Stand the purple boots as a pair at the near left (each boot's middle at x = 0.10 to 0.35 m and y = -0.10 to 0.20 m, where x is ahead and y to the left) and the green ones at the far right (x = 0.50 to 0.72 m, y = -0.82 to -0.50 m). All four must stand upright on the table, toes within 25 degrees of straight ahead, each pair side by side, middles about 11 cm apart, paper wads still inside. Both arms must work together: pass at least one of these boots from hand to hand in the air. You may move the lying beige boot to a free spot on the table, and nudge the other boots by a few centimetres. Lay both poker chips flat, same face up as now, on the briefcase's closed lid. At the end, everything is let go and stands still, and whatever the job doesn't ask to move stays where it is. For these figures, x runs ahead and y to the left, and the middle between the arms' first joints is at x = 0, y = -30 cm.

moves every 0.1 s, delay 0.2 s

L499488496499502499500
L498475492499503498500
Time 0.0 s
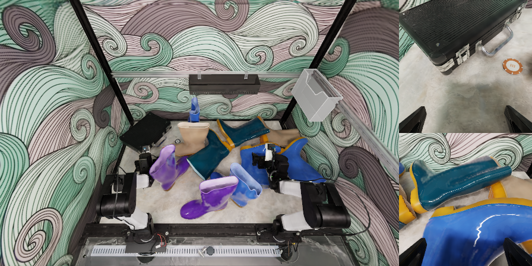C551 R583701376490537593599505509094 L418715373474556579596508526094

L495450486498507495500
L493431483498509494500
L494423479495512492500
L499429472491515491500
L504440466486517490500
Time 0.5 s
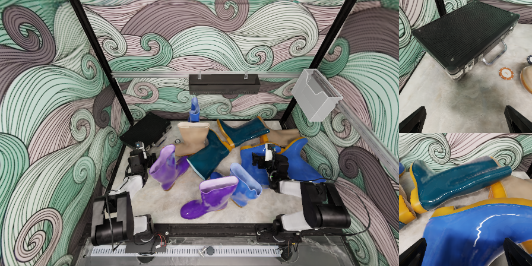C551 R583701376490537593599505509094 L415697370478554581597504523094

L507446462485518489500
L512445460485520489500
L515441459486521489500
L526443457485524490500
L534450456483526491500
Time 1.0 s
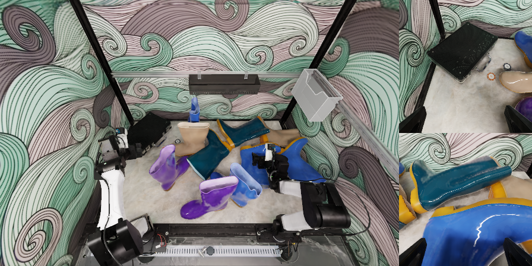C551 R583701376490537593599505509094 L409664361494560580599497510094

L550473454481530495500
L561490452480532498500
L569512455480531502500
L571523460482530505500
L564528465485526508500
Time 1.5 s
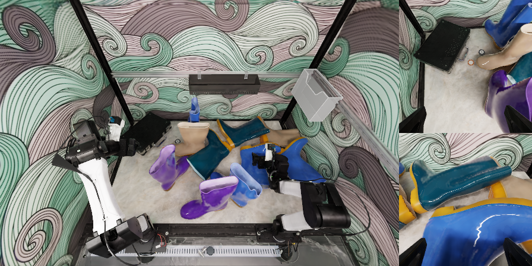C551 R583701376490537593599505509094 L420644349517571568598495481094

L554527468488522510500
L539521475492516510500
L526517482494510508500
L511511489496503505500
L502506493497499503500
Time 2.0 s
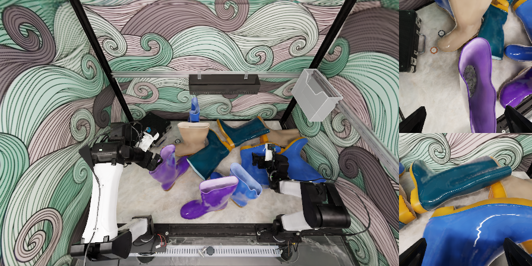C551 R583701376490537593599505509094 L446653339531583546584498446094

L498502495
L499501495
L500501495
L501501495
L501500495
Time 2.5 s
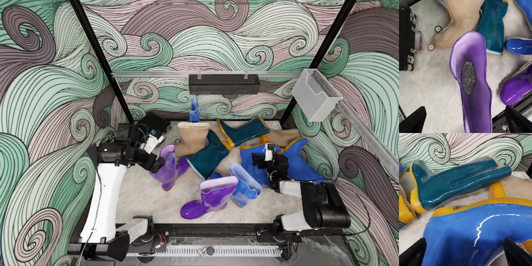C551 R583701376490537593599505509094 L448655338528585544584500445094

L501500496
L500500498
hold
hold
hold
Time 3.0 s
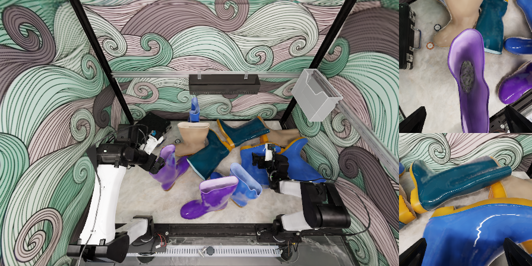C551 R583701376490537593599505509094 L448655337528586543584500446094

L505511505
L510522509500499500500
L514531516
L514530523504498500500
L511523528507497499500
L509518528508497499500
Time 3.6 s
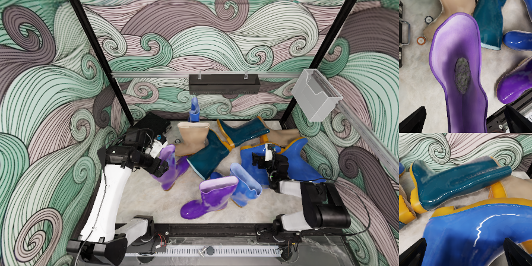C551 R583701376490537593599505509094 L451664336528588538583497445094

L505506523508498499500
L503498518507498499500
L501494514506499499460
L501495510504499500460
L501496508503500500460
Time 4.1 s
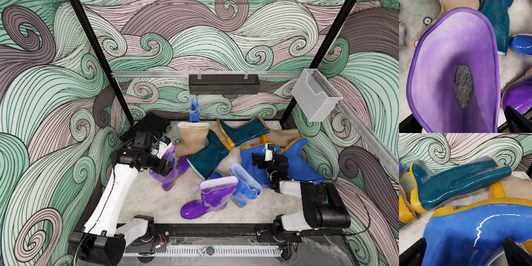C551 R583701376490537593599505509094 L454671341528587541584498446084

L502497507503500499460
L502497507503501499460
L502497507503501499460
L500490507503500499490
L497482507503499499490
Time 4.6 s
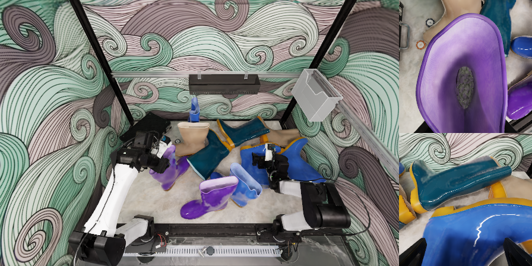C551 R583701376490537593599505509094 L453671342527587542585499447056

L489476506503495499490
L482471505503493499490
L479469502505491499490
L481468502506492499490
L490473503507496499490
L495476503507498499490
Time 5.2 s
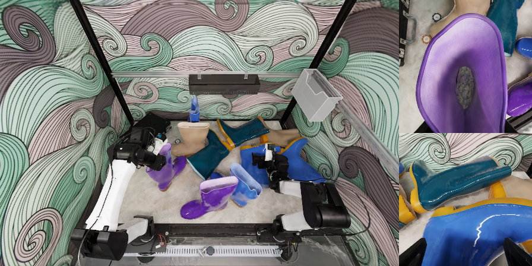C551 R583701376490537593599505509094 L449668343524589540588498453056

L498480504507500499490
L499480504507500499490
L499480505508500499490
L499479506508500499490
L499481506508500499490
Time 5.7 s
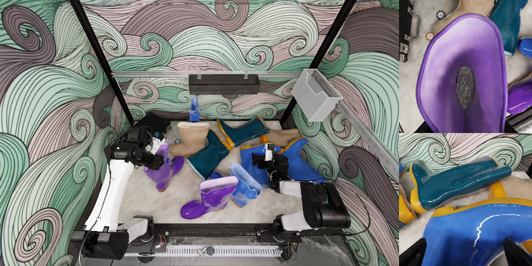C551 R583701376490537593599505509094 L447667342522589540589497455056

L500486504506500499490
L501493502504500499490
L501496501503501499490
L501496501503501499490
L501497501
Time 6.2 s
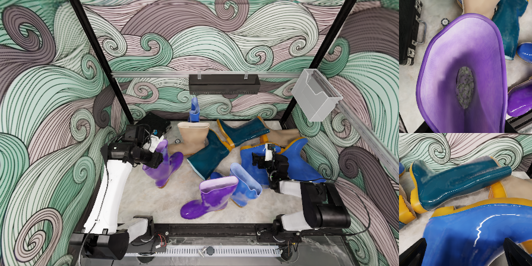C551 R583701376490537593599505509094 L446663343522587544590499456056

L502498502
L502500502
L502501502
L501501501
hold
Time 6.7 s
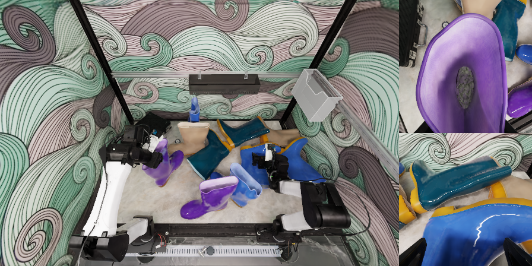C551 R583701376490537593599505509094 L447662343523586546589500455056

L500502500
L500502500
L500502500
L491502497498497500490
L481501494497494501490
L468501490495490502490
L460501485493488504490
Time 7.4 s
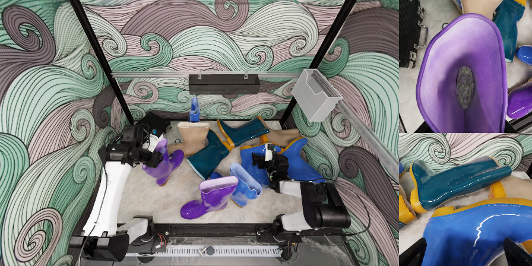C551 R583701376490537593599505509094 L446661344523585547590499456056

L463500482493490503490
L463498481493491503490
L462497482494491503490
L462498483494491502490
L462501485495491500490
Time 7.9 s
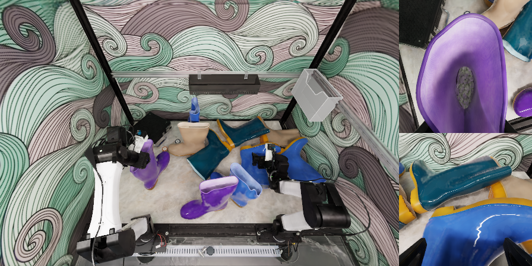C551 R583701376490537593599505509094 L430661341513588547596501473056

L462505487495491499490
L470506490495494497490
L472507492497495497490
L475507495499496495490
L477507496500496495490
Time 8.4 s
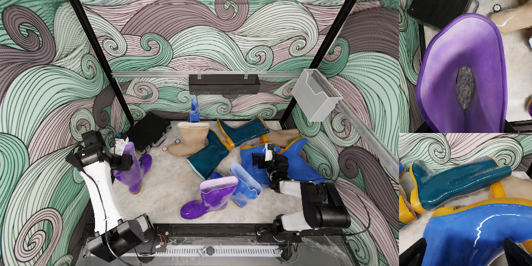C551 R583701376490537593599505509094 L412662337502589546599503490056

L486506499500498496490
L490506502500499496490
L492507502501499495490
L490508501500499494490
L491509501500498494490
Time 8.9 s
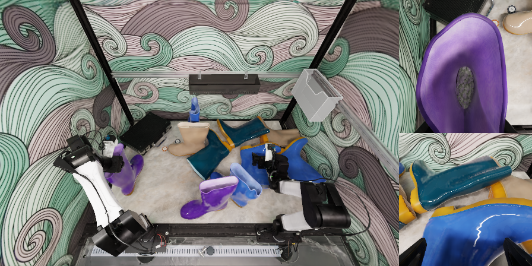C551 R583701376490537593599505509094 L403662335499588548600503497056

L494509501499499494490
L497509501500500494490
L497509501500500494490
L497509501500500494490
L497510501499500494490
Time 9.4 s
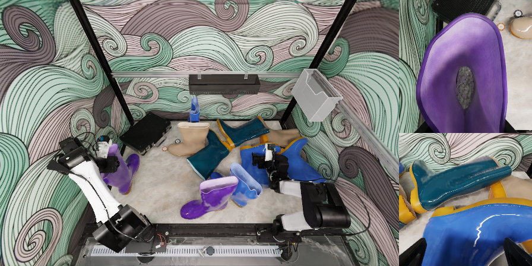C551 R583701376490537593599505509094 L397663335497586550600502501056

L500509501499500494490
L504509501498501494490
L506508500498501494490
L506508500498501493490
L506508500498501493490
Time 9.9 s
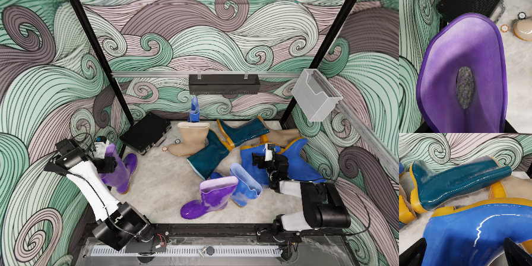C551 R583701376490537593599505509094 L395663335496586551600502503056

L507508500498501493490
L507507499498501494490
L507505498499501496490
L506504497499500497490
L504503497
L503501497
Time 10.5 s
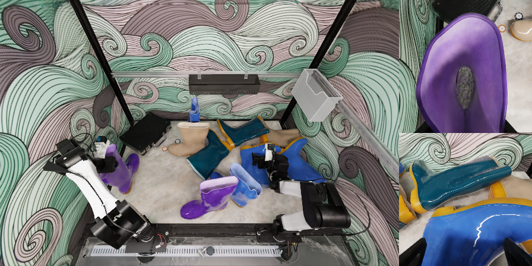C551 R583701376490537593599505509094 L395665336500586551600498502056

L501499499
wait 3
L500501500
L499504500
L499506501
L498507501500500501490
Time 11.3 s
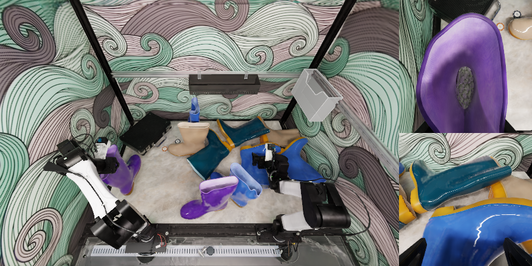C551 R583701376490537593599505509094 L396666335502587550600497502056

L496506503
L495504504502501504490
L495505504502501504490
L496505503502500504490
L496504503502500504490
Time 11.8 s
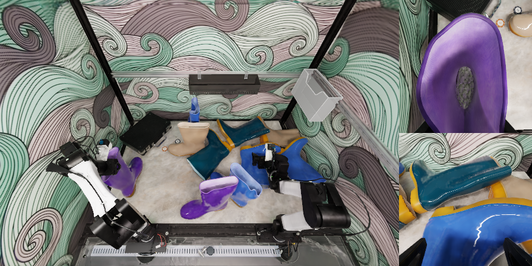C551 R583701376490537593599505509094 L397670335504588548600495502056

L496507503501500503490
L495509503
L500500500500500500490
L500500500
hold
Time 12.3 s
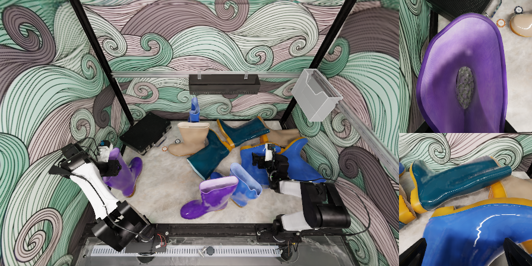C551 R583701376490537593599505509094 L397671335502587549600496502056

hold
L499500500500500500534
L499500500500500500534
L499500500499500500528
L499503495496499501500
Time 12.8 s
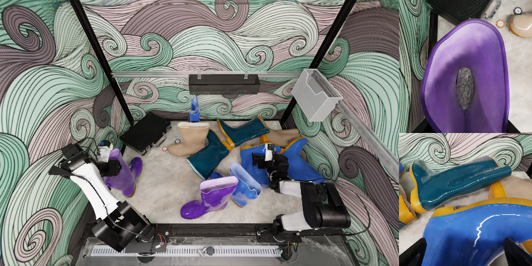C551 R583701376490537593599505509094 L397670335503586551600496501074

L500491494495499500500
L502479494495499500500
L505460497495499500500
L510454498493500499500
L525471517490508499500
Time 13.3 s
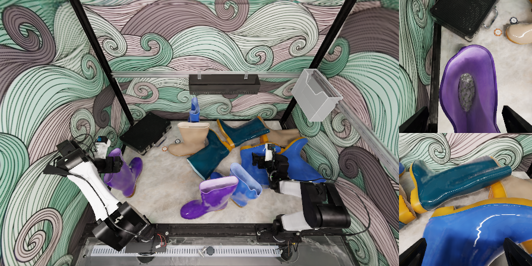C551 R583701376490537593599505509094 L397662337501584555600499501088

L538491535488515500500
L547513550485520501500
L542520557486520504500
L537526560488521507500
L534530560489523509500
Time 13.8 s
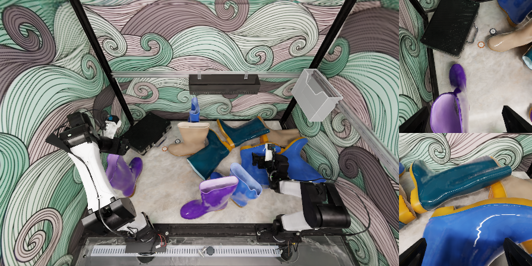C551 R583701376490537593599505509094 L409648353509584553598503478088

L531542558490527510492
L528552557491532511492
L524565549491535511486
L522572545493538510490
L520578538493539509485
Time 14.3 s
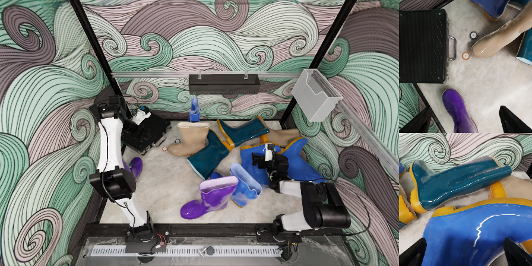C551 R583701376490537593599505509094 L425660378521590538583504444079

L520580535494541508490
L519577531495538506488
L518574527495536505493
L514565519495529503493
L512559514495523503500
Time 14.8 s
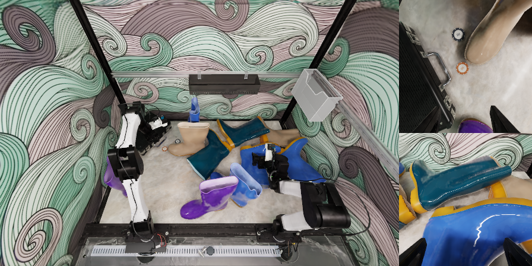C551 R583701376490537593599505509094 L432689394527595518549503413057

L509556507495515502500
L507556504495510501500
L506553501495507501500
L505553497493505501500
L505542493492503501500
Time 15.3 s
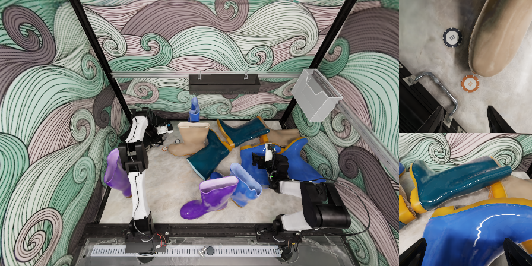C551 R583701376490537593599505509094 L434708402528595512529504404053

L506532491493503501500
L506523489493502501500
L506521488493502501500
L506519487492502501500
L506519486492502501500
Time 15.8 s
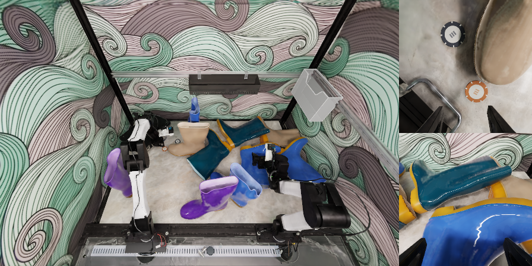C551 R583701376490537593599505509094 L434715404528595512527504404053

L504518487492502501500
L502515489493501501500
L499509492495500501500
L497503495
L498499497
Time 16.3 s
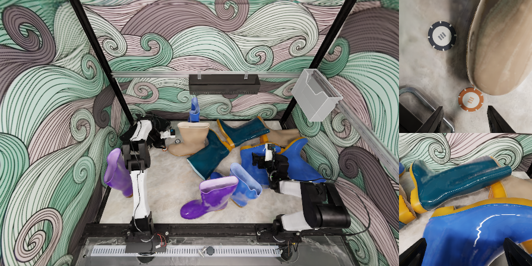C551 R583701376490537593599505509094 L436719402529596507526500403053

L498498499
L498498500
L499498500
L499498501
L499498501
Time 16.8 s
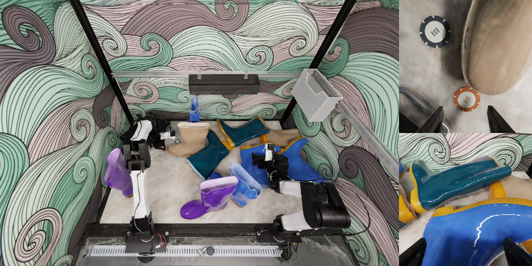C551 R583701376490537593599505509094 L436720401528596505526498403053

L499498501
L500498501
L500498501
L500498501
L500498501
L500498501
L500498501
L500498501
L500498501
L500501500501506502500
L500505500500512504500
L499508499500516505500
L500512499499518506500
L501518497498515505500
L502521496497512504500
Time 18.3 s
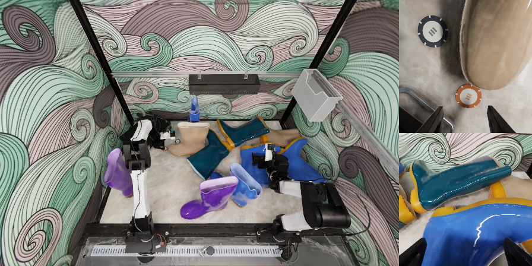C551 R583701376490537593599505509094 L435720401525597504517500401053

L501521497498507502500
L500521498498504501500
L501523498498503501500
L501524499
L501521499
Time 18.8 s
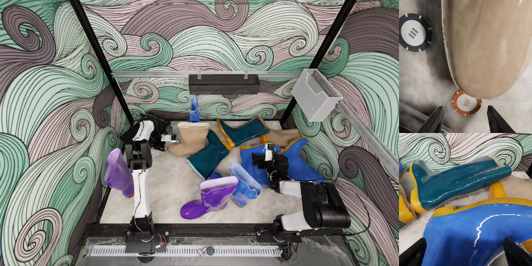C551 R583701376490537593599505509094 L435723400522597501507500400053

L501518499
L501514499499501500495
L501513499499501500495
L501512499498501500494
L501512499498501500494
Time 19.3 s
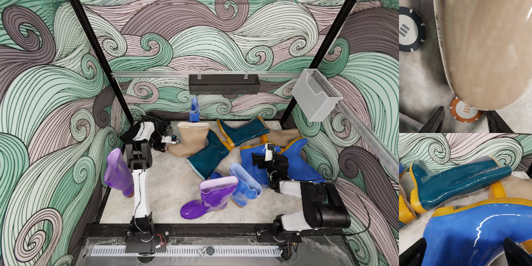C551 R583701376490537593599505509094 L435726401522598501506500400050

L501512499498501500494
L501511499498501500494
L501511499498501500494
L501511499498500500494
L501511499498500500494
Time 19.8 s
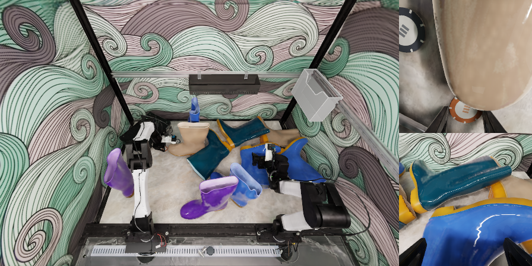C551 R583701376490537593599505509094 L435726400522598501505500400040

L501511499498500500495
L501511499498500500495
L501503499498500500507
L501494499
L501484499
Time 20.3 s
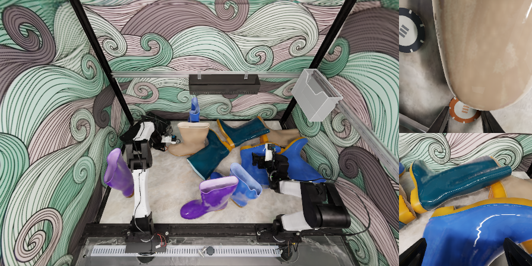C551 R583701376490537593599505509094 L435726400522598501505500400038

L501474499
L501468498
L501468497
L502479494
L502488492
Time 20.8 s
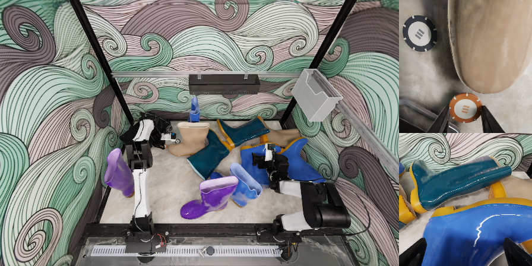C551 R583701376490537593599505509094 L435721402522598501505500400038

L502494493
L502495495
L502495497
L501494498
L501494499
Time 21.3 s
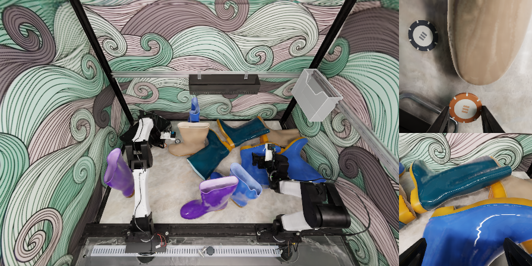C551 R583701376490537593599505509094 L435718401522598499505498400038

L501496499
L500498499
hold
hold
L497489501502493498500
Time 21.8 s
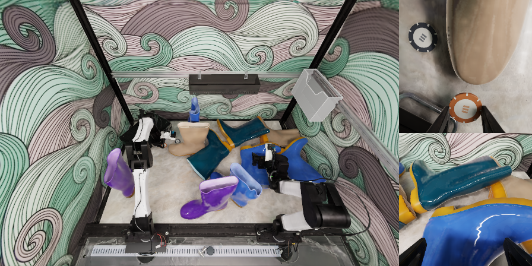C551 R583701376490537593599505509094 L436717400522598499505498400038

L495478503504487496500
L491460505507476492500
L488440511511467489500
L476434519515460487500
L466439524516456487500
L457461526514455486500
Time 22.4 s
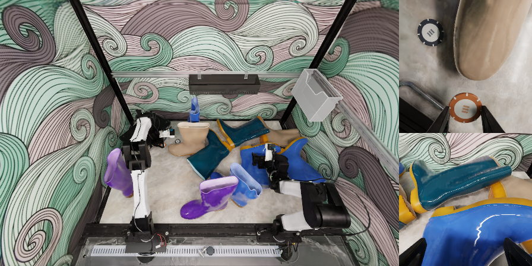C551 R583701376490537593599505509094 L434711400526596504524497403038

L452479529513455485500
L450488532514457485500
L448487534515458486500
L456486534516466489500
L464487533516472491500
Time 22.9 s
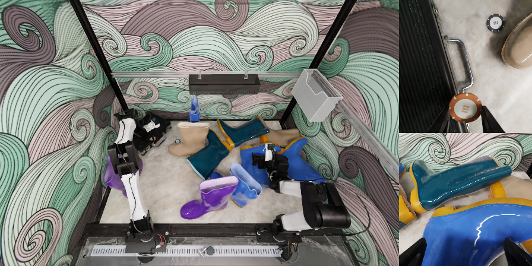C551 R583701376490537593599505509094 L417706404529592527572498430038

L479492526514483494500
L489497520511491496500
L494498515510495498500
L495501512508497499500
L495501508506498499500
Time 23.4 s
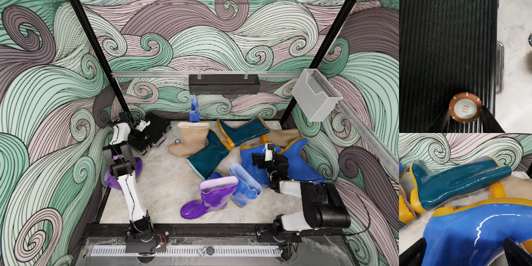C551 R583701376490537593599505509094 L407709411526587542588496452038

L494501506504498500500
L494501504503498500500
L494501503503498500500
L494501503503498500500
L494501503503498500500
L495501502
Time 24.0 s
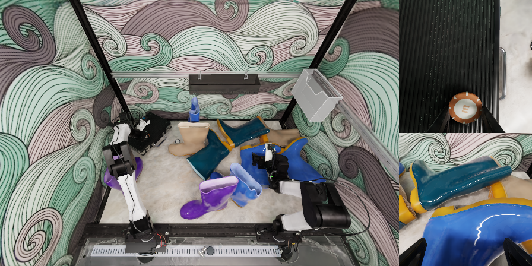C551 R583701376490537593599505509094 L407709413527585545588498452038

L495501501
L495501500
L495501499
L495501499
L495501498
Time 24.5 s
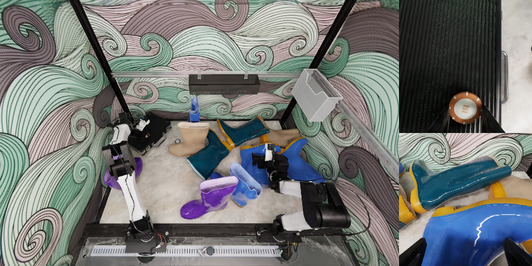C551 R583701376490537593599505509094 L407709414527584547588498453038

L495501498500499501514
L496501498500499501514
L496499499500499501509
L497499499
L498487497
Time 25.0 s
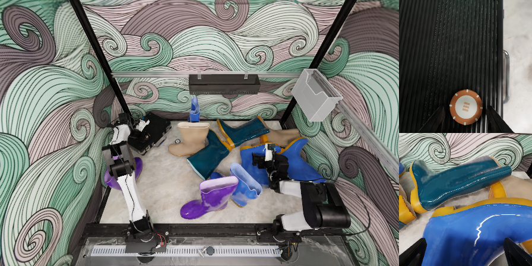C551 R583701376490537593599505509094 L406710413527583548588498453051

L498476495
L500462493
L502448493
L523448500504495500500
L544452505506491500500
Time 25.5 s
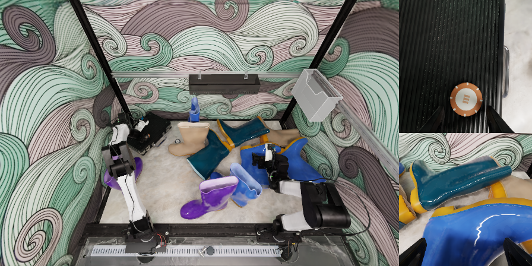C551 R583701376490537593599505509094 L405709411526586545589497455051

L566466508507485500500
L583478517508483499500
L585487522507482500500
L578488525506480501500
L567489522499486503500
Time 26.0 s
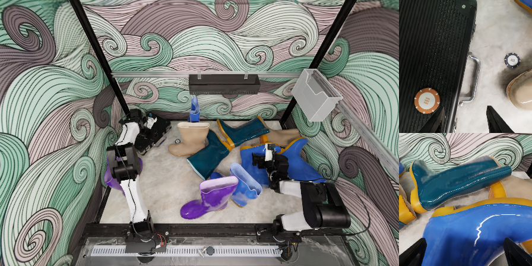C551 R583701376490537593599505509094 L425702409519587545594497466051

L563495517491493505500
L548510514486498505500
L535531502481500505500
L519549491480500504500
L510552491483500504500
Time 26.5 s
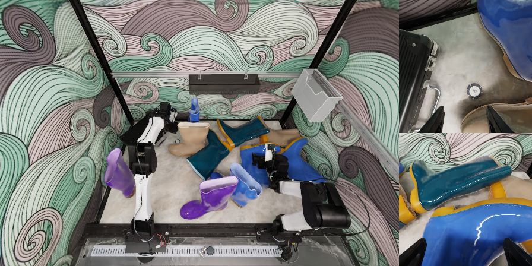C551 R583701376490537593599505509094 L453701418511590543596501473051

L505542494488500503500
L507529500493500501500
L508512504
L508502504
L508497504
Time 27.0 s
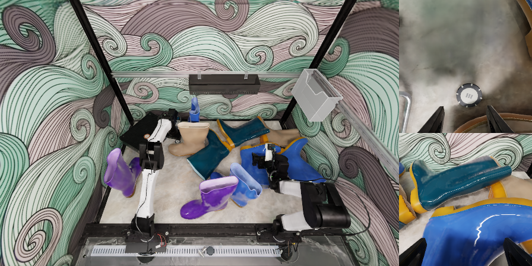C551 R583701376490537593599505509094 L455720415507597524597500474051

L509496504
L509496504
L509497504
L506499503
L505503500
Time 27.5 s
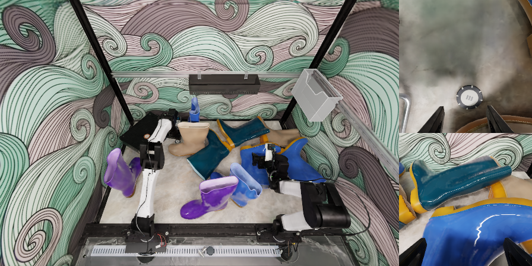C551 R583701376490537593599505509094 L455719416507597524597500474051

L505503499
L504502499
L503500500
hold
hold
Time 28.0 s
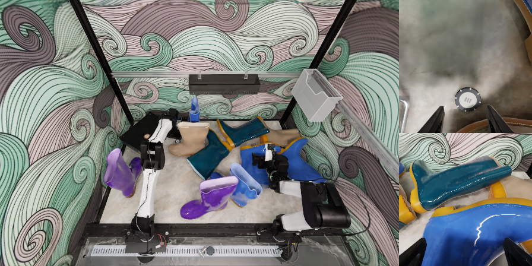C551 R583701376490537593599505509094 L456720417507597524597500474051

hold
L500505499499500500500
L501511496498500501500
L501515496
L501519496
L501521496
L500520498
L500518500
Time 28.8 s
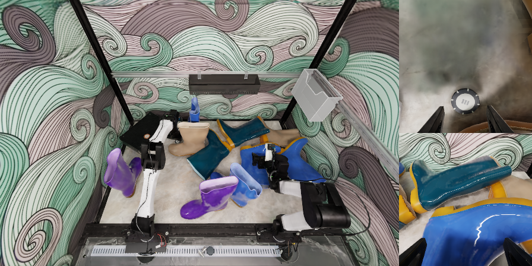C551 R583701376490537593599505509094 L456723415507597522597500474051

L500518498
L500516495
L500512494
L500512494497501500495
L500511494497501500495
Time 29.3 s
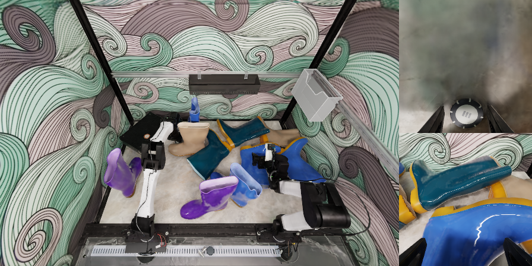C551 R583701376490537593599505509094 L456726417506597524597500474051

L499511494497501500494
L499511494497501501494
L499511494497500501494
L498511494497500501494
L499511493497500501494
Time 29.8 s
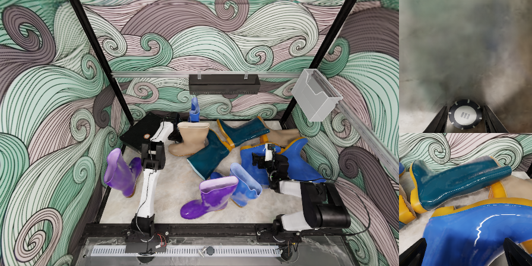C551 R583701376490537593599505509094 L457726417507597525597500474042

L499511493496500501494
L499511492496500501494
L499510492496501501495
L499511492496501501495
L499502492496500501507
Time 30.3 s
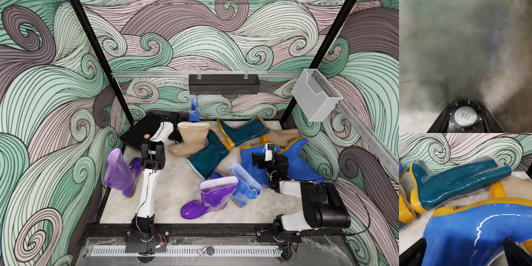C551 R583701376490537593599505509094 L457726417507596526597500474038

L498494492496500501500
L499483493496500501500
L499473494
L499467497500500500500
L500464500
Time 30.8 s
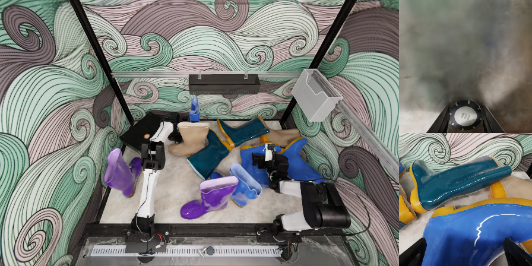C551 R583701376490537593599505509094 L456726416507597523597499474038

L500469501503500499500
L501469504505500499500
L501470507506500499500
L501470508506500499500
L501470508506500499500
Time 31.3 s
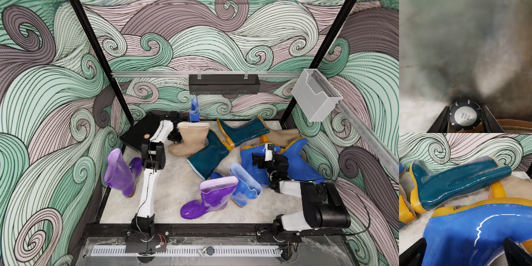C551 R583701376490537593599505509094 L456724413506598519597499474038

L501470508506500499500
L501474508506500499500
L500480504504500500500
L500484503503500500500
L500486503503500500500
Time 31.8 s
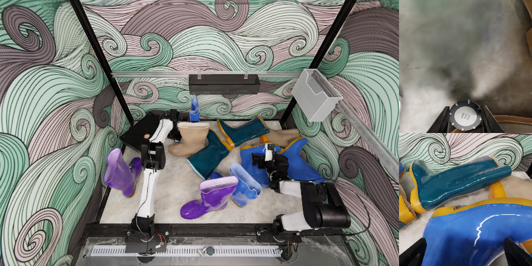C551 R583701376490537593599505509094 L456721415506598521597499474038

L500490503
L500496501
hold
L500503500
L500503500
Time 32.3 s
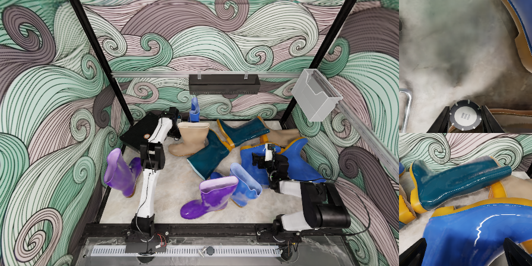C551 R583701376490537593599505509094 L456716415507597524597500474038

L500503500
L500503500
L500503500
L500503500
L500503500
L500503500
L500503500
L500503500
L500503500
L500502500
L496490501503499499500
L492478503507497499500
L484460506512494498500
L479440511517492497500
L467442519518490497500
L456456522516489497500
L452477520512490498500
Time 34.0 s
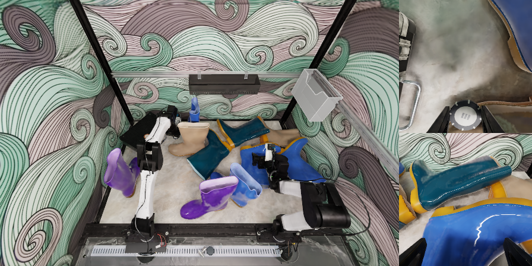C551 R583701376490537593599505509094 L455707415508595531597500476038

L452494517508491498500
L455499516507493498500
L458497517508495498500
L458498519508496498500
L457501519508496498500
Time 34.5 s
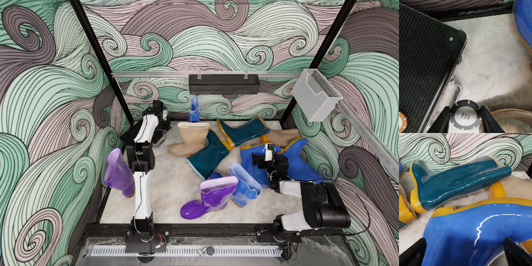C551 R583701376490537593599505509094 L437699422504590544599501489038

L459503519507497498500
L465510519507497498500
L472517518505498499500
L479523515504499499500
L487523511
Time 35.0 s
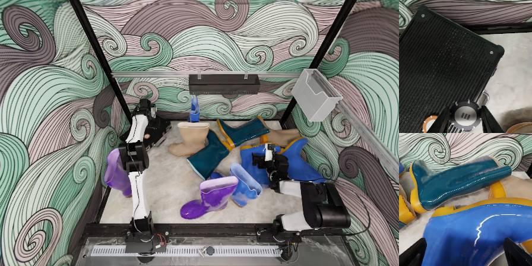C551 R583701376490537593599505509094 L421697427501585552600501497038

L492525508
L495527505
L496529503
L495527502
L495523504
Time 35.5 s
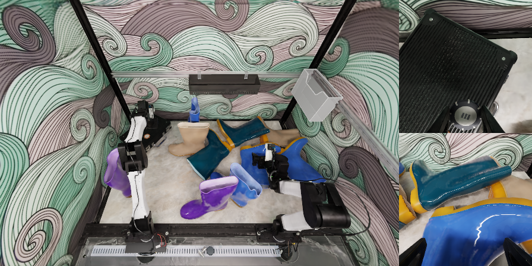C551 R583701376490537593599505509094 L418701429500584554600501497038

L495521504
L495522504
L495522502
L495519502
L495516502
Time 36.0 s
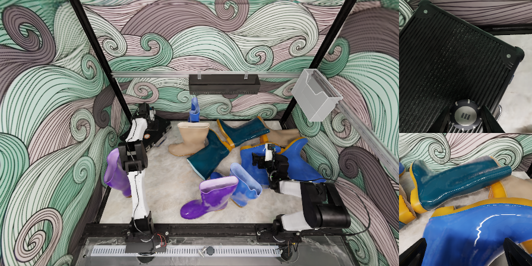C551 R583701376490537593599505509094 L418705429500584554600501497038

L495514502
L495515502
L495515501
L496514500
L497513500
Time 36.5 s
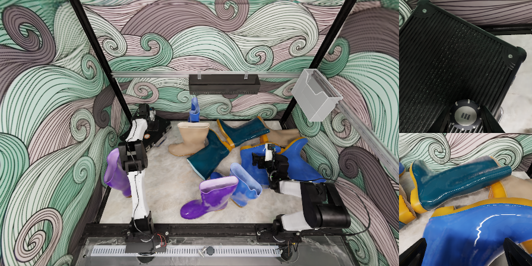C551 R583701376490537593599505509094 L417706430501583555600501497038

L499509500
L501504500
L501504499
L501504498
L501504498
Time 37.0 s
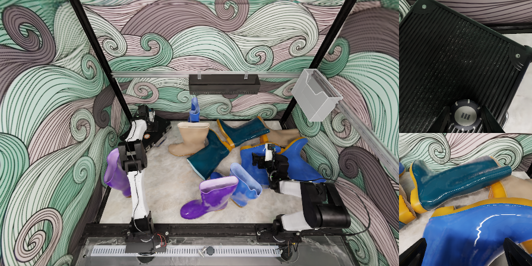C551 R583701376490537593599505509094 L416708430501583555600500497038

L501504498
L501504498
L501504498
L501504498
L501504498
L501504498
L501504498
L501504498
L500503498
L500503498
L501503498
L501503498
L501503498
L500503498499500499514
L500503498499500499514
L500499499499500500509
L500500500
hold
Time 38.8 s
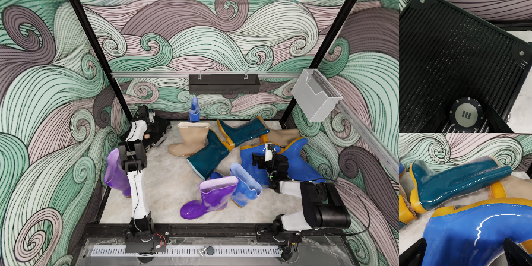C551 R583701376490537593599505509094 L416710430501584554600500497050

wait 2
L500489498
L500477497
L501461491501500499500
L502445487
L507440472507499495500
L512437455510499491500
R501493504497504505500 L517434440515497487494
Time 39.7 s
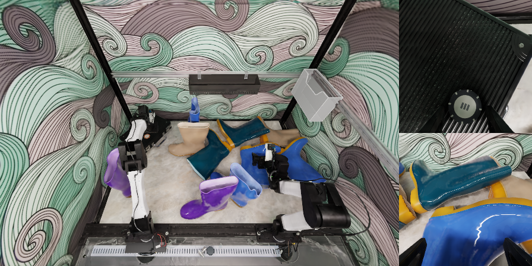C551 R583701376490537593599505509094 L417710426503587549600499497051

R502486508494508510500 L518432442521495484494
R505473515490514519500 L522436447526494481492
R506464519486520525500 L527439451528494479500
R507466518481523530500 L537446455529494476500
R507475513477525532500 L544450459529493474500
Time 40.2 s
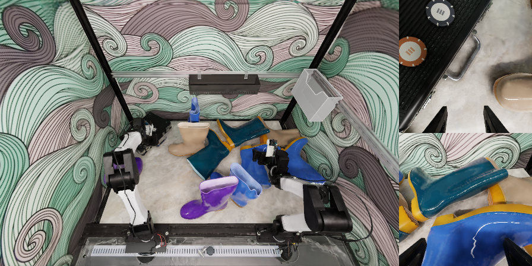C551 R584695380492539592599515502094 L426705393516586548598481501043

R508489510474525534500 L552457464529493472500
R508499510472525535500 L558461469529493471500
R508515514471525536494 L566465473530493470500
R508522516471525536494 L567466476530492468500
R509532519473524536490 L565465483530491468500
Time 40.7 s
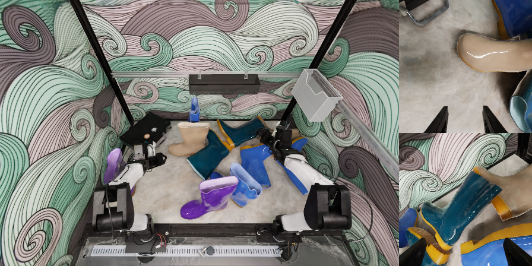C551 R585678392498553585583549472093 L445706366535571562587452506041

R508539523476522537493 L560463491530489469500
R506544524479520536490 L551461510529488473500
R504546525481519534493 L544461524528487476500
R501536521486515528493 L531459538526487480500
R499525517490512523500 L524454542526488483500
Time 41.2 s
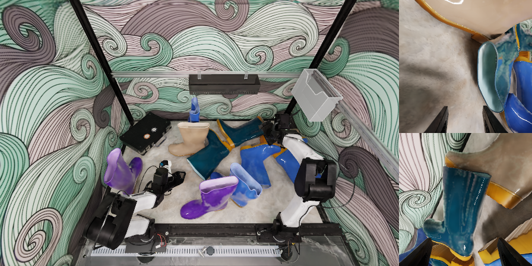C551 R590689405493573568545563437078 L473717349550553568572430502041

R497512508493507515500 L514446538525491485500
R498504503496504509500 L510442533524493487500
R499501500497502505500 L507444526521495489500
R499503498497501503500 L506453520517496491500
R500502498498501502500 L506458517515497492500
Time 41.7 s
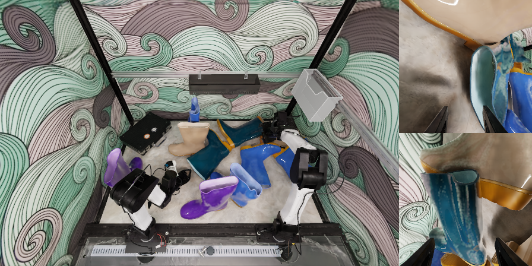C551 R590697410484577562523564427073 L478718355547543577566425501041

R501502499 L506460516514498492500
R501502499 L505464514512499493500
R501502500 L504472509509499495500
R500502500 L502483505506499497500
R500503500 L500494501
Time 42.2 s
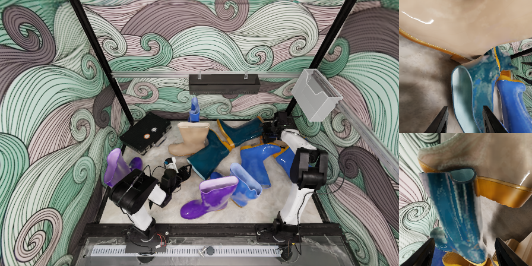C551 R590697410484577561521563426073 L480710359548532582562422494041

hold
L500504499
L500504498
L500504498
L500504498
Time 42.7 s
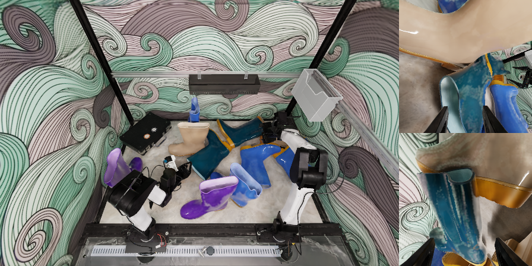C551 R590698410483578561521563425073 L480706361547527584560421491041

L500504499
L500504499
L500504499
L500504499
L500504499
L499504499
L499503499
L499502499
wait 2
R499508507 L505503507
R497516514499499501500 L510505515499501499500
R495523521 L516505524
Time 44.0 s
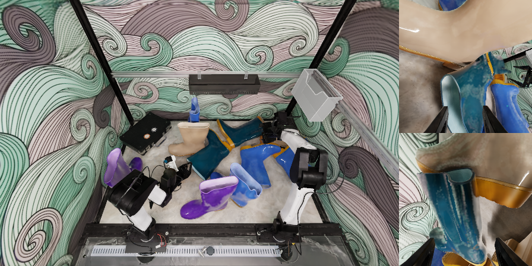C551 R590698410483578561521563425073 L480707360547528584561421492041

R493524526 L519500530
R492518525 L519497529503500498500
R492519519 L517497526503500498500
R492514511 L512495517503501498500
R494506505 L506495510
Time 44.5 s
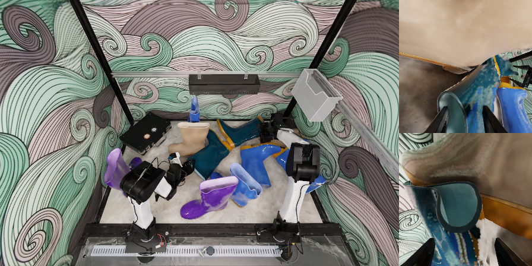C551 R590707418483578560520563425073 L485712369547531583561421494041

R495501501500500500460 L502495505501500499460
R496500501500500500460 L502495504501500499460
R496503498498500500460 L501497504501500499480
R496505497497500500460 L495516502496497506487
R496504497497500500460 L492524501494496510490
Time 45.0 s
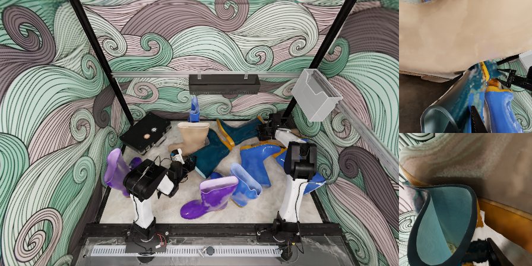C551 R589708421482577562521564426052 L489705372552520583554417486012

R496504497497500500460 L491527501493496511490
R496505497 L491527501493496511490
R497505496 L493518503494500507490
R497505496 L496510505494503502490
R497505496 L503496506494508497490
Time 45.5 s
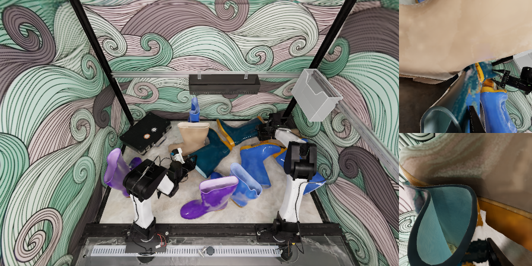C551 R589708421482577562521564426052 L490704372553518583551416485010

R497504497 L509483507494512492491
R497504498 L510485505495511494492
R497503497 L514481501493510498495
R497504497 L519471497492509499495
R497503497 L517474497493508499495
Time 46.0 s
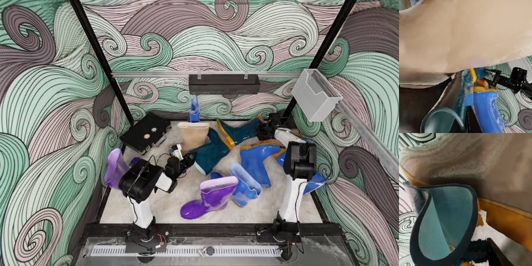C551 R589708421483577562522564426052 L490699375560515579544412483005

R497503497 L520470493493507501495
R498503497 L523465490493506502496
R498503497 L527456487492506503496
R498503497 L529450485492507504496
R498503497 L531446484492509504496
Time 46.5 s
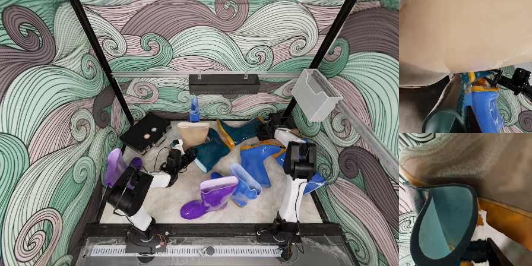C551 R589708421484577562522564426052 L492692375559527577550414492005

R498503497 L531442483492510503496
R498503498 L531439482492510503496
R498503498 L531436481492511502496
R498503497 L531433481491512500496
R498504497 L529434482492512498496
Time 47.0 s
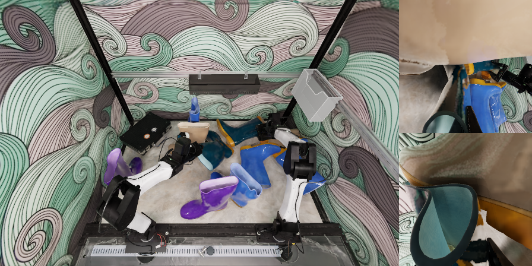C551 R589708421484577561521564426052 L500681373555547569562421504005

R499504498 L526439487495511495496
R499503498 L524441493498509492496
R498503498 L523442496500508491496
R498503498 L523442497501508490496
R498503498 L524442497502507488496
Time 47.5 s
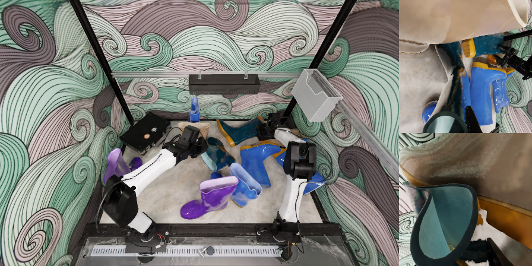C551 R589708421484577561521563426052 L505673367554566553572431512005

R498504498 L523443497504507487496
R499503498 L523444498505506486496
R498504498 L523443500505506486496
R498504498 L524442501505506485496
R499504498 L524441502506506485496
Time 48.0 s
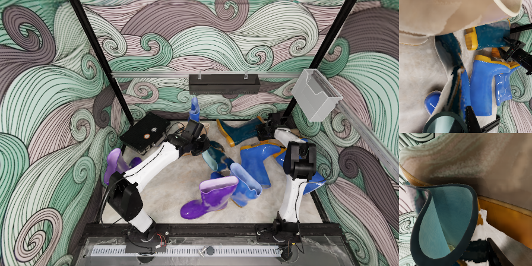C551 R589708421484577561521563426052 L507670365552573544576437516005

R499504498 L522443502508505484496
R498503498 L521445503509504484496
R498504498 L520446504510504483496
R499503498 L520446505511503483496
R499503498 L520446506511503483496
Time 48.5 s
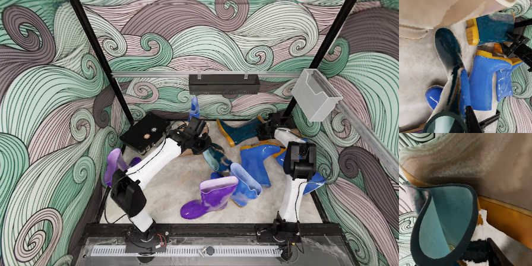C551 R589708421484577561521563426052 L508669364551576539577439518005

R499503498 L520446506511503483496
R499504498 L519448506511503483496
R498504498 L516456506510503485496
R498503498 L512466505509502488496
R499503498 L507474505508501492496
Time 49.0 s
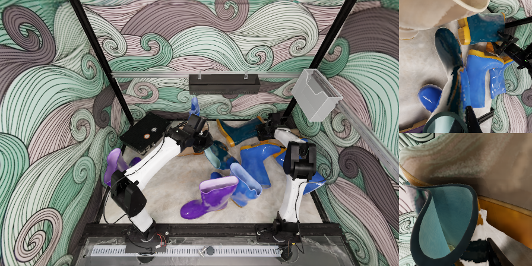C551 R589708421484577561521563426052 L511663364557572540574434515005

R499504498 L504478505507500494496
R499503498 L502483505506499496496
R498504498 L502488505505499497496
R498504498 L501494504503499499496
R499504498 L500499503
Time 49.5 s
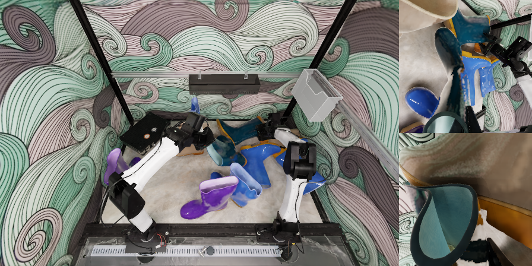C551 R589708421484577561521563426052 L513657365563565543568428510005

R499503498 L499501502
R499504498 L499502501
R499503498 L499502501
R498503498 L497499500496496500496
R498504498 L495496499491492500496
R499504498 L491491497483484499496
R499503498 L487491495475478499496
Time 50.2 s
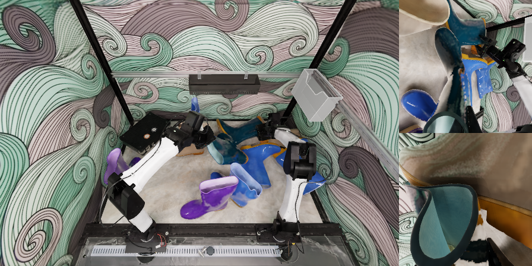C551 R589708421484577561521563426052 L513654365563563545567426510005

R499504498 L485498493467473500496
R499504498 L482510491460471501496
R494494496502500495490 L471521485456469505496
R489485494504500489490 L459527479455468509496
R479469491509500479490 L442534471464474515496
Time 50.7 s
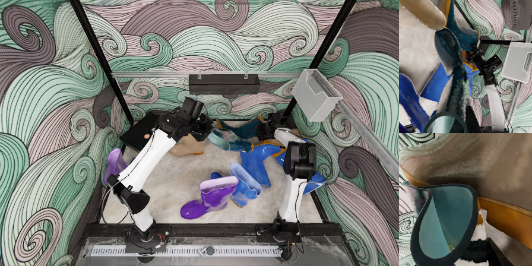C551 R589708421484577561521563426052 L511636365560564548551423539005

R472453489513498471490 L428538466474480520496
R461441487516495464490 L418544465487488526496
R454438487517492461490 L412541464497495528496
R448444486517490460490 L413532468504501527496
R445451485516489460490 L417525477508504525496
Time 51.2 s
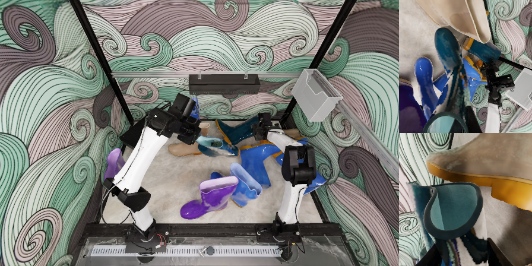C551 R582699416512573567533561428052 L493638356542579544544440567005

R442460483514490460490 L421521490508505522496
R440466482513491461490 L424522499506505521496
R444468478510494464490 L427520506503504518496
R450467475507497467490 L431519509500505514496
R463467476505501472490 L439517509498506511496
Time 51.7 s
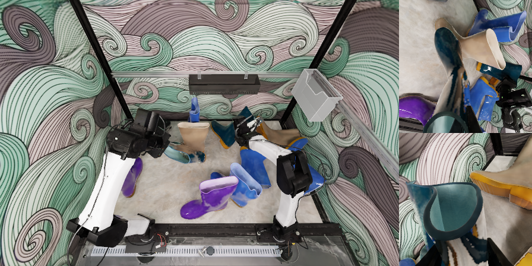C551 R562681409541544580564549440051 L460639347524578558555440558005

R481464478505507476490 L446517508497508508496
R500462485506511481490 L458517506495509505496
R510459488506513484490 L466516506495509503496
R519460494507513489490 L478516506494509501496
R523462497508512492490 L485518504492509499496
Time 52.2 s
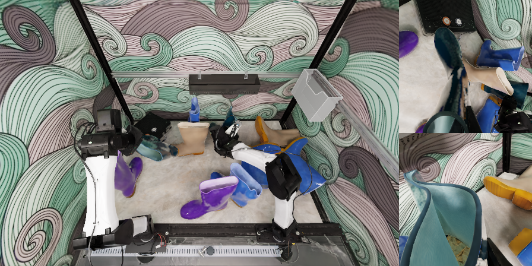C551 R541677399546530584579530446050 L433637351511575566559442556005

R525464500508511495490 L495520502491508497496
R526464501509511496490 L501521500491507496496
R526464501509511496490 L505523498490506495496
R526464501509511496490 L505523498489505495496
R525465501509511496490 L503523498489504495496
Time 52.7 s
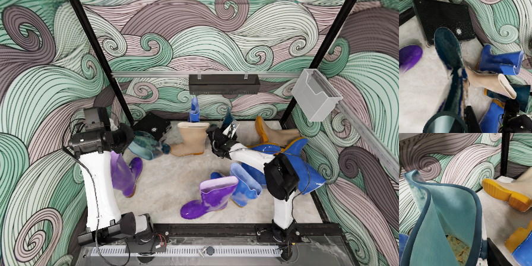C551 R540676397548528583580526446050 L426635352511573567564443551005

R524466500509511498490 L502523498489503495496
R520469499510510500490 L502522498490502496496
R511471499511507503490 L503517497492501497496
R501474498511504506490 L503511496494501497496
R493478499510500508490 L502508497496501498496
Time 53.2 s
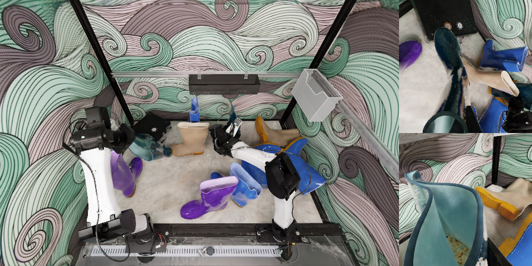C551 R547673398557524579578516439050 L426638353515576563564444552005

R490481501510498509490 L502506498497500498496
R490486501508497509490 L501504499
R492493502506498507490 L500502500
R495500502502498504490
R497504503
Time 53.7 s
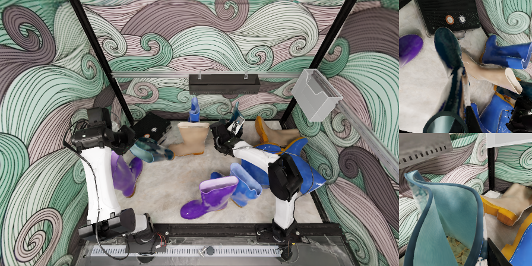C551 R548667397558520579575524439050 L427641352517578560564445554005

R499506502
R499506502
R501498496496493500490
R504490490494487500490
R509476477491477500490
R512465467489470499490
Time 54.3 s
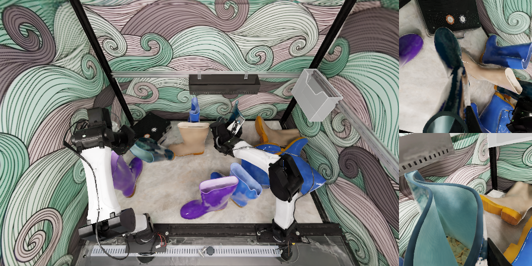C551 R547666397555520581576527441050 L427641352517578560563445554005

R511467455489465498490
R507477447488462496490
R497502439487461493490
R488522437486460490490
R478535451488458489490
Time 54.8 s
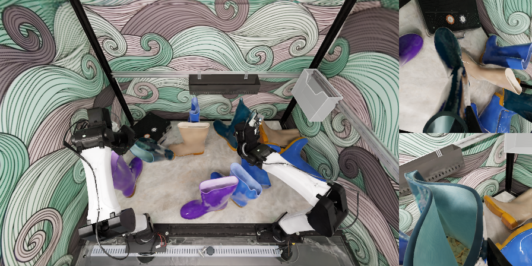C551 R555646379526525593590529467050 L427641352517578560563445554005

R469537465490456490490
R460532487493456493490
R456524501496458496490
R452521511499458498490
R446518515503457500490
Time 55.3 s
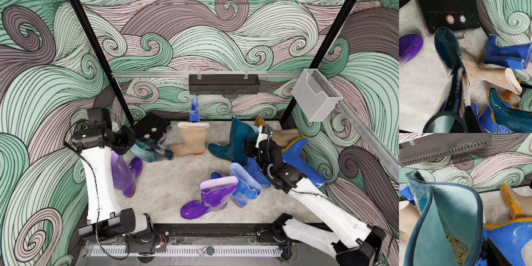C551 R554652362489534593598521504050 L427641352517578560563445554005

R439521518506456503490
R435524517508456505490
R434525514510458506490
R436522512512461507490
R441517509514464508490
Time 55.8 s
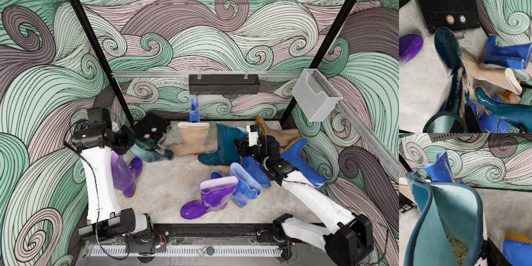C551 R542662369456536582590522538050 L427641352517578560563445554005

R446514507515467509490
R455509503514472509490
R463506500512475508490
R473501495510480506490
R480499491508484504490
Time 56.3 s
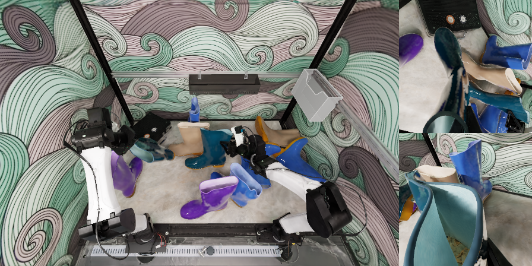C551 R526671376433527569574524563050 L427641352517578560563445554005

R486500490506487502490
R488503491505488501490
R489506491503489501490
R489507490502489501490
R490507491501490501490
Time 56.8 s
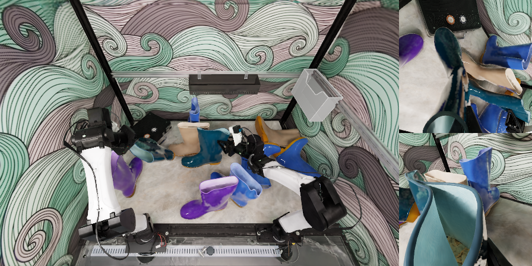C551 R523670376428520566569522569050 L427641352517578560563445555005

R492508492500492500490
R494505493500494500490
R497502495500496500490
R499500497
hold
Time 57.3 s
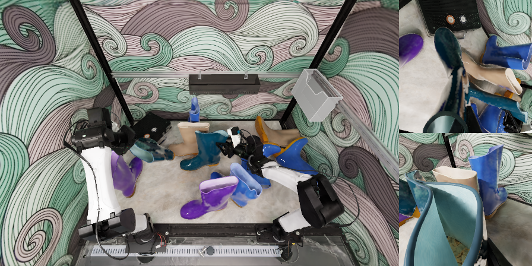C551 R520671374423519560563521574050 L427641352517578560563445555005

hold
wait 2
R501504500
R502507500501500500490
R503508499
R503509500502499500490
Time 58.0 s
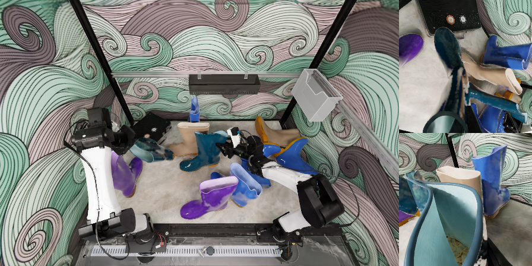C551 R520671374421518559562521576050 L427641352517578560563445555005

R502508499
R501506499503499500490
R500506499503499500490
R500507499
R500507500
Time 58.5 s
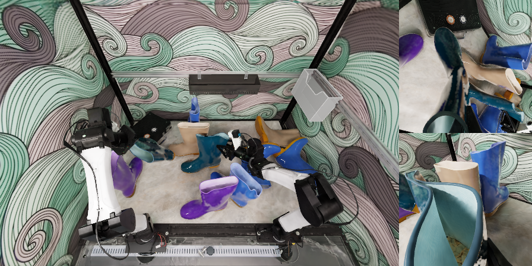C551 R521675373421518559562520576050 L427641352517578560563445555005

R500508500
R500508501
R499507501
R499510501
R500513500
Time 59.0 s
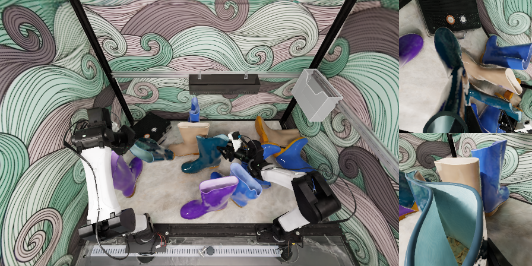C551 R521677373421516559561519577050 L427641352517578560563445555005

R500500500500500500490
R500500500500500500490
hold
hold
R500501500499500500526
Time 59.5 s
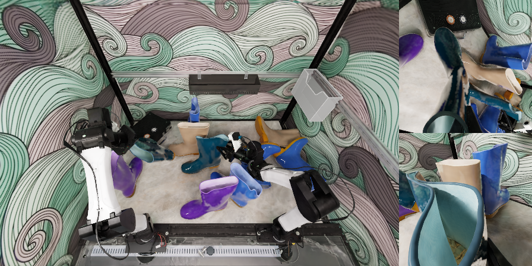C551 R521677373420514559560517578050 L427641352517578560563445555005

R500501500499500500526
R501501500499500499523
R502514500494501496500
R513520494492502495500
R523520487491501495500
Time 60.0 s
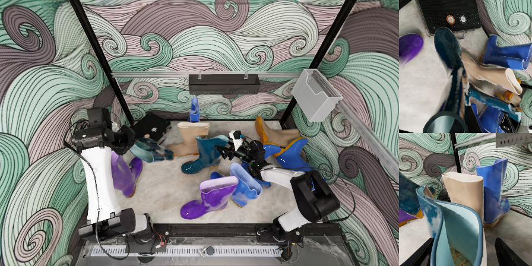C551 R521671373419506558559514580074 L427641352517578560563445555005

R539518481490503494500
R547519477489503493500
R557525485485507490507
R564533493481511487507
R570541502476515485509
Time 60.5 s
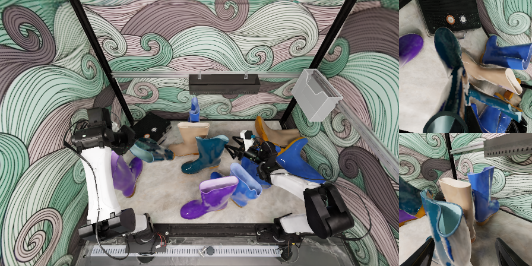C551 R534665370423504564564512576076 L427641352517578560563445555005

R572545505473516484506
R570543514473516485508
R568543518474516486505
R558548525475514487505
R551554531475513489500
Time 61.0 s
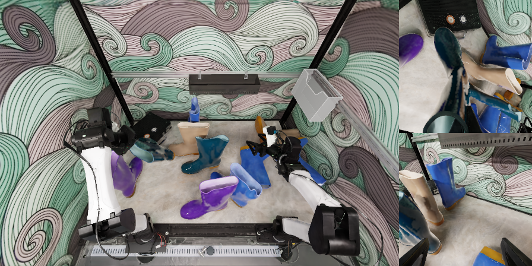C551 R566665376443522580582510556089 L427641352517578560563445555005

R541556538477512491500
R537553543480511492500
R532550547482510492500
R530548550484510493500
R528547551484510493500
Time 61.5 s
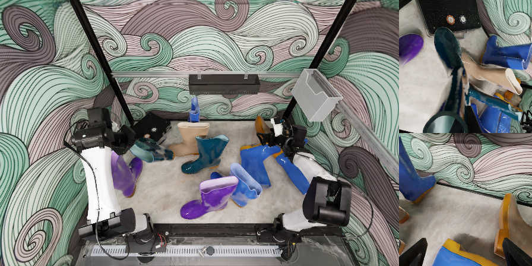C551 R584674395460539583591507540092 L427641352517578560563445555005

R527549551484510494500
R527550550484510494500
R526553549484510495500
R524554545483509495500
R522554542483509495500
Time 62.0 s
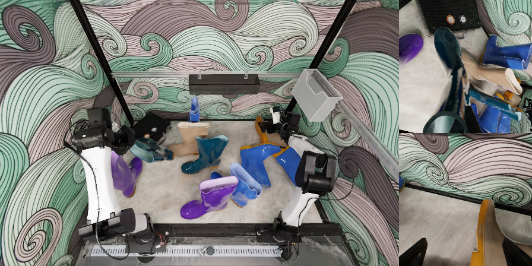C551 R595680421473545585596502529092 L427641352517578560563445555005

R517552529483507496500
R513550518483506497500
R507547503483504499500
R502543495484502499500
R499542490485501500500
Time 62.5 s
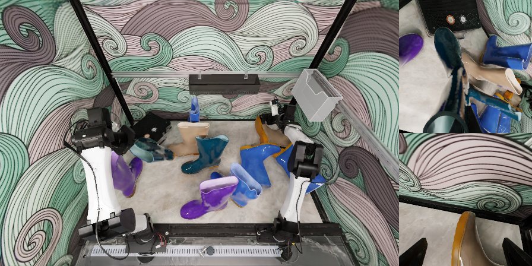C551 R603685439484549586598498520092 L427641352517578560563445555005

R499540490486501500500
R499539490486501500500
R498539490487501500500
R498536491488500500500
R499528492490500500500
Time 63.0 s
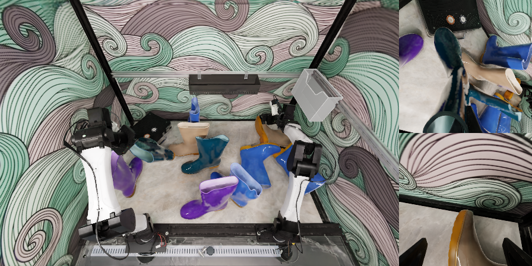C551 R604688439485552584598498518092 L427641352517578560563445555005

R498518493493500500500
R498507496497500500500
R498500498
R498498499
R498498499
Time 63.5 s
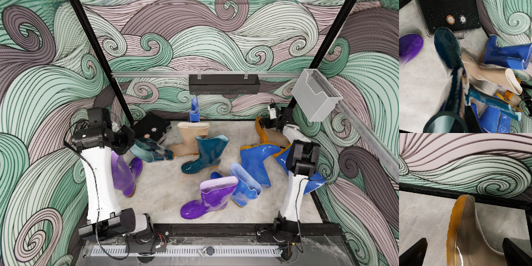C551 R605696437486560579598500518092 L427641352517578560563445555005

R498498500
R498498500
R498497500
R499497500
R500495501
R501493502
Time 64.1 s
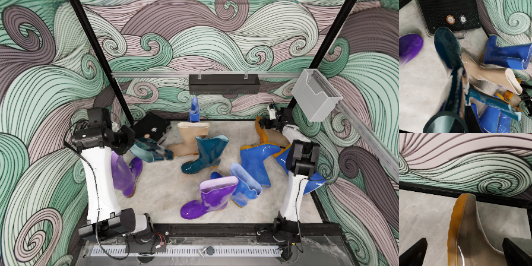C551 R604698437486561578598500518092 L427641352517578560563445555005

R501493502
R500493501
R500494501
R500494500
R500495500
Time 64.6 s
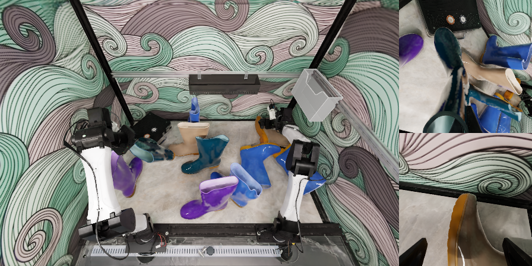C551 R604698437486560578598500518092 L427641352517578560563445555005

R500495500
R499504508501499501500
R498512515502499502500
R497522522502499503500
R496536527502499504500
R495548521498499504500
R495550515497499504500
R496534510498499503500
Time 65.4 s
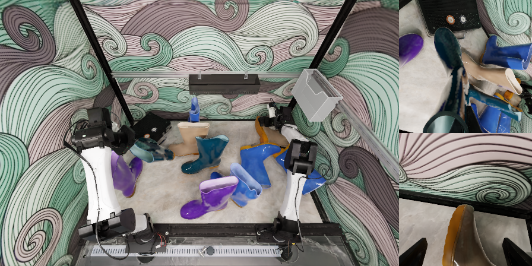C551 R604698443486556582598499518092 L427641352517578560563445555005

R497519508
R498510507500499502460
R498510506500499502460
R497513504499499502460
R502516503498501501460
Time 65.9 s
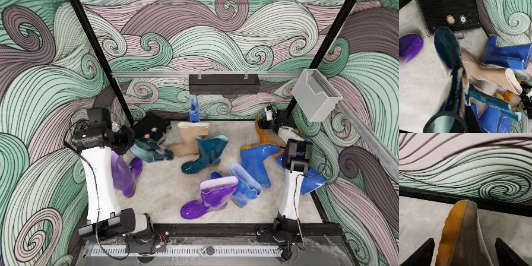C551 R603705445484557581598501519064 L427641352517578560563445555005

R503516502498501501460
R505520499496502501474
R505523497495502501493
R505524496494502500500
R505524495493502500500
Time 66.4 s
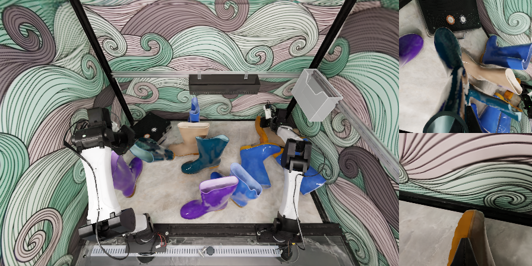C551 R601703447481553583598501522000 L427641352517578560563445555005

R505524494493502500500
R497517494493502500500
R490510494493502500500
R479503494493501500500
R472496494493501500500
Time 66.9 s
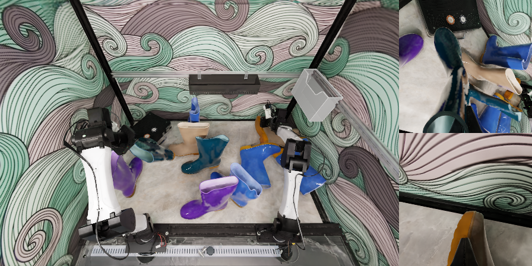C551 R601703448481552583598501522000 L427641352517578560563445555005

R458494493494500500500
R445493492495498501500
R443492491496496502500
R445488491498496501500
R455480493
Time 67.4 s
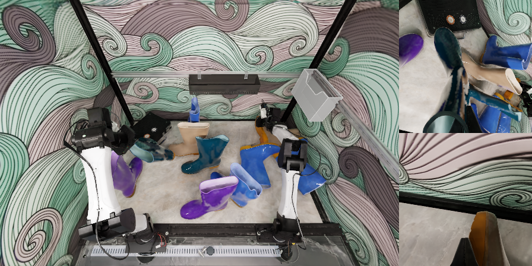C551 R592705448484557580598501519000 L427641352517578560563445555005

R461475495503500501500
R461472496504500501500
R457468497505500501500
R454466497506499501500
R452466497506499501500
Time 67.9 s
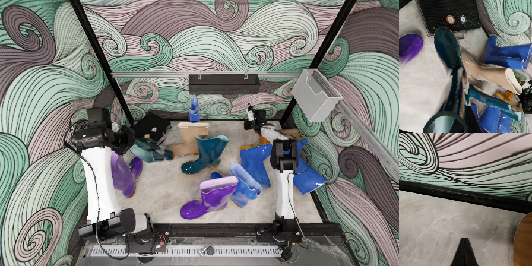C551 R574710445481562576598502522000 L427641352517578560563445555005

R453466498506499501500
R457466499506500501500
R456465500506500501500
R455467501506500501500
R456471501506499501500
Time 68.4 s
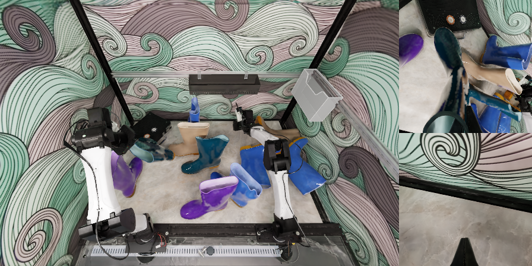C551 R555709443480562576597502524000 L427641352517578560563445555005

R455480499504499501500
R455489498
R457492498
R456491497
R458488497501500501500
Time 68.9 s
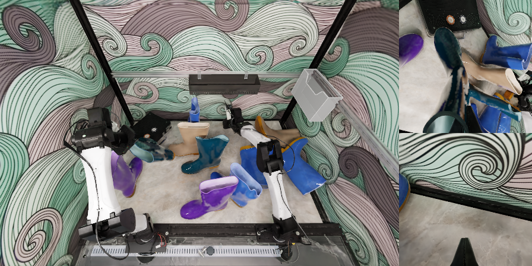C551 R537704444478558578596501526000 L427641352517578560563445555005

R462486497
R475486498
R481488498
R484489498501500500500
R482489498
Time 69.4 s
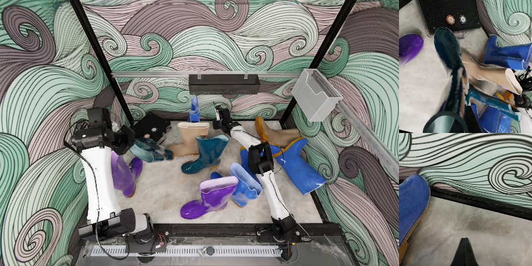C551 R522704443477558578596501528000 L427641352517578560563445555005

R482488498
R481488497
R482487497
R485487497
R487487497
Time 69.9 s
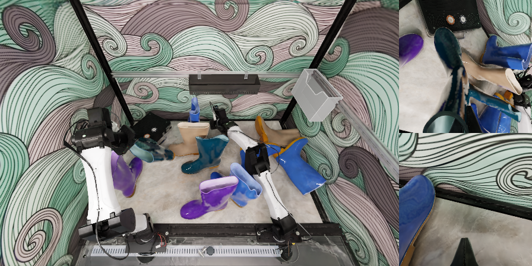C551 R518705443478559578596501527000 L427641352517578560563445555005

R487487498
R489487498
R490487498
R493488497
R494487497
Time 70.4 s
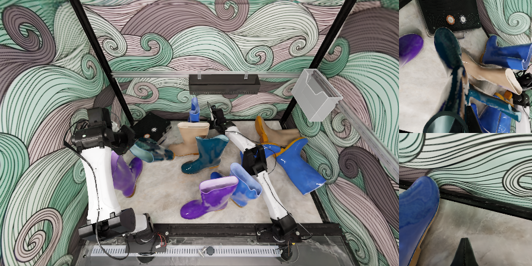C551 R515705443478559578596501527000 L427641352517578560563445555005

R494486498
R494486498
R494487498
R496487499
R498487500
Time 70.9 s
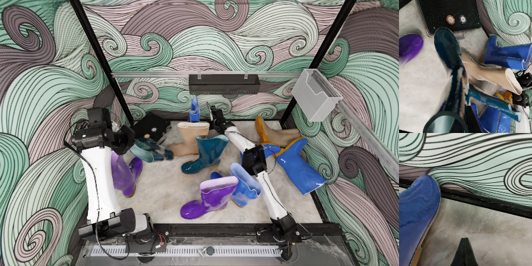C551 R514705443478559577596501527000 L427641352517578560563445555005

R500487501
R501488501
R501488501
R501489501
R501489501
R501489501
R501489501
R501491501
R501495501
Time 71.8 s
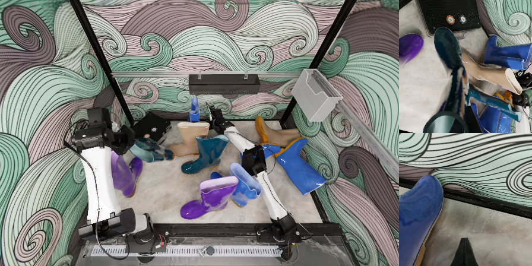C551 R513704442477559578596501528000 L427641352517578560563445555005

hold
hold
R499503500
R500503500
R500503500
R500504500
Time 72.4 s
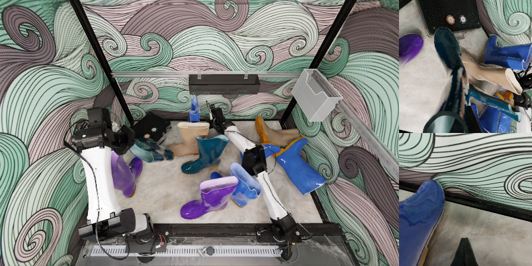C551 R513701442477557579596501528000 L427641352517578560563445555005

R500504500
R500503499
R500504500
R500504499
R513502499499500499514
R526500499498500499511
R547495498497501499527
R564483502499502499519
R574475504501501500531
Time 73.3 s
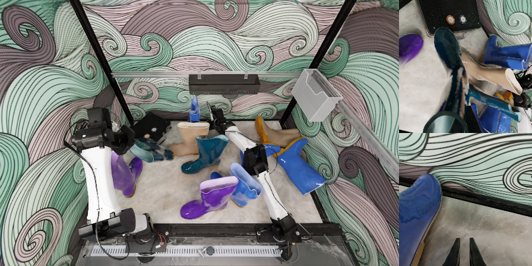C551 R516704441479561576596500527015 L427641352517578560563445555005

R573473504502500500521
R568478501501499499530
R564485498499497498520
R563494497498497498526
R565500496496496498516
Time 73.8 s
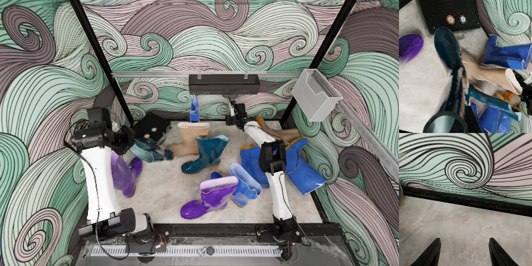C551 R549695443486562577598500518064 L427641352517578560563445555005

R564507496495497499516
R560511496494496499508
R555515497494496500506
R551517500495495500500
R548521503495495501500
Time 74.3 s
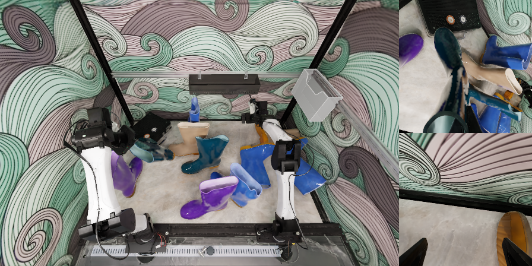C551 R579694444490565576599499514092 L427641352517578560563445555005

R547533504493495501500
R536544502491495501500
R525549499490495502500
R508542497491495502500
R497531497493494502500
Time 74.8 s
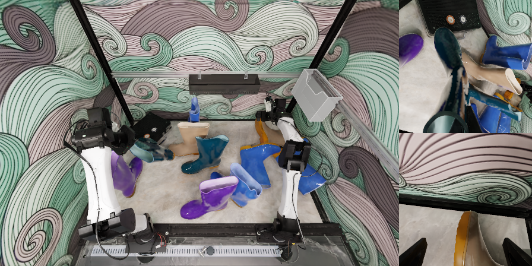C551 R602693446492564576599498512093 L427641352517578560563445555005

R490524498495494502500
R490522499496495502500
R491524499496495502500
R492524499496496501500
R493523499496496501500
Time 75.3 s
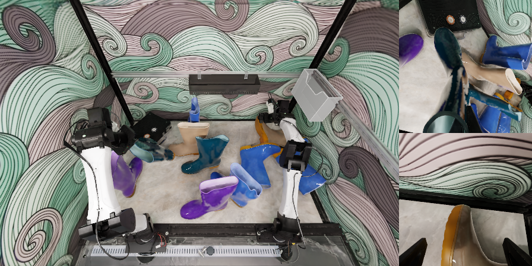C551 R605696445491567574599499513093 L427641352517578560563445555005

R494519499496498501500
R496511499498498501500
R498502499
R500496500
R501496500
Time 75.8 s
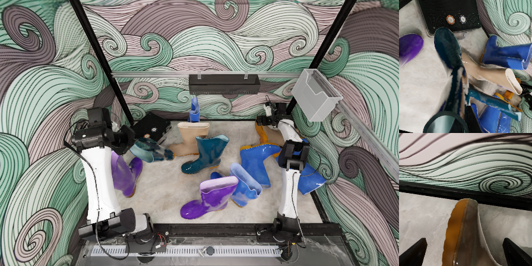C551 R603703445487570571599501517093 L427641352517578560563445555005

R501496500
R502496500
R502496500
R501497500
R501497500
R501496500
R502493501
R501493501
R501493501
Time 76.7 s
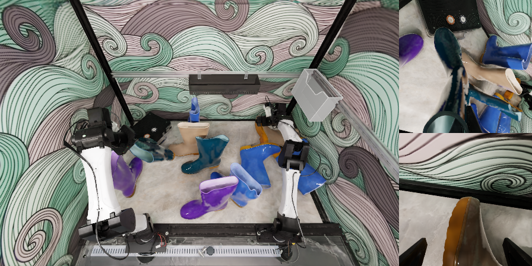C551 R603704445487570570599502517093 L427641352517578560563445555005

R501493501
R501494501
R501494500
R501494500
R501497502
R500500504
R500502505501501500500
R501504507
R501507507
R501511508501501500500
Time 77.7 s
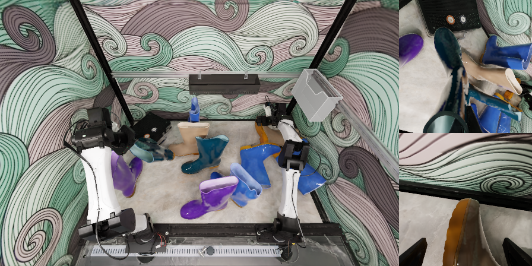C551 R603703445487569571599501517093 L427641352517578560563445555005

R500519508
R500524508499502500500
R499527508
R499531508498502500500
R499534507497502500500
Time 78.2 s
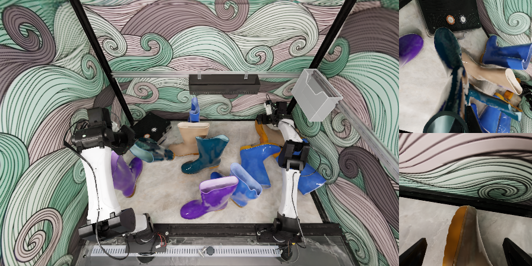C551 R603700447487566574599500517093 L427641352517578560563445555005

R499535507496502500500
R498535507496502501500
R498534507496502501500
R498535506496501501500
R498535506496501500500
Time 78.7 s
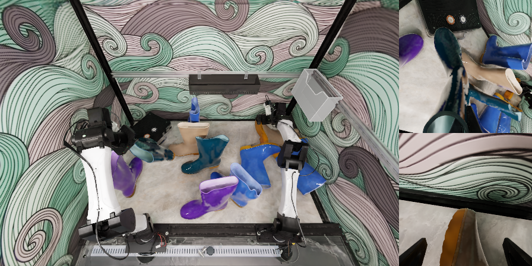C551 R603703449488565575599499516093 L427641352517578560563445555005

R498535505496501500500
R498533504496501500500
R498530503497501500500
R498527503497501500500
R498527503497501500500
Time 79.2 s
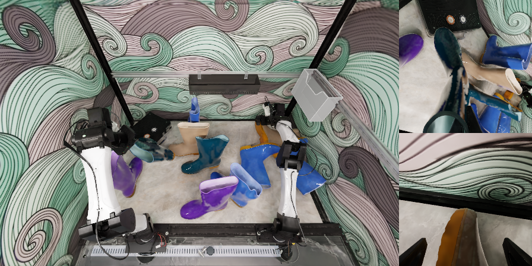C551 R603706450488566574599500516093 L427641352517578560563445555005

R498529502496501500500
R498529501496501500500
R498526501496501501500
R499517500497501501500
R500505500
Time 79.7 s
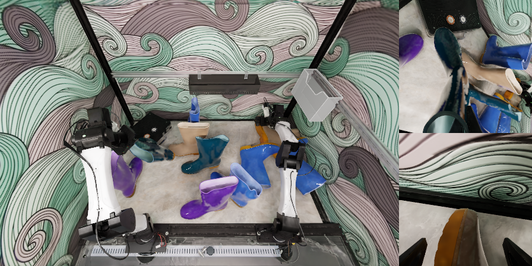C551 R603710451488567574599500516093 L427641352517578560563445555005

R501496501
R501497500
R500497500
hold
hold
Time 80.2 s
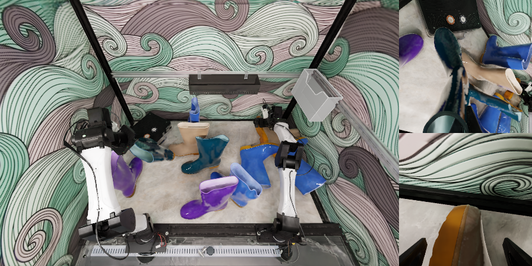C551 R603713451488568573599500515093 L427641352517578560563445555005

hold
R500502499
R500504499
R500504499500500500460
R500504499500500500460
R500504499500500500460
R501505498499500500460
R503505497499500500460
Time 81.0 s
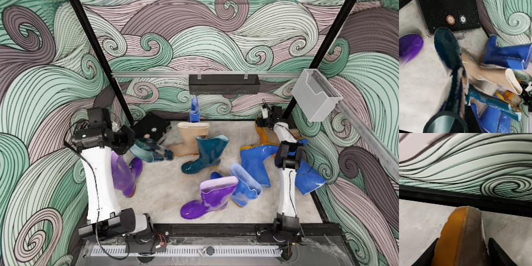C551 R602712451489567573599500515054 L427641352517578560563445555005

R502505497499499500460
R502505497499499500460
R500498497
R498491497
R492485497
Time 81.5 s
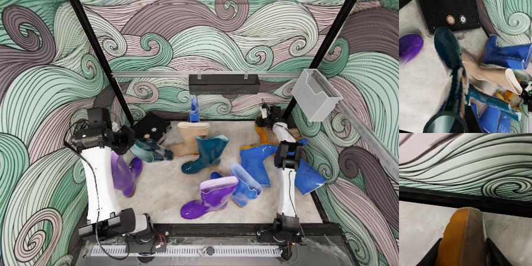C551 R601712452489567574599500514050 L427641352517578560563445555005

R487479497498498500490
R485477497
R485475498
R487477501
R489478503503499500490
R489478504503499500490
R489478504504499501490
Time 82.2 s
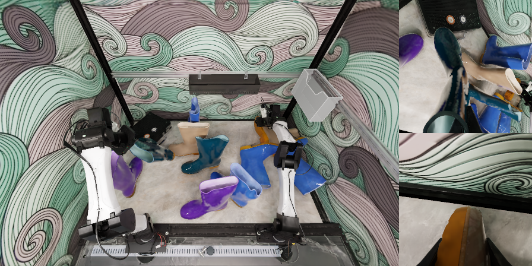C551 R600711450489570570599500515049 L427641352517578560563445555005

R490477504504499501490
R490478505504499501490
R490478504504499501490
R491479505504499501490
R495482505505499500490
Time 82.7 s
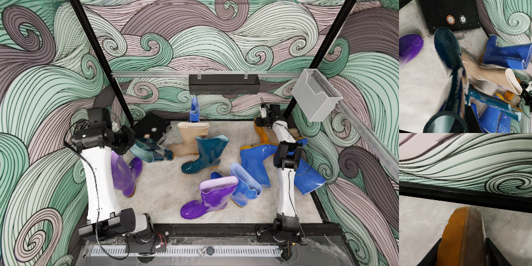C551 R599711449489571570599500515049 L427641352517578560563445555005

R501484505505499500490
R505487505504500499490
R506487504504500499490
R506487504504500499490
R506492503503501498490
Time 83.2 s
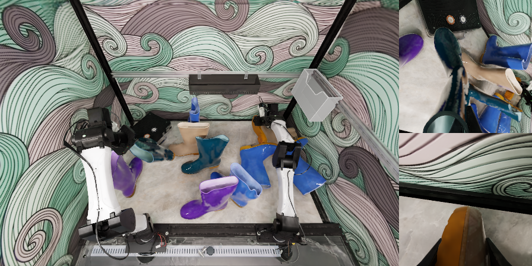C551 R596709450487570570599502516049 L427641352517578560563445555005

R505494502502501498490
R504494502502501498490
R504495501
R504495501
R504496501
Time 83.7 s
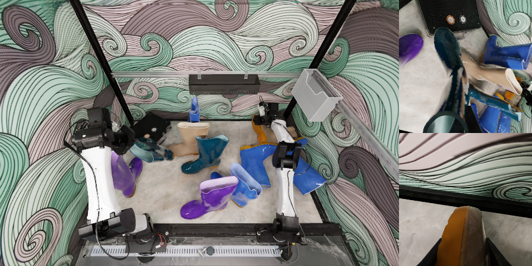C551 R595707451486569571599502517049 L427641352517578560563445555005

R503497500
R503497500
R502497500
R502497500
R501497500
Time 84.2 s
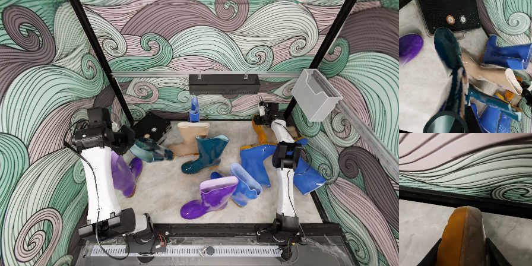C551 R596707451487569572599501516049 L427641352517578560563445555005

R500496500
R499497500
R499497500
R488496499501499500490
R477496499502499501490
R465496498503499501490
R452495499504498502490
R457495501504498502490
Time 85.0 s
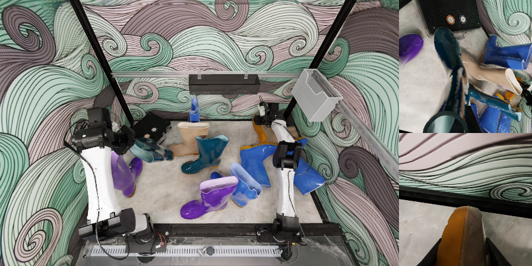C551 R595707450488568572599500516049 L427641352517578560563445555005

R456495501504499503490
R458497501504500503490
R468499499503501503490
R468500499503501503490
R462500499503501503490
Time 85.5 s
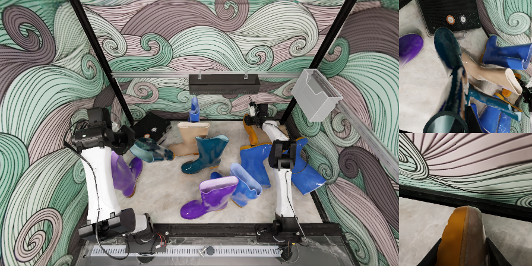C551 R578706450484566574598500520049 L427641352517578560563445555005

R454501499503500503490
R447501498504500504490
R445501497504499505490
R447502497503500505490
R449502498503500506490
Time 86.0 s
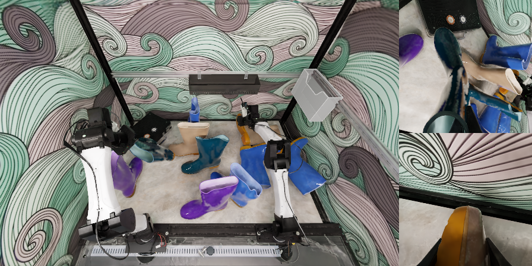C551 R564706450485563576598498521049 L427641352517578560563445555005

R450503498503500506490
R450505498503500506490
R450507499503500505490
R449510500503500505490
R449512501503500505490
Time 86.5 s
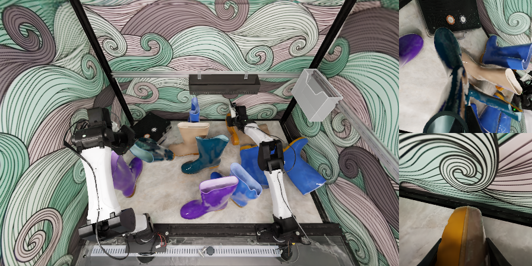C551 R546703448481559579597499524049 L427641352517578560563445555005

R450517503503501504490
R454526503501501503490
R461534502
R475537502497502501490
R480537501497503500490
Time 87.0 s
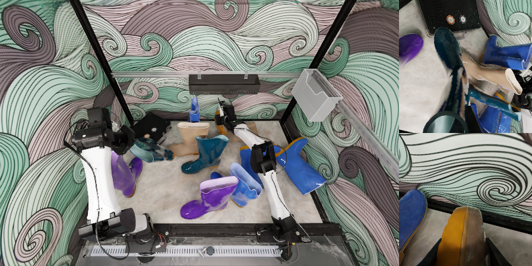C551 R526697447475551582596502527049 L427641352517578560563445555005

R481535500496502501490
R480536500496502501490
R477537498496500501490
R477538496495500501490
R482538496495500501490
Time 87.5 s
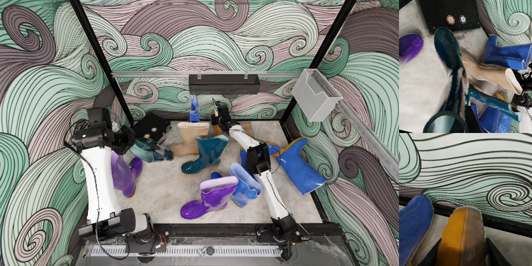C551 R520697449477548584597501526049 L427641352517578560563445555005

R484538497495500501490
R485538497495500501490
R484538498495500501490
R482538498495500502490
R481538497495499502490
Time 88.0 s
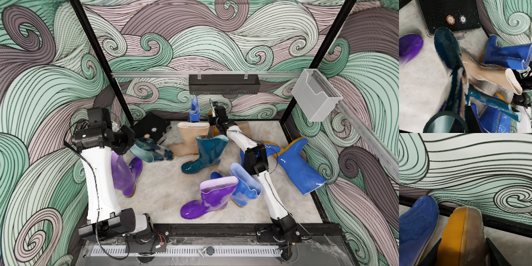C551 R516697448477547585597501526049 L427641352517578560563445555005

R483539496494499502490
R486539496494499502490
R488539496494499502490
R488539497494499502490
R488539496494499501490
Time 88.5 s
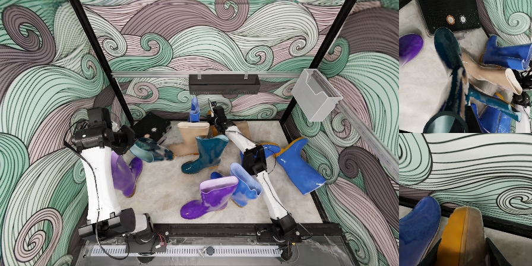C551 R514696448477547585597501526049 L427641352517578560563445555005

R489538497494500502490
R491535496494500502490
R495527497494500503490
R499518498495501504490
R501512499496502505490
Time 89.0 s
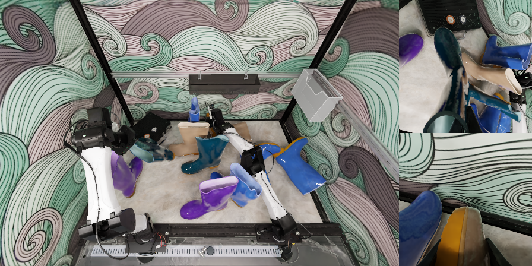C551 R511702448477548584596498528049 L427641352517578560563445555005

R501512499496502505490
R501512499496502505490
R501511499496502505490
R501511498496502505490
R501510498496502503490
R501510497496502502490
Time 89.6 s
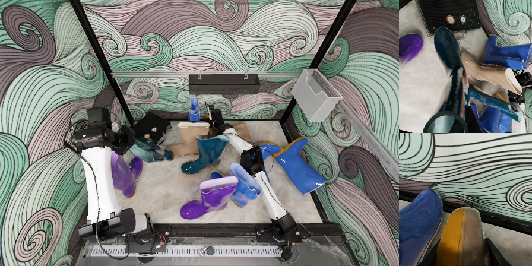C551 R511703448476548584596500528049 L427641352517578560563445555005

R501509497496502502490
R501509497496502501490
R501509497496502501490
R501508497497502501490
R502508498497502501490
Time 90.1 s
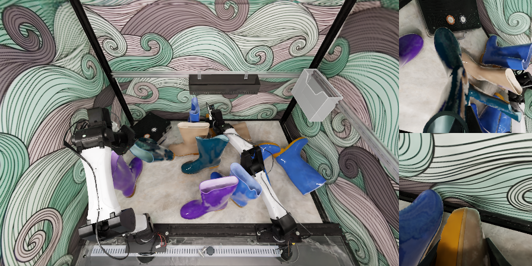C551 R511704448475548584596501528049 L427641352517578560563445555005

R502507498497502501490
R502507498497502501490
R502506498497502501490
R502506498497502501490
R502506499497503501490
R503505499498503501490
R503505499498503501490
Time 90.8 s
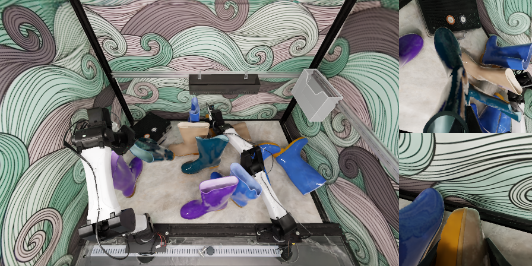C551 R511704448474549583596501529049 L427641352517578560563445555005

R503504499498503501490
R503503499498503501490
R503503499498503501490
R503508499498503501490
R504513499498503501490
R504516500498503501514
R505516500498503501509
R505516500498503500520
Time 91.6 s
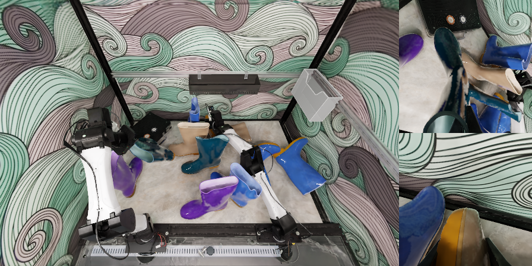C551 R510706447474549583596502529049 L427641352517578560563445555005

R504505502503497491511
R503506501504494487507
R506507501504493484500
R505508501504492483500
R505508500504492482500
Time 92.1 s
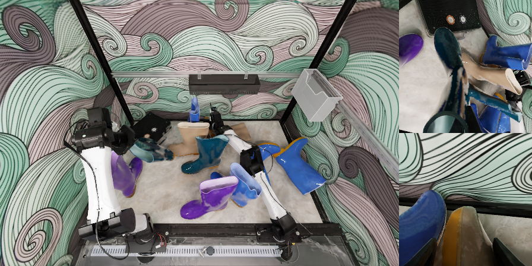C551 R510708447475549583596519519068 L427641352517578560563445555005

R505508500504491482500
R505508500504491482500
R507497495503491482500
R510485491503491482500
R516469484503491481500
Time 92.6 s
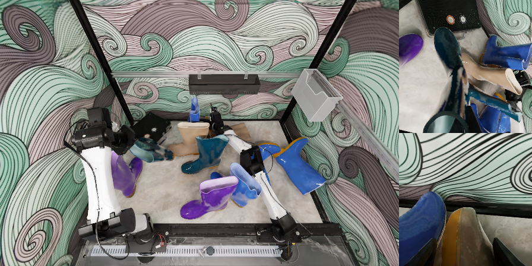C551 R510708447475549584596519518068 L427641352517578560563445555005

R520454479503490481500
R535444474504487484500
R546434472507483488500
R562430472511479492500
R571426477516476496500
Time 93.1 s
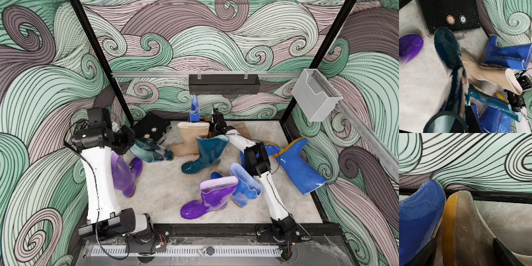C551 R515707438473557578596520519068 L427641352517578560563445555005

R572423479520472497500
R566423477522469498500
R557425470524467498505
R552429462525466498505
R540433448527467498500
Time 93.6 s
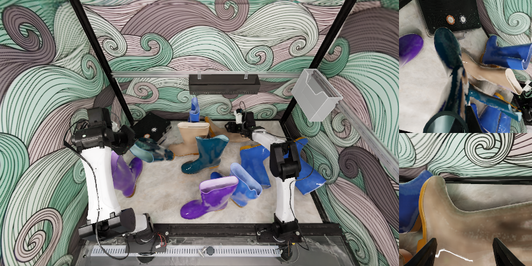C551 R546698425456558568590536527069 L427641352517578560563445555005

R532436438529468497500
R510441426532472496500
R494443423535476495500
R476448424537481494500
R469450431540486493500
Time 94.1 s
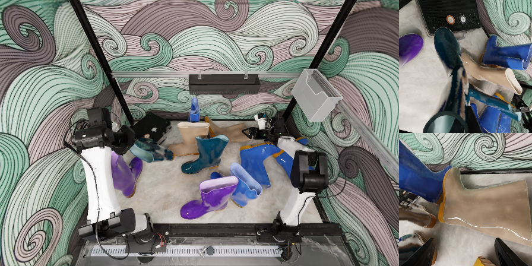C551 R564688402435547560575550542072 L427641352517578560563445555005

R464453437541490492500
R461455441540494492500
R463457454539497491500
R464460467537500491500
R463466487534502490500
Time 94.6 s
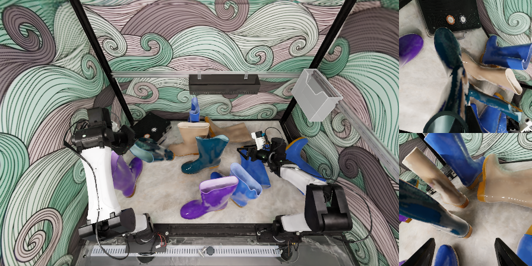C551 R548683369425533557565550557072 L427641352517578560563445555005

R461473500531504489500
R469475510529505489500
R479477515528506489500
R495474517527506490500
R503470516528505490500
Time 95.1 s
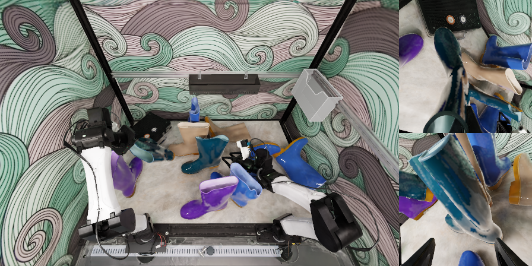C551 R528683359423528557563546563072 L427641352517578560563445555005

R506467514528503490500
R504468510527501490500
R503469509526500489500
R503470508526499489500
R502471507525498489500
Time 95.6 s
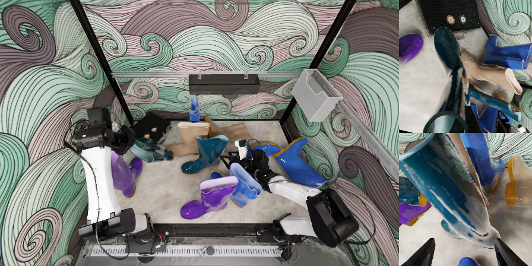C551 R528683361427527562567545559073 L427641352517578560563445555005

R501474505523497489500
R501481503520497489500
R501492501515497489500
R501500500511498490500
R501503500508498491500
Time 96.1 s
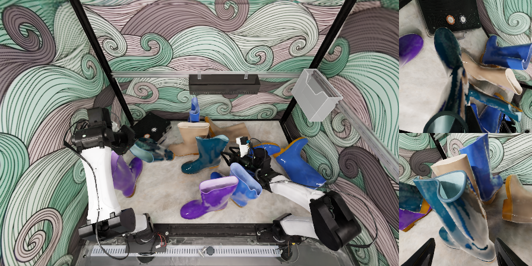C551 R528675363428519566568536564073 L427641352517578560563445555005

R501503500507498492500
R500503500505498494500
R500503499504499495500
R499503499502499497500
R500503499
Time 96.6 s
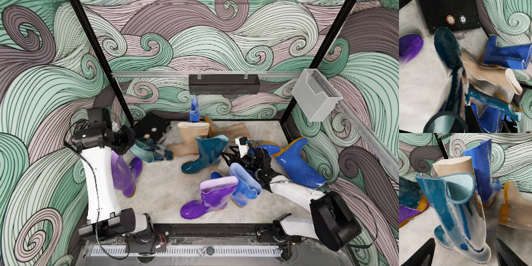C551 R528675364428519567569527567073 L427641352517578560563445555005

R500503500
R500503499
R500503499
R500503500
R500503500
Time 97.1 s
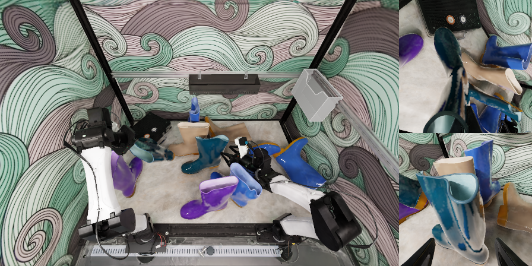C551 R528675364428519567569523568073 L427641352517578560563445555005

R500503499
R500503499
R500503500
R496506506
R492510512
R485510518
R479503522
R478491521504500502500
R481488520505500503500
R488488513504501503500
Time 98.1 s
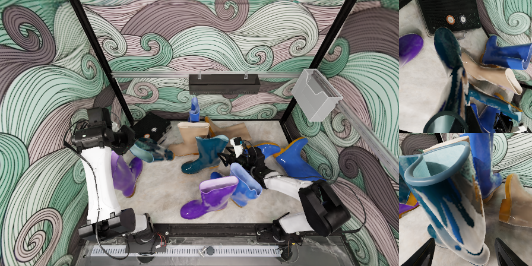C551 R524682368428524565569525567073 L427641352517578560563445555005

R493490508503501502500
R496491504503501502460
R497491504502500502460
R496491503502500502460
R496491503502499502460
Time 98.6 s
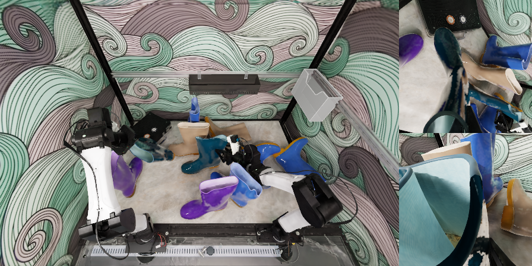C551 R521681371428522566570524567053 L427641352517578560563445555005

R496491503502499502460
R496492503502499502460
R500482502
R504473499
R509462497
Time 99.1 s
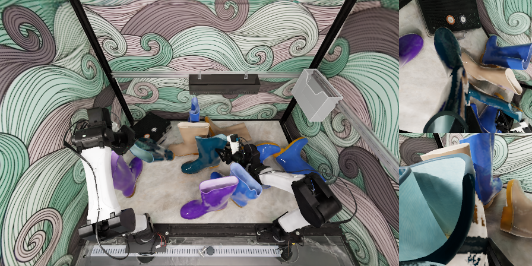C551 R521681372429522566570524567052 L427641352517578560563445555005

R513451495503499502490
R513445494505499503490
R511440496507499504490
R506444497510498506490
R502449497511497507490
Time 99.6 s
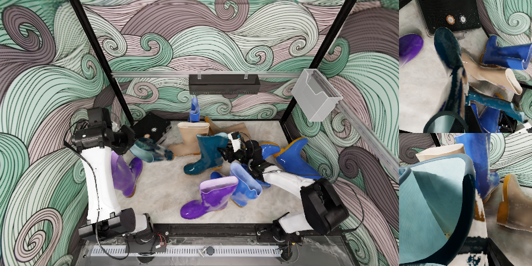C551 R524678371431530565572526564052 L427641352517578560563445555005

R500454497512497508490
R499456497512497508490
R499454498513497508490
R499453498513497508490
R499455499513497508490
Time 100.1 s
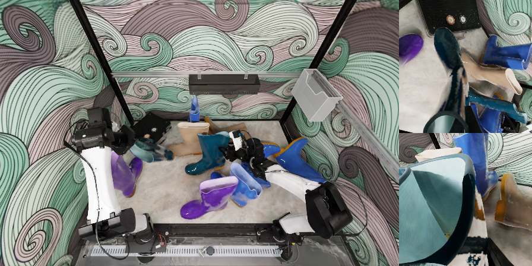C551 R525676371431533565573526563052 L427641352517578560563445555005

R499461501511498507490
R498473502508499505490
R499486503505500503490
R500496502
hold
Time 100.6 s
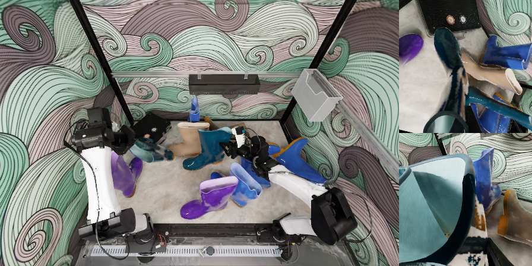C551 R525665370427521565569524568052 L427641352517578560563445555005

R501503501
R501503501
R501504501
R501504501
R510498499497505499490
R518491497496509498490
R535480493492517496490
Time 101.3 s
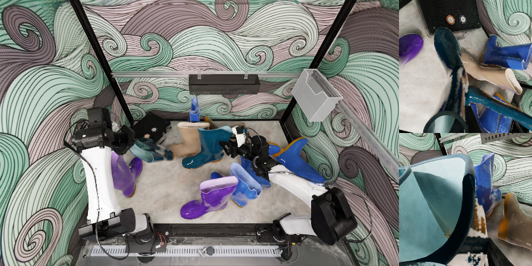C551 R524664371427519566569524569052 L427641352517578560563445555005

R547470490490523495490
R557464489487528494490
R563466488485531493490
R569475490482536493490
R574486491479541492490
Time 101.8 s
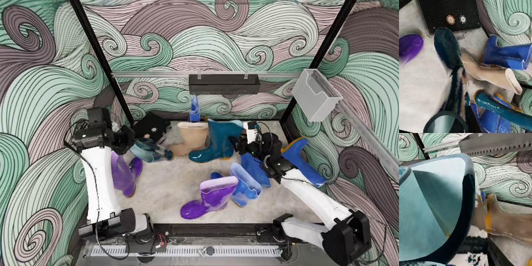C551 R537649367443523579581525552052 L427641352517578560563445555005

R572499497479545493490
R571505502481547493490
R566512510486548494490
R561516516489549494490
R561518525493550495490
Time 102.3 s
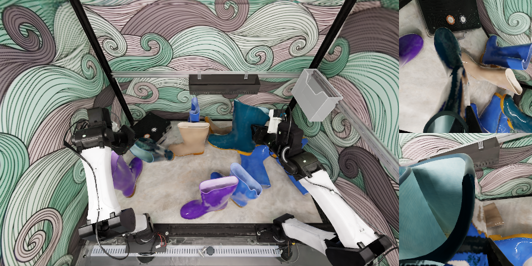C551 R560633366484533593596527506052 L427641352517578560563445555005

R563515532496551495490
R566511541499549495490
R570508546502547495490
R570509549502542494490
R565509550503537494490
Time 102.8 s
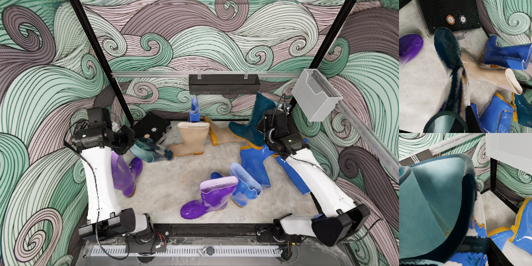C551 R579638381535540585586524454051 L427641352517578560563445555005

R558510549503531494490
R552512546503528494490
R546517535503523493490
R542522526502520492490
R538529514501516491490
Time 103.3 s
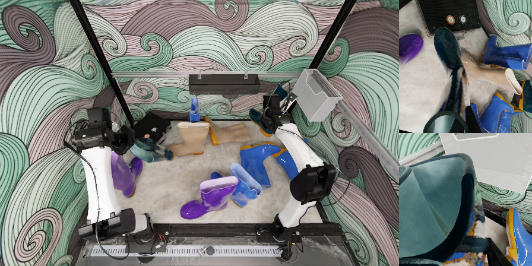C551 R601645405565536567563524426051 L427641352517578560563445555005

R536532510501514490490
R534538505501512489490
R532545503499510488490
R529548501498509488490
R527546501498508489490
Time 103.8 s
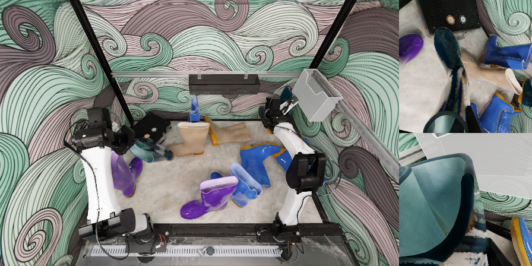C551 R613655413574529561555527421051 L427641352517578560563445555005

R522535499499507491490
R518525498500507492490
R512513496500506493490
R507507495500506495490
R506507494498506496490
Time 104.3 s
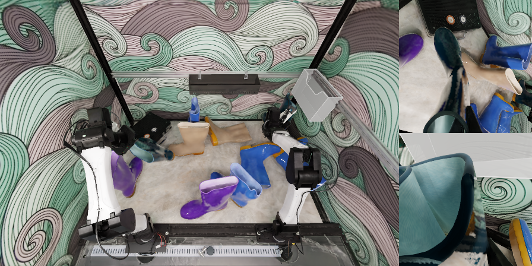C551 R621669415577523559555523420051 L427641352517578560563445555005

R505510493496506496490
R505513492494506496490
R505514492494506496490
R505515492494505497490
R504513494495504498490
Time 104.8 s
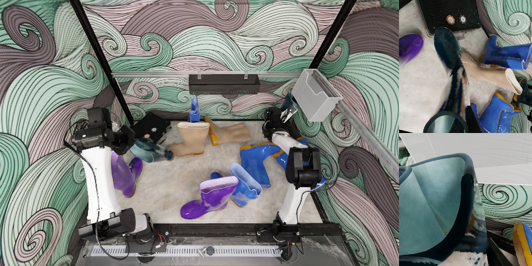C551 R621668416578519559554525420051 L427641352517578560563445555005

R502508496496502499490
R500502498
hold
hold
hold
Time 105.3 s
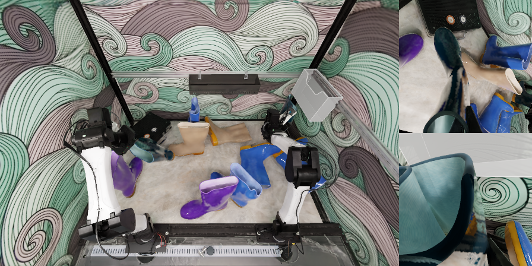C551 R623671414581520555552520417051 L427641352517578560563445555005

R499502498
R498505498
R498506497
R498506497
R498505497502499501490
R498502498503499501490
R497501498505499501490
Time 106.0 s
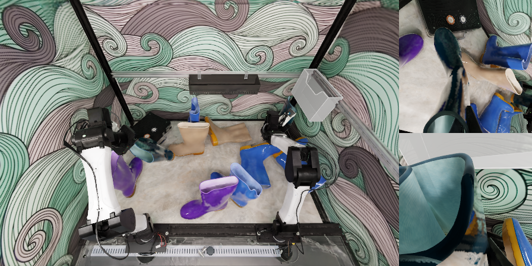C551 R623675413581521555552518416051 L427641352517578560563445555005

R496499499506499501490
R496497500506499501490
R495497500506499501490
R494497500506499501490
R494498500506499501490
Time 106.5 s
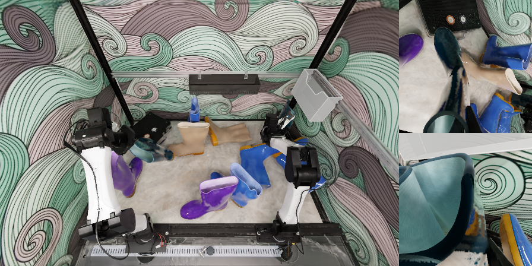C551 R623679411581522554552517416051 L427641352517578560563445555005

R494499500506498501490
R494501499505498501490
R493502500505498501490
R493503501504498502490
R493505501503497502490
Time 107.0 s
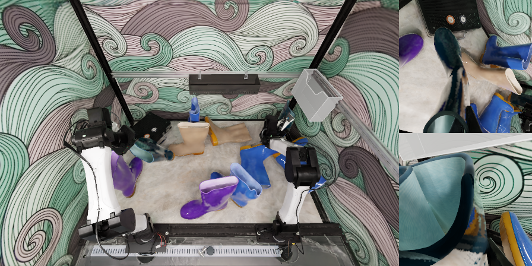C551 R622680410581520555551519416051 L427641352517578560563445555005

R493506502503497502490
R493508502502497502490
R500500500500500500490
R500500500
hold
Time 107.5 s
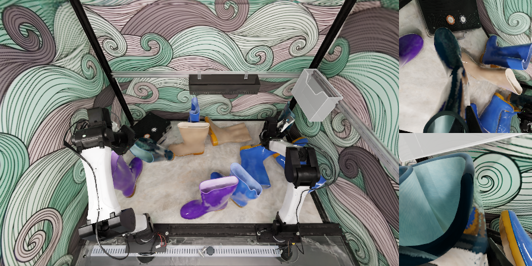C551 R622681409582519554551521416051 L427641352517578560563445555005

hold
R499500500500500500529
R499500500500500500529
R499501500499500500525
R497510500493498500500
R487511492490497500500
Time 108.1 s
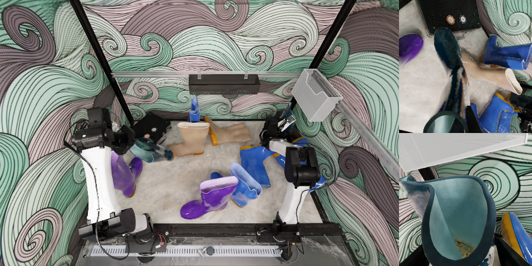C551 R623678410583515554549527417078 L427641352517578560563445555005

R476507485490497500500
R462499474490494499500
R454496465489492497500
R453491456486483494500 L509502499
R454487453484475490500 L518503497498501500496
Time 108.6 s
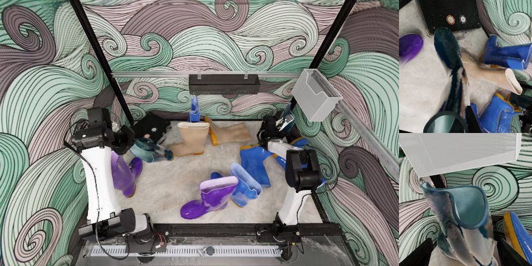C551 R615672406581514558552529420079 L427641352517578560563445555005

R455483453482467486500 L534507495496501499496
R452480458482461484500 L546508492495500498496
R448483463481456482500 L554511490494498497496
R445491465478454480500 L555511490493495497496
R441498466476453479500 L552511495493491497496
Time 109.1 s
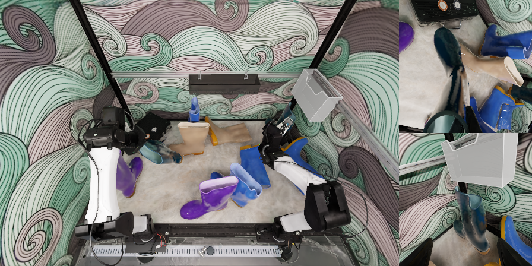C551 R598653385560507580577522440079 L440643351522581555566447553005

R438505466475452477500 L548512499494489497496
R434513465475451476505 L544514506494486497496
R432514465476450476505 L541517512494484497496
R428516463479450476500 L539518518494482496496
R426520462482451476500 L538515521495482494496
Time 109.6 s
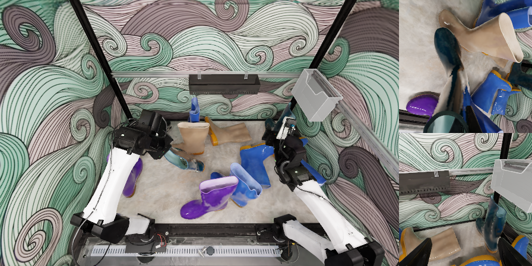C551 R581636368514506599599501485082 L466647347528584546564448556005

R424530462484452477500 L533511521497482494496
R426534463487454477500 L529506520498483494496
R427538465490456479500 L521501517500485495496
R429538466494458480500 L515496515502487496496
R430539467497459481500 L506494512504490498496
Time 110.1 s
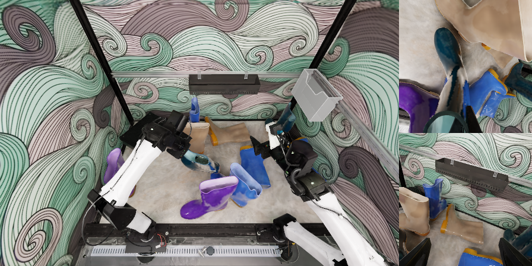C551 R556632354463514592590479539083 L483654351529587540553451569005

R432542468499460481500 L501493510504492500496
R434546470499461482500 L497494509504494501496
R435547472500463482500 L496495508504495501496
R446543477500469485500 L496495507503496502496
R457536479500474488500 L497495507503496502496
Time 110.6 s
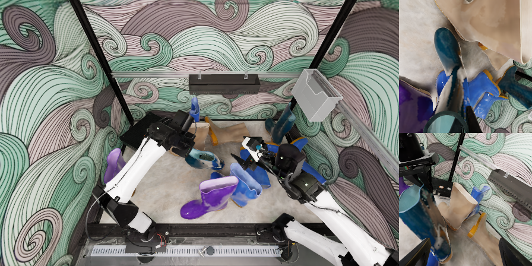C551 R532637341428519567558463573083 L486655353530586541546449573005

R475530486499483491500 L497496507503497502496
R485523490498488494500 L497498504502498501496
R491523494496492494500 L498500501
R493524495495494494500
R493525496494495494500
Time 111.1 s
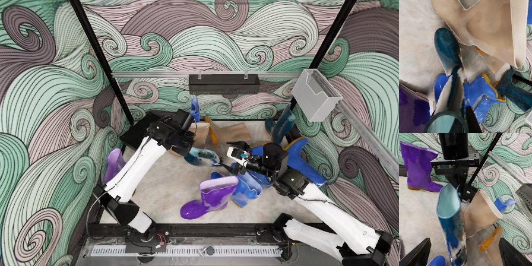C551 R520642337417524551537455581083 L486653354527585545544448573005

R494525497494495494500
R495524497494496495500
R497519497495497496500
R499512497497498497500
R500505498
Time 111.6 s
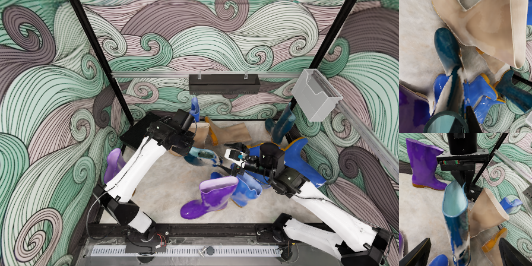C551 R518646336416527547533456584083 L486653354527585545544448573005

R500502499
hold
hold
hold
hold
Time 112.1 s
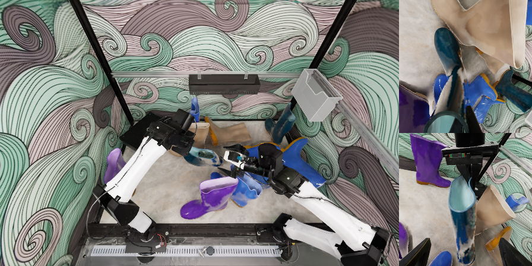C551 R518648335416530545530457585083 L486653355527585545544448573005

R491504504
R482509507
R473512513
R472509518
R476503519502503502500
R477509516
R480512513
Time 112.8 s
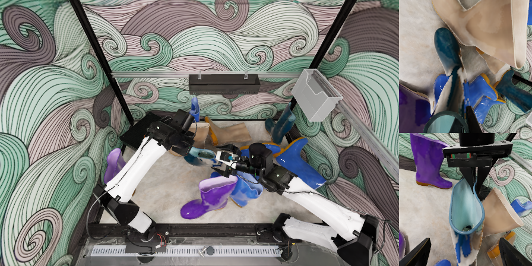C551 R510650338415529544529456585083 L486654354527585545544448573005

R483515509497501498500
R486517507497501498500
R489519505496501497500
R490521504495501496500
R489523503494501495500
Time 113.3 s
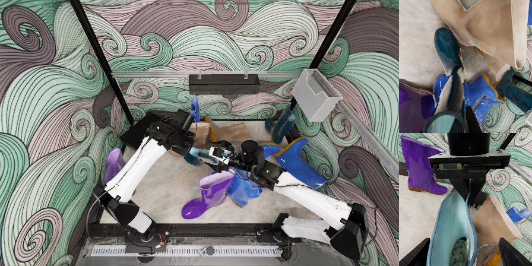C551 R504649342414524546531454583083 L486654354527585545544448573005

R488524503493500495500
R488525502493500495500
R489526501493500495500
R492526499493500494500
R493527498492499494500
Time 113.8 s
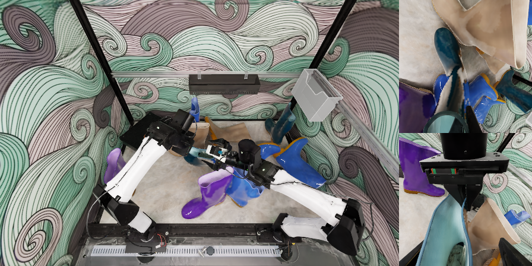C551 R502648345415522547533453582083 L486654354527585545544448573005

R494527498492499494500
R495527498492499494500
R495527497492499494460
R495527497492499494460
R498522500494501495460
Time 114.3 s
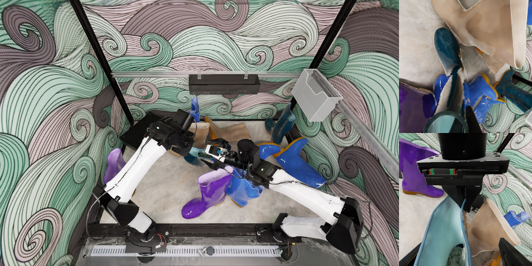C551 R500649345414523546532453582074 L486653354527585545544448573005

R502515504496503496460
R503514505496503496460
R503514505496503496460
R503514504496503496460
R503514504496503496490
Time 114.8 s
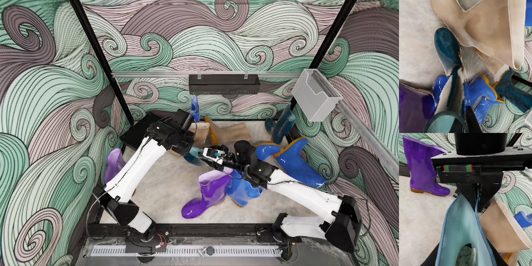C551 R499651343413526543529455584044 L485653355527585546544447573005

R503514504496503496490
R503514504496503496490
R503514504496503496490
R503514505496503496490
R503514505496503496490
R503514504496503496490
R503514504496503496490
R503513504496503496490 L500500499499500500524
R503512504496503496490 L500500499499500500524
R503509504497502496490 L499501499499500501517
R501505502501500496490 L496510499497499505500
R500502501502500496490 L493509495495499506500
R500500501503500496490 L490501491495498506500
R500499501503500496490 L488495489495499506500
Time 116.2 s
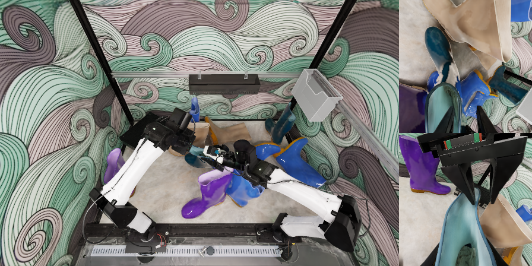C551 R499653344415528544531460586044 L487649354532581548542442570027

R500499501504499497490 L489493489496499506500
R500498501505499497490 L489499489495499507500
R500498501506499497490 L490505491494499507500
R500498501506499498490 L492509492493499507500
R500497501506499498490 L493509494494499507500
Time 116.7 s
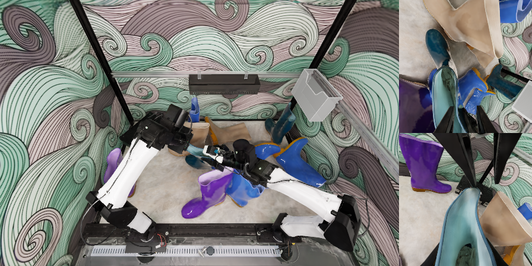C551 R500653344415530543531462587044 L484641351533580550541441569027

R500498501506499498490 L494508495494499507500
R500498501506499498490 L494507495495499506500
R500498501506499498490 L494507495495499506500
R500498501506499498490 L494509495495499506500
R500498501506499498490 L495510497495499506500
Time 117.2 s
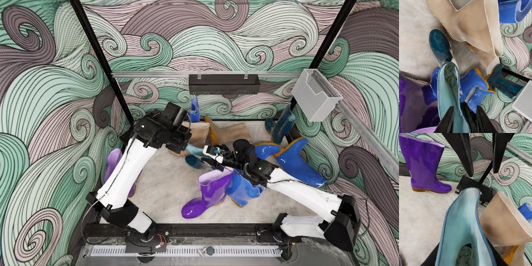C551 R500653344415530543531462587044 L483639349532581549542442570027

R500498501506499498490 L496512498495499506500
R500498501506499498490 L497514499495499506500
R500497501506499498490 L497514500495499506500
R500498501506499498490 L498514500496499506500
R500498501506499498490 L498513500496499506500
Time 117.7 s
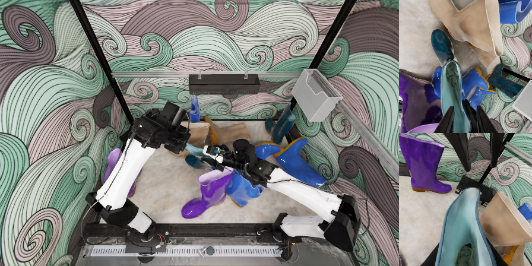C551 R500653344415530543531462587044 L482638348532582548542442570027

R500498501506499498490 L498511500497499505500
R500498501506499498490 L497508500497499503500
R500497501506499498490 L497504500
R500498501506499498490 L498502500
R500498501506499498490
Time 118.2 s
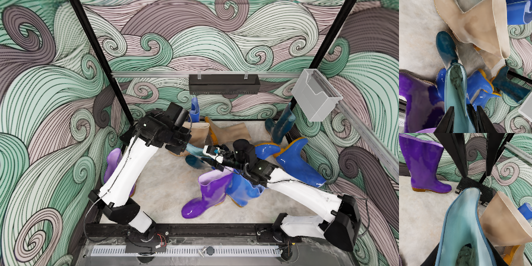C551 R500653344415530543531462587044 L482641348528585545544447572027

R500498501506499498490
R500497501506499498490
R500498501506499498490
R500498501506499498490 L497499490502504500505
R500498501506499498490 L493498479503508499500
R500491501506499498490 L488494467505512498509
R500485501506499498490 L486485461508515496506
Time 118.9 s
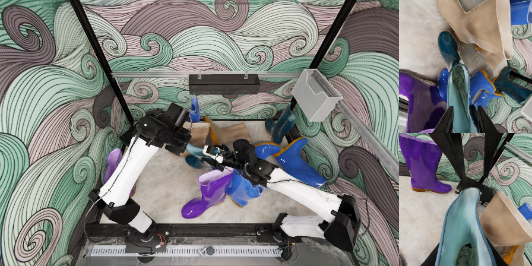C551 R500653344415530543531462587044 L482643347527586544545449573030

R500483501506499498490 L491483466508515495500
R501473501507499499490 L495487473506514496500
R501465501508499500490 L498494480504512498500
R501461502510499501490 L500499485502510499500
R501454503512499504490 L501499489502507499500
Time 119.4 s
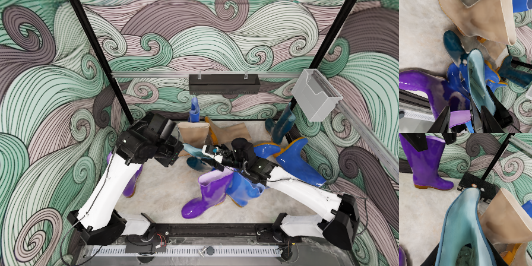C551 R499654343417536542529465589044 L476639335534582545553443563037

R500447504514499506490 L501497492502505498500
R500442505516499508490 L501497494501504498500
R499438505517499509490 L501496495501503498500
R499435505518499511490 L501496495501503498500
R498432506518500512490 L502496495501503498500
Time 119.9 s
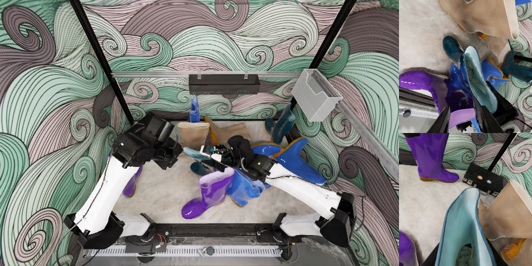C551 R500656342420546538526469591044 L476640333536582544556444561037

R498430506519500513490 L501496496501503498500
R498427507519500514490 L500497497
R497428507519500514490 L500498499
R497428507520499515490
R496429507520499515490
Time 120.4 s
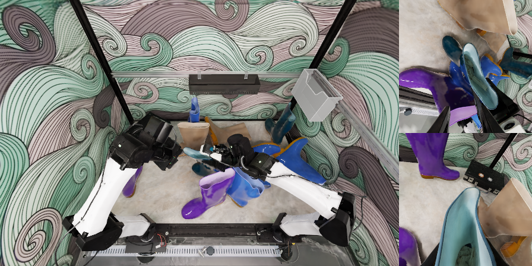C551 R500656342421549537525469592044 L476639331539581543557442558037

R496429507521499516490
R496429507521499516490
R496429507521499516490
R496431507520500516490
R497437506518500515490
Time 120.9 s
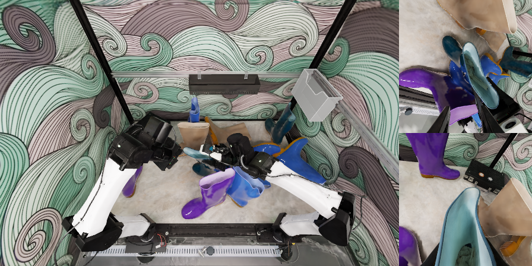C551 R500655342421549537524468592044 L476639331539581543557442558037

R498448505515500514490
R498461504512500512490
R496472505509500509490
R495482505506500507490
R495488504504500505490
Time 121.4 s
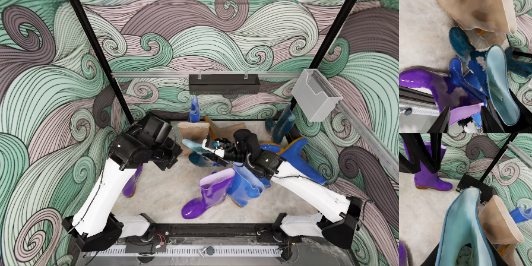C551 R500642343417537542527460588044 L476639331539581543557442558037

R496490503503500504490
R497494502502500503490
R497497502
R498499501
R499502500
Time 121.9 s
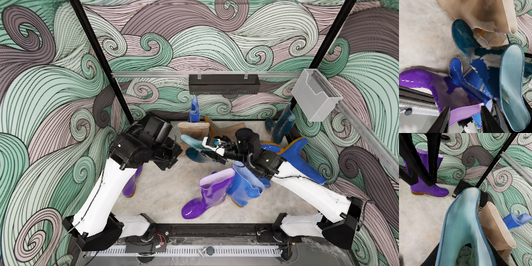C551 R499638343416531544529457586044 L476639331539581543557442558037

R499503500
R499504500
R499503500
R510501504497502500490 L511505490499504501500
R520499507494503502490 L521510480498508503500
R539495512490506504490 L534519466495514506500
R555491512486508506490 L539525459494516508500
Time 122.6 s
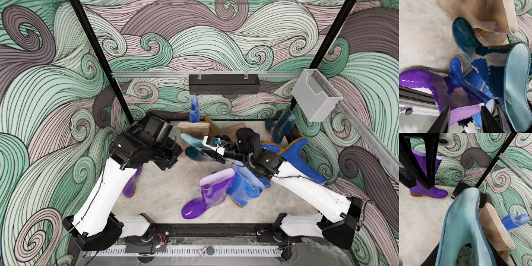C551 R500637345416530545530458585044 L477639330539582542559443557037

R565488510484509508490 L537531460491515512500
R568487507482508509490 L533535463489513515500
R564490508483509510490 L524532472490509515500
R560493509484510511490 L516527476492507513500
R560496515488516513490 L504514485496503509500
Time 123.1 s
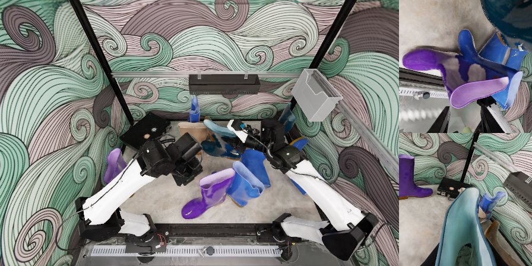C551 R525632357423528557550472582044 L495649315538590522578456545037

R561497521492521514490 L497507491498500505500
R561498528498527515490 L494503496499499504500
R560501535503532516490 L494502497500499503500
R562503544506536516490 L494502497500499503500
R566500550508539515490 L494501497500499503500
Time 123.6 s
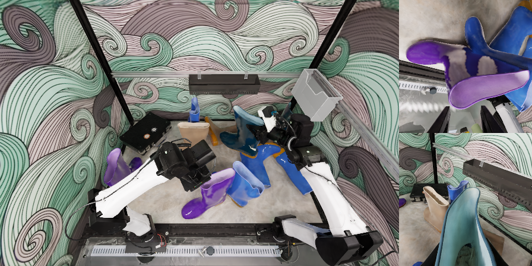C551 R552629368441521578577485563044 L499654311533593515583463542037

R567496555509539514490 L495501497
R566497559510538512490 L496501498
R561503560509533510490 L497500499
R556506559507529508490
R549508556507523506490
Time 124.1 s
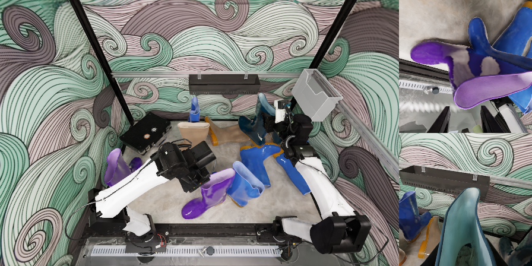C551 R575631389479510597597493521044 L498655310531594515583466543037

R543504553508519504490
R535506540509514503490
R528510529509511503490
R521519515507507503490
R515529508506504503490
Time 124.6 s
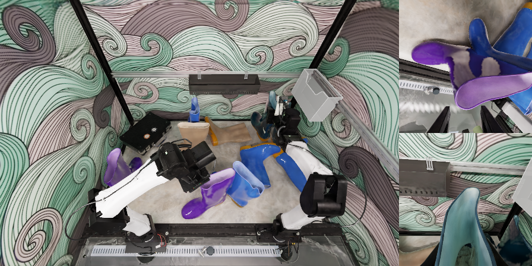C551 R592645411505511599600494495044 L497655310530594515583466543037

R512537502504502503490
R510544501501501503490
R507538501500500503490
R504527500501500503490
R501511499503499503490
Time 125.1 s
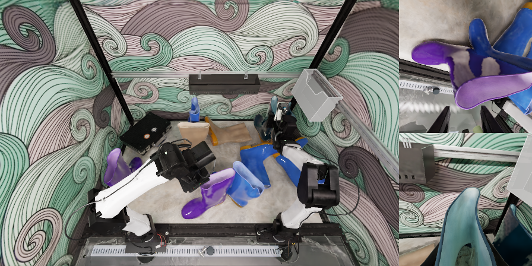C551 R598658414511509599599494489044 L497654310530594516583466543037

R499501499505499503490
R498497499505499503490
R498499498504499503490
R498503498502499503490
R499507498500499503490
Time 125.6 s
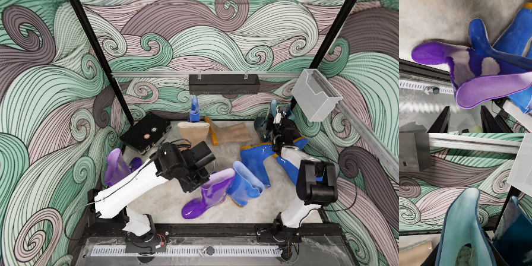C551 R599662414512508599599494489044 L497654310531594516583466543037

R499507498499499503490
R499505499
R500502500
hold
hold
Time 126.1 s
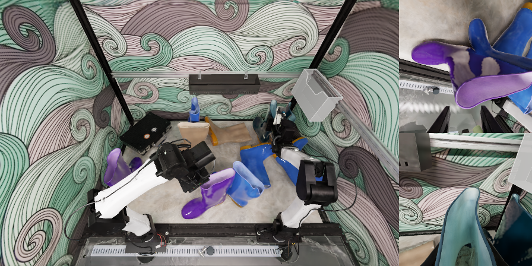C551 R599663414511508599599496490044 L497654310530594516583466543037

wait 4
R500503501
R500506502
R500507502500500501490
R499508502
R499508502
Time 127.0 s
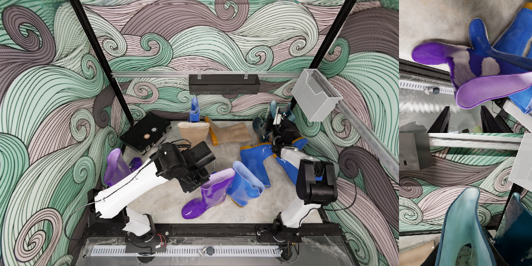C551 R599664414511508599599497490044 L497654310530594516583466543037

R499507502
R499507501500499501490
R499507501
R499507500
R499508500
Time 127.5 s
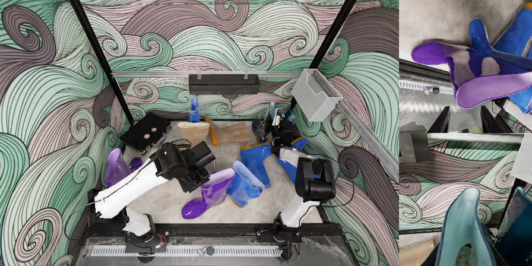C551 R599667415510509599599497490044 L497654310531594516583466543037

R499511500
R499513500
R500500500500500500490
hold
hold
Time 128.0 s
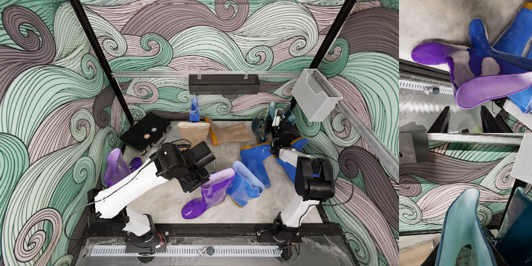C551 R599667415510507599599498490044 L497654310531594516583466543037

hold
R500501500499500500525 L500511500497500506500
R500500500500500500525 L500522500495500511500
R500501500499500500522 L500532500492500516500
R500519499492500501500 L498538499490500519500
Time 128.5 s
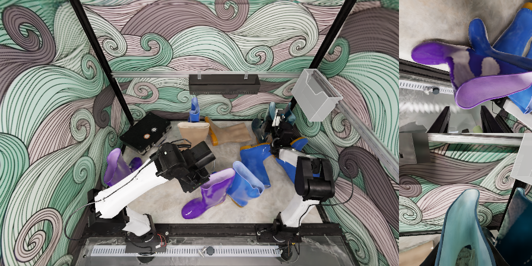C551 R599665416510503599599498490056 L497655310530594515584467543037

R498532488487500501500 L496535498491500519500
R497534477486500501500 L494531497491500518500
R496533463487500501500 L493521497494500513500
R495531457487500501500 L493513497496500509500
R496532468488500501500 L493506497497500506500
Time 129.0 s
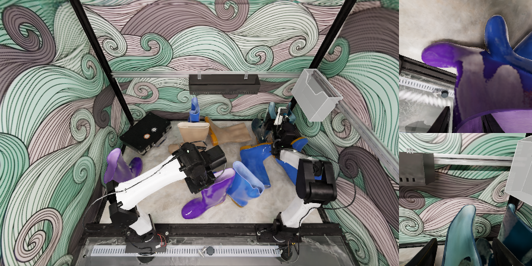C551 R599659412510495599599498490067 L499667311513599506588486545037

R496531468488500501500 L493504497498500505462
R496533466487500501500 L493504497498500505462
R496535468486500501500 L495503498498500504484
R496531466487500501500 L495497498500500501485
R497534468486500501500 L492492497501500498485
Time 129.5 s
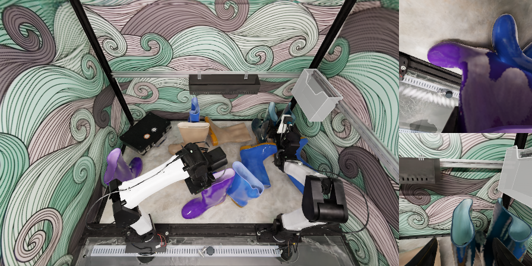C551 R597656396510494599599498490067 L498668310509600504588491546016

R497540468483500502500 L491488496502500497490
R498541476483500502500 L487484494503500495490
R498542483483500501500 L486481493504500493490
R499547489482500502500 L486478494505500492490
R499549492481500502500 L488477495505500491490
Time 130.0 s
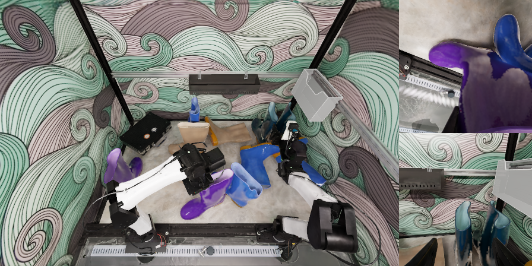C551 R596651383510490599599498489067 L495667308509600504588491546015

R499547495482500502500 L493482497504500493490
R500545498483500501500 L494487498503500494490
R500546500483500501500 L494489498503500495490
R500546501483500501500 L493488498503500494490
R500546500484500501500 L493485498504499493490
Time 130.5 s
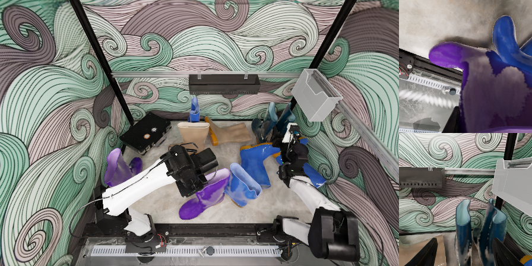C551 R596651381510491599599498489067 L491664306513599506588485545015

R500545500484500501500 L493485498504500493490
R500540501485500501500 L495487499504499494490
R500530502488500501500 L498489500503500495490
R500522502491500501500 L500490501503500495490
R500516501494500501500 L502490502503500495490
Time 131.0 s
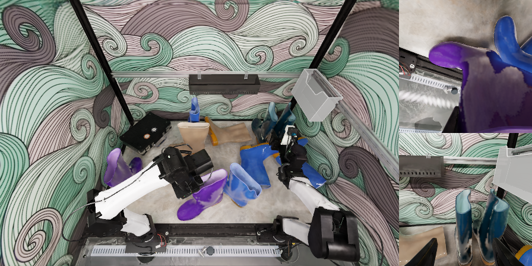C551 R596658380510499599599498490067 L488662305515599507588483545015

R500510500496500500500 L502490502503500495490
R500504500 L502490502503500495490
L502490502503500495490
L503491503503500495490
R500497500 L503493503502499496490
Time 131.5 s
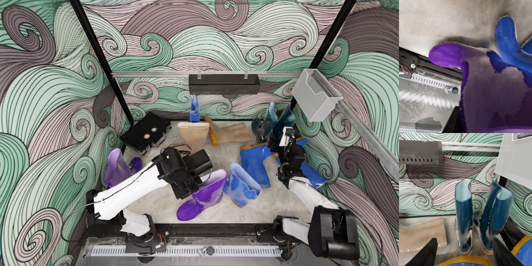C551 R596663380510507599599498490067 L488662304516598508587483545015

R500497500 L504495503502499497490
R500497500 L505496503
R500497500 L504497503
R500497500 L503498503
R500498500 L502500502
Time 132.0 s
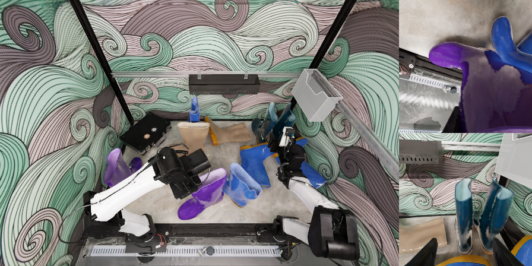C551 R596663380510507599599498490067 L488660304518598509587479545015

R500498500
R500498500
R500497500
R500497500
R500498500
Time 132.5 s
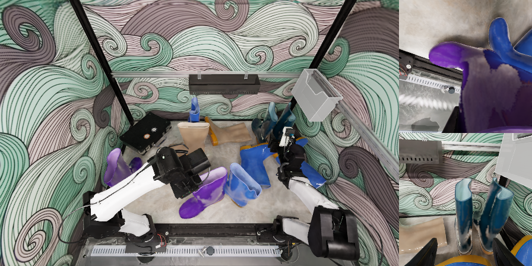C551 R596663380510507599599498490067 L488660305520598510586478545015

R500498500
R500498500
R500498500
R500498500
R500498500
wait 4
L496501505501507501490
L492501509503513502490
L487501516505523503490
L482502520507530504490
L479502521508536504490
L479502519508539505490
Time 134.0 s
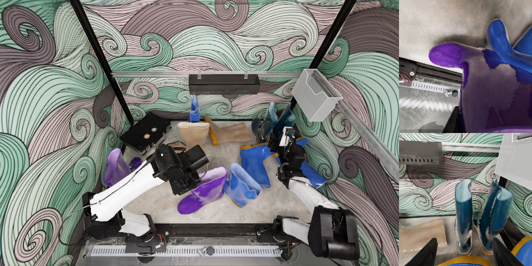C551 R596663380510506599599498490067 L486660309519598511591478535015

L479501517508542505490
L479500516508543504490
L477499516508543505490
L476498515508543505490
L475497515508542507490
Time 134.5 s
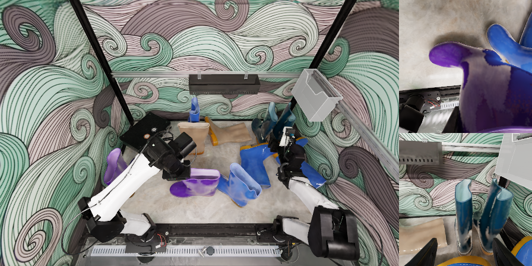C551 R596663380510506599599498490067 L477660320516598515599484495015

L474495515508542507490
L472493516508542508490
L470491517509542509490
L469489517509541511490
L468489518509541512490
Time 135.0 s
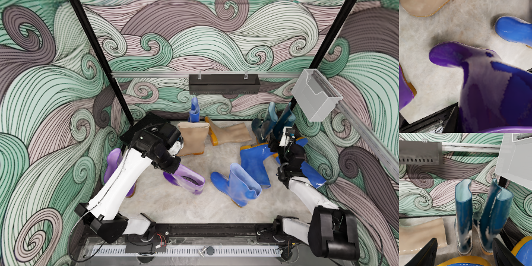C551 R596663380510506599599498490067 L465660329513597518588497453015

L466490518509540514490
L464491518508539515490
L461493515507539515490
L460495512506538515490
L458499503503535515490
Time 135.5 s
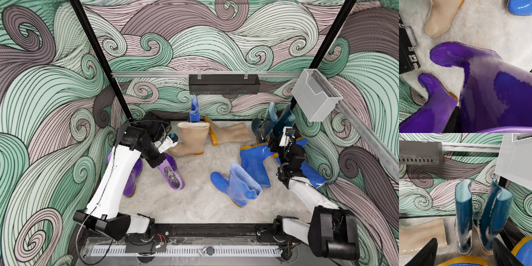C551 R596663380510506599599498490067 L450656337507596526561517423015

L459502495500532514490
L463506487498527512490
L466510479495523511490
L475510477495518508490
L482509480495515506490
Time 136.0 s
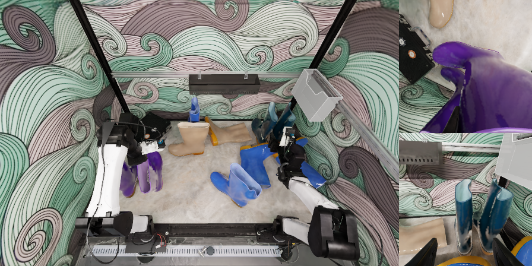C551 R596663380510506599599498490067 L431656339498596527531526409014

L492506486496511503490
L499505489497508501490
L502503492497506499490
L503503492497504499490
L503503492498503498490
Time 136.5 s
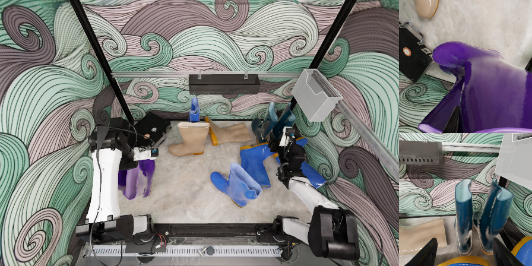C551 R596663380510506599599498490067 L425658335493597524517525405014

L503503492498502498490
L503503493498501498490
L503502495
L503501497
L502501498
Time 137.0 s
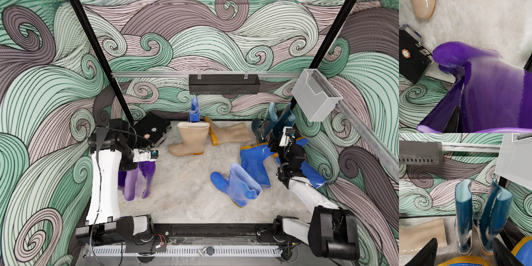C551 R596663380510506599599498490067 L425658334494597524515524404014

L501501498
hold
hold
hold
hold
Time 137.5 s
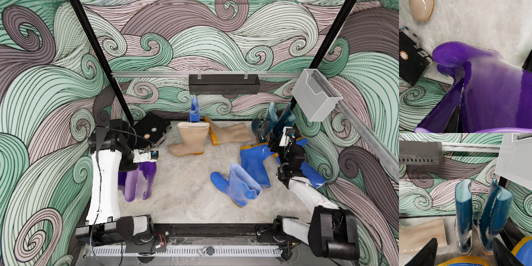C551 R596663380510506599599498490067 L425658333495597523515523404014

hold
L499503505498500500490
L499506510497500500490
L498509515495500499490
L497511519495500499490
L497510521495500499490
L497507522497500499490
L497506523498500500490
L497505524498500500490
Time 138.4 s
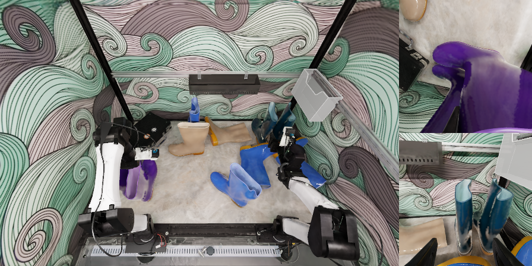C551 R596663380510506599599497490067 L425663336497599515516515402014

L498506523497500499490
L498507524497500499490
L498509525497500499490
L498511526497500499490
L497513527496500499490
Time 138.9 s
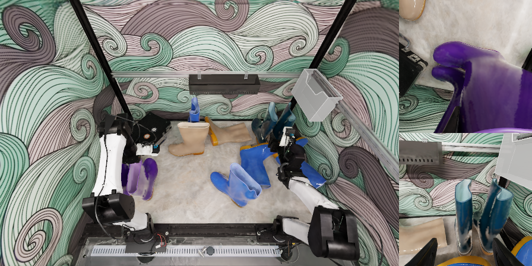C551 R596663380510506599599497490067 L424665342498600509516509402014

L497515528495500499490
L498514525496501499514
L499512521497501499515
L500510514498500499524
L501510508496500499512
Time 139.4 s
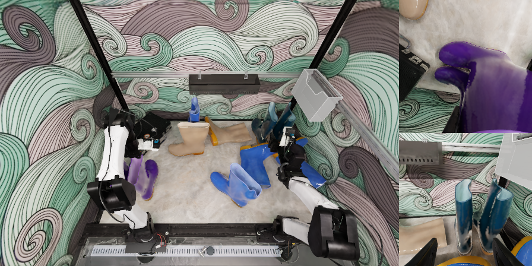C551 R596663380510506599599497490067 L422668350498600506516506401021

L501511506496500499506
L501511503494501499500
L502511502494501499500
L502511502494500499500
L501510502495500499500
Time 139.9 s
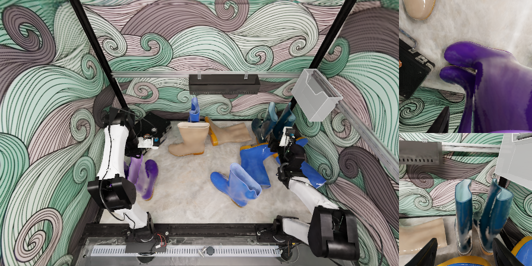C551 R596663380510506599599497490067 L422667352498600508516508402038

L501508502496500499500
L501496503503500500500
L501484504510501501500
L502469505517501502500
L503454506524500504500
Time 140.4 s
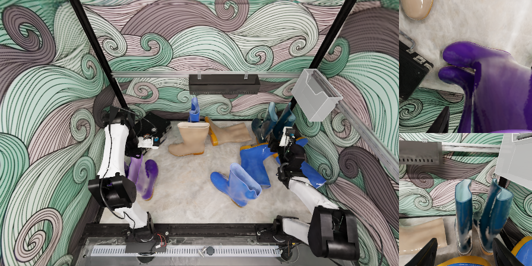C551 R596663380510506599599497490067 L422668352498600506516506401038

L519448506526500503500
L533453506525500502500
L533471505516500501500
L521485505509497501500
L508492504505495501500
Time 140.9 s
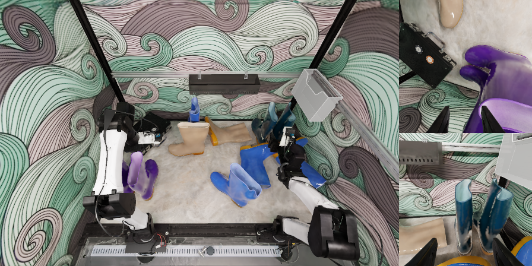C551 R596663380510506599599497490067 L428653354496594533512533406038

L504493503505495501500
L505492502505496501500
L507492502505498501500
L505492500504498501500
L502493499503498501500
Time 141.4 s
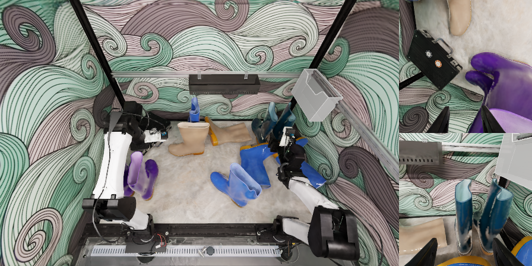C551 R596663380510506599599497490067 L433651356496593538514538409038

L500493498503498501500
L500493498503498501500
L500493498503498501500
L500493498503498501500
L500493498503499501500
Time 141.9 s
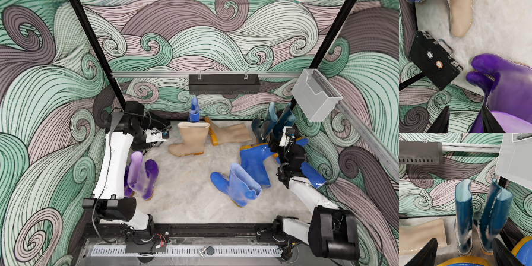C551 R596663380510506599599497490067 L434651357495592538514539409038

L499494499
L499496499
L500499500
hold
hold
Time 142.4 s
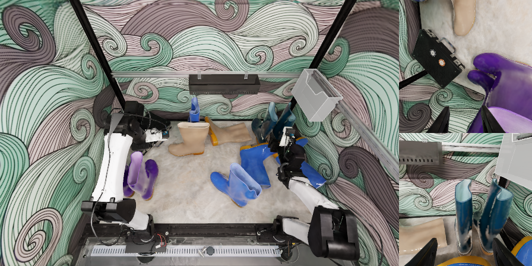C551 R596663380510506599599497490067 L434649356494591541515541410038

hold
hold
hold
hold
hold
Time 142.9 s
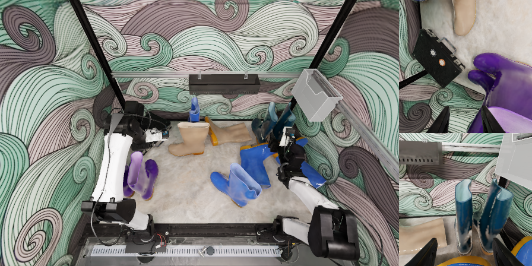C551 R596663380510506599599497490067 L434649356494591541515541410038

hold
hold
hold
hold
hold
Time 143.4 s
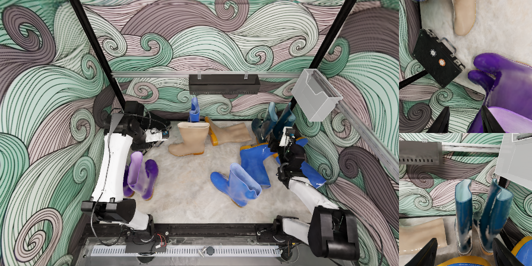C551 R596663380510506599599497490067 L434649356494591541515541410038

hold
hold
hold
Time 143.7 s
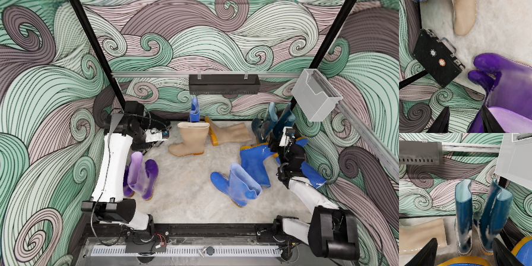C551 R596663380510506599599497490067 L434649356494591541515541410038

hold
hold
hold
hold
hold
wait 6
done
